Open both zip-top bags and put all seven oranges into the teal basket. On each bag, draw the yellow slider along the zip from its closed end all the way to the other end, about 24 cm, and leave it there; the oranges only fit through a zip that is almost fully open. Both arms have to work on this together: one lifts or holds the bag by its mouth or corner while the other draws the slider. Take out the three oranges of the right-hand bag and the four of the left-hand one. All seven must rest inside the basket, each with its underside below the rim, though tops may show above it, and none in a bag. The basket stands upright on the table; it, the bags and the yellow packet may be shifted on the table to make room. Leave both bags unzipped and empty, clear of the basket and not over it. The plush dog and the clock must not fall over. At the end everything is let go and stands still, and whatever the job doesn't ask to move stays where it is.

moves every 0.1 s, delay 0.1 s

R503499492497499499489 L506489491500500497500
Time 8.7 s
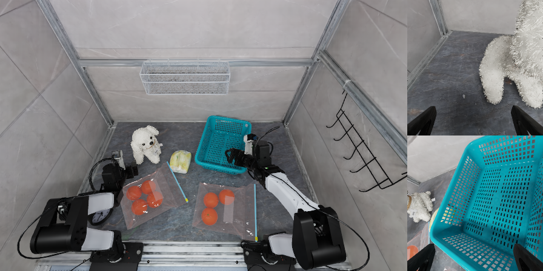C550 R534684374457557571585551510093 L399701374483541590598502518093

R506499484493499498489 L512479482499501493500
R508497477490498498494 L516469475499501490500
R507492480493498498500 L514478478498501491500
R506489479493497499489 L516487476494501489500
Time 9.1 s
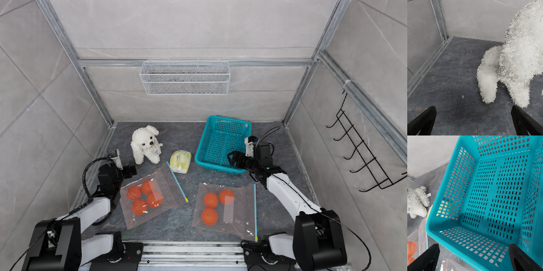C550 R535686370459562566586550506083 L401692370485537591598497518093

R506491476492496498489 L518489475492502488500
R507492472490495498494 L521478473494502487500
R505492477492496499500 L517478480497502489500
R505493475491495499488 L520483479495501489500
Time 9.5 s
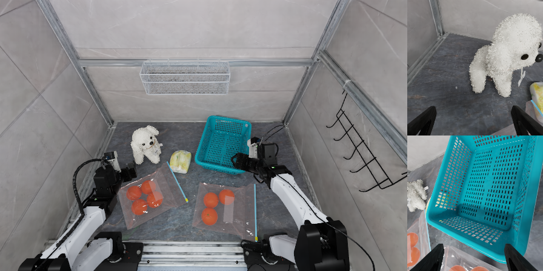C550 R538684365459568561587549503072 L406685362490540591598488516093

R505494472490495499488 L524489476493501487500
R507493469489495498494 L529484473494502486500
R507491467489495498489 L530480472496500485500
R507492466488495498489 L530484473496498484500
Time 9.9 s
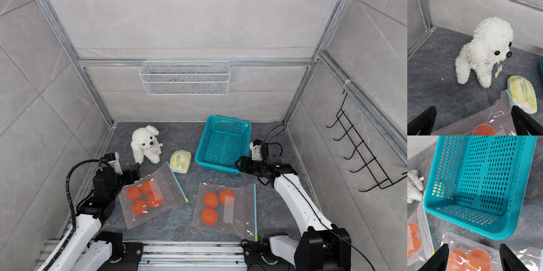C550 R541684358459575553588548500058 L415680356500544590597477511093

R507494465487495498494 L532490473495498483500
R504496472490495499500 L517494481496495488500
R504497472490495499489 L516495483496494488500
R504497471490495500489 L520494484497494487500
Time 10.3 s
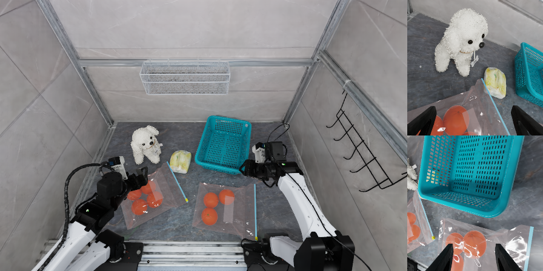C550 R543683351461581543589545497048 L427676348511546588593464508093

R506495469489496500494 L530490481498496485500
R504494474492496500500 L522488486500495487500
R503495472491496500488 L519488487500493486500
R504497471491495500488 L520489487500492486500
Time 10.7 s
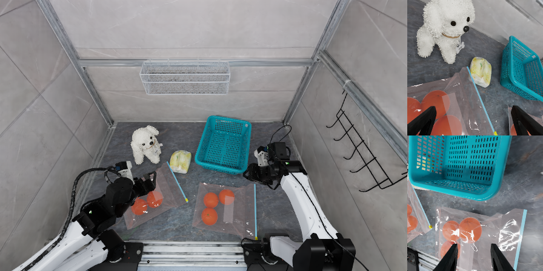C550 R546684344461586534590543494037 L438676342519547586588453506093

R505497468489495499494 L528489483499494485500
R504496473491496500500 L521489488500493487500
R503497472491496500500 L519489490500492486500
R505499470490496500500 L521488489500492485500
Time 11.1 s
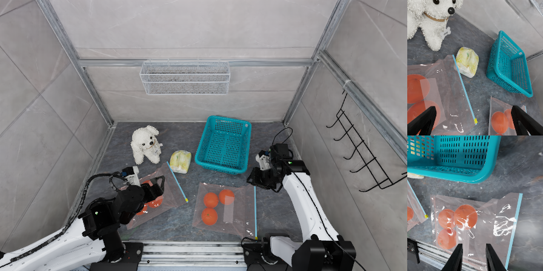C550 R548684338462589525591541492028 L449676336526547584582443506093

R506500467489496499500 L529487485500494484500
R504499472491496499500 L523487489500494486500
R505500471490496499500 L522488490501493485500
R507502469489496499500 L524487489501493483500
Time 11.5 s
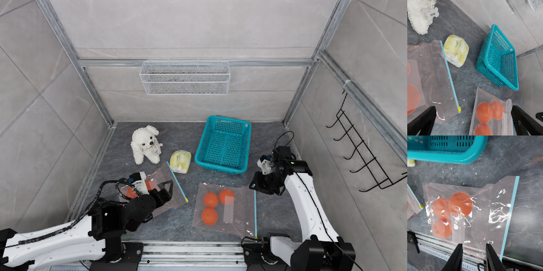C550 R550686332462591517591539491028 L459676330532546583575434508093

R509504466488496498500 L532486485501495481500
R505503471490496499500 L524486490501495484500
R505506468489496498500 L524486490501494482489
R506509465487496498500 L527487487501495481489
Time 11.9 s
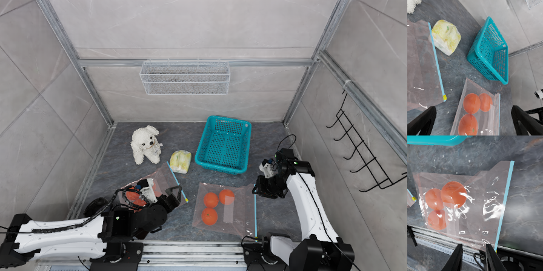C550 R552686327464593510592537490028 L469677325537545582567427510091

R508512460485496498500 L533487482501496478493
R509513458484496498500 L536488480500497477483
R509513457483495498500 L535489481499496475483
R508512457483495498500 L534489481499496475490
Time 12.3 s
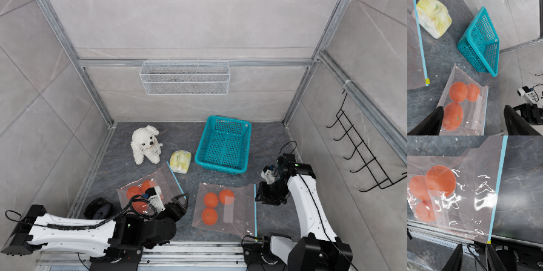C550 R555690319466594499593533488028 L479678317544540580556418510071

R508512457483495498500 L535491480499496475483
R508511457483495499500 L534493479499496475483
R507510459484495499500 L531494480499497476491
R504505466487496500500 L521492487499496481500
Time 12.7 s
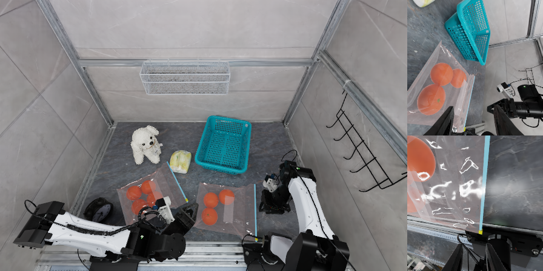C550 R559695311469594487595529486028 L491679309552532579539409511050

R502504469488496500500 L516492490500496483483
R502502471489497500500 L513494492500496486483
R502502471488497500500 L513497491500497488491
R501501472489497501500 L511498492500498490500
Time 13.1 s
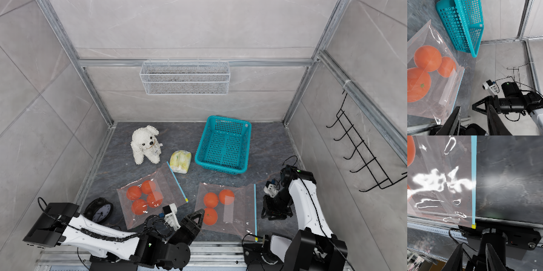C550 R560698306471594480596526486028 L498678305556525579525404513033

R500500474490497501500 L509497494500498491500
R499500476490498502500 L507497495500498492500
R498499477491498502500 L506499495500498494500
R498498477491498502500 L505500495500498495500
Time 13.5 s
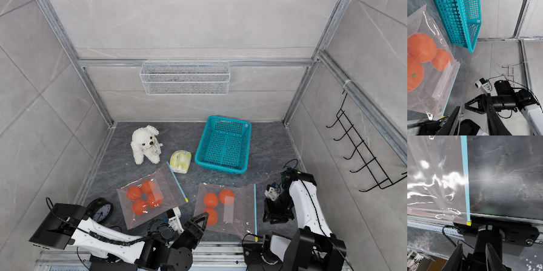C550 R562699303473593476596524486028 L501678303559521578518403514033

R497498477490498502500 L505500495501498495500
R497497478491498502500 L505499496501498495500
R496496480491499502500 L503498498501498496500
R496496481492499502500
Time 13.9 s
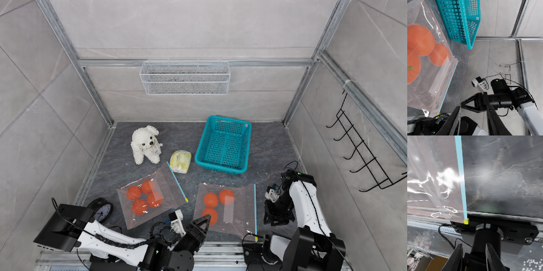C550 R562700301474593474596523487028 L503679301560519578513402514033

R496495482492499502500 L498498500
R495495482492499503500 L498500500
R495495483493499503500 L498501500
R495495483493499503500 L498501500
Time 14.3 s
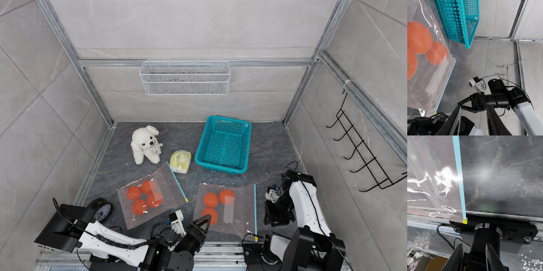C550 R563700301474593473596523487028 L503678301559518578511402514033

R495495485493499503500 L499502500
R496496488495500502500 L499501500
R497497492497500501500
R499498496
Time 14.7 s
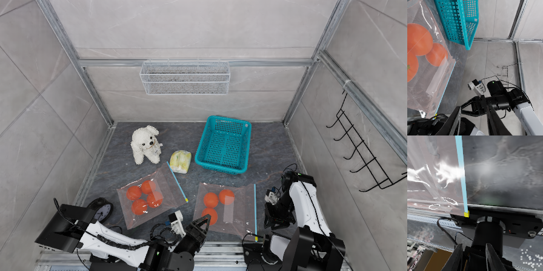C550 R562699297473591468596524486028 L503678301558517579511402513033

hold
hold
hold
R500500502
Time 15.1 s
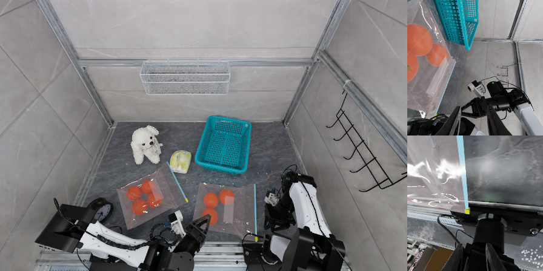C550 R561699296472590467596524486028 L503678301558517579511402513033

hold
R500500502
R500500502
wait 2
R501500502
R498509514503501502500
R494518526506502504500
R494518525506502504500
R492522530508502505500
R490524534509503506500
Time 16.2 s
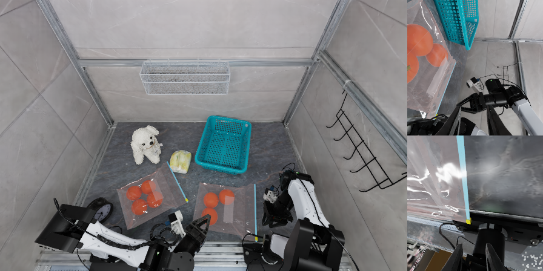C550 R561702301470590470595527486028 L503678301558517579511402513033

R491520529507502506500
R490523530508502506500
R489524531509503506500
R487527523507502505500
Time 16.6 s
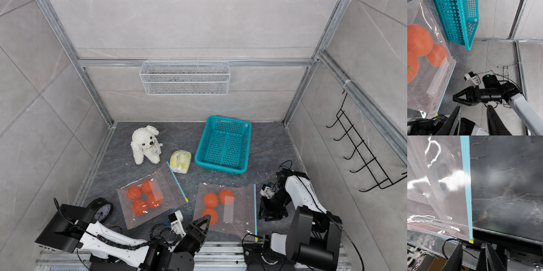C550 R559708308466590475594532486028 L503679301558517579512402513033

R487527515506502504500
R486523508505502502500
R485519506504501502500
R483513508503501502500
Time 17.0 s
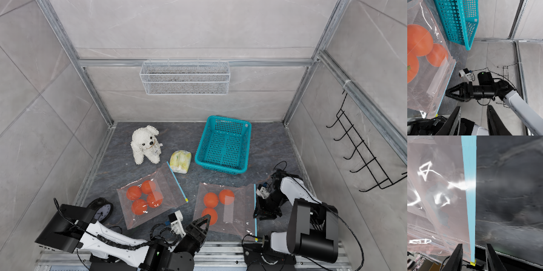C550 R556716311463590478593534487028 L503679301558517579512402513033

R481508511503502502500
R481505515502502502500
R481504517501503502500
R485503516501503502500
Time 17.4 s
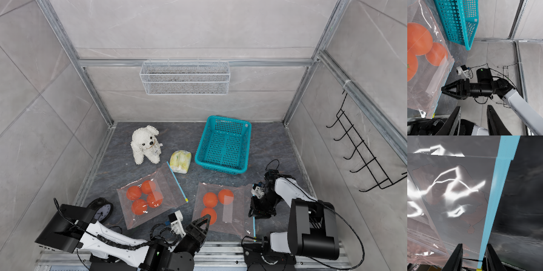C550 R551718313464591478593535488028 L503679301558517579512402513033

R488500517502503501500
R498490517503503501500
R505481515503502502500
R510472503501501500500
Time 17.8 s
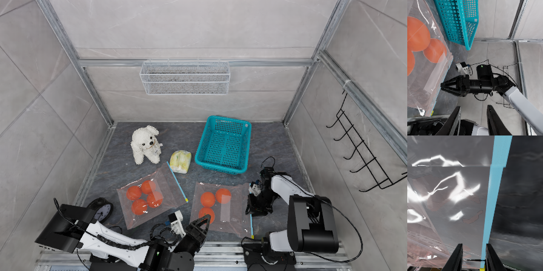C550 R549717316464591480593534487028 L503679301558517579512402513033

R511468487499498498500
R510465469498495496500
R510464459497494494500
R510465453496494492500
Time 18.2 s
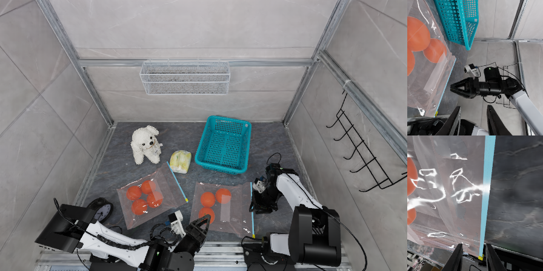C550 R552708314465592482594533488028 L503679301558517579512402513033

R510465451494494491500
R507476464494495493500
R505486477495496496500
R503495488495497498500
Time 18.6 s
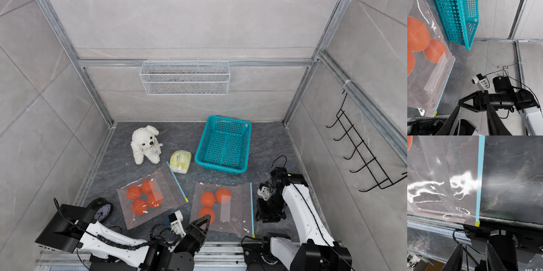C550 R554698303473594479596526490028 L503679301558517579512402513033

R502498495498498499500
R501498498
hold
hold
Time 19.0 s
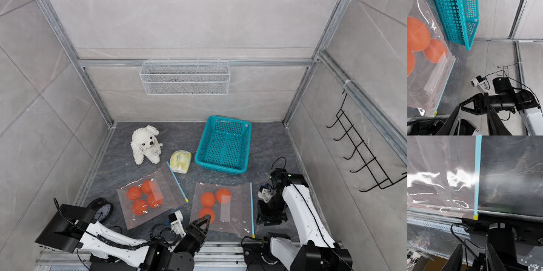C550 R555698301474593476596524490028 L503679301558517579512402513033

hold
hold
hold
hold
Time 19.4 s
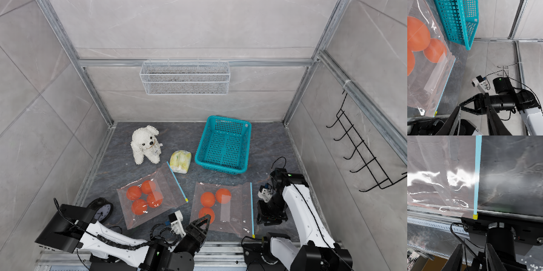C550 R555698301474594476597524491028 L503679301558517579512402513033

hold
R497510497496499500500
R496517494494499501500
R495522492492499501500
R496519494494501501500
R495517497496502501500
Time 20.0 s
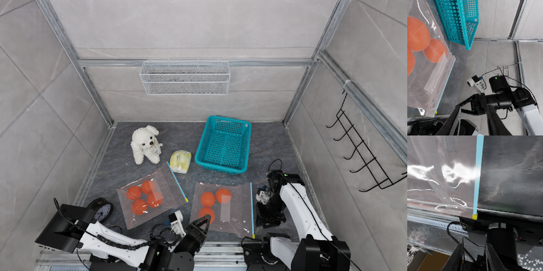C550 R554701299475592469597524493028 L503679301558517579512402513033

R495516498496502501500
R495516496496502501500
R495515496496502501500
R494514497496503501500
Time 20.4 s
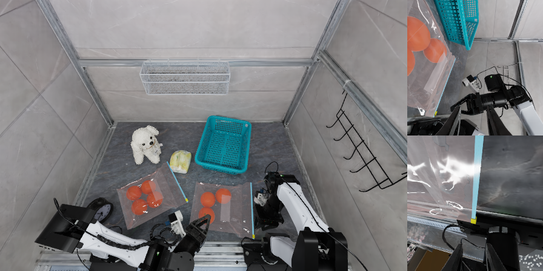C550 R553704298476591465597524493028 L503679301558517579512402513033

R494513497496503501500
R494513496496503501500
R495512496497503502500
R496509497497503502500
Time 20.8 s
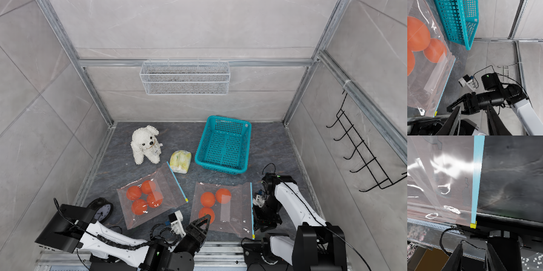C550 R553707297476590463597523493028 L503679301558517579512402513033

R496507498498503502500
R496505498499503501500
R497504498499503501500
R497504497499503501500
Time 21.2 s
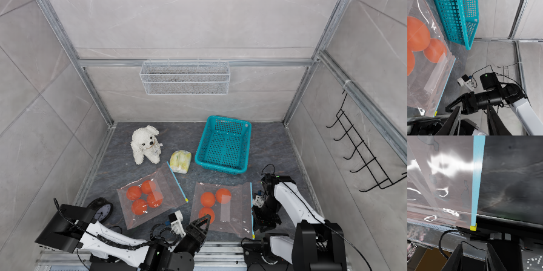C550 R552708297476589462597523493028 L503679301558517579512402513033

R497504497499503501500
R497504498499503501500
R498502499
hold
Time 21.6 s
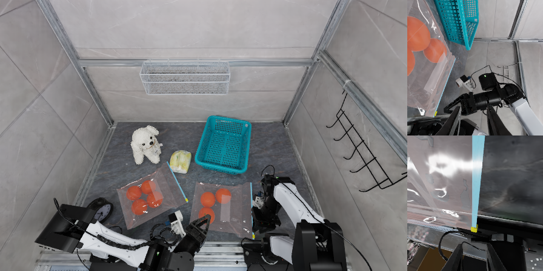C550 R552709296474589461597524491028 L503679301558517579512402513033

hold
hold
hold
R499506497
R497512495
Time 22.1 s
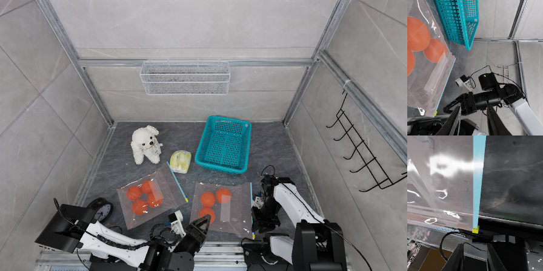C550 R552709296474589462596524490028 L503679301558517579512402513033

R497511496
R496511498
R496510500
R496511499
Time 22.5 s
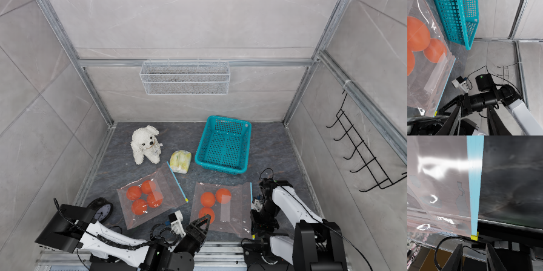C550 R551713294474588461596524489028 L503679301558517579512402513033

R497509499
R497508500
R497508500
R497508499
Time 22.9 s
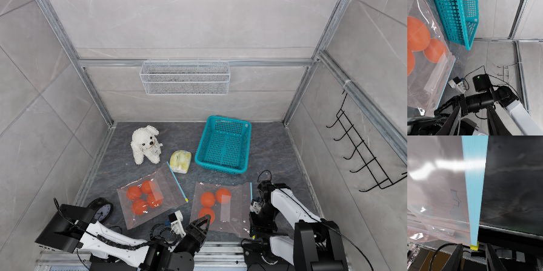C550 R550716293474588461596524489028 L503679301558517579512402513033

R497507500
R498505500
R499502501
R499501501500500500489
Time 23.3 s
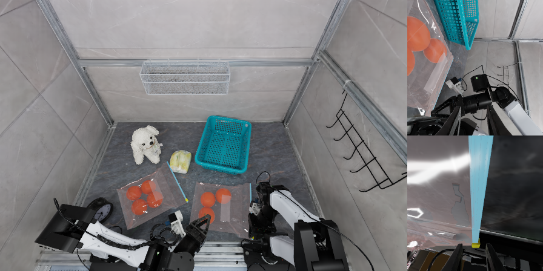C550 R549717292473588462596524489028 L503679301558517579512402513033

R499500501500500500489
R500500501500500500494
hold
hold
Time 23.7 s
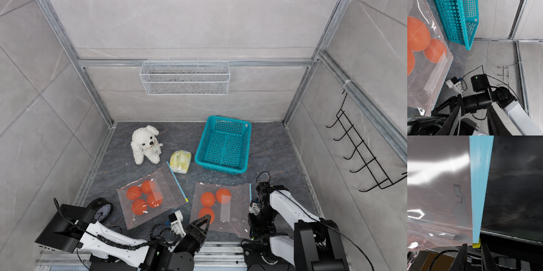C550 R549717293473589462596524489018 L503679301558517579512402513033

hold
R500500500500500500482
R500500500500500500482
R500500500500500500492
R500500500500500500492
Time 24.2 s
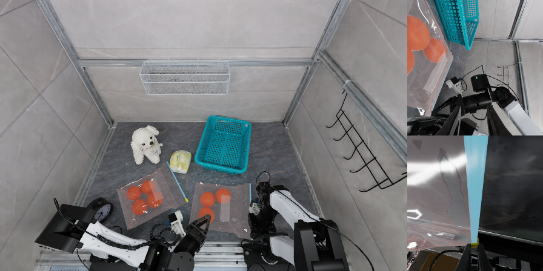C550 R549717293473589462596524489009 L503679301558517579512402513033

R500500500500500500492
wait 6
R499486504500500497492 L510507495501500499500
R498471507500501494492 L521514489503500498500
R499471508500501494492 L521514489503500498500
R499466505501503492492 L526512488504499495500
R499464499499504490492 L530504487504498491500
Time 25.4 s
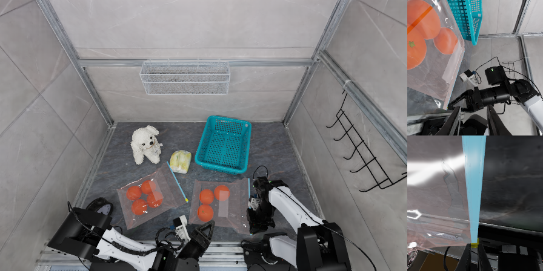C550 R548711296476590464597522490009 L507686298560518578516402510033

R499467497499503490492 L528501489504497490500
R496467495501505488492 L528504488504497491500
R495471491502506487492 L525502490504497490500
R493471492504505487492 L526503489504497491500
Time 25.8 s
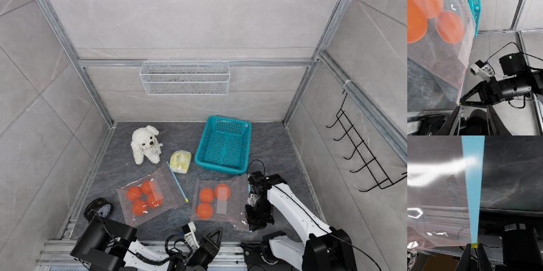C550 R545702296483592465598514489009 L515691293560512579512401506033

R497478497504506491492 L517501493503498493500
R498486497504507491492 L514499494503498494500
R498491497505506492492 L513498496502497494500
R497492497506504493492 L514502494502498495500
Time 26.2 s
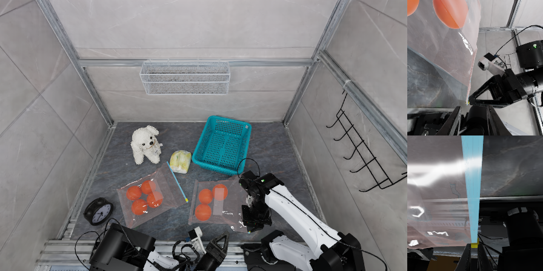C550 R542697294489594468599507488009 L521693291561507579507400503033

R497492499506505494492 L512504495502498496500
R498493500505505495492 L509503496502498497500
R499493501505504495492 L509503497502498497500
R499493502505504495492 L509503496501498497500
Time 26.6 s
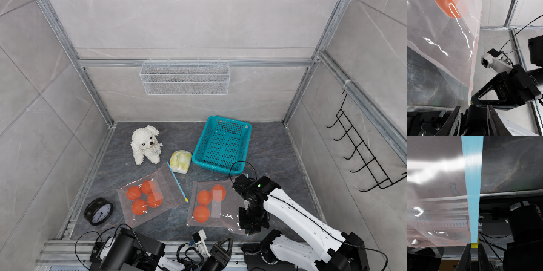C550 R540696292493595470599503486009 L524695289560504580504400501033

R498493502506503496492 L509504496501498497500
R499494502506503496492 L508504497
R500495503505502497492 L505503498
R501495505505502498492 L503502499
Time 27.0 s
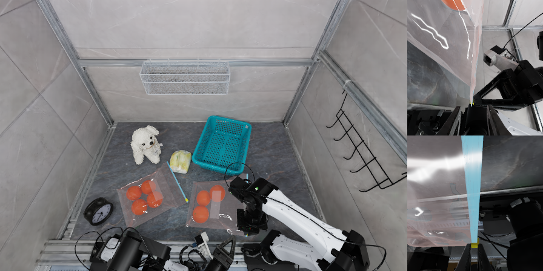C550 R539695291496596472599500485009 L527695288560502580502400500033

R502495506504502499492 L502502500
R502496506504501499492 L502502500
R502496505504501499492 L502503499
R502497504504501499492 L502503500
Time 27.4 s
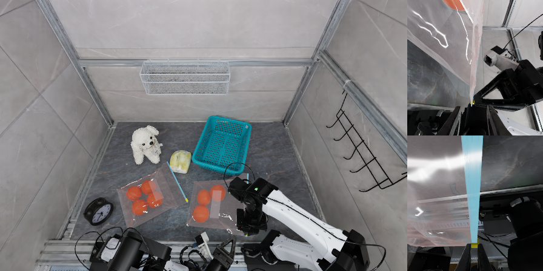C550 R539694291496596473599499484009 L527695288560501580502400500033

R502498503 L502503499
R502499501
hold
hold
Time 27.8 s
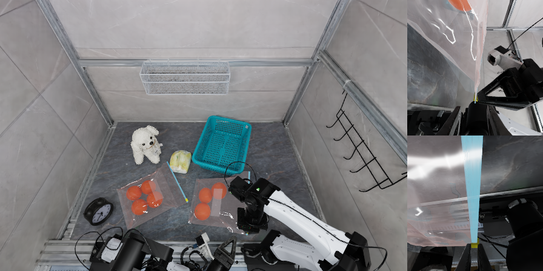C550 R539694292497597476599499483009 L527696288559501581502400500033

hold
hold
L506501507
L510501513501501500500
L510501513
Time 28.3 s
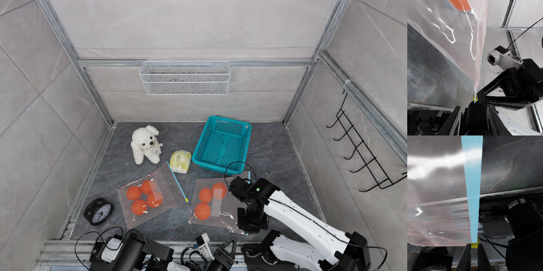C550 R539694292497597476599499483009 L528696288559501581501400500033

L510501515
L510500514
L511499511
L510499510
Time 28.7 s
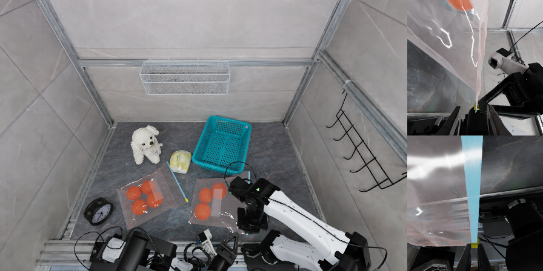C550 R539694292497597476599499483009 L530696292558500581501400499033

L508500508
L508501508
L508502508
L509502509
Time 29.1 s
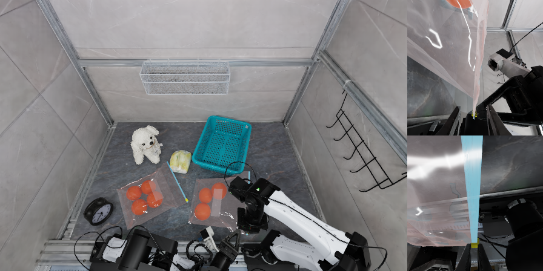C550 R539694292497597476599499483009 L532696294558500581500400500033

L508502508
L506502506500502502492
L504503504500502503492
L503503503500502503495
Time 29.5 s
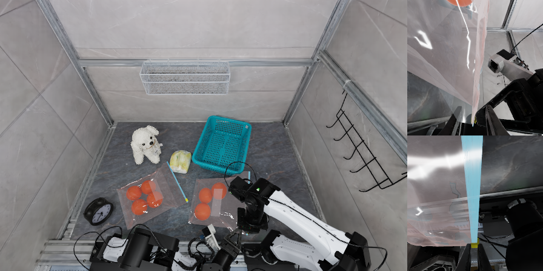C550 R539694292497597476599499483009 L533696295559500581500400500028

L503502503
L502501503
L502500503
L501499502500500499475
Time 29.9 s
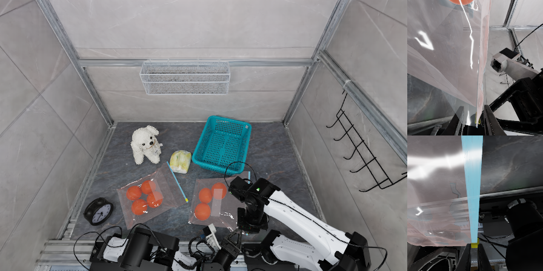C550 R539694292497597476599499483009 L534697296559501580503400499025

L500498500500500499475
L499500500500500500490
L498503500
L498503500
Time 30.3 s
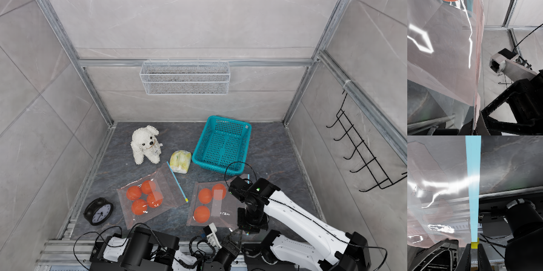C550 R540694292498597476599498483009 L534696296560500580501400500002

L498503500
L498503500
L498503500
L498503500
L499503500
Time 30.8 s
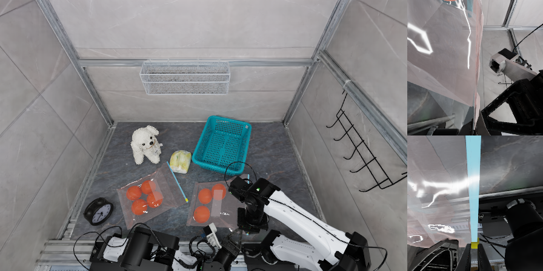C550 R540694292498597476599498483009 L534696296560500580501400500002

L499503500
L499503500
L499503500
L499502500
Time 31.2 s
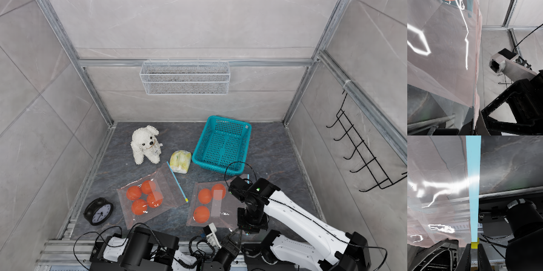C550 R539694292497597476599499483009 L534696296560500580501400500002

L500502500
hold
hold
R501500508
R503500516
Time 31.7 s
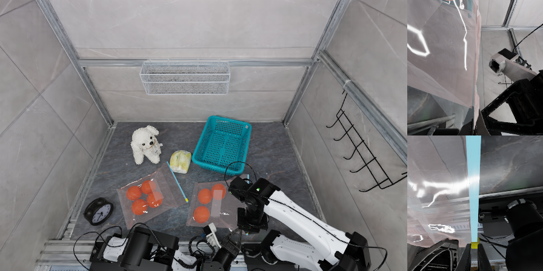C550 R539694292497597476599499483009 L534696296560500580501400500002

R504500528
R505499538
R506498543
R507498546 L500500498
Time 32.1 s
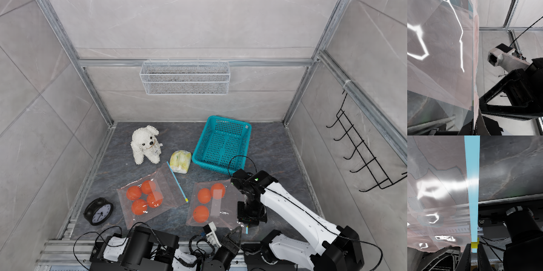C550 R540694299497596474598499483009 L534696297559501580501400500002

R507498547 L500500498
R507499547502498500492
R507499547502498500492
R507499547 L501500498
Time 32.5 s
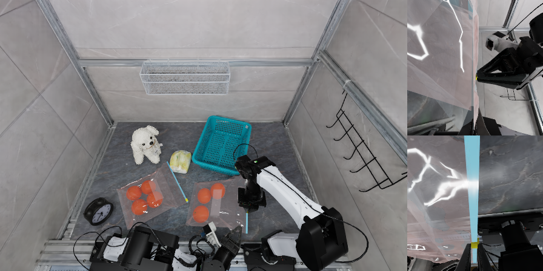C550 R542694313497596473599499483009 L534696297559500581501400500002

R508499547 L501501498
R509499546 L501501498
R510500546 L501500498
R510500546 L501500497
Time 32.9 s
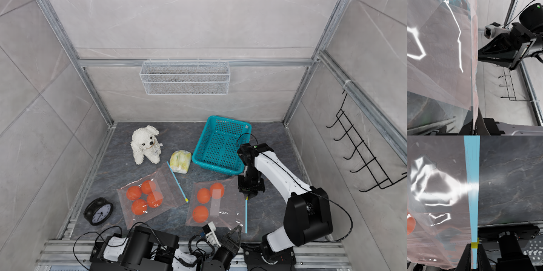C550 R544694326496596473599500484009 L533696298558500581502400499002

R510500545 L502500497
R510500542 L502500497
R509500531 L502500497
R509500527 L502500497
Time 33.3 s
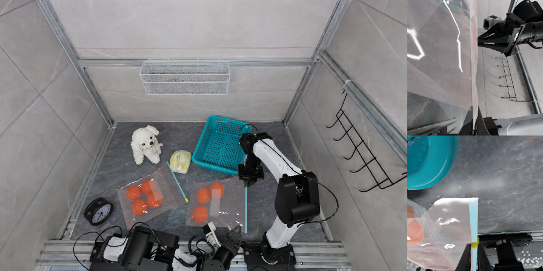C550 R545694339495596474599500485009 L533696298558501582502400499002

R509501524 L502500498
R508501524 L502500498
R508501521 L502500499
R507501515 L502500499
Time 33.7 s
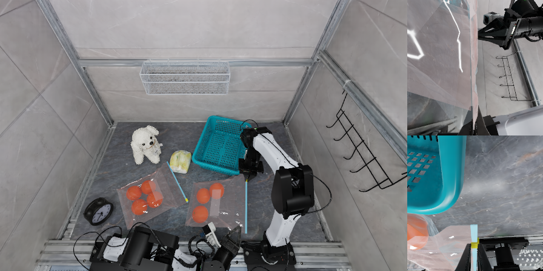C550 R546694346495596474599501485009 L533696297558501581503400499002

R507501513 L502500499
R507502512
R507502514
R507502514
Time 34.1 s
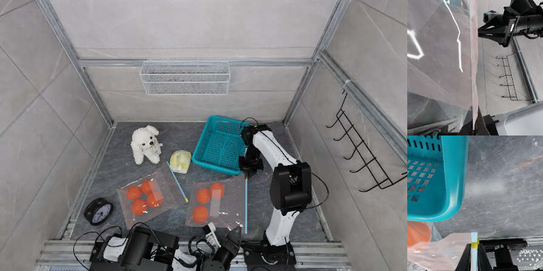C550 R547694348496596474599500484009 L533696297558501581503400499002

R507502515
R506502512
R506502509
R505502507
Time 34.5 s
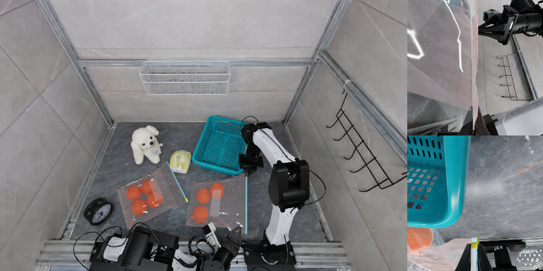C550 R547694351496596474599500484009 L533696297558501581503400499002

R505502506
R505502506
R505502506
R504501505
R503501504
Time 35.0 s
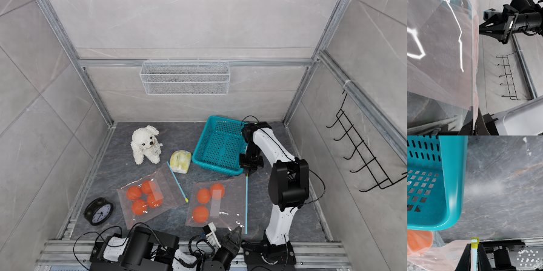C550 R548694352496596474599500484009 L534697297559501581502400499002

R502501503
R502501503
R502501503
R502501503
R502501503
R501501503
R501501503
R501501503
R501501503
R501500502
hold
L499499500500499500517
L499499501500499500517
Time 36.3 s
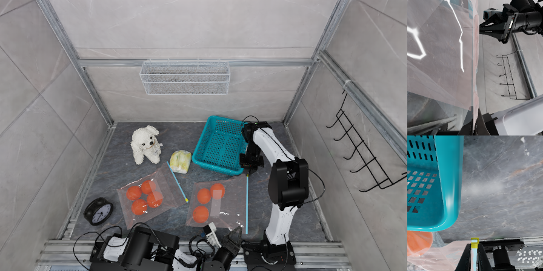C550 R549694352497596473599499484009 L534697297560501580502400500003

L499499501500499500513
R497501493497501501492 L496496505500497498500
R496501491496501502492 L495495507500496498500
R496501491496501502492 L495495507500496497500
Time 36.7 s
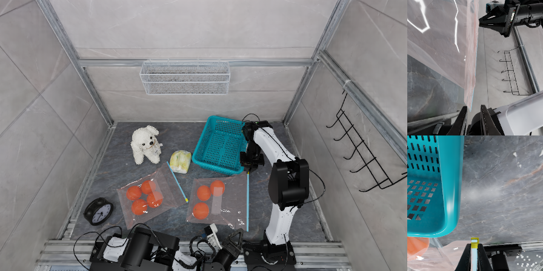C550 R550694355499598478599498485009 L535698295562502578504400499017

R496501491496501502492 L495495503499496497515
R496501491496501502492 L495496498499497497515
R497501492497501501492 L494497483499497498508
R498500493497501501492 L493497469
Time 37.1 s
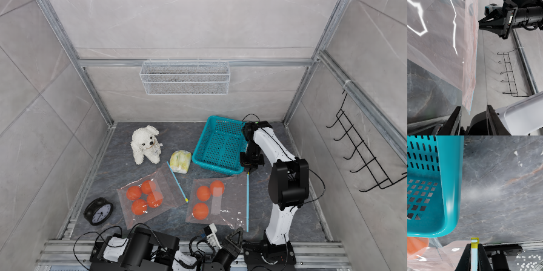C550 R550694354498597477599498485009 L534697295561501580503400499032

R499499494 L494498470
R515498494499499500492 L495485480
R530498493499497500492 L495474493500497500500
R531497494500497500492 L495472500500496500500
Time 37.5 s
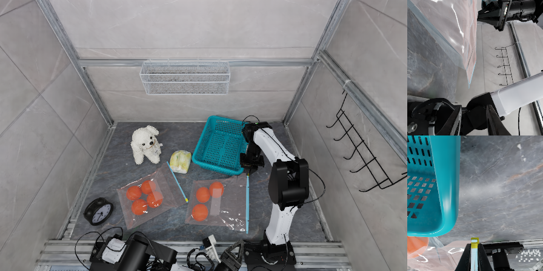C550 R551695353497597474599499484009 L533696285562501578503400499032

R536494495502495500492 L497462507500499500500
R538492495503492499492 L499460514501500503500
R534492495503492499492 L499467514501502504500
R533499496503492499492 L500479526503505510500
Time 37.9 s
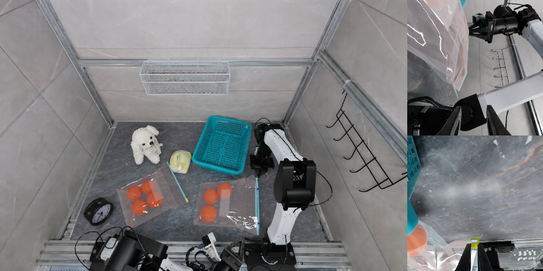C550 R561696351495596473599500484009 L533686286561501579503400499032

R530505496503492500492 L500491535505509516500
R524506497503492500492 L500499533505509517500
R518513501505494502492 L498502534504511518500
R513521504506494503492 L497503532503514519500
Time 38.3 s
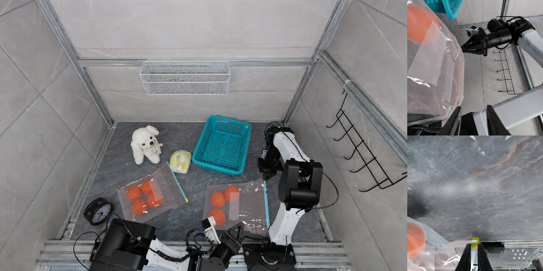C550 R569698348494595471599502486009 L532683298563505578514401495032

R509519505506495503492 L495504525502514516500
R508523508506496504492 L490506527500514517500
R507526510507497505492 L487510526499515518500
R505525508506497505492 L487510520499514516500
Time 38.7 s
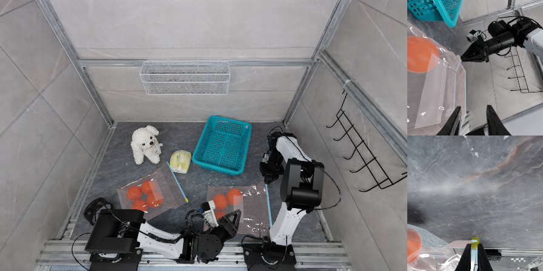C550 R572705347492596472599505489009 L530684308569514571529405491032

R505527508505497505492 L482512520498514516500
R504528509504497505492 L478516517496516517500
R504525508504498505492 L478516513496514515500
R503518507503498503514 L473516513494514514500
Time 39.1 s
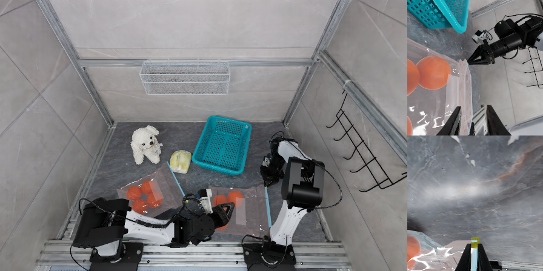C550 R573713347487596473599510489009 L525688317573527562542410490032

R502509507504498502500 L469518508492516514500
R501504507503498501500 L469518505492515513500
R501503506503498501507 L465517503491515511505
R501501505504498501507 L464519496489516511505
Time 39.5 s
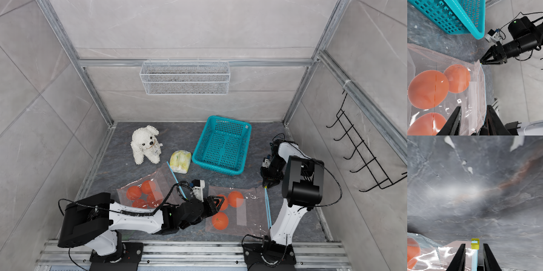C550 R574715347486596475599512489023 L515693323575541552552415491033

R501501505504499500500 L464520494489515510500
R501495504509500500500 L463518491488514509515
R502490504513501501500 L466517488488514507515
R502485506516501501500 L467516486488513506508
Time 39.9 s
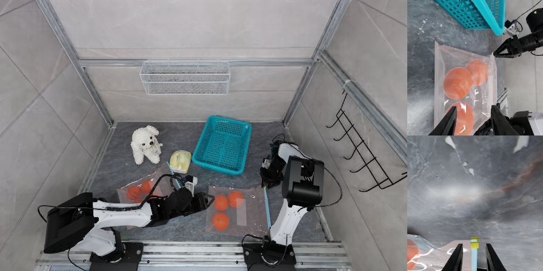C550 R573716347485596476599513490028 L504698325576553539559420493047

R503482510517501500500 L471513487490511505500
R502487511513500500500 L481508487493509503500
R501489509516501500500 L490504489495507501500
R502489507521502501500 L495501491497504500500
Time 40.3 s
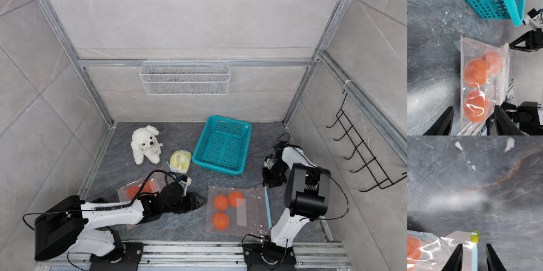C550 R574713347484598488598515489028 L497701323575559528563422495051

R503488504527504500500 L496500494
R504488509532504500500 L496499496
R504491512533504500500 L496498497
R504493514534504500500 L497498498
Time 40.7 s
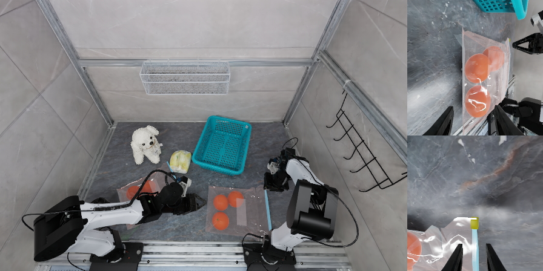C550 R574712342482598508597519487028 L496702322576560525563423495051

R505492516534504500500 L499498500
R506489517535504499500
R506487519536504499500
R506486519536504498500
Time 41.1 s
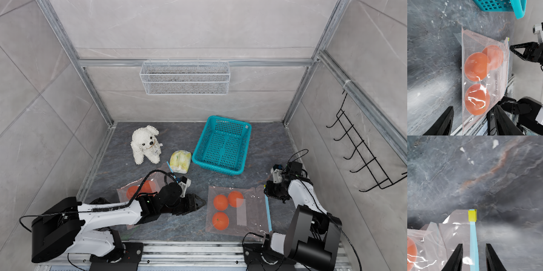C550 R574714339482593533596524486028 L496701321576560524563422495051

R506485520528502498500
R506483522520501498500
R506483522514500498500
R505486517510500498500
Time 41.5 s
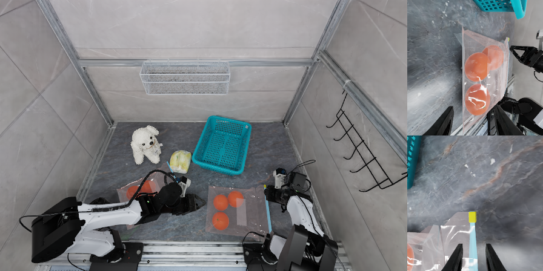C550 R574713340483584551596526488028 L496701321576560524563422495051

R504489514508500498500
R504490512507500498500
R504491510506500499500
R503493507505501499500
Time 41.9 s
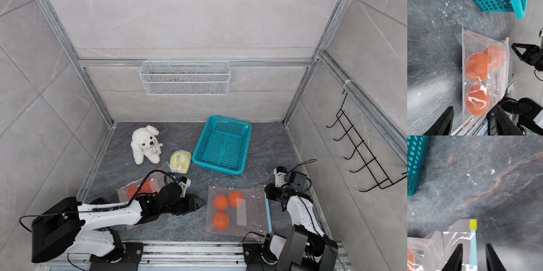C550 R574712343484582555596526490028 L496701321576560524563422495051

R502494505503501499500
R501496503
hold
hold
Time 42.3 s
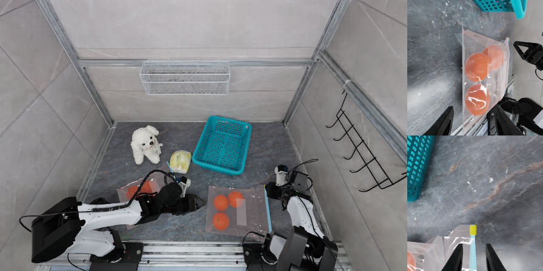C550 R575710344485580558596525490028 L496701321576560524563422495051

hold
R499506504 L504512503
R497510507 L508521505
R497512507 L509524505
R496515508 L511520506
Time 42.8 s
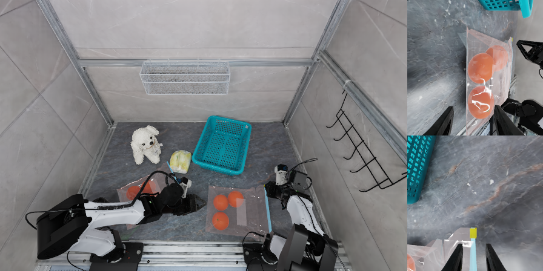C550 R575711346485580558596526490028 L496706322575561524564423496051

R497516507499500499500 L514509507502499497500
R497517507 L516506507502499496500
R498514506 L516504506502500497500
R499512504 L515500506502500497500
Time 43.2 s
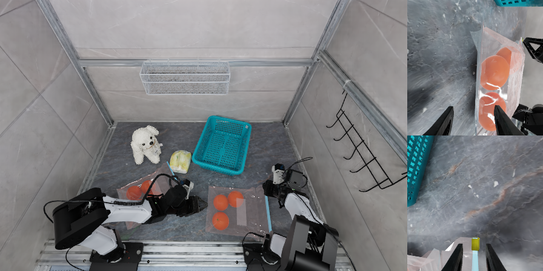C550 R574714348484580558596526490028 L498713323574563523565424497051

R499510503 L516498506503500497500
R499511501 L517495507503500496500
R498511500 L516496506503500497500
R499510499 L515496505503500497491
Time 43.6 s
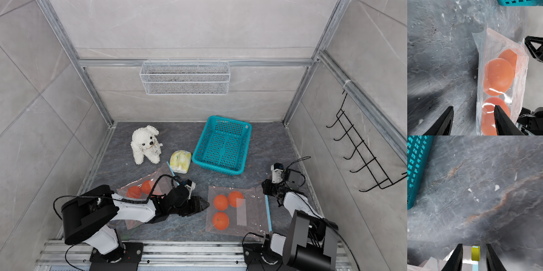C550 R573716350484579559596526490028 L500715324575562524564424497051

R499508498 L514496504502500498491
R499507497 L513496504502500498460
R499507496 L511495503502500498460
R499507496 L509495502502500498475
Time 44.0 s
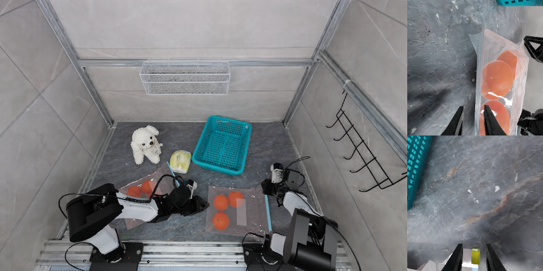C550 R573716351485579559596526490028 L502715325575561524564423497014

R499507496 L507497502
R499505497 L506498501
R500503499 L506498501
L505498501
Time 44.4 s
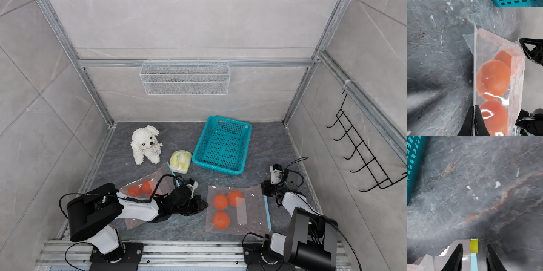C550 R573718350485580558596525490028 L503714325576561524563423496002

R500500500500500500491 L504498501
R500500500500499500491 L502498501
R500500500500499500495 L502498501
L501498501
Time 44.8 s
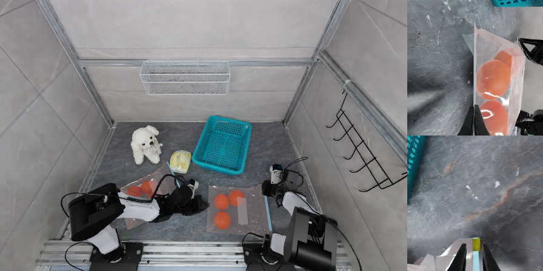C550 R573718350485580558596525490020 L504714325576560525563423496002

L501498501
hold
R500499500500500500481
R500499500500500500481
R500499500500500500492
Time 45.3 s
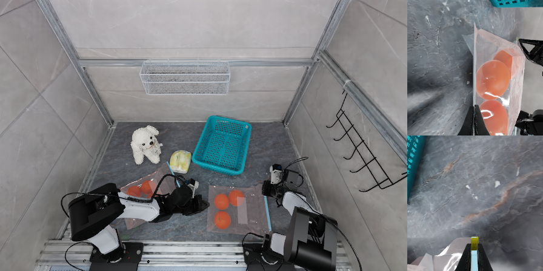C550 R573718350485580557596525490009 L504714325576560525563422496002

R500499500500500500492
R500499500500500500492
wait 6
R500489500500500497492 L502493500
R500480500499500495492 L503486499
R500463500499500490492 L506472499500500498499
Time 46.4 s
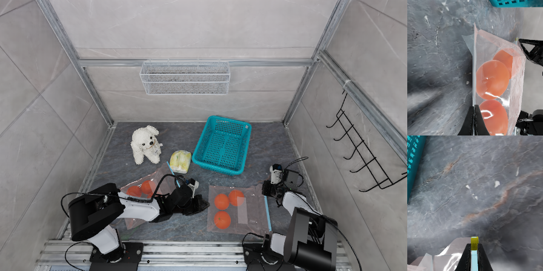C550 R573717350486581557597524490009 L504714325576560525563422496002

R499452500499500487492 L506461498
R498448498498500487492 L504453497499500498499
R499449496497501489492 L500453495498500499499
R498454495495502494492 L494453495497501501499
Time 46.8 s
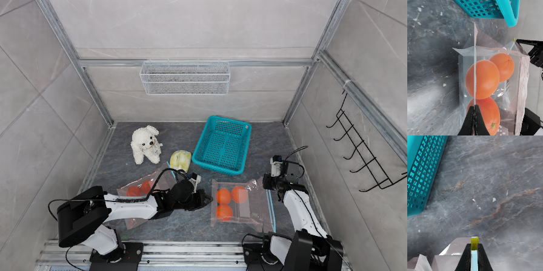C550 R573701352495580560599512492009 L508700327579555527558419494002

R497456495495502497492 L490452495496501502499
R493459499495502499492 L486446500496502502499
R490461502495503500492 L484443502496503502499
R487472506495503500492 L480452507496502503499
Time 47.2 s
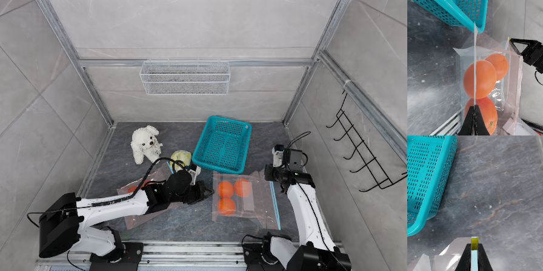C550 R571684354499580559599508491009 L508680328581552527555417494002

R486482509495502500492 L479465509496502504499
R486495511495502501492 L477482512496502505499
R485501515496502501492 L477490516497502504499
R483502522498502501492 L476490522498502502499
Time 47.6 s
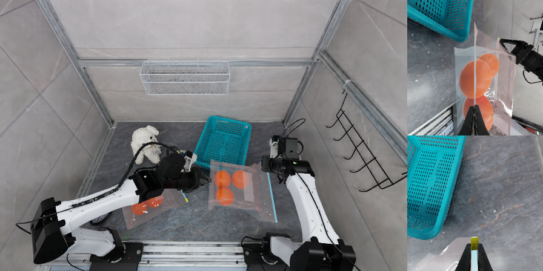C550 R567677358499582557599508490009 L504667333582552525554416496002

R481501528499502501492 L477487527
R480498535501502502492 L479485533501503500499
R479498539501503502492 L480487537502503500499
R484498530501503502492 L485494528501503501499
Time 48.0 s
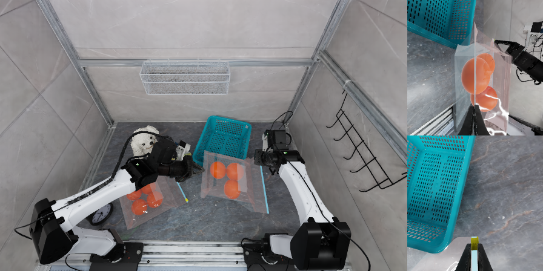C550 R561678366498583555599509490009 L497661342582551523553415498002

R483499531501502502492 L484496527501503501499
R482498533502502503492 L484494529501503501499
R482497535502502503492 L484493531501503500499
R480499538502502503492 L483494533501503500499
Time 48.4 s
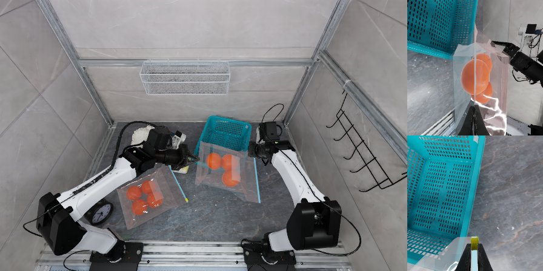C550 R556679376497583555599511488009 L493659353583551523553415497002

R479499539502502503492 L482496534501503500499
R478499541502502504492 L481496536501503500499
R477500543502502504492 L481496537501503500499
R477501543502502504492 L480496537501503500499
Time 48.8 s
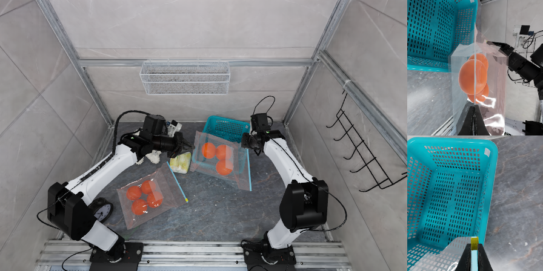C550 R550679388495583556598514488009 L488656365584550523552414497002

R476501543502502504492 L480497538500503500499
R481502532501502503492 L484499528
R481502532501502503492 L484501527
R482502530500501503492 L484503526
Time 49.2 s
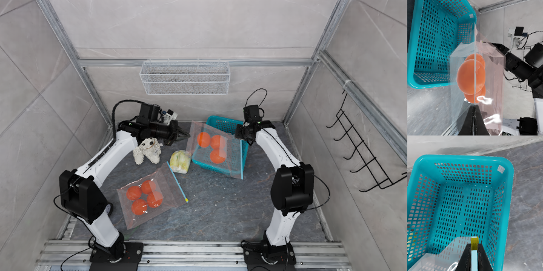C550 R545679401493582557598517487009 L482654378584549523551414495002

R481503532500501503492 L484502527
R483505527500501503492 L485504523498503500499
R485507519499501503492 L488505515497503500499
R487505515499501503492 L490505511497503500499
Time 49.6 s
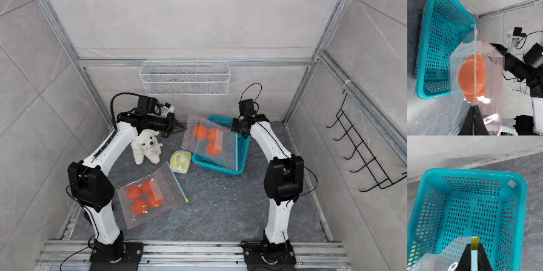C550 R541679411492581558597519487009 L478653388584548523551414494002

R487504514 L491505508497502500499
R488504512 L492504507497502500499
R489505511 L494505505497502500499
R490506510 L495505505497502500499
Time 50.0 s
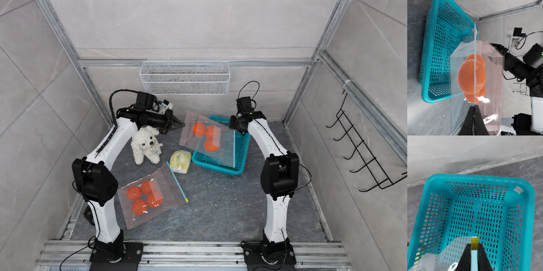C550 R539679415491581558597521486009 L476653392584549523551414494002

R490506510 L494505505497502499499
R490506510499501502492 L494505505497502499499
R491506508 L495505503497502499499
R492506505 L496505500497502499499
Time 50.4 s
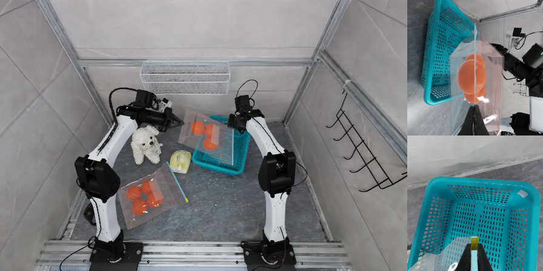C550 R537679417491581558597521486009 L475653395584549523551414494002

R493505503 L498505498497502499499
R494505503 L498505497497502499499
R494505503 L498504498497502499499
R494505503 L498504498498502499499
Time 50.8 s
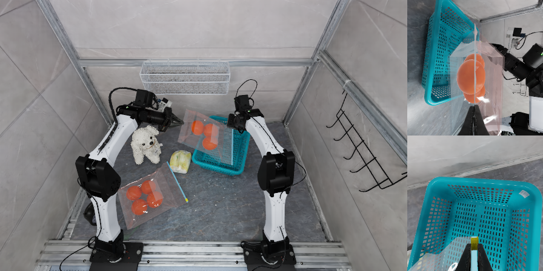C550 R537680418490581558597521486009 L475653395584549523551414494002

R495505503 L499504497498502499499
R497502503 L500503497
R499499503 L501502497
R501498503 L502502496
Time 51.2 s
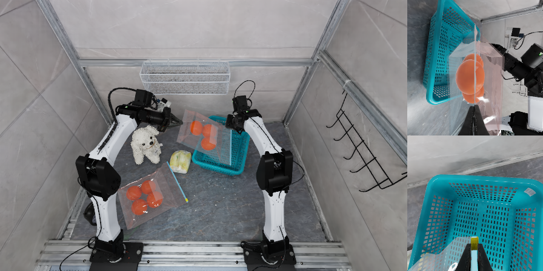C550 R535681418490582557597522486009 L474653396584549522551414495002

R501498502 L503502496
R502499502 L503501496
R501500502 L502501496
R501500501 L502501497
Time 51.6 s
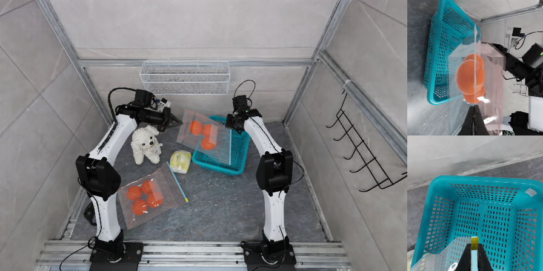C550 R535681418489581557596523486009 L473654396584549522551414495002

L501501497
L501501497
L501500497
L501499498
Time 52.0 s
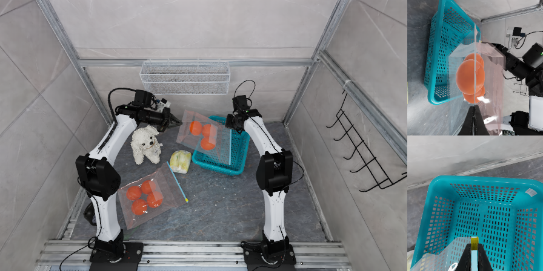C550 R535681418489581557596523486009 L473654396584549522551414495002

L501498498
L501498498
L501498498
L501499498
L501499498
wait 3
R501505506501500502492 L504498504499500499499
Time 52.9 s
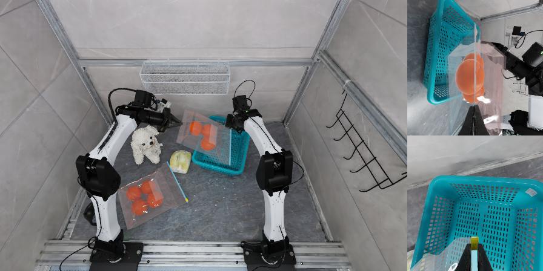C550 R535681418489581557596523486009 L473654396585548521550414495002

R502511512501499505492 L509497508499499498499
R502522521502499510492 L518495517499499495499
R502531528501499514492 L526497524498498493499
R503536529501499516492 L533497526498498492499
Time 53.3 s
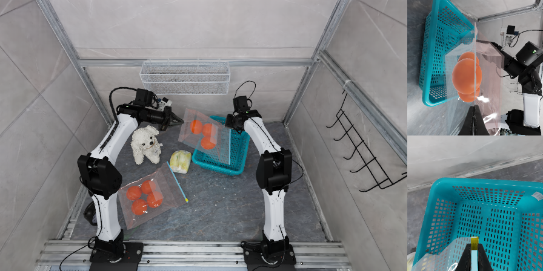C550 R534684421484580558595528487009 L476653397586546521548412495002

R501535529502499517492 L537495525498498491499
R499528523503500516492 L540490518499498490499
R497523519503500516492 L542486514500499489499
R495520514503501514492 L545487509500499489499
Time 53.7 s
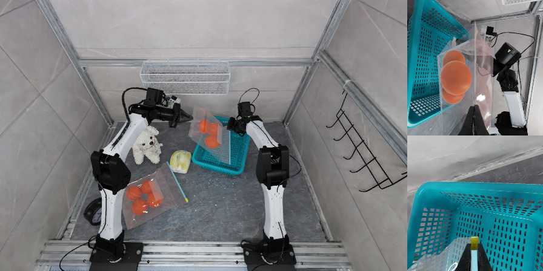C550 R536697428473577557591540488009 L487653403589540521541409498002

R496520513503501513492 L547489509500499489499
R496520510502501512492 L548493507500498490499
R497519509502502511492 L547497507499498490499
R498515507501502508492 L540499506499497492499
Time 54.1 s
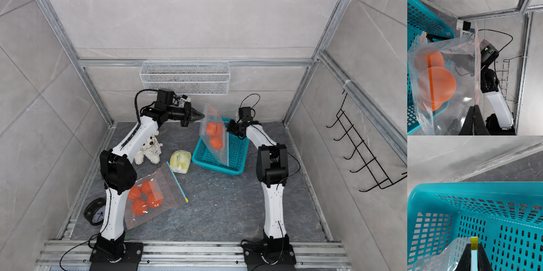C550 R534704431466573559587549490009 L500650404593531519532405497002

R498510505500502507492 L533502506499497493499
R499505504500502505492 L521504507499496496499
R500503502499502504492 L512506507498496498499
R501503501499502504514 L508507507498496499499
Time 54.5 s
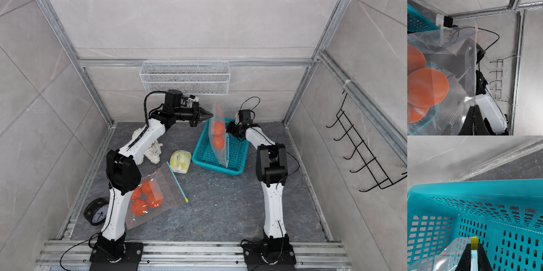C550 R533706432463571561585552491009 L509648403595525519526404496002

R502503500498502503512 L506508508497496499499
R502503500498502503510 L506509508497496500499
R500505498 L504507510500496500499
R499506497 L500505512502495500499
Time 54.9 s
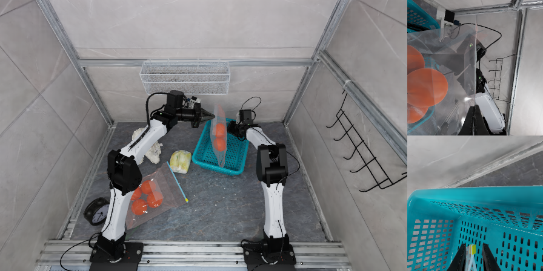C550 R534706433463569562583554489020 L511650402595525517525403500002

R497506497 L498500511503495500499
R498505497498499500511 L498495510505496500499
R498503497499498500511 L498493508505497499499
R499502497499499500507 L498493505504498499499
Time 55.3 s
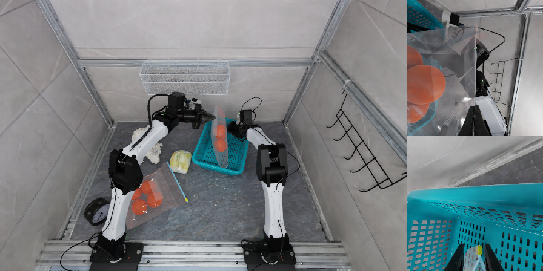C550 R535707433463570562583555488028 L511652404595526519526403502002

R500501497 L498493503504499499499
R500502497 L498494503503499499499
R500501498 L499494502503500499499
R504494490 L499494501503500499499
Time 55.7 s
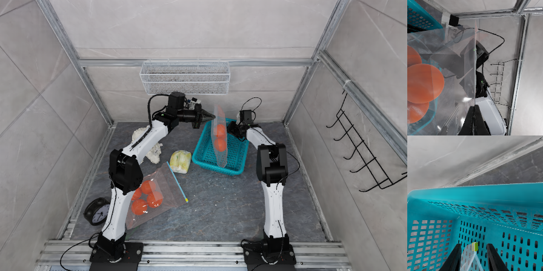C550 R534707433463570561583555488031 L511652404595525520526403502002

R509485483 L500495500
R514473476 L500498498
R518452475504499499500 L500498499
R521437477507499501500 L499499498
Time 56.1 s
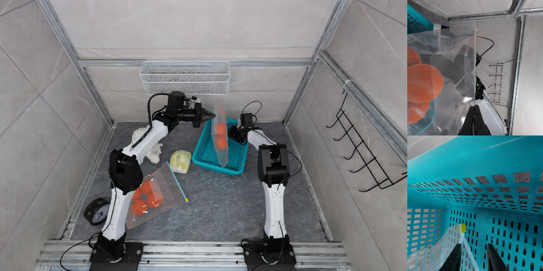C550 R536711426462574556583554484031 L511650405595524522525403499002

R523435477508499502500 L499500497
R519451483506499501500 L500500497
R520462480503498503500 L500497497
R522468477501497505500 L499494498
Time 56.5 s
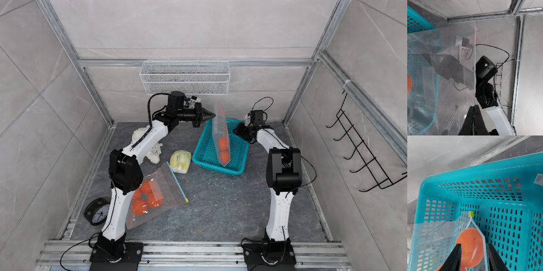C550 R543697420461571559581556487031 L511650405595523522525403498002

R520470475500497506500 L499493498
R524463475502497507500 L499495498
R524458474503496507500 L500500498496501502499
R519461475503496507500 L500504499495501502499
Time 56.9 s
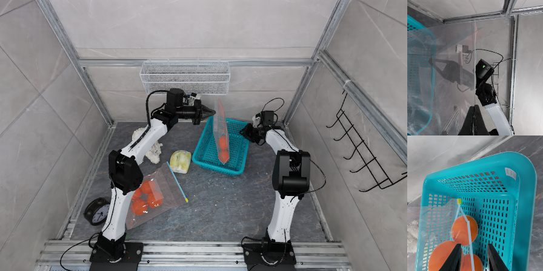C550 R551693413456570556578561485031 L511645405595522522523403495002

R521462473502496507500 L501505499495501502499
R519465472501495507500 L501509499494501503499
R518467472501495507500 L501511499494501503499
R511472479502496505500 L501512500494500503499
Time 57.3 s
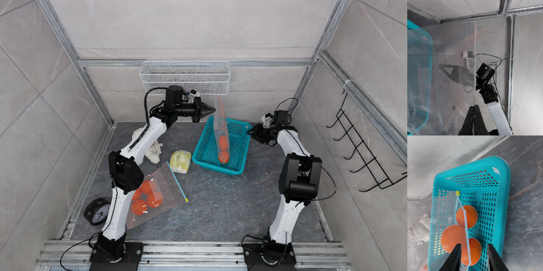C550 R559686407450567555573567486031 L511641405595521523523403494002

R507472482503496504500 L501514499494500503499
R505472484503496504500 L501514500494500502499
R506472485503497503500 L500514501495500502499
R507471487504497503500 L500513501495500502499
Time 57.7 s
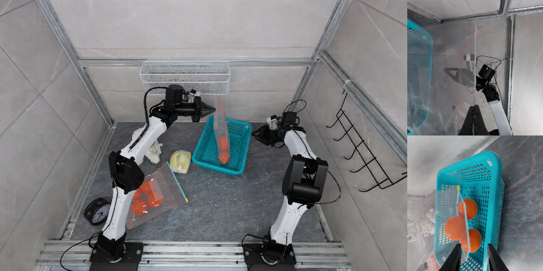C550 R563684402445565552570570486031 L511641405595522522524403495002

R508470489505498502500 L500513501495500502499
R505469491506498501500 L501512501495500502499
R504468492506498501500 L501510501496500502499
R504468493506498501500 L500506500497500501499
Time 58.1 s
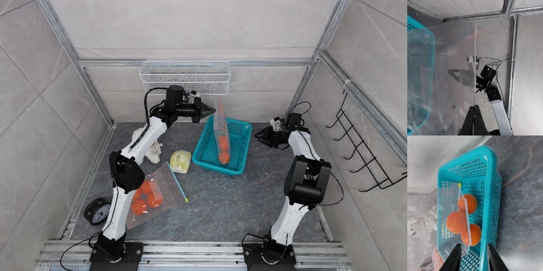C550 R565683399442564550567572485031 L511643405595523522525403497002

R505468493506498501500 L500502499
R504471495506498500500
R502473496506498499500
R500474497506499499500
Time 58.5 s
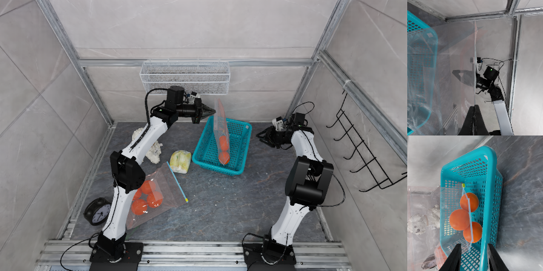C550 R567681397441563550566574485031 L511644405594525522526403499002

R499475498506499499500
R500476498506499499500
R500476498506499499500
R500477499506500499500
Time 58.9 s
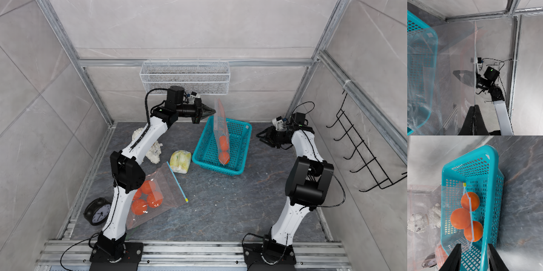C550 R567680397440563550566574487031 L511644405594525522525403499002

R500484500504500499500
R500494500
R501502501
R501506500
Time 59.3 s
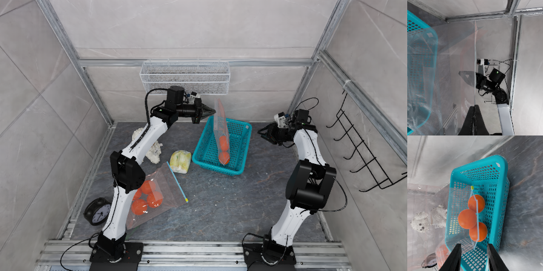C550 R567674397441560553567574491031 L511644405594525522525403499002

R501506501
R500505501
R500505501
R500505501 L499498500
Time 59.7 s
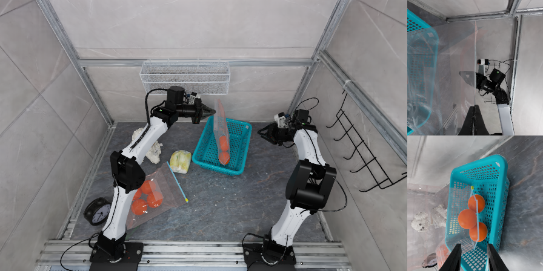C550 R567674397441560553567574491031 L511645405594525521526403499002

R500505501 L499498500
R500505501 L500498500
R500505501 L500498499
R500504501 L500498499
R500503501 L499498500
L500497500
L500497500
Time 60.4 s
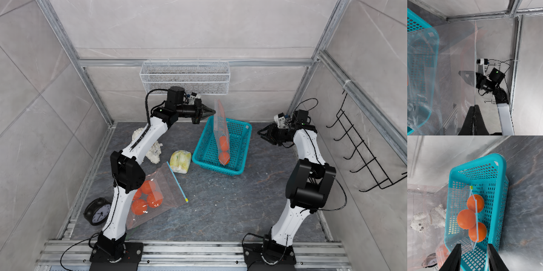C550 R567675397441561553567574490031 L511645405594525521526403500002

L500496499
L500497500
L500504500
L500512500
L500491499
L500464499
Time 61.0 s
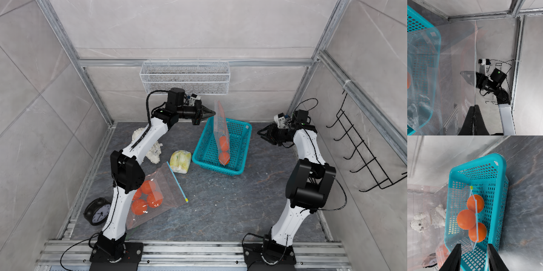C550 R567675397441561553567574490031 L511648405594526521526404501002

L500477499503500499499
L499523498
L500540500491501505499
L502503506496500502499
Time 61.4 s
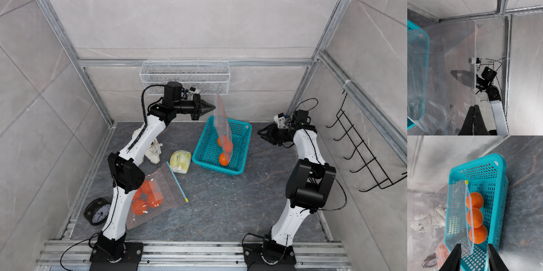C550 R567675397441561553567574490031 L510641403595524522525403500002

L503490506505501498499
L500514499504501499499
L497521495497501500499
L497490499500500497499
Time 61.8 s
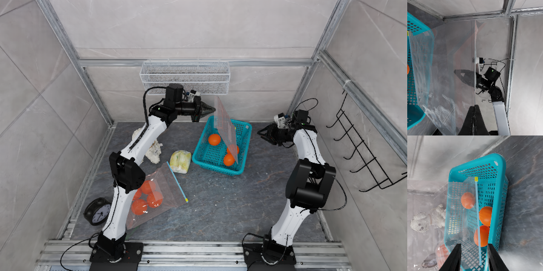C550 R567675397441561553567574490031 L511644404594526521526403502002

L496452498506500492499
L495443495506501491499
L493457494501501492499
L492464495499501493499
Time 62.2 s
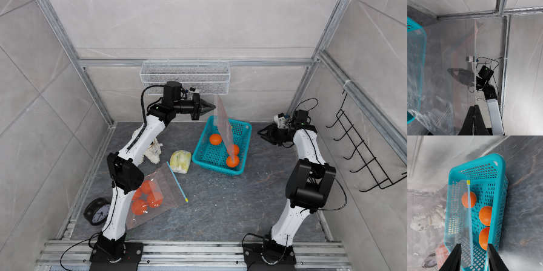C550 R567675397441561553567574490031 L510633402596519521520402499002

L494481498497500496499
L496489499
L498499501
L499504502
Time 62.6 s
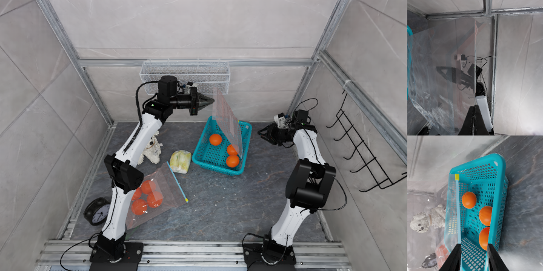C550 R567675397441561553567574490031 L509625401597514521515401499002

L499503502
L499503503
L499502503
L499502503
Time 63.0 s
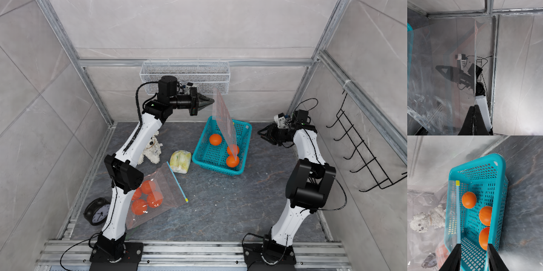C550 R567675397441561553567574490031 L508625400597515521515401501002

L500504503
L501509504
L501509504
L501508503
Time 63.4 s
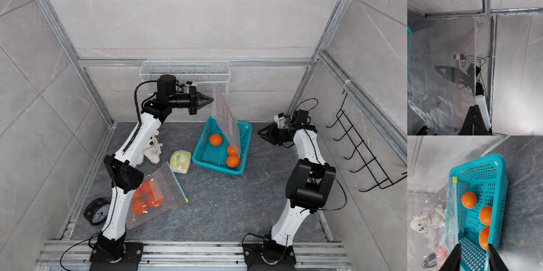C550 R567675397441561553567574490031 L508624401597514521514401500002

L501505502
L500503501
hold
hold
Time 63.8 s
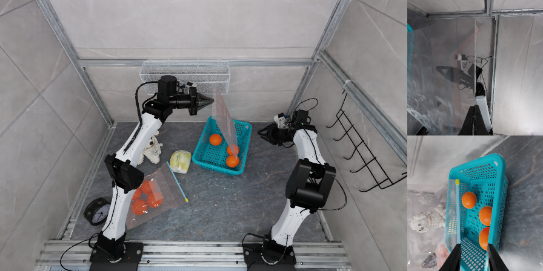C550 R567675397441561553567574490031 L508626401597515521515401501002

hold
L500498499
L500497499
L500497499
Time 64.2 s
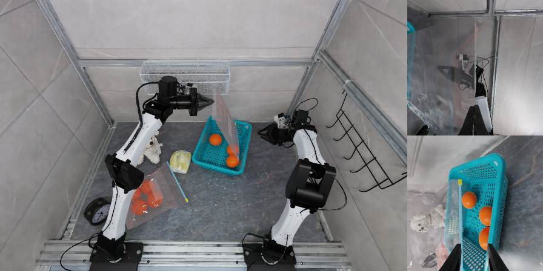C550 R567675397441561553567574490031 L508627401597515521515401502002

L500495499
L500495499
L500495499
L500495499
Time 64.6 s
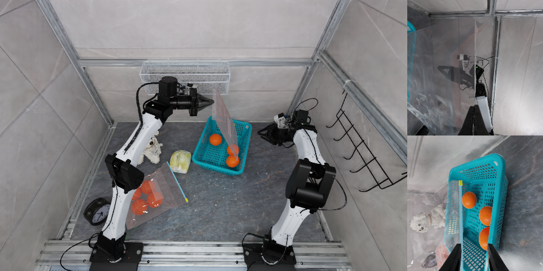C550 R567675397441561553567574490031 L508627402597516521515401502002

L500495499
L500495499
L500496499
L500497499
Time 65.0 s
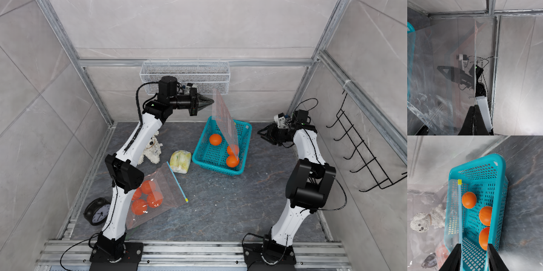C550 R567675397441561553567574490031 L508626401597515521515401501002

hold
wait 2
L503494486
L505489472
L504488473
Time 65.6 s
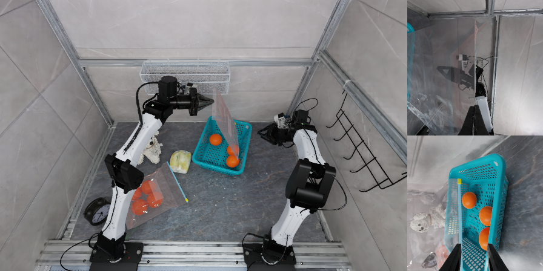C550 R567675397441561553567574490031 L508628401596516521516401502002

L505474464504500498499
L507467459506500497499
L504477467503499498499
L505480464502498499499
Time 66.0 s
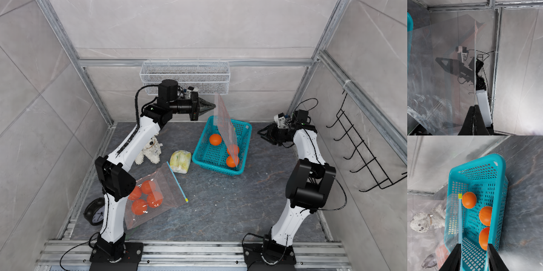C550 R567675397441561553567574490031 L510625391597516520516401501002

L506486463501496499499
L505493462499496500499
L507491458500496500499
L506489458501495499499
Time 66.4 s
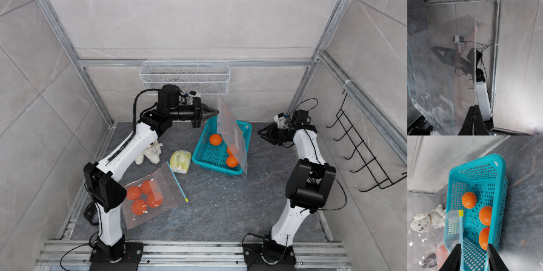C550 R567675397441561553567574490031 L513623379597517520517401501002

L505492457500494499499
L502493469500495499499
L502493470500494499499
L503495469500494499499
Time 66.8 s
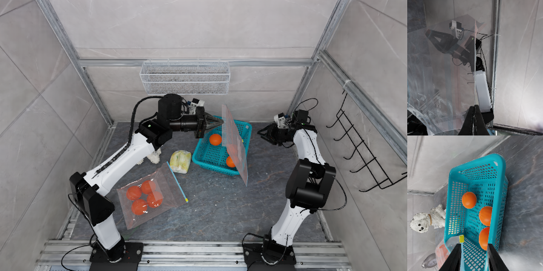C550 R567675397441561553567574490031 L516621365596517521517401499002

L504500461499493500499
L503497469499495499499
L502494469500495499499
L501496470500494499499
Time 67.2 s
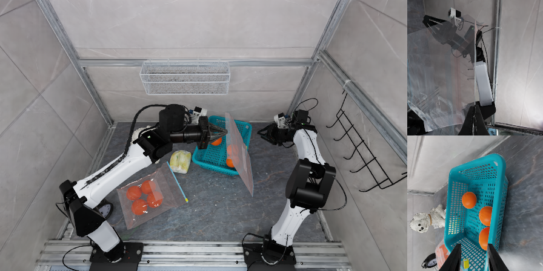C550 R567675397441561553567574490031 L518621353596517522518402499002

L502501463499493500499
L502500469498494500499
L502498470499494499499
L501499471499492500499
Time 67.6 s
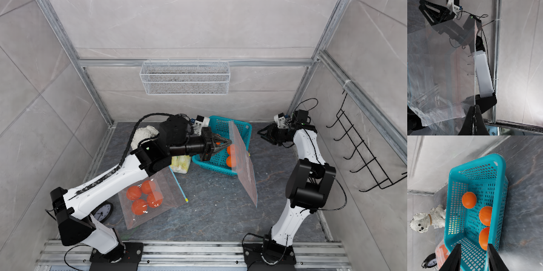C550 R567675397441561553567574490031 L521620342596518524519402498002

L501504465498492501499
L503514464498494502499
L500526471498493503499
L498527486498492503499
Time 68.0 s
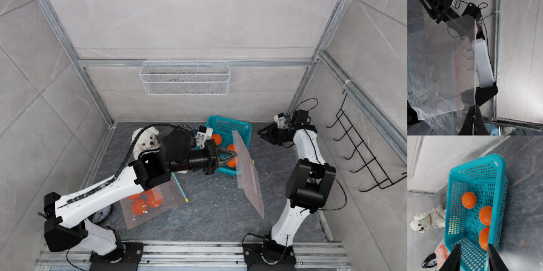C550 R567675397441561553567574490031 L523622329595519526520402498002

L498533497498493503499
L498534502499494502499
L497540503499495502499
L497527501500497501499
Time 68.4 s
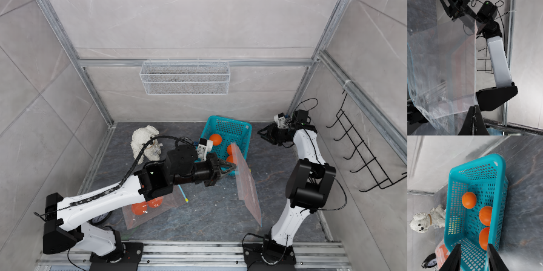C550 R567675397441561553567574490031 L524635327592525529526403500002

L497525499501498501499
L498525499502498500499
L499537499501498502499
L499529499
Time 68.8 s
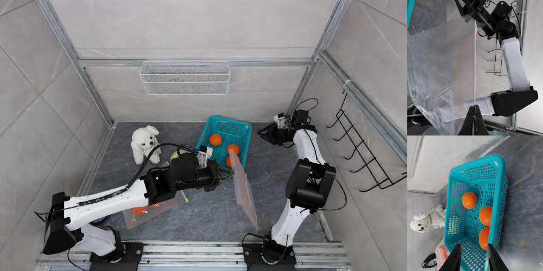C550 R567675397441561553567574490031 L524645327591528530529404501002

L501528499501499502499
L502533500502499502499
L503547500501499505499
L503542500500499505499
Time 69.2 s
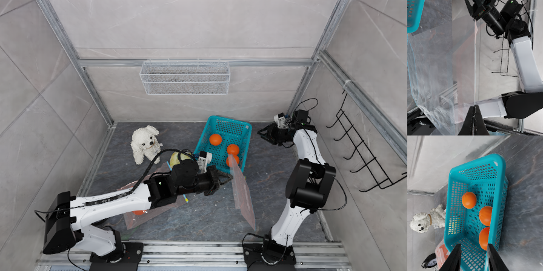C550 R567675397441561553567574490031 L523654327591529530531405501002

L506540500501499505499
L508538500501498504499
L509544499501498505499
L511552499500498507499
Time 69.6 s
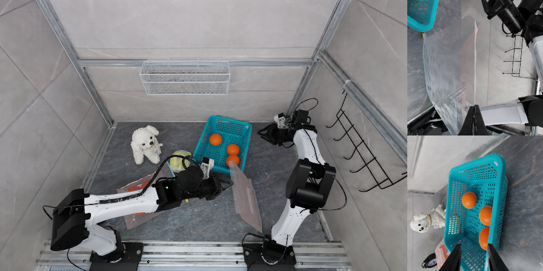C550 R567675397441561553567574490031 L526665327589533530535406501002

L512552500501498507499
L513547500501498506499
L515546500501498506499
L515547500501498507499
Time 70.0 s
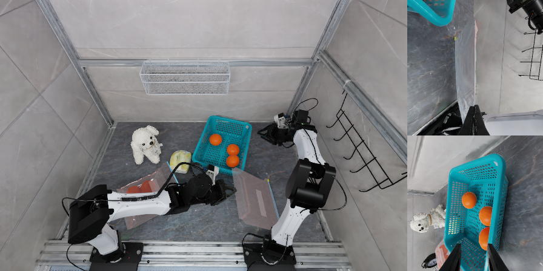C550 R567675397441561553567574490031 L530679327587539530541409501002

L515544500501498507499
L517541501501498506499
L521535502502498504499
L520528502502498502499
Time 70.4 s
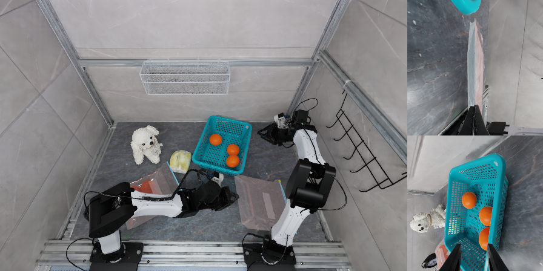C550 R567675397441561553567574490032 L535694326583547529548412501002

L522530502502498502499
L523532501501498503499
L521527501501498502499
L520530501501498503499
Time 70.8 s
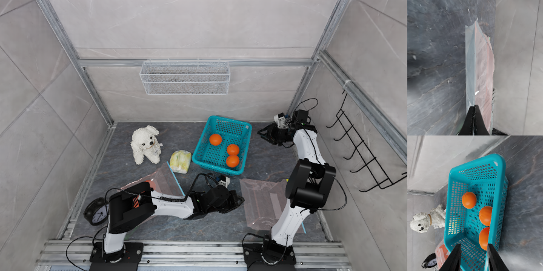C550 R567675397441561553567574490032 L543704327582548530550414501002

L518529500501498503499
L519528501501498503499
L511522500501498503499
L508520500501498503499
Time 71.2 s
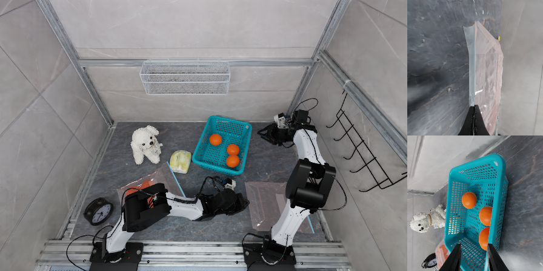C550 R567675397441561553567574490032 L550712327582550529552414500002

L507518501501498502499
L508519500501498502499
L506520499500498503499
L504519499500498503499
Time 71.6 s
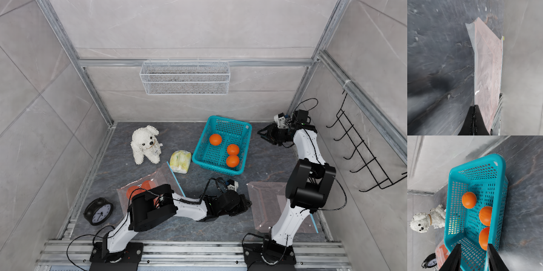C550 R567675397441561553567574490032 L553715327582549530552415500002

L504516499500498503499
L504516500500498503499
L503517499500498503499
L502518499500498504499
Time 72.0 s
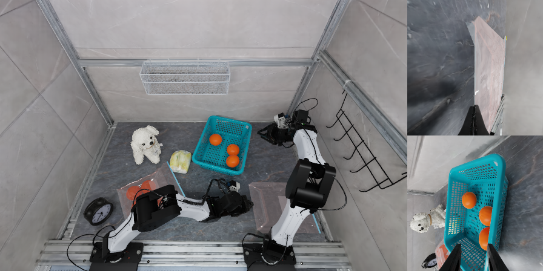C550 R567675397441561553567574490032 L555717327582549530552415499002

L500517498500498504499
L498514498500498504499
L497513498500498503499
L496513499500498504499
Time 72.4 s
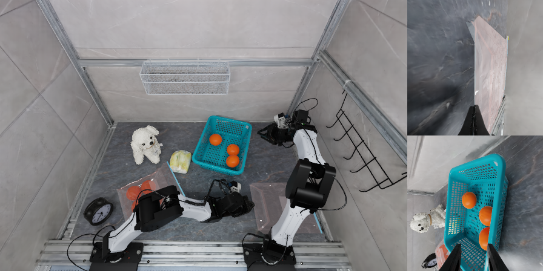C550 R567675397441561553567574490032 L556718327582550530552415499002

L496512499500498503499
L496513499499498503499
L497512499499498503499
L497510499499498503499
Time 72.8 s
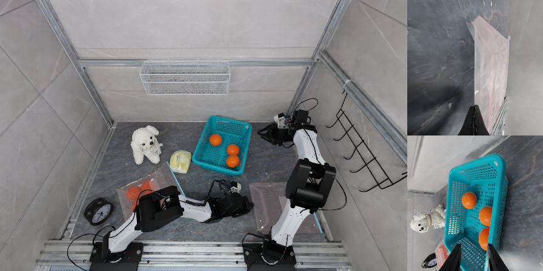C550 R567675397441561553567574490032 L556719327581550531553415499002

L498506499
L498503500
L498502500
L499502500
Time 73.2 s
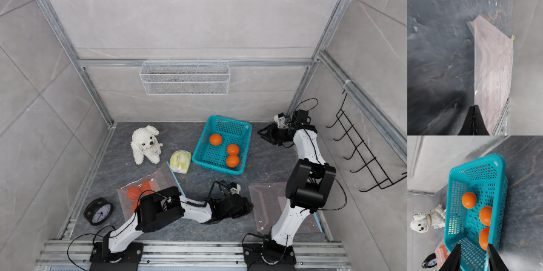C550 R567675397441561553567574490032 L555721327580551532554416500002

hold
hold
hold
hold
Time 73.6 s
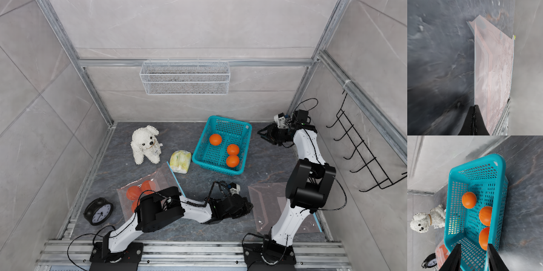C550 R567675397441561553567574490032 L555721327579552531555417501002

hold
hold
L500499500500500499516
L500499500500500499516
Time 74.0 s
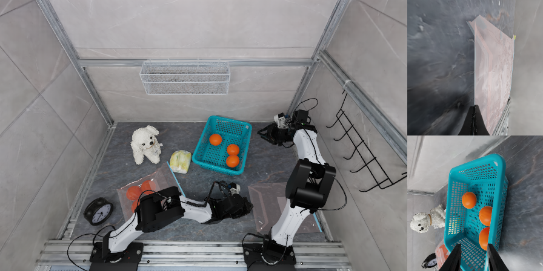C550 R567675397441561553567574490032 L555721327579553531555417501003

L500499500500500499512
hold
hold
hold
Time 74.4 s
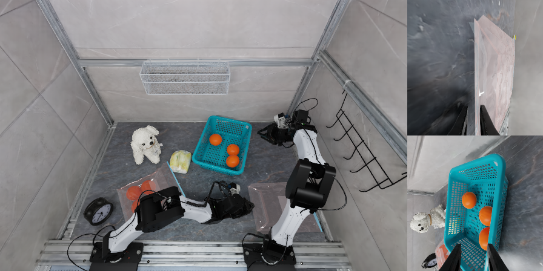C550 R567675397441561553567574490032 L555721327579553531555417501016

L500499500500500500516
L500499500500500500516
R500500499 L488492495500500500509
L474488489
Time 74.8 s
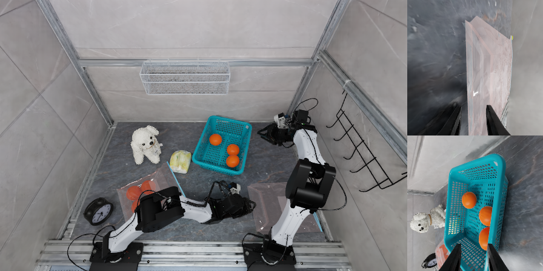C550 R567675397441561553567574490032 L556720327580551532554416500031

L473488489
R488502488501497498500 L474480485501498499500
R477503478501495495500 L477472483502495495500
R470503468502493493500 L474465479503492491500
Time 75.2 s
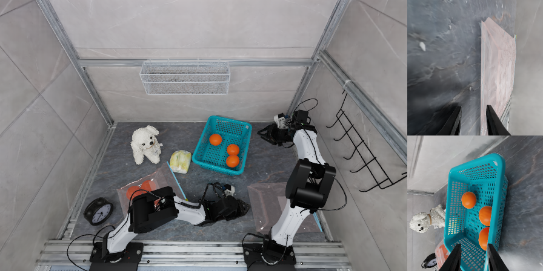C550 R566676396441562552567574489032 L547720323578554532556417502031

R472495474504493493500 L483463485503493490500
R473491475507493492500 L484458487504491487500
R474496474506494491500 L481456488504489486500
R469502468505493491500 L474455483504487486500
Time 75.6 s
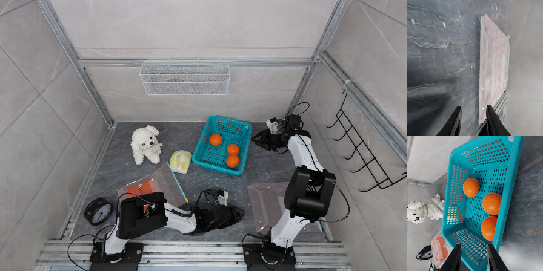C550 R557677387440564548571570494032 L540715316579549537552415503031

R475500475504494492500 L481458486504489488500
R477498477505494492500 L481457488504488487500
R477500476505494491500 L477460489504487487500
R471503469504493491500 L470461486503486487500
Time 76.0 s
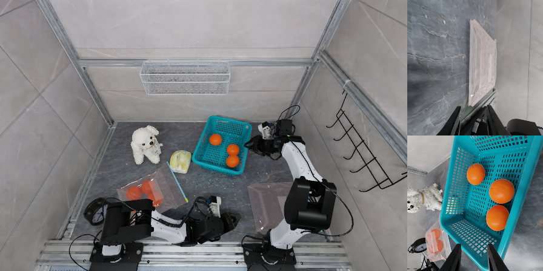C550 R548678379441567545575566501032 L533707310579541546544410504031

R476501474504494492500 L477466488503489488500
R478501476505495492500 L478467490503488488500
R477504475505495492500 L477471490503486487500
R472507469504494491500 L472473485503485487500
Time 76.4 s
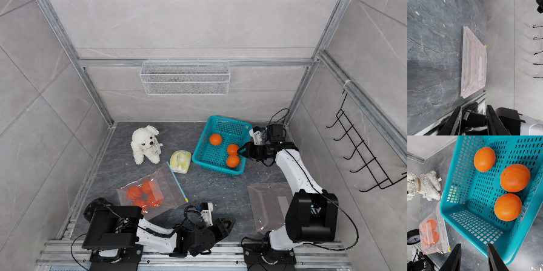C550 R539679371442570542579560509032 L526700304578532554536407504031

R478503476503496493500 L477475488502488489500
R480503478504497493500 L478478491502486488500
R479506477504497493500 L478481492503485487500
R473510470503495492500 L475486488503484486500
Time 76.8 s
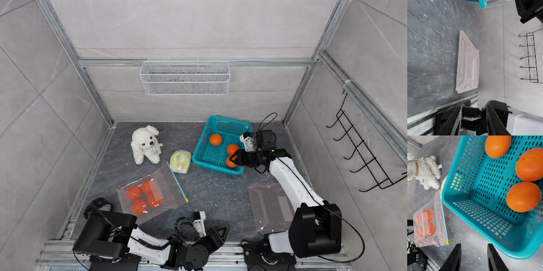C550 R530680363444573540582554516032 L521695297575524562527404505031

R480506477503497493500 L480490489503487489500
R481505480503498493500 L480495491503486489500
R480508479504498493500 L478497491503484489500
R474511472503497492500 L476498487503483489500
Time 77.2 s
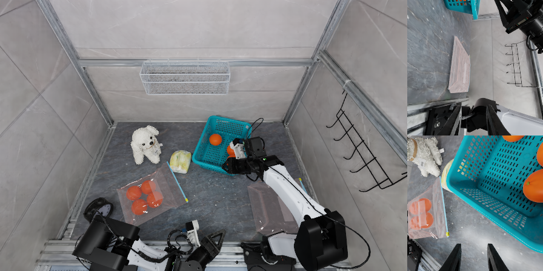C550 R521683354446576537584548524032 L516693292570513570515401504031

R482508478503498494500 L479497489502487491500
R483507481504499494500 L484495497501489493500
R482509480504499494500 L488494502501491494500
R475512474504497493500 L491497502501494497500
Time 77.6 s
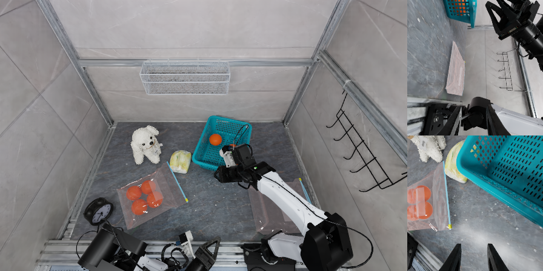C550 R512686346448579534585543530032 L512693287563506577506400503031

R481508480504499494500 L494499501501496499500
R483507483505500494500 L496499500
R482508482505500494500 L497500500
R477512477504498494500 L498501500
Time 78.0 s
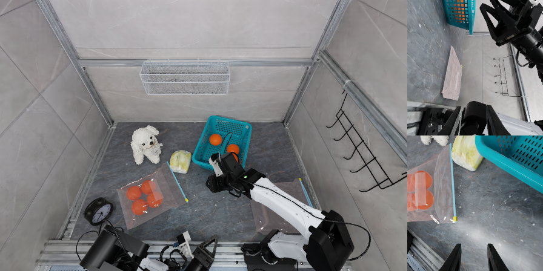C550 R504689338451581532585537537032 L510692288560504580502400503031

R483511482503499494500 L498501500502500503500
R487512487503501494500 L499501499502500503500
R489512490503502495500
R489509490503501496500
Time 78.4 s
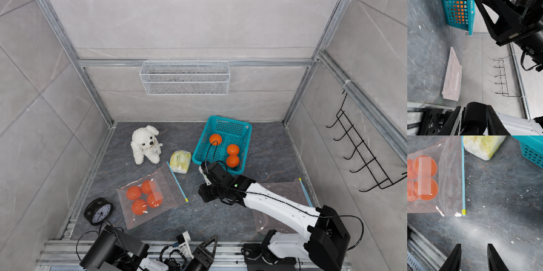C550 R496691330453583530584532543032 L510692288560504580503400503031

R491508492503501496500
R493507494503502497500
R494505496503502497500
R494503498503502498500
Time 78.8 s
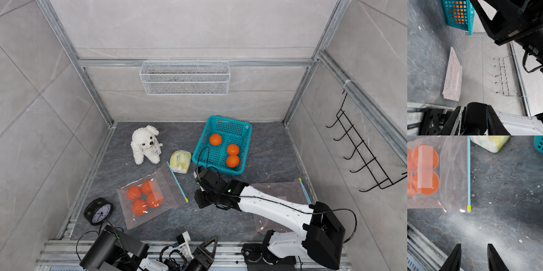C550 R492694326456585530585528545032 L510692288560504580503400502031

R495502499503502498500
R494501499503501499500
R493499498503501499500
R494498500503501500500
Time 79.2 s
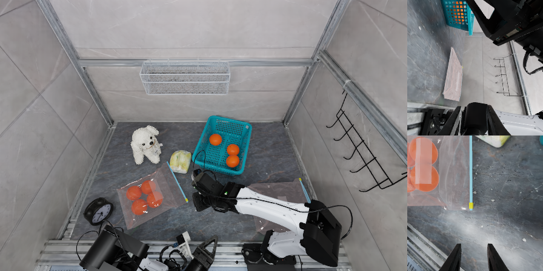C550 R491696324458586529585526546032 L510692288560504580504400502031

R496497502503502500500
R498496504503502500500
R498495504503502501500
R498496504503502501500
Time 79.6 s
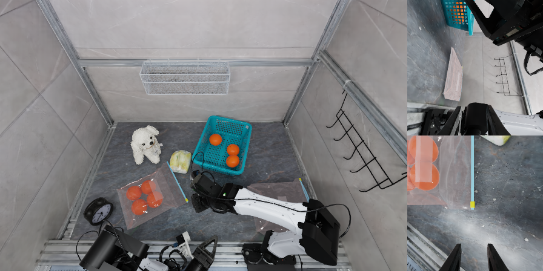C550 R490696323458586529585525546032 L510692288560504580504400502031

R498496503503501501500
R498496503503501501500
R499497502
R499497502
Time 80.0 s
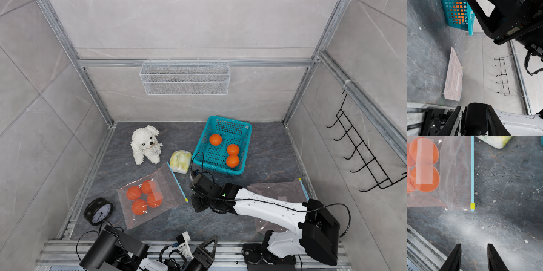C550 R490696324458585531585525546032 L510692288560504580504400502031

R500498501
hold
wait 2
R493511503
R487521506
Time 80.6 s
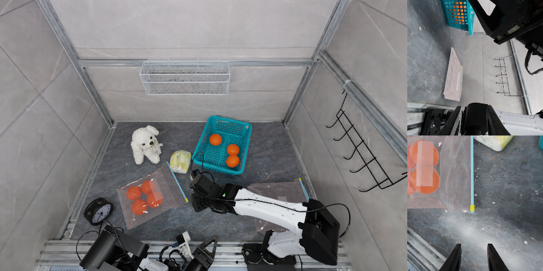C550 R490695324458585533585524546032 L510692288560504580504400502031

R483529507
R489528505
R492526503499499498500
R494522503
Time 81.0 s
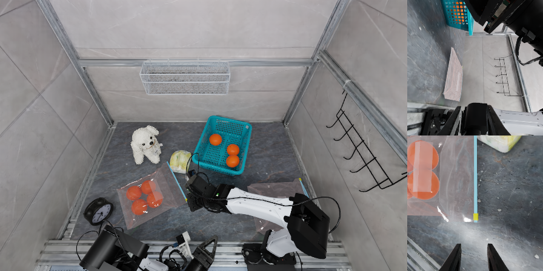C550 R485700327457584533585525546032 L510692288560504580504400502031

R494524502
R496524501
R498522500
R499520500
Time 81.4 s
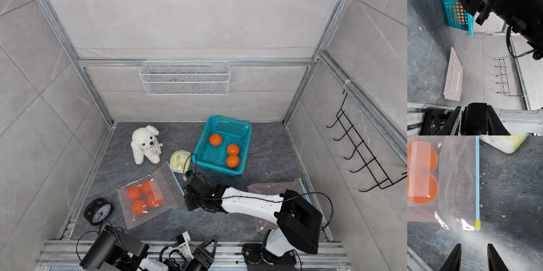C550 R482704329457584533585525546032 L510692288560504580504400502031

R500521499498499498500
R501521499498498497500
R501522498498498497500
R503519497498498497500
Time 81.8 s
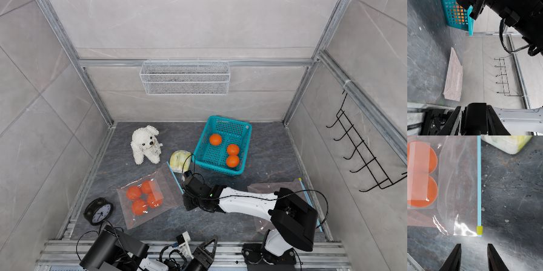C550 R480706330456583534585526547032 L510692288560504580504400502031

R504517497498498497500
R505515496498498497500
R506515496498498497500
R506515495497498496500
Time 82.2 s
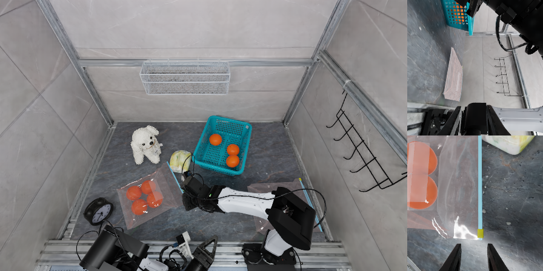C550 R479707330455583534584526547032 L510692288560504580504400502031

R507516495497498496500
R506513496497499496500
R505509497498499497500
R502503498
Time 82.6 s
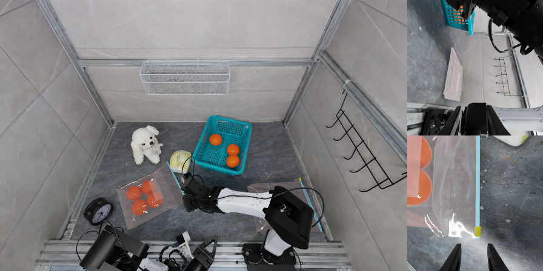C550 R480710329457584532585525547032 L510692288560504580504400502031

R502502499
R502501499
R502501499
R502501499
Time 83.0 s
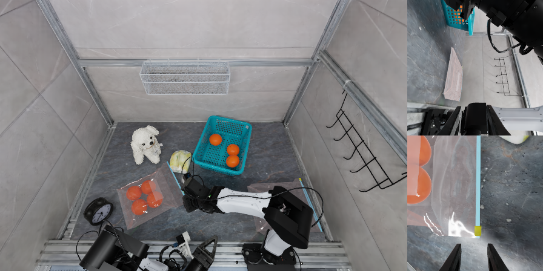C550 R480710329457585531584525548032 L510692288560504580504400502031

hold
hold
hold
hold
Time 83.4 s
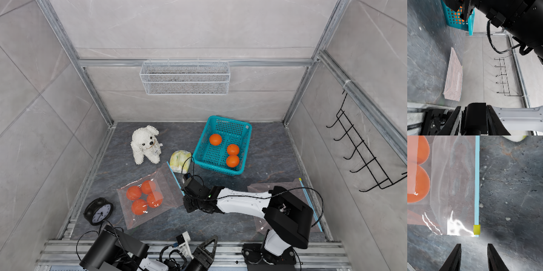C550 R481711328458585531584524548032 L510692288560504580504400502031

R497506503
R495510506
R493512506
R491510507
R490505508502501503500
R490504509502501504500
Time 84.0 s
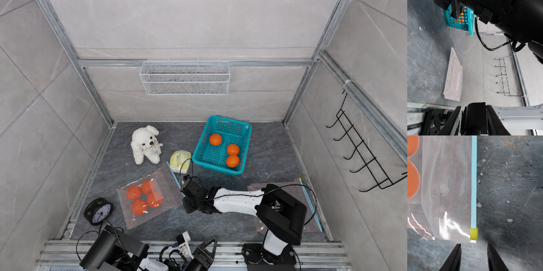C550 R480715329460587530585523548032 L510692288560504580504400502031

R491503509502501504500
R491503509502501503500
R492503508502501503500
R492503507502501503500
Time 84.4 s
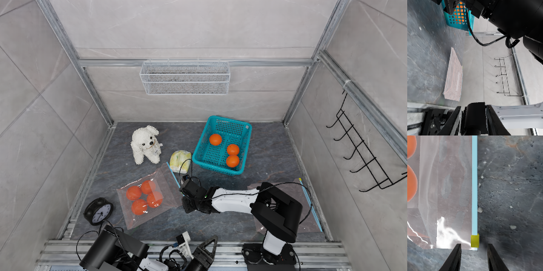C550 R479718330460586530585523547032 L510692288560504580504400502031

R493500507502501503491
R494498506502501503491
R496497505501501502494
R496498505
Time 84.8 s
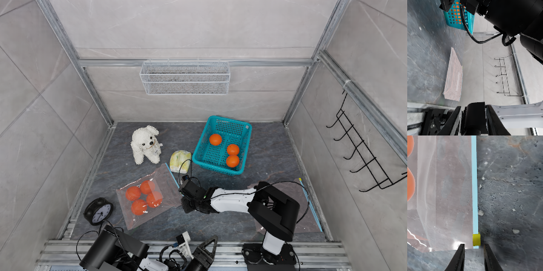C550 R478719330459586531585524547023 L510692288560504580504400502031

R496498505
R496498505
R496497505501501502478
R496496504501501502478
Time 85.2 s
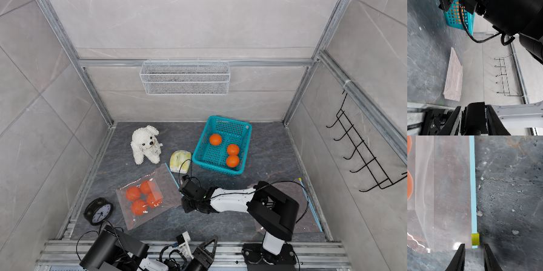C550 R478719331459586531585523547015 L510692288560504580504400502031

R496496503501500502492
R497496502
R497497502
R498497501
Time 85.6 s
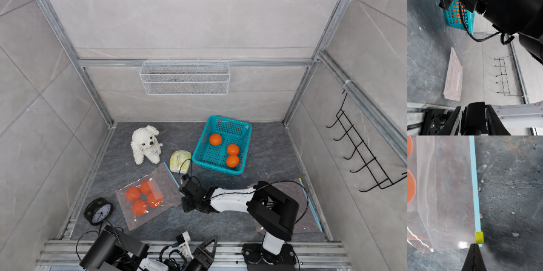C550 R478719331458585531585524547000 L510692288560504580504400502031

R498498501
hold
hold
hold
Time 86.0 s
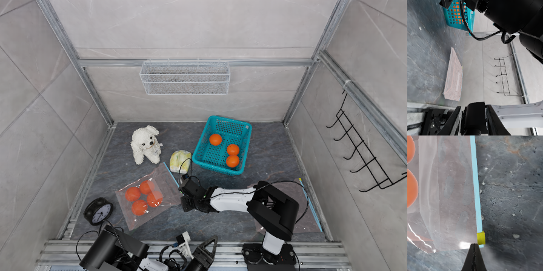C550 R477718332458585532585525547000 L510692288560504580504400502031

hold
hold
R500500499500500500518
R500500499500500500518
R500500500500500500513
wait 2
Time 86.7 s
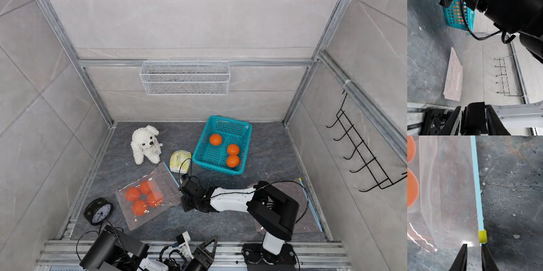C550 R477718332458585532585525547018 L510692288560504580504400502031

hold
R503495498500500500511
R505490496500500500511
R512479491500500500506
R518467487
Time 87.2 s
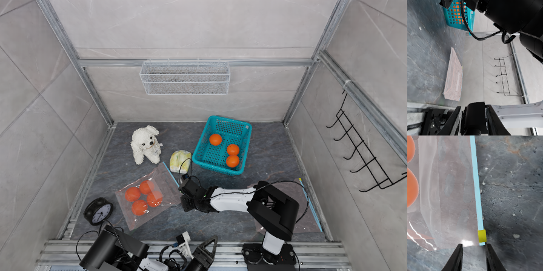C550 R477718332458585532585525547028 L510692288560504580504400502031

R516471489
R514485491
R512502493498501496500
R511507494498501496500
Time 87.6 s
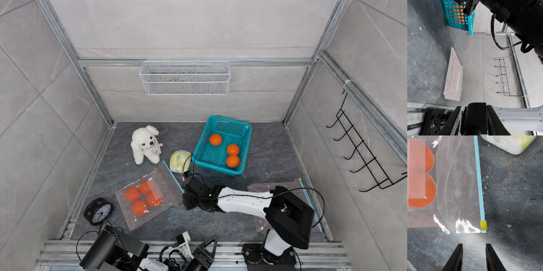C550 R479708330455583533584527548028 L510692288560504580504400502031

R509505495498501497500
R508504495499501497500
R507504496
R506503497
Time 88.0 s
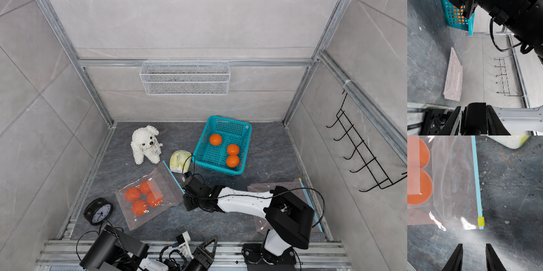C550 R481709330457584532585525547028 L510692288560504580504400502031

R503500498
R501498499
R499496500
R499497500
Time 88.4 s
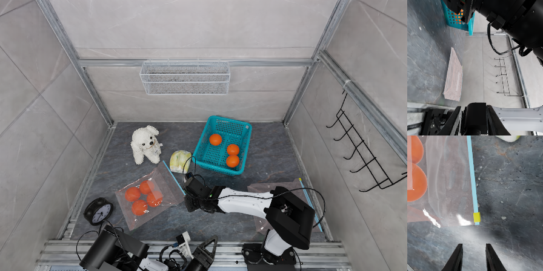C550 R482710329459585532585524546028 L510692288560504580504400502031

hold
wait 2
R495506508500496500500
R491511514500492500500
R488515518499490500500
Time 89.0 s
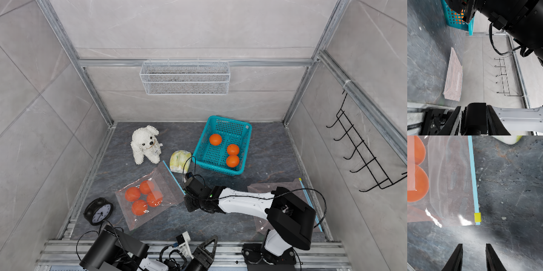C550 R482710329458585532585524547028 L510692288560504580504400502031

R488512515499491501500
R485507512500492503500
R483504510501493504500
R483506511501495503500
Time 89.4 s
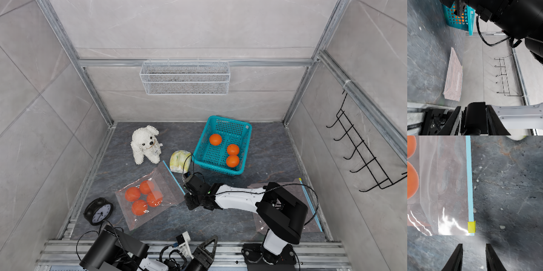C550 R481715332458586528582523552028 L510692288560504580504400502031

R485507511501496503500
R487504509501497503500
R488503509501497503500
R488504509500498503500
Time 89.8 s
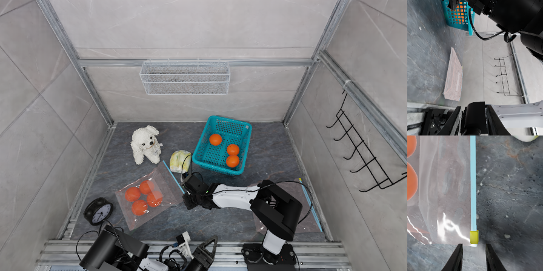C550 R479717333457586528581523554028 L510692288560504580504400502031

R487506509500498502500
R488506509
R489504509500498503500
R491501508500498503500
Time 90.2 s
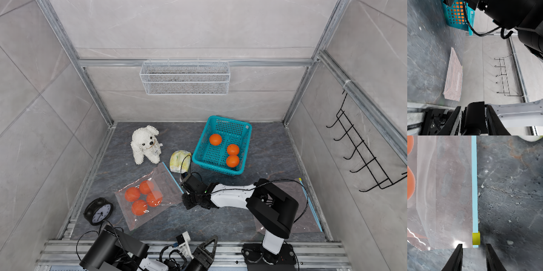C550 R478719334457586528581523554028 L510692288560504580504400502032

R492500507500498503489
R492501506500498502489
R492501506500499502494
R493501506
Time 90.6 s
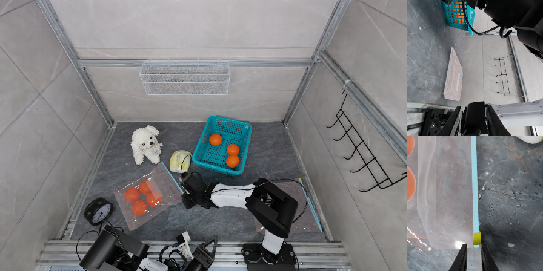C550 R478719334456586528580523555018 L510692288560504580504400502032

R494501505
R496500503
R497499501500499501483
R498499500500499500483
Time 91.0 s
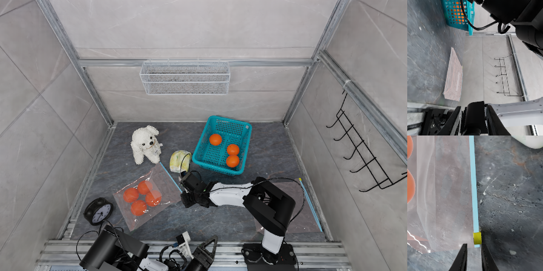C550 R476719336455585527580525555012 L510692288560504580504400502032

R500500500500500500495
hold
R502502499
R502502499
R502502500
R502502499
R502502499
R501502499
R501502499
R501502499
R501501499
R501501499
R501501499
R501501499
R501501499
R501501499
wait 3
R501501500500500500518
R501500500500500500518
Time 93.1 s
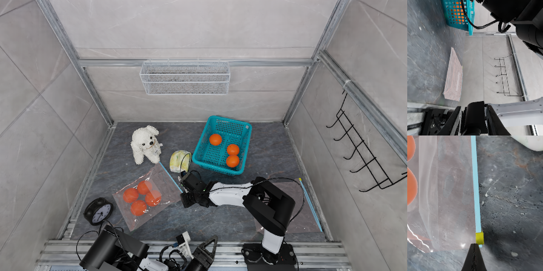C550 R476719336455585527579525555002 L510692288560504580504400502032

R500500500500500500514
hold
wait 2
R502493499501500500510
R505488497501500500510
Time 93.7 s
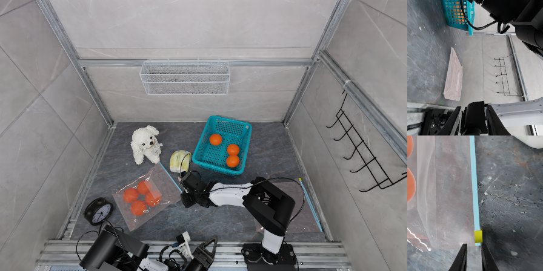C550 R476719336455585527580525555020 L510692288560504580504400502032

R512476494500500500506
R518464490
R515467492
R511480494
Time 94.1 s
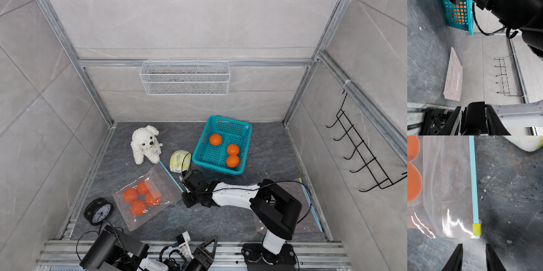C550 R478713334454584527579525555028 L510692288560504580504400502032

R509496496
R507501497
R506500498
R505499499
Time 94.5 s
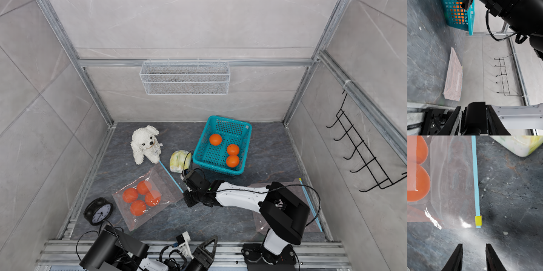C550 R480710333454585527579525555028 L510692288560504580504400502032

R503498499
R502498499
R501497499
R500496500
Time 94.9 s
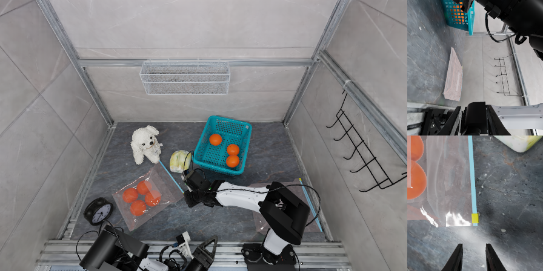C550 R481711333456586527580524555028 L510692288560504580504400502032

R499496500
R499498501
hold
hold
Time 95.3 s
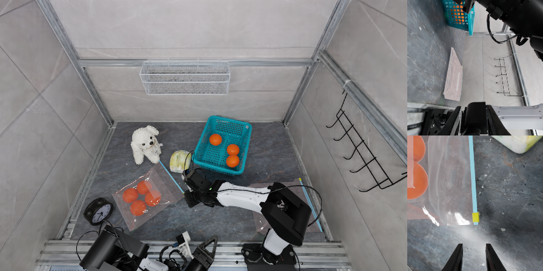C550 R481710333455585527580525555028 L510692288560504580504400502032

hold
R493507506501497500500
R488512511501495500500
R484516515501494500500
R482517514501494501500
R481512512501495502500
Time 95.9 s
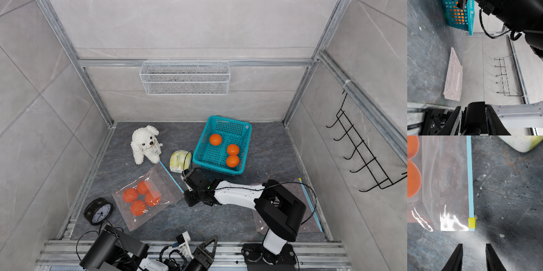C550 R480714335456586525579523557028 L510692288560504580504400502032

R482507510502496503500
R483506510502497503500
R487504508501498503500
R488505508
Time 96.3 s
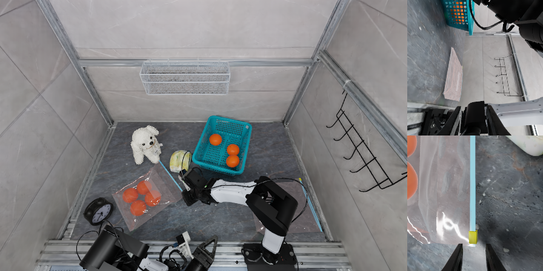C550 R477717337455586524576523560028 L510692288560504580504400502032

R488506508
R487507508
R487508507
R489506506
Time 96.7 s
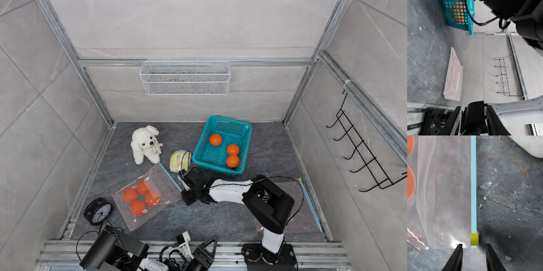C550 R476719338454586524576524560028 L510692288560504580504400502032

R490503505
R491502504501500502490
R491502504501500501490
R492502504501500501494
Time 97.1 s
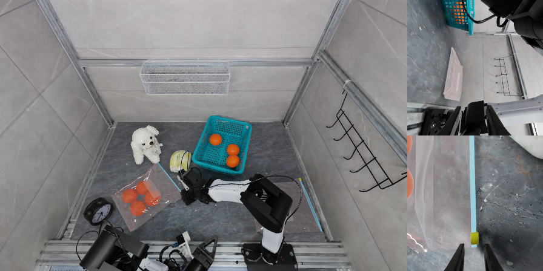C550 R475719338454585524576524560021 L510692288560504580504400502032

R493502504
R494502503
R496501502
R498500501500500501482
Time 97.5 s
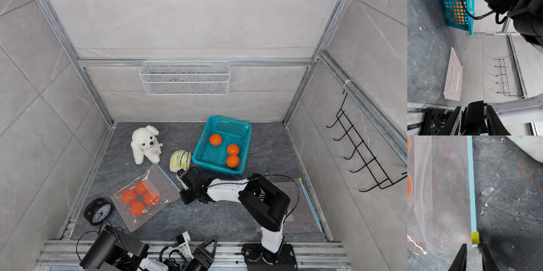C550 R474720339453585524576524561019 L510692288560504580504400502032

R499500501500500501482
R499500500500500500495
hold
hold
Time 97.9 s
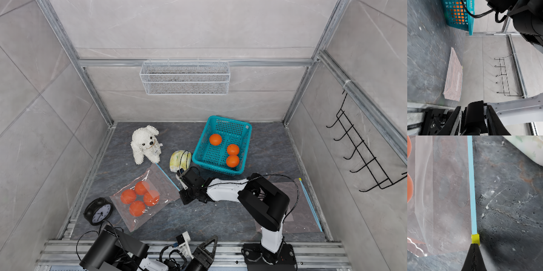C550 R474720340453585525576525561000 L510692288560504580504400502032

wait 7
R503492501
R504483503
R502479504499498499514
R499476505499495499513
R498476505499492499525
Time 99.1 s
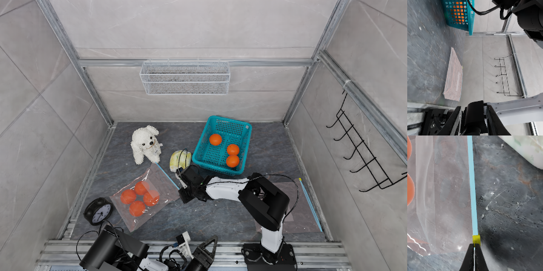C550 R473718340454586523576524561008 L510692288560504580504400502032

R497479504498490499515
R500487499498491499508
R503495496498493498500
R505502493498496498500
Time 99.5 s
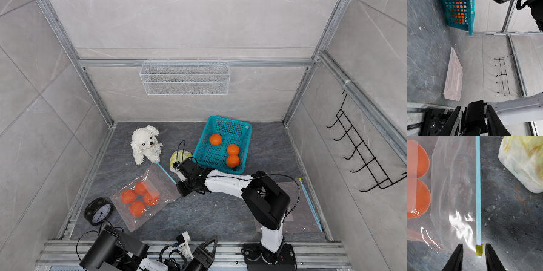C550 R471711344452585521572525565027 L510692288560504580504400502032

R504502494498497498500
R503501496
R502501497
hold
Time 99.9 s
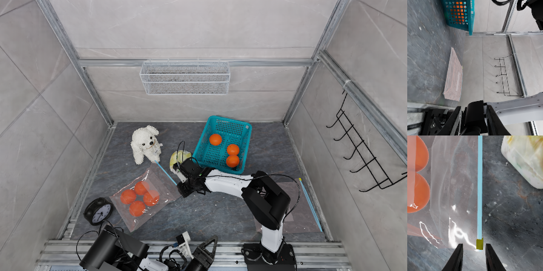C550 R472711342453586518571525566027 L510692288560504580504400502032

hold
hold
hold
hold
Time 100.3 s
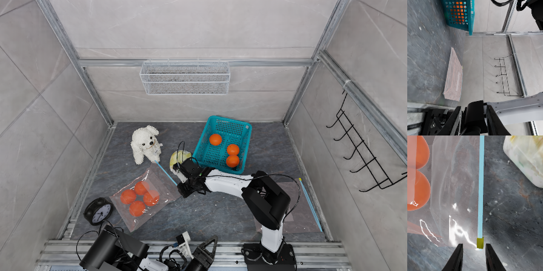C550 R472712342453587517570525567027 L510692288560504580504400502032

hold
R501500503
R503501506501501500500
R501506504
R500511502
R498511500
R498514499
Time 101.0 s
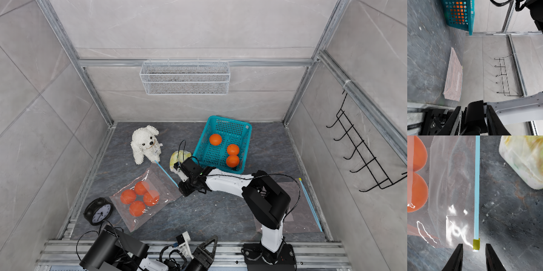C550 R473712343453586518571525566027 L510692288560504580504400502032

R499516497
R499516497
R499516498
R499515499
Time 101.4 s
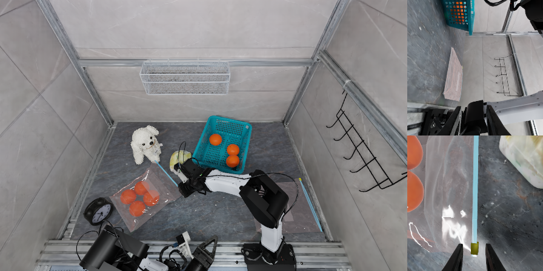C550 R473714343453586518571525566027 L510692288560504580504400502032

R498514498
R499512498500501500490
R499509498500501500490
R499507497500501500494
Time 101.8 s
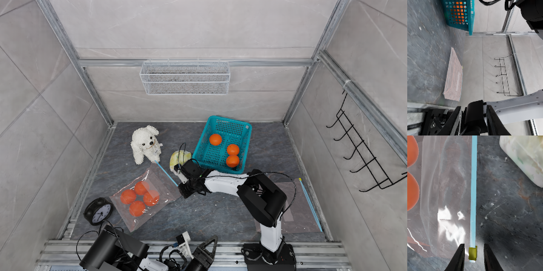C550 R472716344453586518570525567021 L510692288560504580504400502032

R500507497
R500508497
R500508497
R500507497500501499482
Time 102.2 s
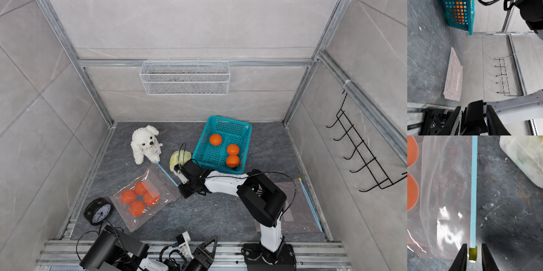C550 R472717344452586518570525567018 L510692288560504580504400502032

R500504498500501499482
R500502498500501499492
R501501499500500499492
R501502500500500499492
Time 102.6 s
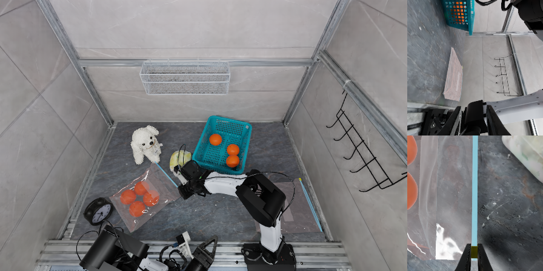C550 R472718343452586518571525566009 L510692288560504580504400502032

R501502500
hold
hold
hold
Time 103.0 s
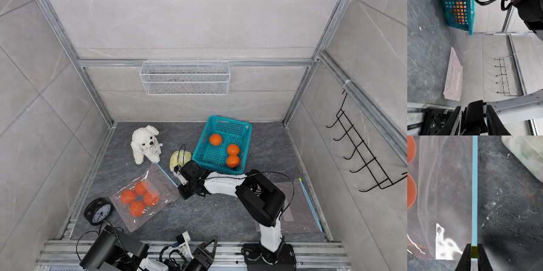C550 R472718343453586518571525566009 L510692288560504580504400502032

hold
hold
hold
hold
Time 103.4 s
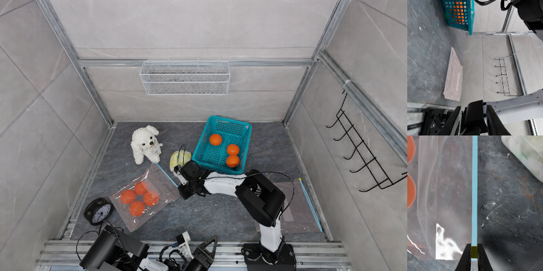C550 R472718343453586518571525566009 L510692288560504580504400502032

hold
hold
R507491495501503499492
R513482491502506497492
R519473486503508496492
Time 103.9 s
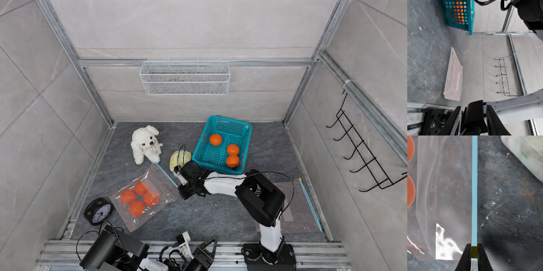C550 R472718342454587519572524565009 L510692288560504580504400502032

R522463486504510497492
R525458486505512496492
R528458486506514495492
R523468491505512496492
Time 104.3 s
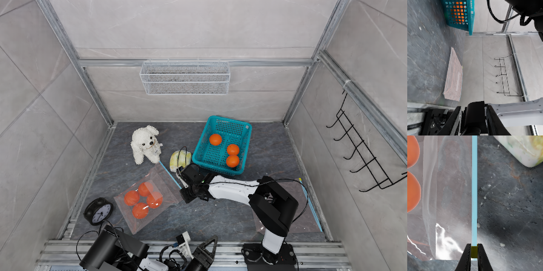C550 R478710337460588524577518561009 L510692288560504580504400502032

R526470489505514496492
R530471488505515494492
R527474489505513495492
R529472488506514495492
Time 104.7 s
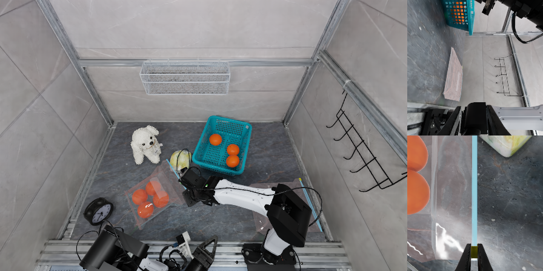C550 R484703331469590531584511554009 L510692288560504580504400502032

R534473487507516495492
R529477489506514495492
R534481486506515496492
R538486485505516496492
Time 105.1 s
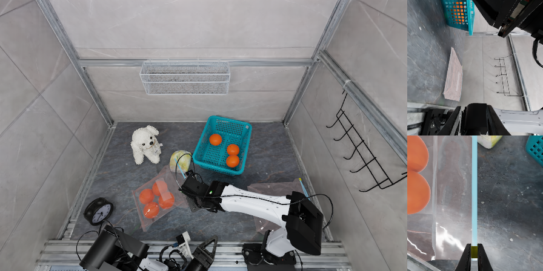C550 R491697326478590537589503546009 L510692288560504580504400502032

R533488487504514498492
R535489486504515499492
R537490484504516501492
R533492487504514501492
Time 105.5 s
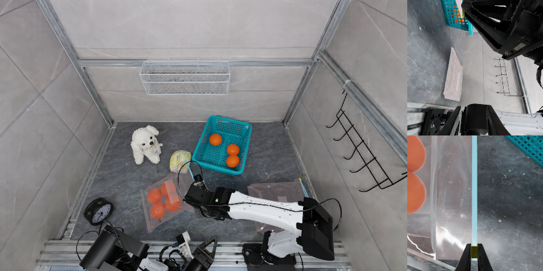C550 R500696319486590541593498536009 L510692288560504580504400502032

R535491485503514501492
R536492484503515502492
R531494487503513501492
R536494486503514501492
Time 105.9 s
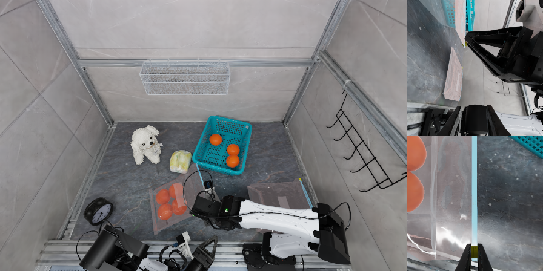C550 R508695312489590542596499528009 L510692288560504580504400502032

R537494484504515501492
R532494487504513501492
R534494487504513501492 L500501501
R534494489504513501492 L501501501
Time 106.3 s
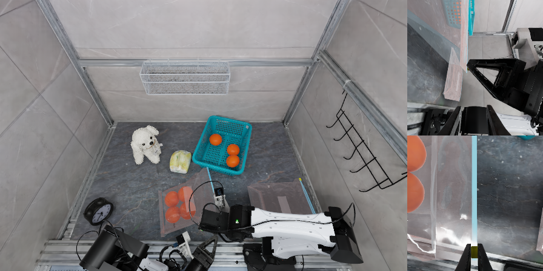C550 R516695306493590543598499519009 L510692288560504580504400502032

R533495489503512500492 L502501501
R529495492503511500492 L507503504501499499500
R524495497503510500492 L512505506
R520496499504508500492 L515507507501498499500
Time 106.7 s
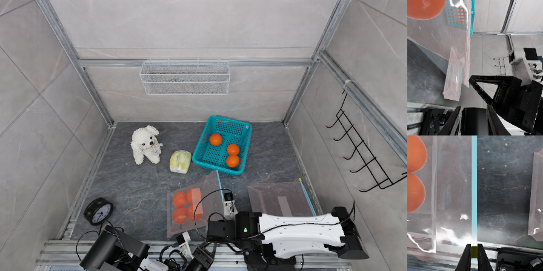C550 R523694301496590543599499512009 L510693288559503580503400502032

R517496500504506501492 L515505508
R515496501504505501492 L513503507501499498500
R514496502504505501492 L512503505
R513495503504505500492 L511504505502500500500
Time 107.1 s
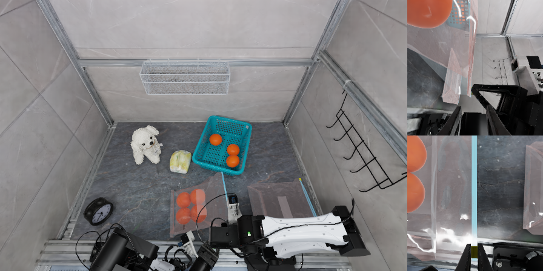C550 R526695299497590543600499508009 L514694290557502582502400501032

R512495502504504500492 L511503505502499500500
R512495503504504500492 L511503505
R510495504504503501492 L508503503
R509495505504503501492 L505502503
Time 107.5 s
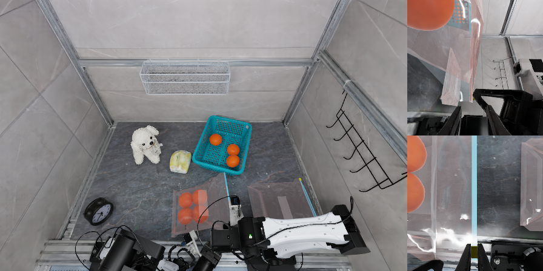C550 R527695297498590544600499506009 L516695291556501583501400500032

R508496506504502501492 L504502502
R507496506504502500492 L504502502
R507496506504502500492 L504503502
R506496506504502500492 L504502501
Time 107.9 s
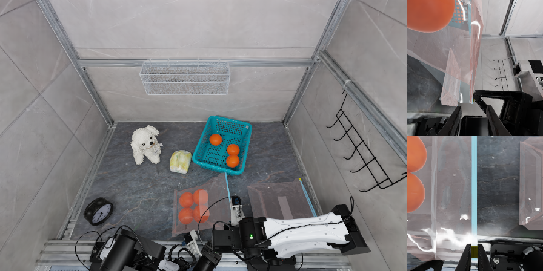C550 R528695297498590544600499505009 L516695291556501583501400500032

R505496505503502500492 L503502501
R504497504 L502502500
R503499503
R501499502
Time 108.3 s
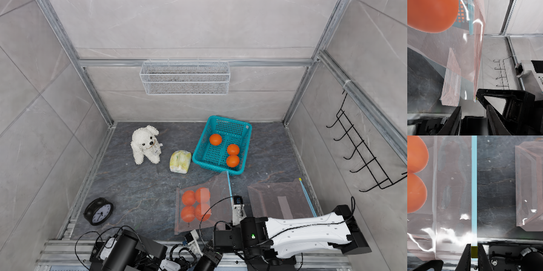C550 R529694298499589546600499504009 L517695291557501582502400500032

hold
hold
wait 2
L504497507
L508495513
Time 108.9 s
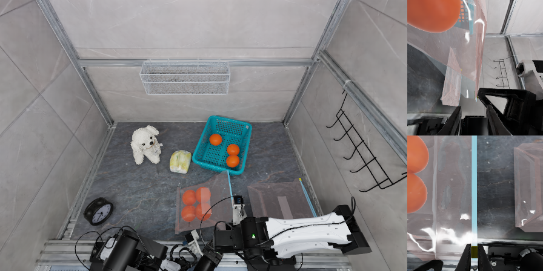C550 R529693299499589546600499504009 L517696291557501582502400499032

L508495513
L509496511
L509498508
L509498508
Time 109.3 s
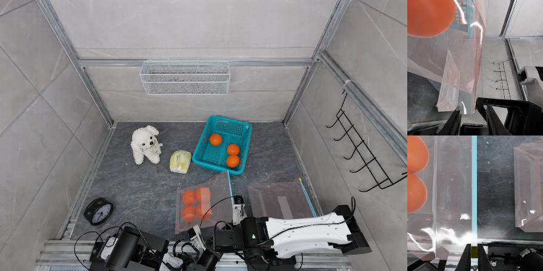C550 R529693299499589546600499504009 L520694296556500583501400500032

L508499508
L506500505
L505501503
L505501504
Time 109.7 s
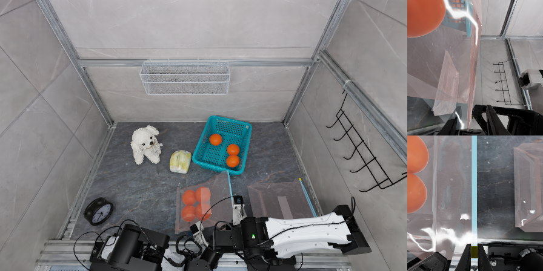C550 R529694299499589546600499504009 L522694299556500583500400500032

L506502505
L506502505
L504503503500501501493
L502503500500501502493
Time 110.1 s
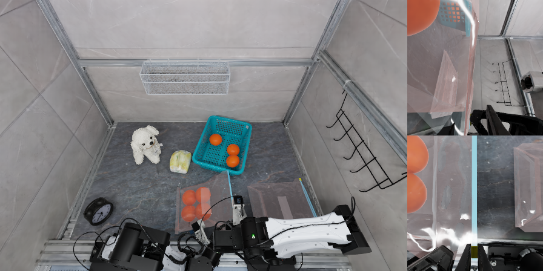C550 R529694299499589546600499504009 L523693300556500583500400500030

L501503499
L501503499
L501502499
L501502499
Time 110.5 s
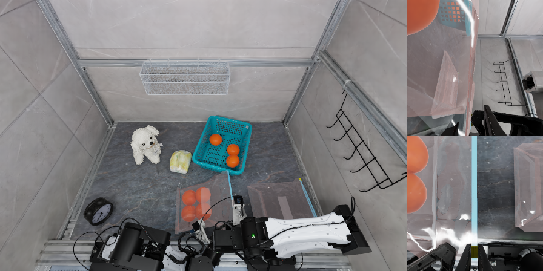C550 R529694299499589546600498504009 L524694301556500583501400500025

L500501500500501500475
L500501500500500500475
L500500500500500499490
L501497499
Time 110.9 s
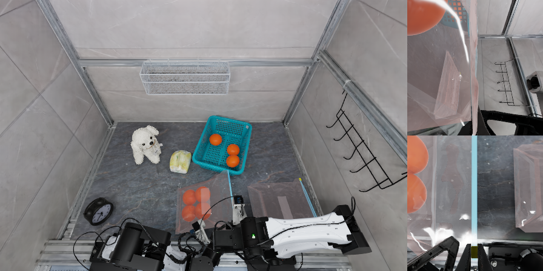C550 R529693299499588547600499504009 L523695301556501583502400500002

L501497499
L501497499
L501498499
L501498499
L501498499
L501498499
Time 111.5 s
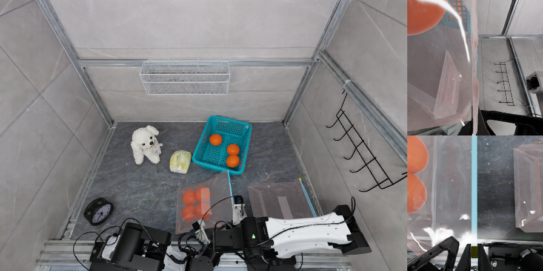C550 R529693299499588547600499504009 L523695301556501583502400500002

L501498499
L500498499
L501498500
L500498500
L500498500
L500498500
L500498500
L500498500
L501498500
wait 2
R499501507
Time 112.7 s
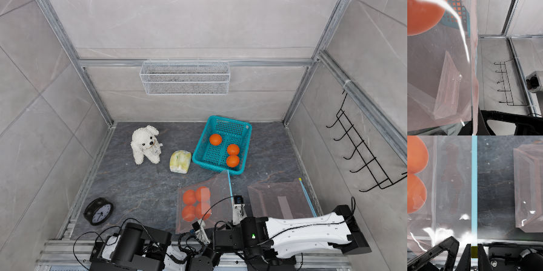C550 R529693299499588547600499504009 L523695301556501583502400500002

R499501515
R498501527 L501498499
R498501535 L501498498
R498501541 L501499497
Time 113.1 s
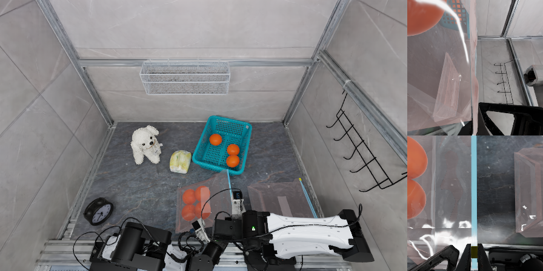C550 R529693304499589545600499503009 L523695302556501583502400500002

R497501543502498500492 L500499498
R495502543502497500492 L499499498
R495502543502497500492 L498500499
R495501543502497499492 L498499499
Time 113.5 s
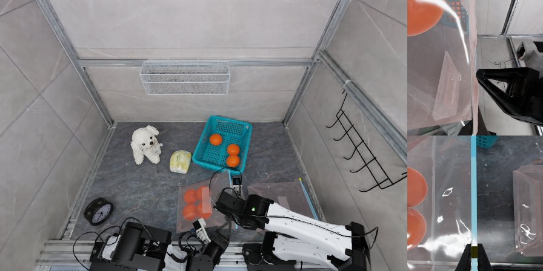C550 R529693317499589545600500502009 L524695302556501583502400499002

R495500544502497499492 L498499499
R495499544502497499492 L498498499
R496499545502498499492 L499498499
R496501544502498498492 L499498499
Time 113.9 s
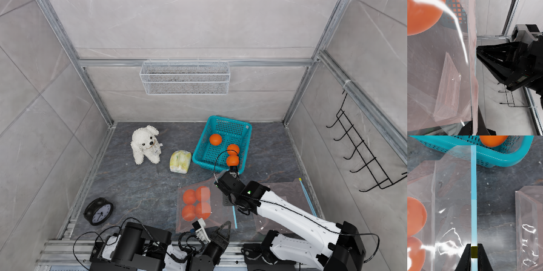C550 R528693330499589545600500503009 L524695302555501583502400500002

R497501544 L500498499
R497500544
R498500542 L501498499
R499500533
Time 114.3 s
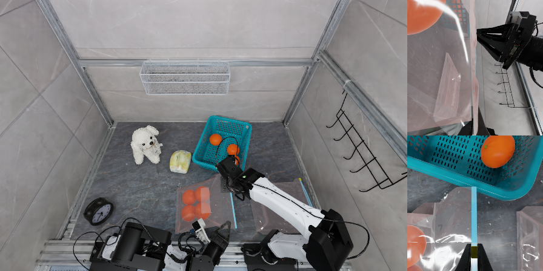C550 R527694343499590544600500504009 L523695302555501584502400500002

R499500528
R499500525
R499500524
R499500522
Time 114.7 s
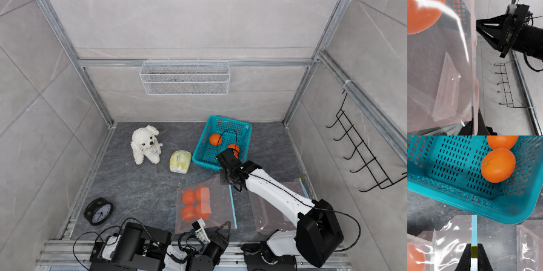C550 R527694351499590544600500504009 L523694302555501583501400500002

R500500517
R500500515
R500500514
R499500516
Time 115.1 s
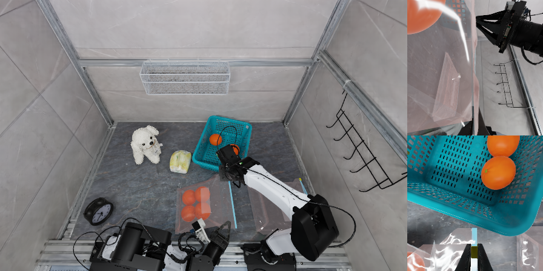C550 R526694354498590544600500504009 L523694301555500583501400500002

R499500516
R499500517
R500500514
R500500511
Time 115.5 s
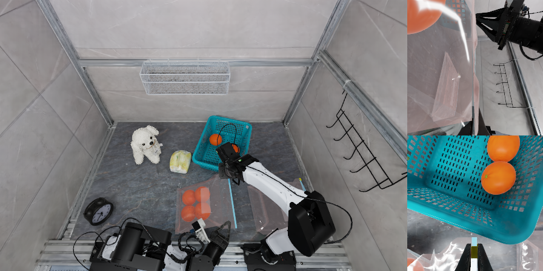C550 R526694357499590544600499505009 L523694301555500583501400500002

R500500508
R500500507
R500500507
R500500507
R500500505
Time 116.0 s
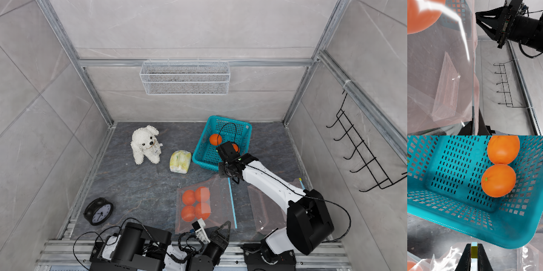C550 R526694358499589545600499505009 L523694301555500583501400500002

R501499503
R501499502
R501499502
R501499502
R501499502
R501499502
R501499502
R501499502
R501499502
R501499502
hold
L500500499500501501517
L500500499500501501517
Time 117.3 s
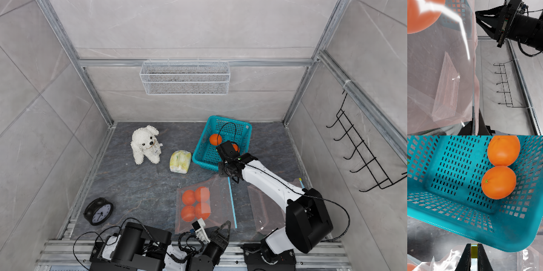C550 R526694359499589545600499505009 L524694301556500583501400500003

R500498501 L499501500500500500513
R499496498500501503492 L494507506499496500500
R498496498500501503492 L493509508498494500500
R498496498500501503492 L493509508498494500500
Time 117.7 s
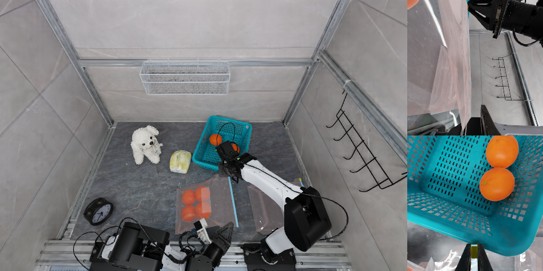C550 R527695360501589545600496506009 L525692299560499580501400498018

R498496498500501503492 L494509503498495500515
R499496497 L495508499499496501515
R499497497 L497508483500497502508
R499497496 L499508468500498502500
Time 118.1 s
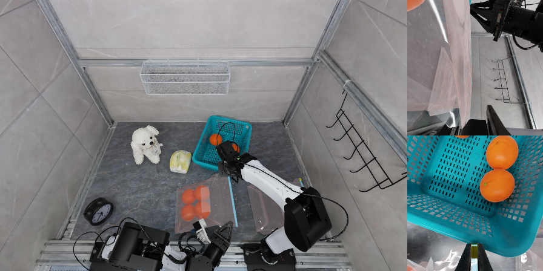C550 R526694360500589547600497505009 L524692299558499581499400500032

R499500496 L500508471500498502500
R503501487498502501492 L499496482500497503500
R507502477498504500492 L497483495501495505500
R509503476498504500492 L497481501501495505500
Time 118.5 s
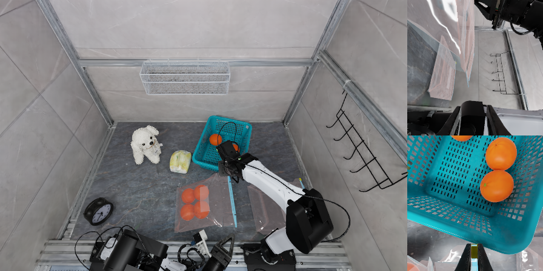C550 R527693359499588547600499503009 L525691289560499580499400500032

R511508474497504499492 L496471510501497505500
R511513474497504498492 L495470520502499508500
R510515477497503497492 L495479520503500510500
R507519483497502497492 L493489530504501514500
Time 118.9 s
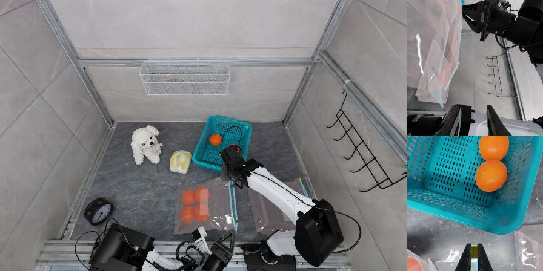C550 R529693353499588548600502498009 L524679291558499582499400500032

R505522490498501499492 L492501535506504519500
R503527494 L492506541507505523500
R501522496 L494505531505505519500
R499520500500499502492 L493504528505507519500
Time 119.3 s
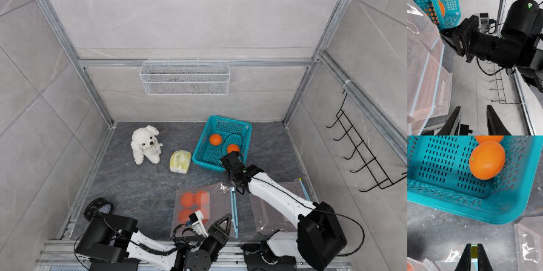C550 R531699349500589546600501496009 L521675303558503582509400497032

R498522501500499503492 L490507529505508521500
R498528500499499503492 L486508535505508523500
R498522499 L489507528504506518500
R497521500499499502492 L486511523502507518500
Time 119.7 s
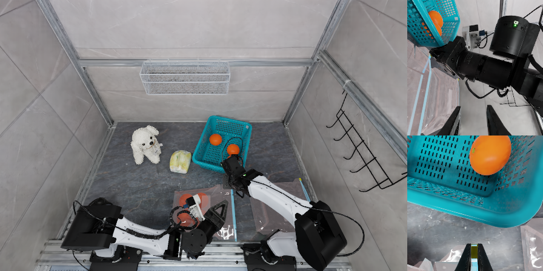C550 R531704349498589546600504497009 L517673315560508579522403493032

R498523500499499502492 L481516522501509521500
R499528499499499502492 L474517527500509523500
R500525499 L478513523500507518500
R499517500 L477517517499508518500
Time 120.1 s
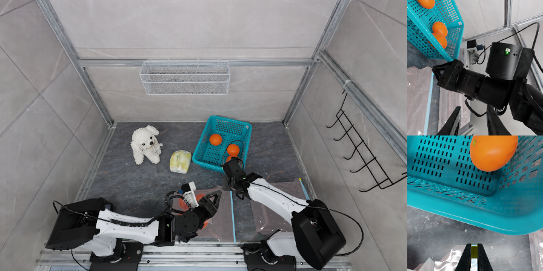C550 R530708349495588547600507497009 L511672324563515576534406490032

R498510501 L474525515498509520500
R499509500 L466527518498510522500
R501510498 L473520514498507517500
R502510497497499499492 L473522507497509516500
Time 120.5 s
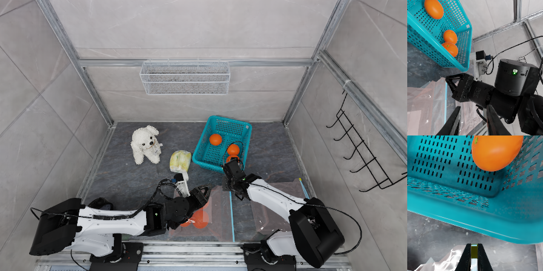C550 R530710350494588548600509497009 L502674331564524573545412489032

R502507497 L470526503495510517500
R501503498 L461530504493510518500
R500501498 L468524504495507514500
L470527497494509514500
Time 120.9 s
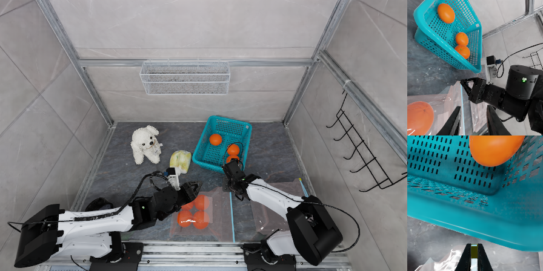C550 R530712350494589546600508497009 L492677334565533568554416489032

L467532492492510514500
L459533492491511515500
L468525494493508511500
L472527487491509510500
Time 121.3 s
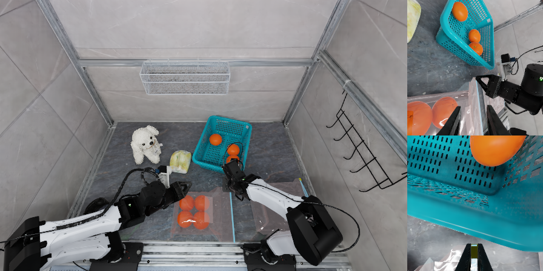C550 R530712349494589546600508497009 L481682335566542562560421490032

L471532481489510510500
L463535477488511510500
L469528482490508508500
L473528476489510506507
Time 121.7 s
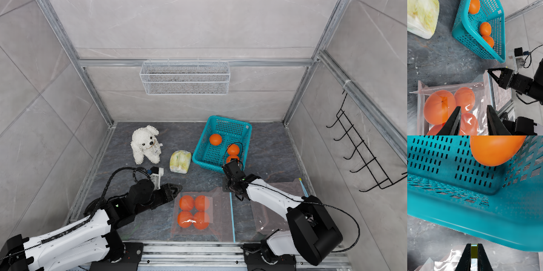C550 R530712349494589546600508497009 L471686332567550555564424492032

L474530471488511504507
L470532468487510503500
L477526473489509503500
L483524472489509502512
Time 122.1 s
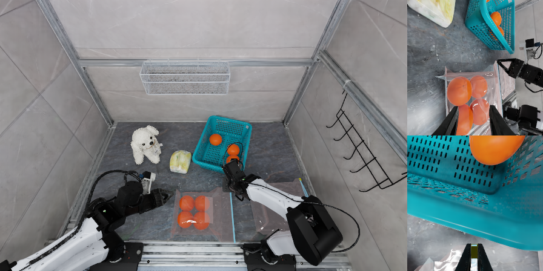C550 R530712349494589546600508497009 L462691327569554548564424494039

L487522473489509501512
L486523474489507500507
L489520476490507500500
L492516479492506500500
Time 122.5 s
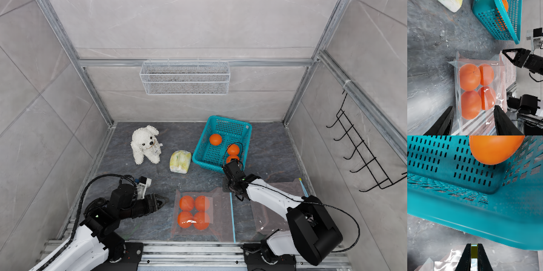C550 R530712349494589545600508497009 L457695321572556540563422496050

L493515481493506500500
L494513484494505500500
L493512486494504500500
L494511486494504500500
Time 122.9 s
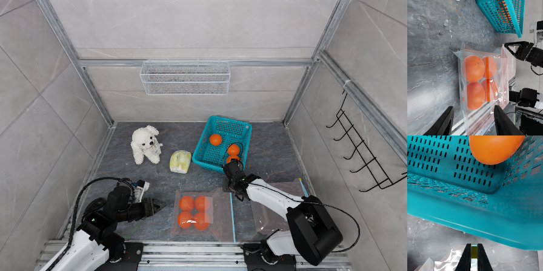C550 R530712349494589545600508497009 L455697318574557536562421497050

L494511486494503500500
L496510487495503500500
L498509490496503500500
L499508492496502501500
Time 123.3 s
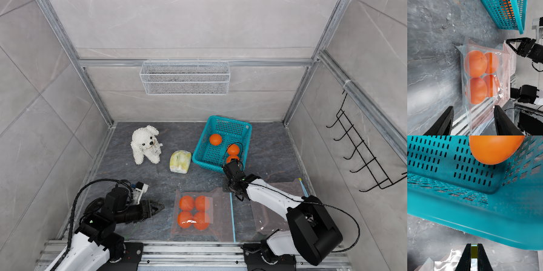C550 R530712349494589545600508497009 L454698315575557533561421497050

L499507494497502501500
L499507495497501501500
L499506496497501501500
L499506496
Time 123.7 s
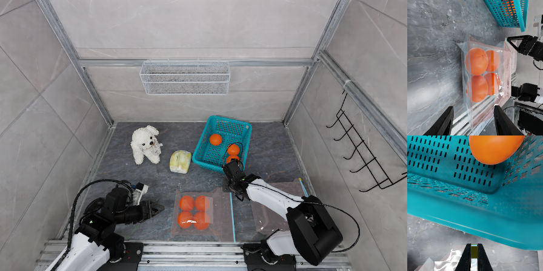C550 R530712349494589545600508497009 L454699315575558532561421498050

L499504497
L499503499
hold
hold
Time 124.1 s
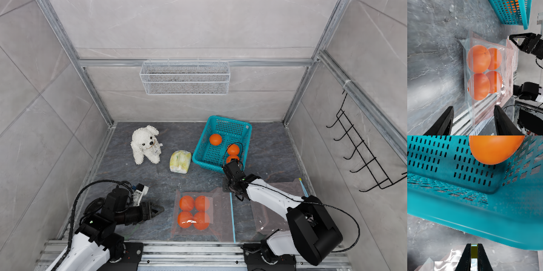C550 R530712349494589545600508497009 L453700314575559530562421499050

hold
hold
hold
L511510503
L519518505
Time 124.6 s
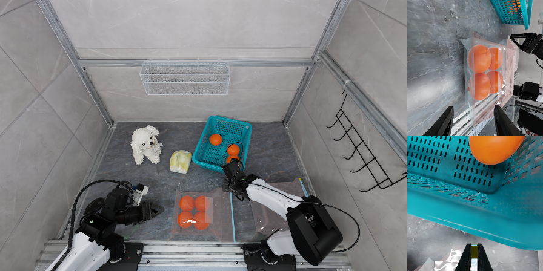C550 R530712349494589545600508497009 L453701314575559530562422499050

L519518507
L518511515503495498500
L517502522507493497500
L518502521507494496500
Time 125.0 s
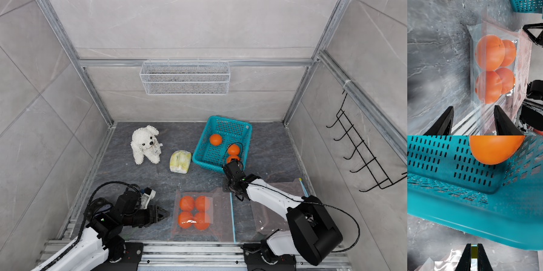C550 R530712349494589545600508497009 L458709312575562524564423501050

L514498517506495496500
L513495518506495496500
L512493517506495496500
L512495514505496497500
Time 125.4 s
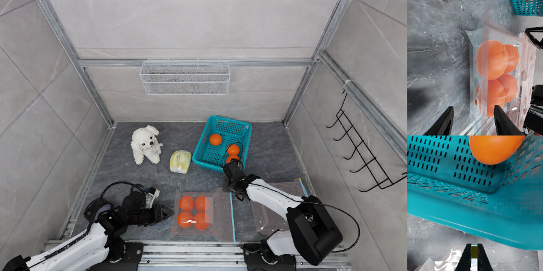C550 R530712349494589545600508497009 L462712314575561526564423500050

L511497512505496497500
L509496511505496497500
L509496511504496497500
L509496511504497497500
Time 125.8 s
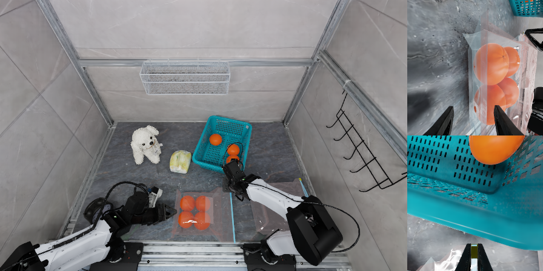C550 R530712349494589545600508497009 L465713316575561527563422500050

L509496510504497498500
L506495509504497498460
L505494507503497498460
L503493507503497497467
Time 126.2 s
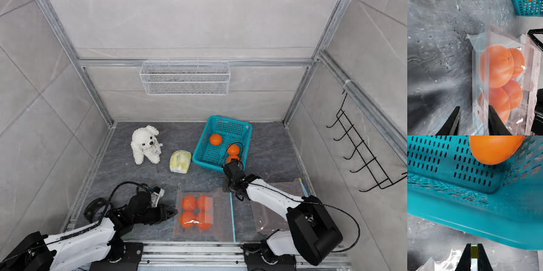C550 R530712349494589545600508497009 L466715317574561527564423500022

L502494506503497498488
L502495505502498498500
L502495505503498498500
L502495505503498498500
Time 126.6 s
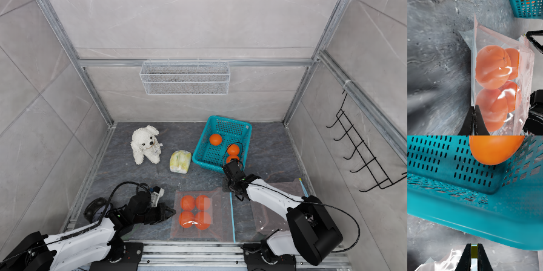C550 R530712349494589546600508497009 L466714317575561527563422501002

L502495504502498499499
L501496504
L500497504
L500497504
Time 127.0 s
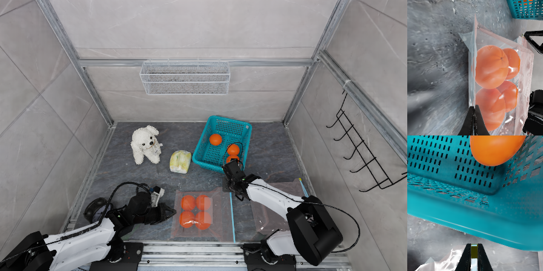C550 R530712349494589546600508498009 L467714317575560528562422500002

L500497504
L500497504
L500498504
L500498503
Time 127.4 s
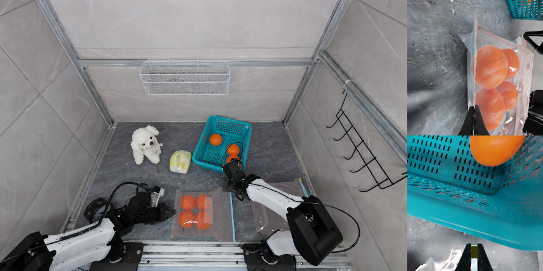C550 R530712349494589546600508498009 L467714317575560528562422500002

L500498503
L500498503
L500498502
L501498502
L501498502
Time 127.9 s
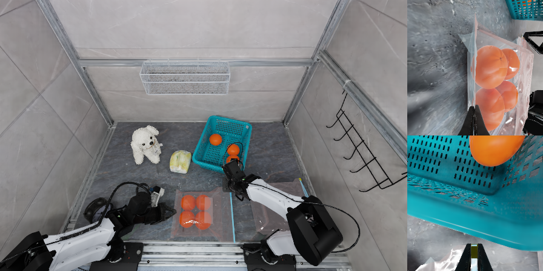C550 R530712349494589546600508497009 L467714317575560529562422500002

L501498501
hold
hold
hold
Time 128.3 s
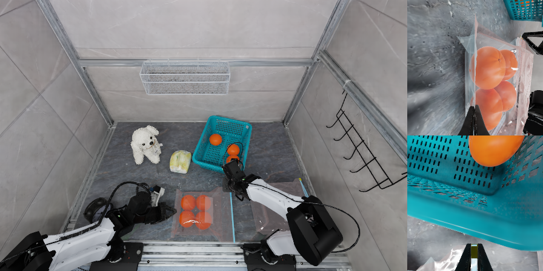C550 R530712349495588546600508497009 L467713318575559529562422500002

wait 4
R500493500 L499492500
R500484500 L498484499500500499499
R500468501 L497468499500500498499
R499455502 L495458499500500497499
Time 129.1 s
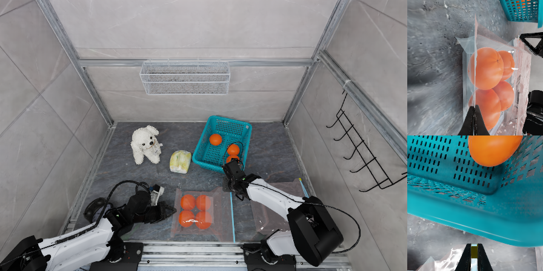C550 R530710349495589546600507497009 L467709318575558530561421499002

R500451500 L494453498
R502454497 L494455495496502499499
R504456497497500497492 L494456496494503501499
R504456499497501497492 L495453498494503501499
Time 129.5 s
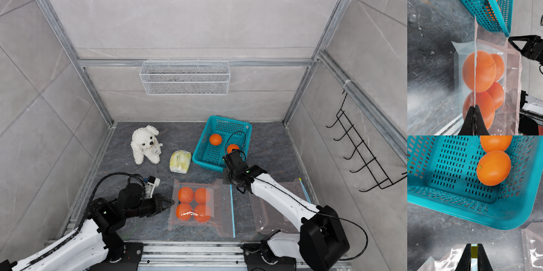C550 R529694352493587549599510497009 L467690320578552534556418496002

R504458503497501497492 L496451504495504501499
R503462506496501498492 L497453507495505501499
R503476510496501497492 L497467510494505501499
R502488512496501497492 L498478511494505501499
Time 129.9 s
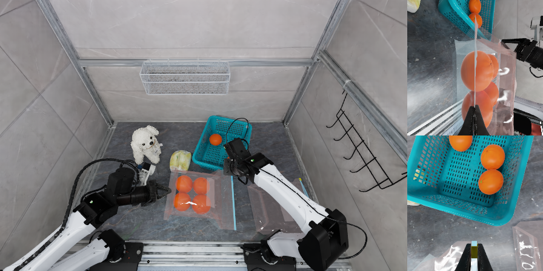C550 R529679354493587549599510496009 L466670324579551534555417496002

R502497516496501498492 L498488514495505500499
R500500521497501499492 L499491518496505499499
R498499529 L500490525497505498499
R497499534500501501492 L501488530498505497499
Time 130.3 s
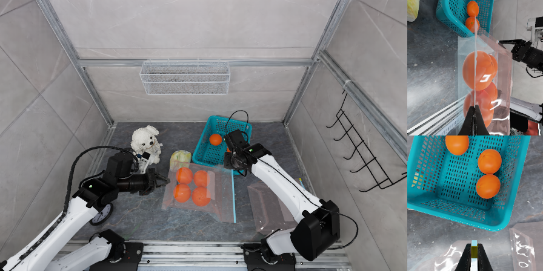C550 R530678359496589545599508494009 L466664331579553530556417498002

R496497540502501502492 L501487534499505497499
R496497544502501503492 L502487537499505497499
R496496535503500503492 L502492526499505497499
R495497537503500503492 L502494527499505497499
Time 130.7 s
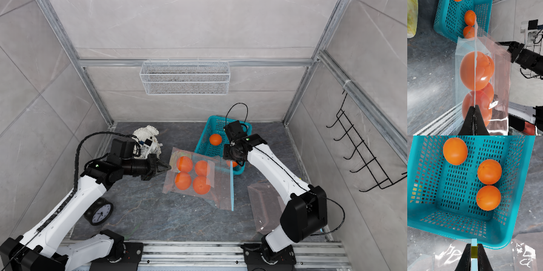C550 R530678369496590544599509491009 L466660344580553528555417499002

R494497539503500503492 L501494529499506496499
R494496541504501504492 L503492529499506496499
R497499544503502504492 L504493530499507496499
R497499545503502504492 L504494530499507496499
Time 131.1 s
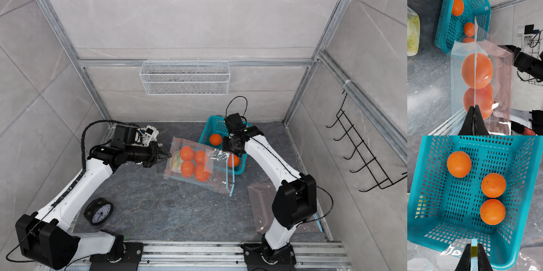C550 R529679379493590544599512491009 L465658356580553529556417499002

R496498548503502504492 L504493532499507495499
R496500548503502504492 L504496534498507495499
R497502547502502504492 L504497533497508495499
R498503548502502504492 L504497534497508495499
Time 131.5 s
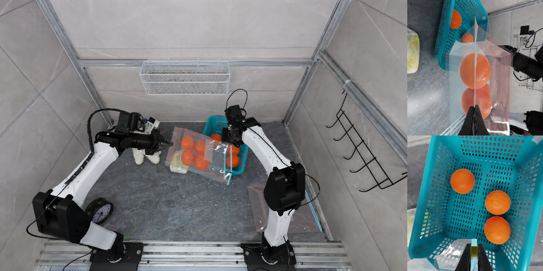C550 R528679392491589545598516490009 L465656369580552528555417497002

R498502536502502503492 L504499522497507495499
R498504535502502502492 L504501520497507495499
R498503533501502502492 L504502518496507495499
R498502538502502503492 L505500523497507495499
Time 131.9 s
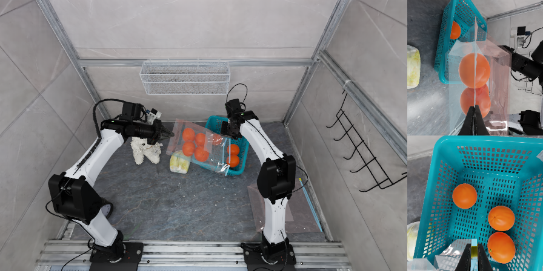C550 R528679403489588546598518489009 L465655381581552528555417496002

R500505533501502503492 L504503519496507495499
R501507525 L504505511495507495499
R501506521 L504504506495507494499
R500505518 L504504504495507494499
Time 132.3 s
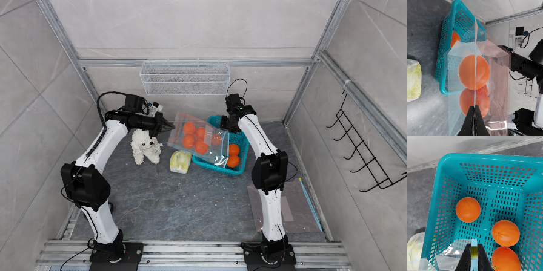C550 R527680412487587547597521488009 L465654390581552527555417495002

R500505517501501501492 L505503502495507494499
R500505516 L505504501495507494499
R500505515 L505505500495507494499
R500505516501501501492 L505505500495507494499
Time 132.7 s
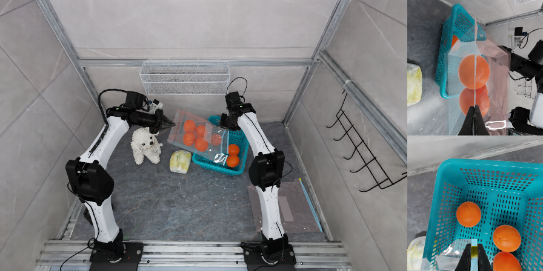C550 R527680415487587547597521487009 L465654394581552527555416495002

R500505516 L505505500495507494499
R500505513 L506505498495507494499
R500506510 L506505494495507494499
R500506507 L506505492495506494499
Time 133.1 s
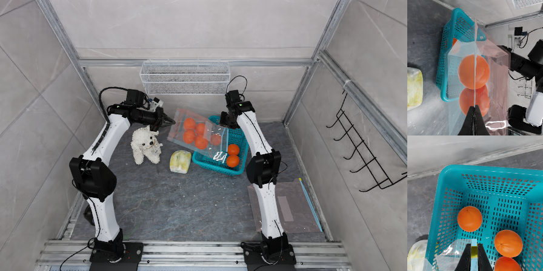C550 R527680418487587547597522487009 L465654397581552527555417494002

R500504508 L506505491496506494499
R500504508 L506504492496506494499
R500505508 L506504492496506494499
R499504508 L506505492496506494499
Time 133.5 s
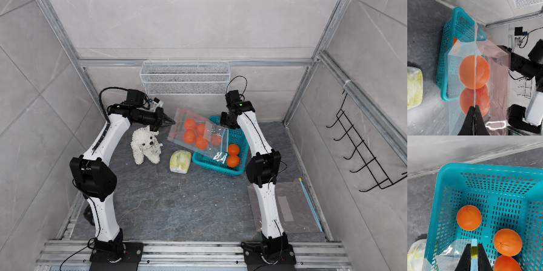C550 R527681418487588546597521486009 L465654396582552526554416495002

R499503507 L506505492496506495499
R499500506 L506504493497505496499
R499496505503500501492 L506501493498505496499
R499495505503499501492 L505499493498504497499
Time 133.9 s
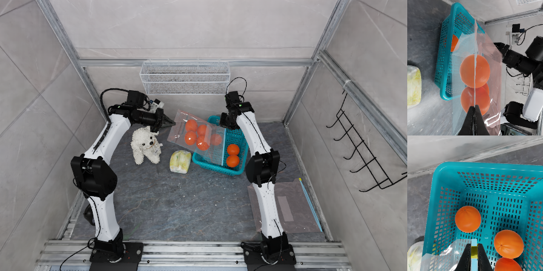C550 R528683418487588545596522485009 L465655396583550523553415495002

R499495504503499501492 L504498494498503497499
R500496503 L504499495498502498499
R501497502 L503499495
R502497500 L502500496
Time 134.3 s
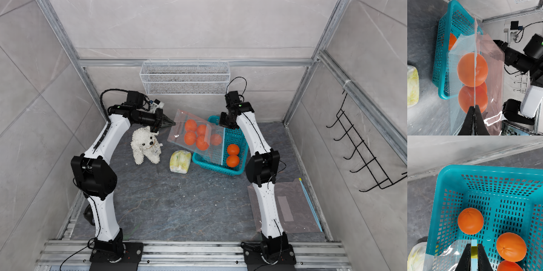C550 R527682420485587547596523486009 L465655396585548522550414494002

R502497499 L501500497
R502498499 L501500498
R502496499
R502495500
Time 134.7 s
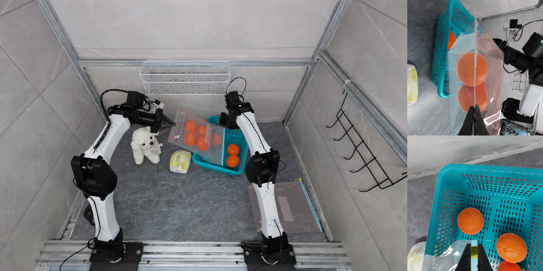C550 R526683419485587546596523487009 L465655395585548521550413495002

R502494500
R502494500
R501494500
R501494500
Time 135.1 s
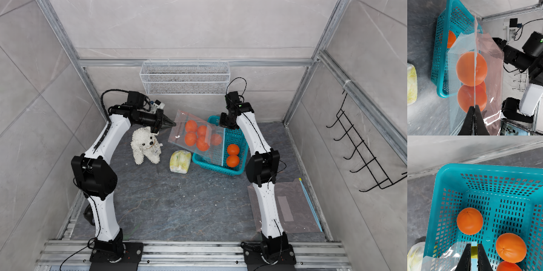C550 R527683419485587546596523487009 L466655395585548520550413495002

R500494500
R500494500
R502499506502501504492 L503499506
R503504512502501508492 L507498511500499498499
R505514522503501514492 L515496520500499496499
R505524530503501519492 L522497528499499494499
R503532533502501522492 L529495530498499492499
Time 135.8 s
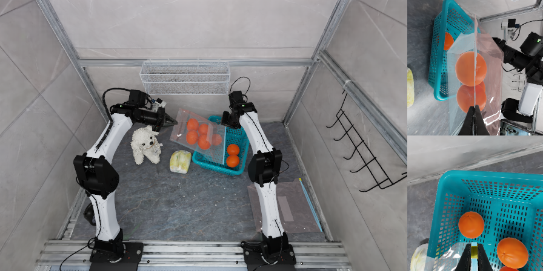C550 R529684423479585548594530487009 L469654397586546520548413494002

R499534534503500524492 L532493528498499491499
R492540530502499523492 L533490521497498490499
R488550526500499522492 L534489516496497490499
R486552521500499519492 L538490511495497489499
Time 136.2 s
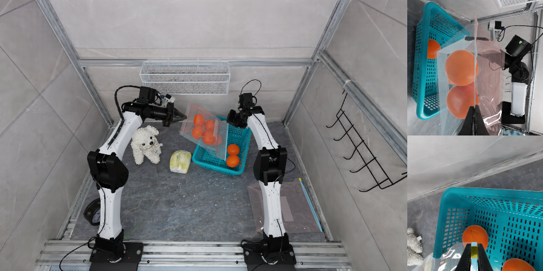C550 R532687430463577553586549488009 L479652404590540519542409493002

R487549518500499518492 L543490508496498489499
R491538514500500513492 L532496507496498492499
R492534512499500512492 L533500507496498492499
R492537510498501511492 L536504506496498492499
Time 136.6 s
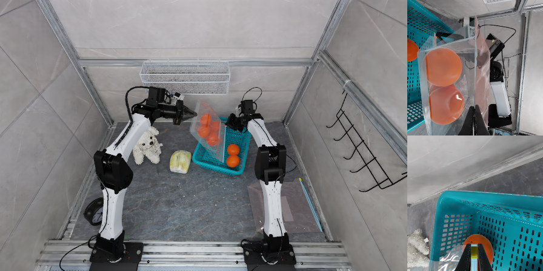C550 R531695434453570554579561490009 L491648404593531519533406493002

R492538507497501509492 L531507506495497493499
R492539505496501507492 L529509505495497494499
R493537504496501506492 L526509504495497495499
R494533503496501505492 L518508505495497496499
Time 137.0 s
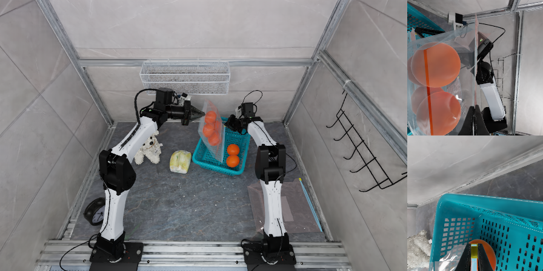C550 R530698436448565555575566492009 L500647404595526519527404493002

R495532502495501504492 L512508506495497497499
R496530501495501503514 L506510506494497498499
R497530501495501503513 L504512507494498499499
R497530500495501502511 L503512506494498500499
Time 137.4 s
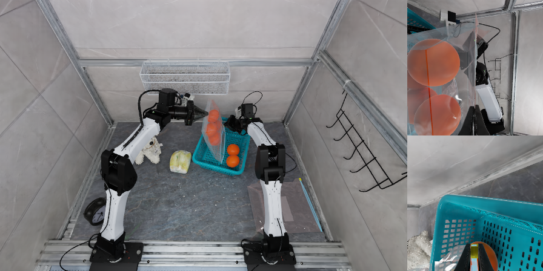C550 R529698436447563556573568492015 L503647403595523519525403494002

R495532498494500501500 L502509508497497500499
R495533494492499501500 L499503510501497500499
R496527493493499500500 L496496510504496499499
R497514494496499500511 L496495509505497499499
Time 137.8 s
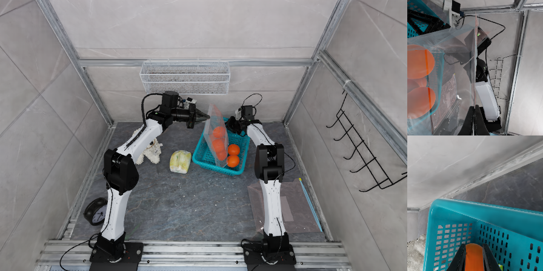C550 R529704438447564556572569489021 L505651403596525516525403502002

R497502496498499500511 L497495508505497500499
R499496498500499500506 L498497506504498500499
R499495499 L499498504503498500499
R499495499 L499498503
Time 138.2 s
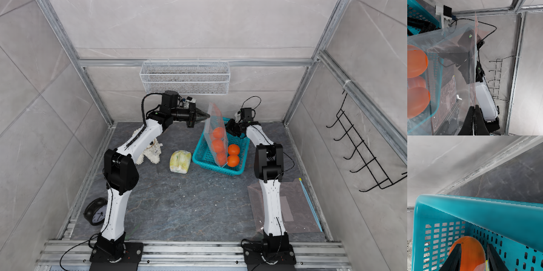C550 R529708436447566554572568487031 L505650404595524518524403500002

R499495500 L499499502
R507486493
R514478487
R521468479
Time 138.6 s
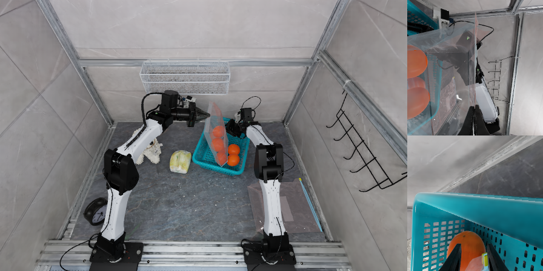C550 R529709435447567552572568486031 L505649404595523519524403499002

R526454477504499500500
R521454486506499500500
R520456483506499500500 L499499499
R519465478504499500500 L499498499
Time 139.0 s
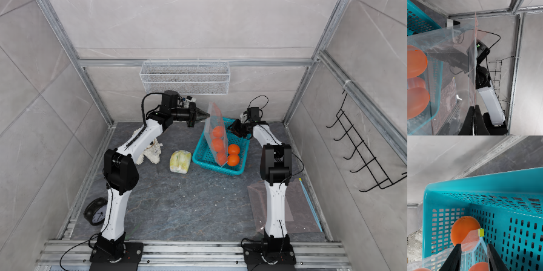C550 R536700429447566553571569485031 L505650404595523519524403499002

R516475477 L499497499
R517471475503498501500 L499494499
R521468473504499501500 L499491500
R520470472503499501500 L499490500
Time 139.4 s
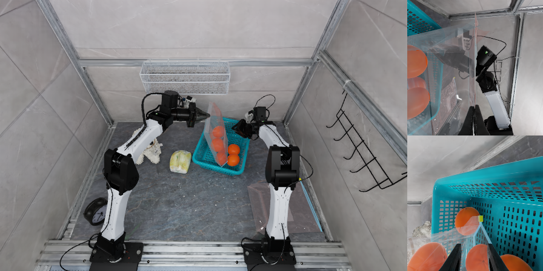C550 R541695422446566552571569485031 L505650404595524519524403499002

R521467471504499502500 L499487500
R521466470504498502500 L499487500
R518472470503498502500 L499490500
R519471469503498502500 L500492500
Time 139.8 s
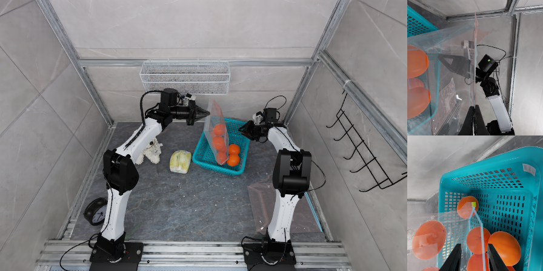C550 R549688413445565553569571485031 L505646404595523520524403497002

R518473469503498501500 L500495500
R517475469503498501500 L500497501497500501499
R511480477503498501500 L500500500496500501499
R508482480502498501500 L501503500496501501499
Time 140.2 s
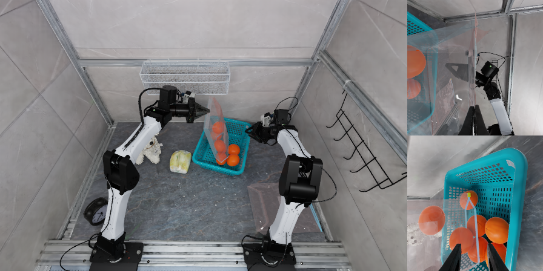C550 R555682405444563554568572486031 L505643404595522520523403496002

R506485482502497501500 L501504500496501501499
R506486481 L500504500497501501499
R508486482 L500504499497501501499
R506486485 L500503499497501501499
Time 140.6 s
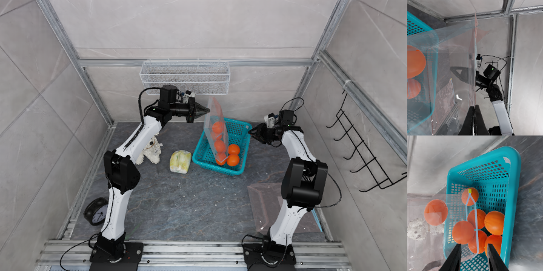C550 R558679401443562554567573487031 L505643405595523520524403496002

R504487486 L501502499
R503488487501499501500 L501502499
R504489487 L500501498
R504489487
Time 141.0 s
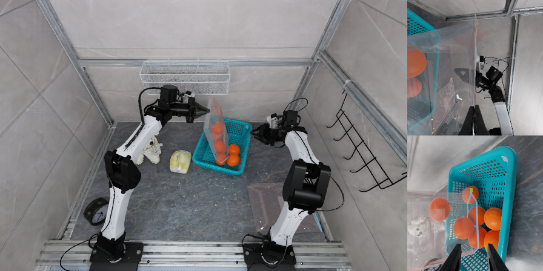C550 R559677399443562554567573487031 L504643405595524520525403498002

R503490489
R501491491
R500491493
R499492493
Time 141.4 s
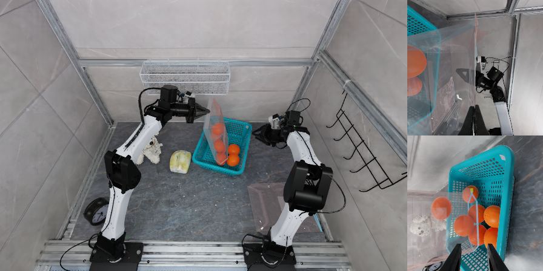C550 R560676397442562553566574487031 L504644404595525519525403499002

R500492494
R500493495
R500495498
hold
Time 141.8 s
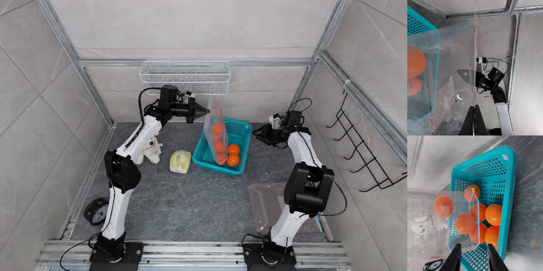C550 R560674396442561554567574488031 L505643404595524518525403499002

hold
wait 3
L500510501
L500520501
L500499500
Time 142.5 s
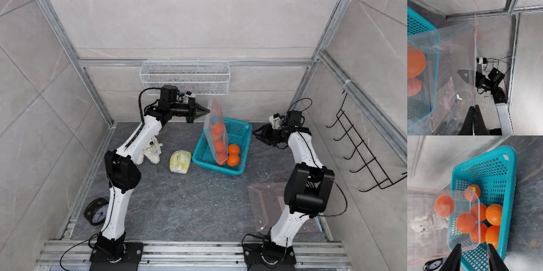C550 R560674396442561554567574489031 L505645405595524518525403499002

L499467498
L499472497504499498499
L498509495
L497519495495499502499
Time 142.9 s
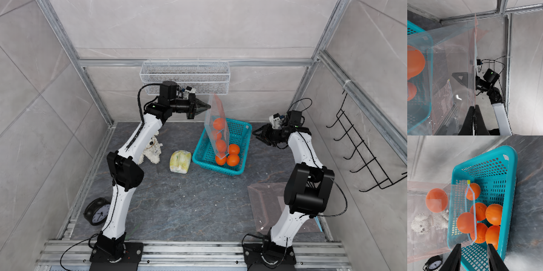C550 R560674396442561554567574489031 L505640405596521519523403494002

L500489500496499501499
L500478500503499499499
L498499496503499499499
L497517494497499501499
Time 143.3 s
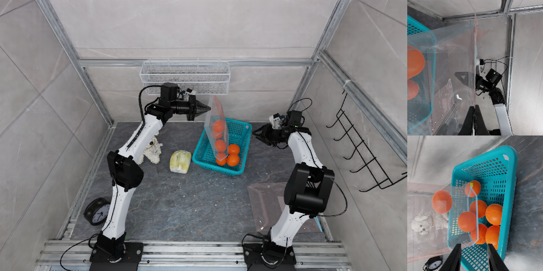C550 R560674396442561554567574489031 L505641406596522519524403496002

L499506498
L499483499503499499499
L499481499503499499499
L499493499
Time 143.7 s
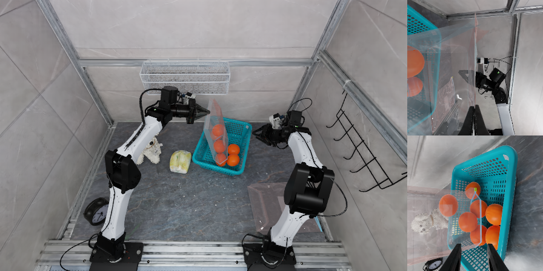C550 R560674396442561554567574489031 L505644405595523518524403498002

hold
L500503499
L500503500
hold
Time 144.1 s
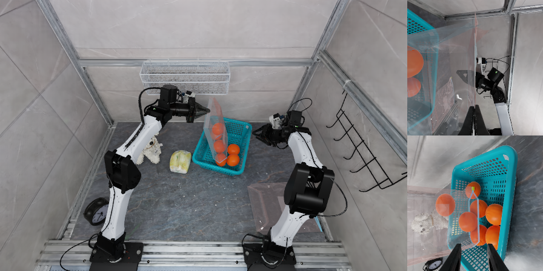C550 R560674396442561554567574489031 L505643404595523519524403498002

hold
hold
hold
hold
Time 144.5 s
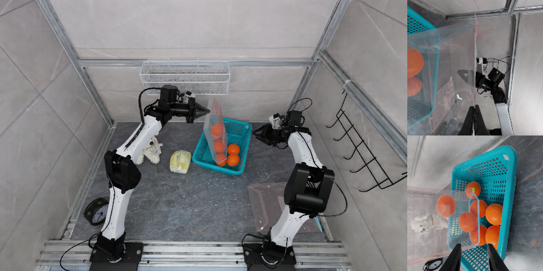C550 R560674396442561554567574489031 L505643404595524519525403499002

hold
hold
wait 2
L500514499
L500529499
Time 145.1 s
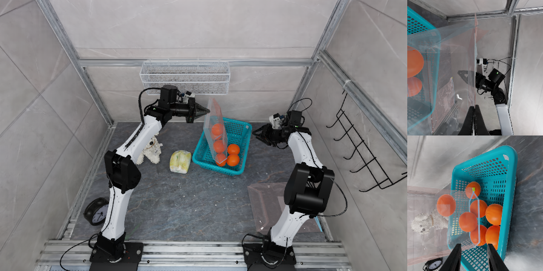C550 R560674396442561554567574489031 L504644405595524519525403499002

L500493499
L500443499504500497499
L499421497507501497499
L497477493504501498499
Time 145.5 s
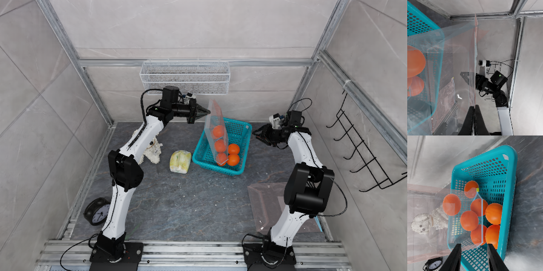C550 R560674396442561554567574489032 L505640407595522520524403497002

L497536492492501504499
L501595500487501506499
L502526502498501502499
L500451500508500497499
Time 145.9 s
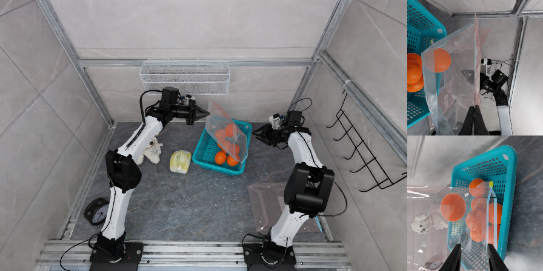C550 R560674396442561554567574489032 L504653405594529517528404509002

L499406497515501494499
L497460492510501496499
L497529491495501503499
L501596501487501506499
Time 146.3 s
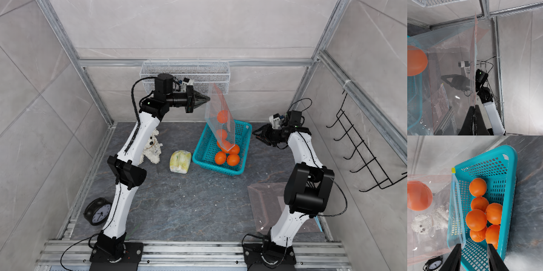C550 R560674396442561554567574488032 L504630404596519522521403492002

L502530504497501502499
L501455501507501497499
L500411498514502495499
L497461490510502496499
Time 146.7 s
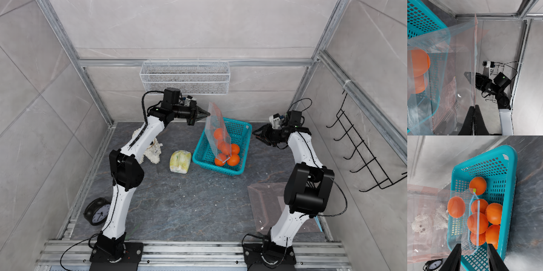C550 R560674396442561554567574488032 L505643407595525520525403501002

L497549490494502503499
L501572500487502506499
L502529504
L502479503510501497499
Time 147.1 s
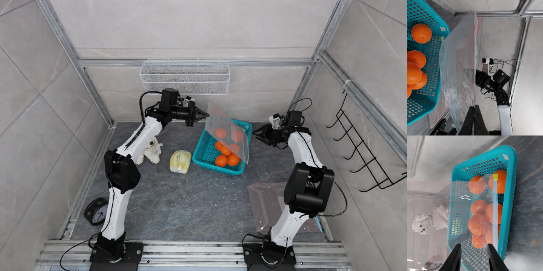C550 R560674396442561554567574488032 L504650404594529518528404508002

L501466498512501496499
L500482497507501498499
L499489496504501499499
L499489497504501499499
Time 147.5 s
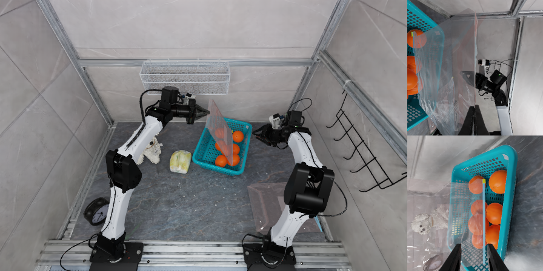C550 R560674396442561554567574488032 L505646406595526519526403503002

L499489496504501499499
L499489496504501499499
L499489497504501499499
L499490497503501499499
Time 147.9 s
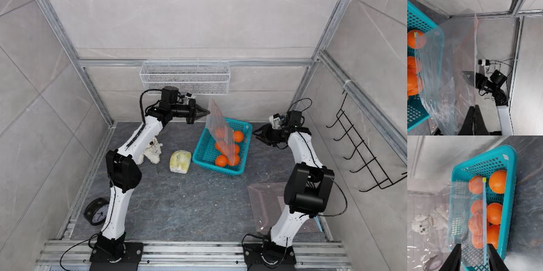C550 R560674396442561554567574488032 L505646406595526519526403502002

L499491497
L500492497
L500494497
L500497498
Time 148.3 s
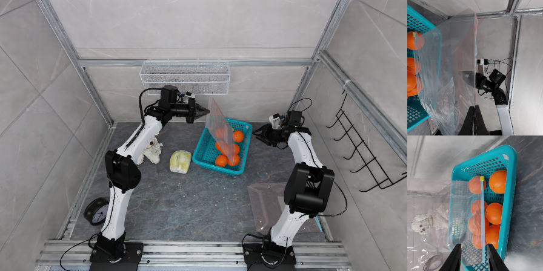C550 R560674396442561554567574488032 L504644405595525520525403499002

hold
hold
L500502500
L500502500
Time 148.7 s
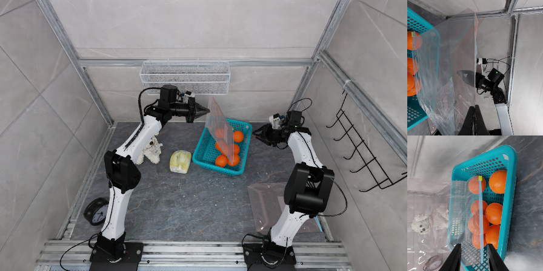C550 R560674396442561554567574488032 L504643405595524519525403498002

L500502500
L500502500
L501502500
L500502501
L500502501
L500502501
L498490498499500498499
L496478496499500496499
L494467494499500494499
L491457493500500493499
L489452491500499492499
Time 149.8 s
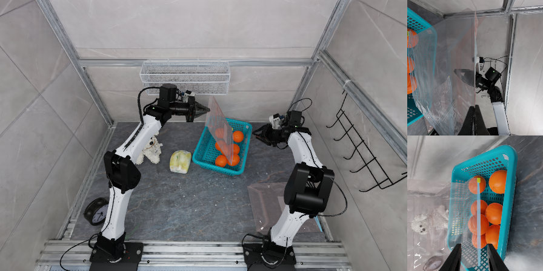C550 R560674396442561554567574488032 L504640404596522518522403500002

L488451489499499492499
L489460477498499494499
L491467468499500496499
L494479473
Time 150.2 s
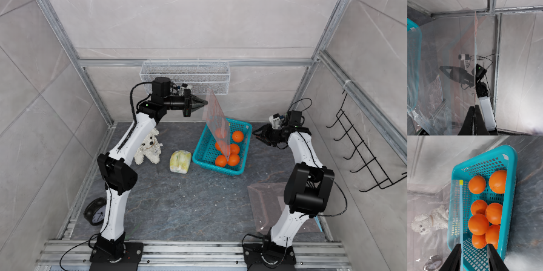C550 R560674396442561554567574488032 L501627399597516519516401500002

L496483472
L497490470
L499500474497499500499
L500498470
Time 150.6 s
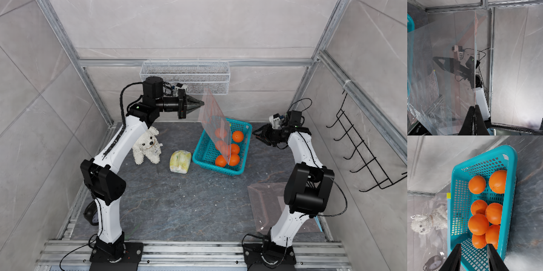C550 R560674396442561554567574488032 L498620389597514518515401499002

L498496468
L497499465499498500499
L497498463
L497499463500498501499
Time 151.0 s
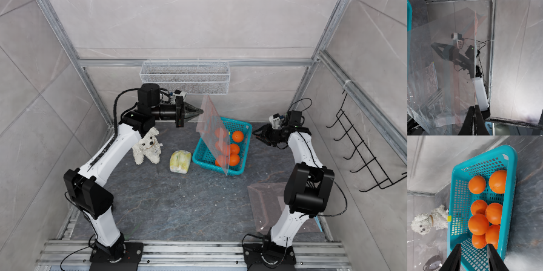C550 R560674396442561554567574488032 L497619376598514517515401499002

L497504462
L498506474499497501499
L498508475499497501499
L498508474499497501499
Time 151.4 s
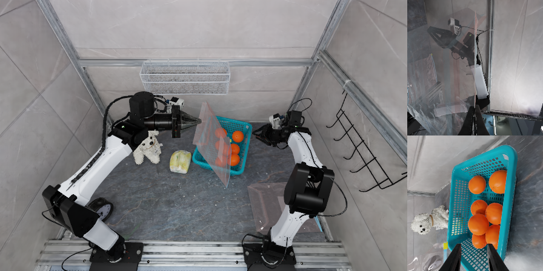C550 R560674396442561554567574488032 L496617362598514516515401498002

L497510467498497502499
L498506474498497501499
L497505473498497501499
L497509472497497502499
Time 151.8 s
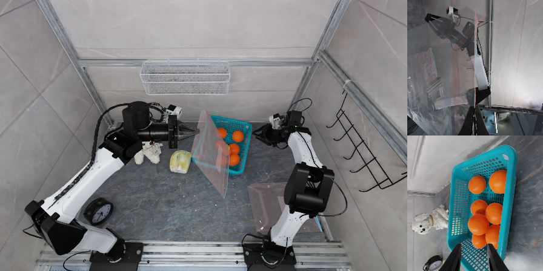C550 R560674396442561554567574488032 L494616350598514515515401496002

L497514467496497503499
L498512476496497503499
L497513476496496503499
L498518475496496504499
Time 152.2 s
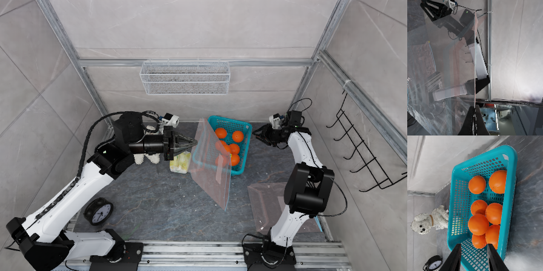C550 R560674396442561554567574488032 L493615337598513514514401494002

L498524471494496504499
L499534477495496506499
L500544488496495507499
L503548498496495508499
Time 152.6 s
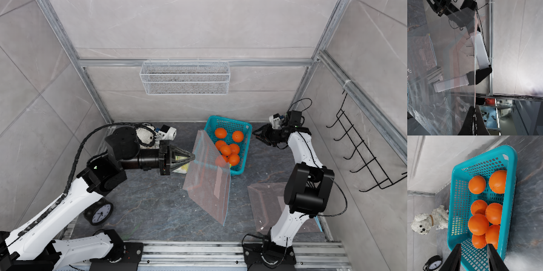C550 R560674396442561554567574488032 L491619325598514513515401494002

L505552506497495508499
L506550509500496507499
L505550509502496506499
L505537507503497504499
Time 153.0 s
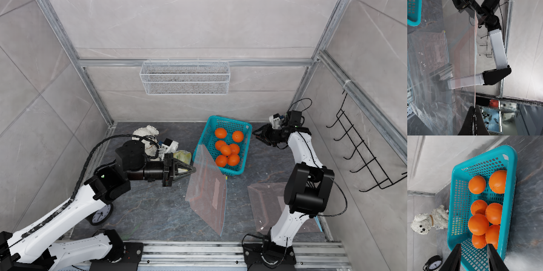C550 R560674396442561554567574488032 L492635324596523514524403499002

L504536507503497503499
L505536507504498503499
L505544506504498504499
L505537506503498504499
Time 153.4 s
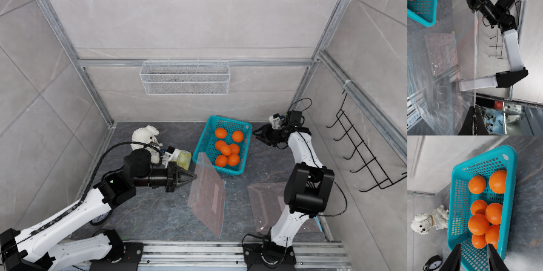C550 R560674396442561554567574488032 L492647324595527515528404498002

L503538506503498504499
L502539507503498504499
L501549507503498506499
L501539506502498505499
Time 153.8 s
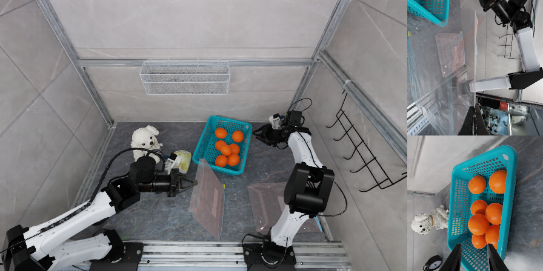C550 R560674396442561554567574488032 L492658324594530515531405497002

L498539507503498505499
L495541506503498506499
L492550506502498507499
L489553506501498508499
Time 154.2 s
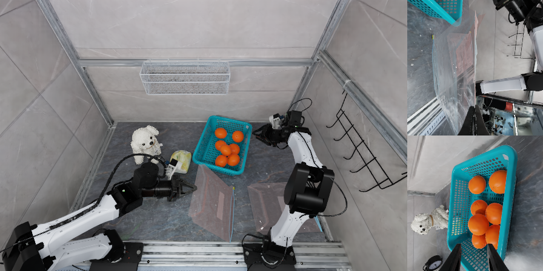C550 R560674396442561554567574488032 L491669323593534515535407495002

L486553507502497508499
L484551507502498507499
L483549505502498507499
L481549505502499507499
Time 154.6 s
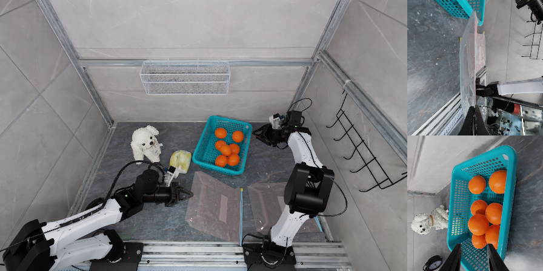C550 R560674396442561554567574488032 L486683324590540517542409495002

L483545503502500507499
L481544502502501506499
L480544501502501505499
L481540500501501503499
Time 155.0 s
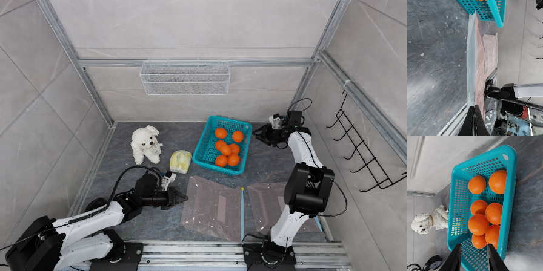C550 R560674396442561554567574488032 L480696325587546518547412494002

L480540499501501503499
L481536499501502503499
L481533498502502502499
L487523497
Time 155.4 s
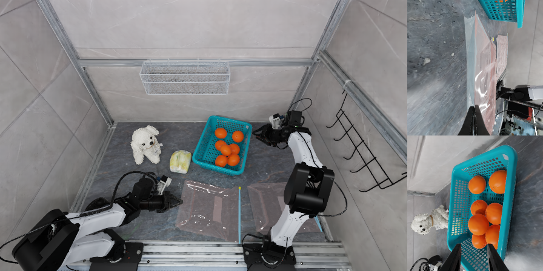C550 R560674396442561554567574488032 L474707325585549519550414495002

L489520496501502501499
L491518497
L489521497499501502499
L489521495499501503499
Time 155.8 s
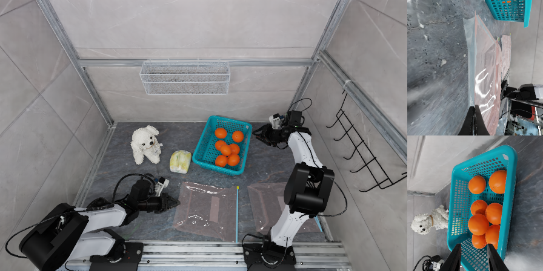C550 R560674396442561554567574488032 L470712326585548519550414492002

L491518495
L492517495
L492517494498501502499
L491517494497501502499
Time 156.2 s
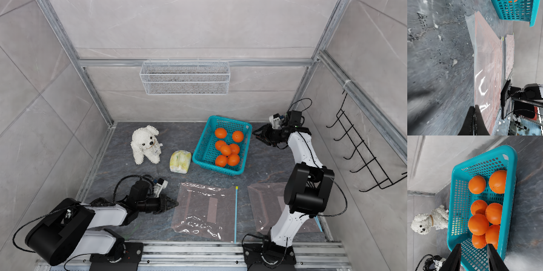C550 R560674396442561554567574488032 L468715326585549520551415491002

L492516494497501502499
L493515493497500502499
L495513493497500502499
L496511493497500502499
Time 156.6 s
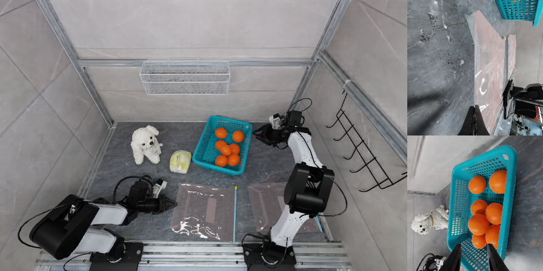C550 R560674396442561554567574488032 L467717326585549520552415491002

L496510494497500502499
L496511493497500502499
L496511493496500502499
L496509494497500502499
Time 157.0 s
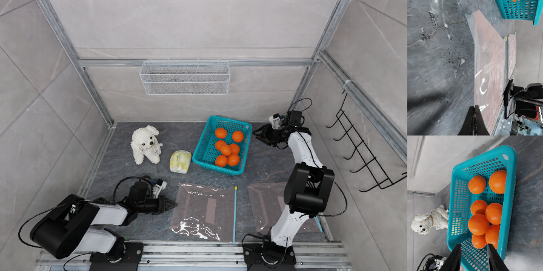C550 R560674396442561554567574488032 L467717326585550519552415491002

L498506497
L499503498
L499502499
hold
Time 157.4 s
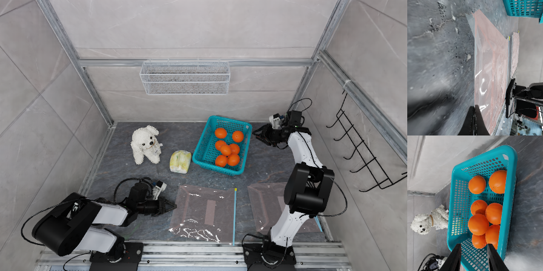C550 R560674396442561554567574488032 L466719325584551518553415492002

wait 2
L500501500499500500514
L500501500499500500514
L500501500499500500511
hold
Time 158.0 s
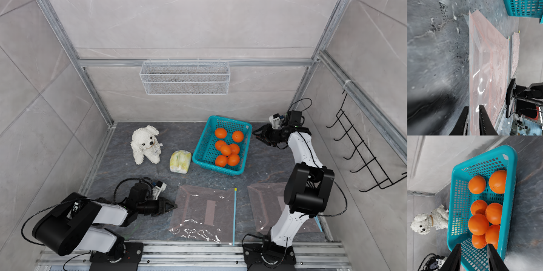C550 R560674396442561554567574488032 L466719325584551518553416492014

hold
hold
L500499500500500500515
L500499500500500500515
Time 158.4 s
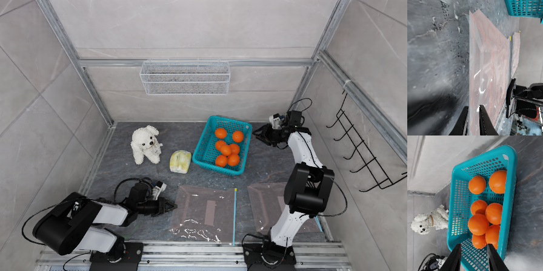C550 R560674396442561554567574488032 L466720324584551518553416493018

L500499500500500500508
L501498501
L501498501
L501498501
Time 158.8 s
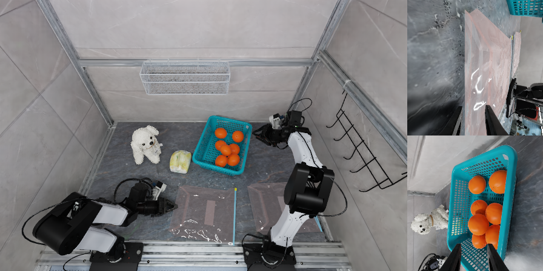C550 R560674396442561554567574488032 L466720324584552518554416493029

L492492499
L483487498
L480475498
L483470495
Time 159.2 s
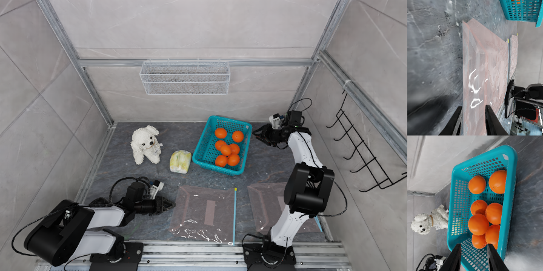C550 R560674396442561554567574488032 L463716326584550521553415492029

L494459495496504501500
L501453496494504502500
L505449498492503502500
L506449499491502502500
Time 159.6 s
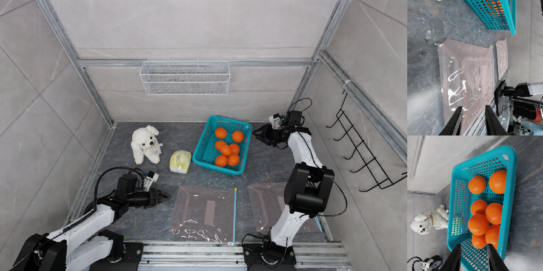C550 R560674396442561554567574488032 L461699329585548524551415487029

L504470495491501502500
L502490492491501502500
L500506490491500502500
L500506493493500502500
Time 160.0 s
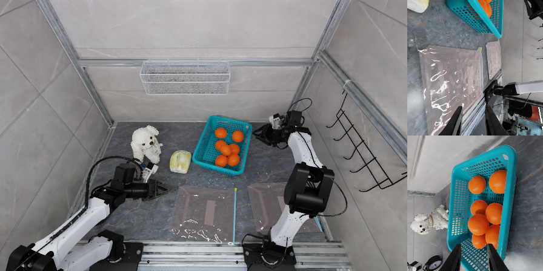C550 R560674396442561554567574488032 L462688330585549521552415489029

L501503496496500501500
L501501497
L501500499
hold
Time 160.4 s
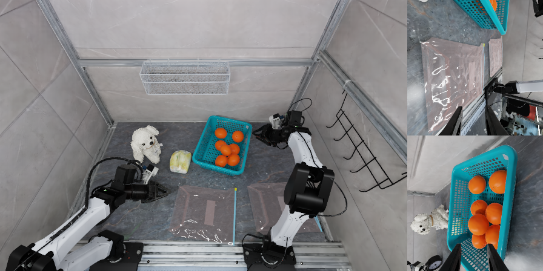C550 R560674396442561554567574488032 L462689329584551519553415493029

hold
L500499502
L500499502
L500499502
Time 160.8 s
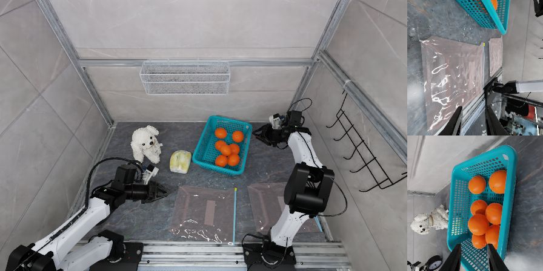C550 R560674396442561554567574488032 L462689328584551518553415493029

hold
hold
hold
hold
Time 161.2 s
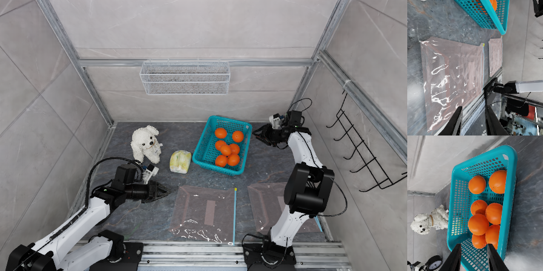C550 R560674396442561554567574488032 L462689329584551518553415493029

hold
hold
hold
hold
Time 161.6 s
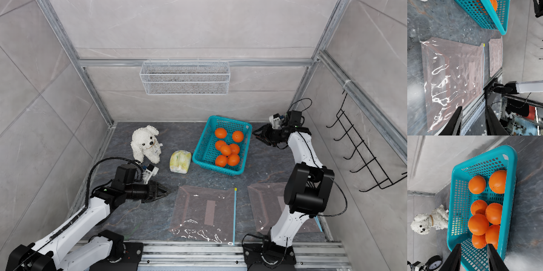C550 R560674396442561554567574488032 L462689329584551519553415493029

hold
hold
hold
hold
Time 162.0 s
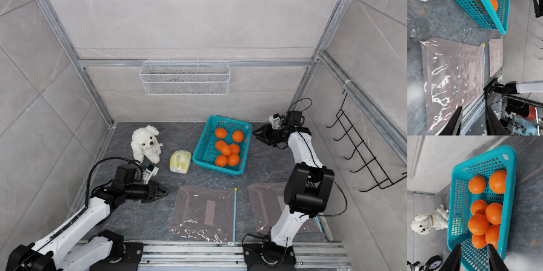C550 R560674396442561554567574488032 L462689329584551519553415493029

done
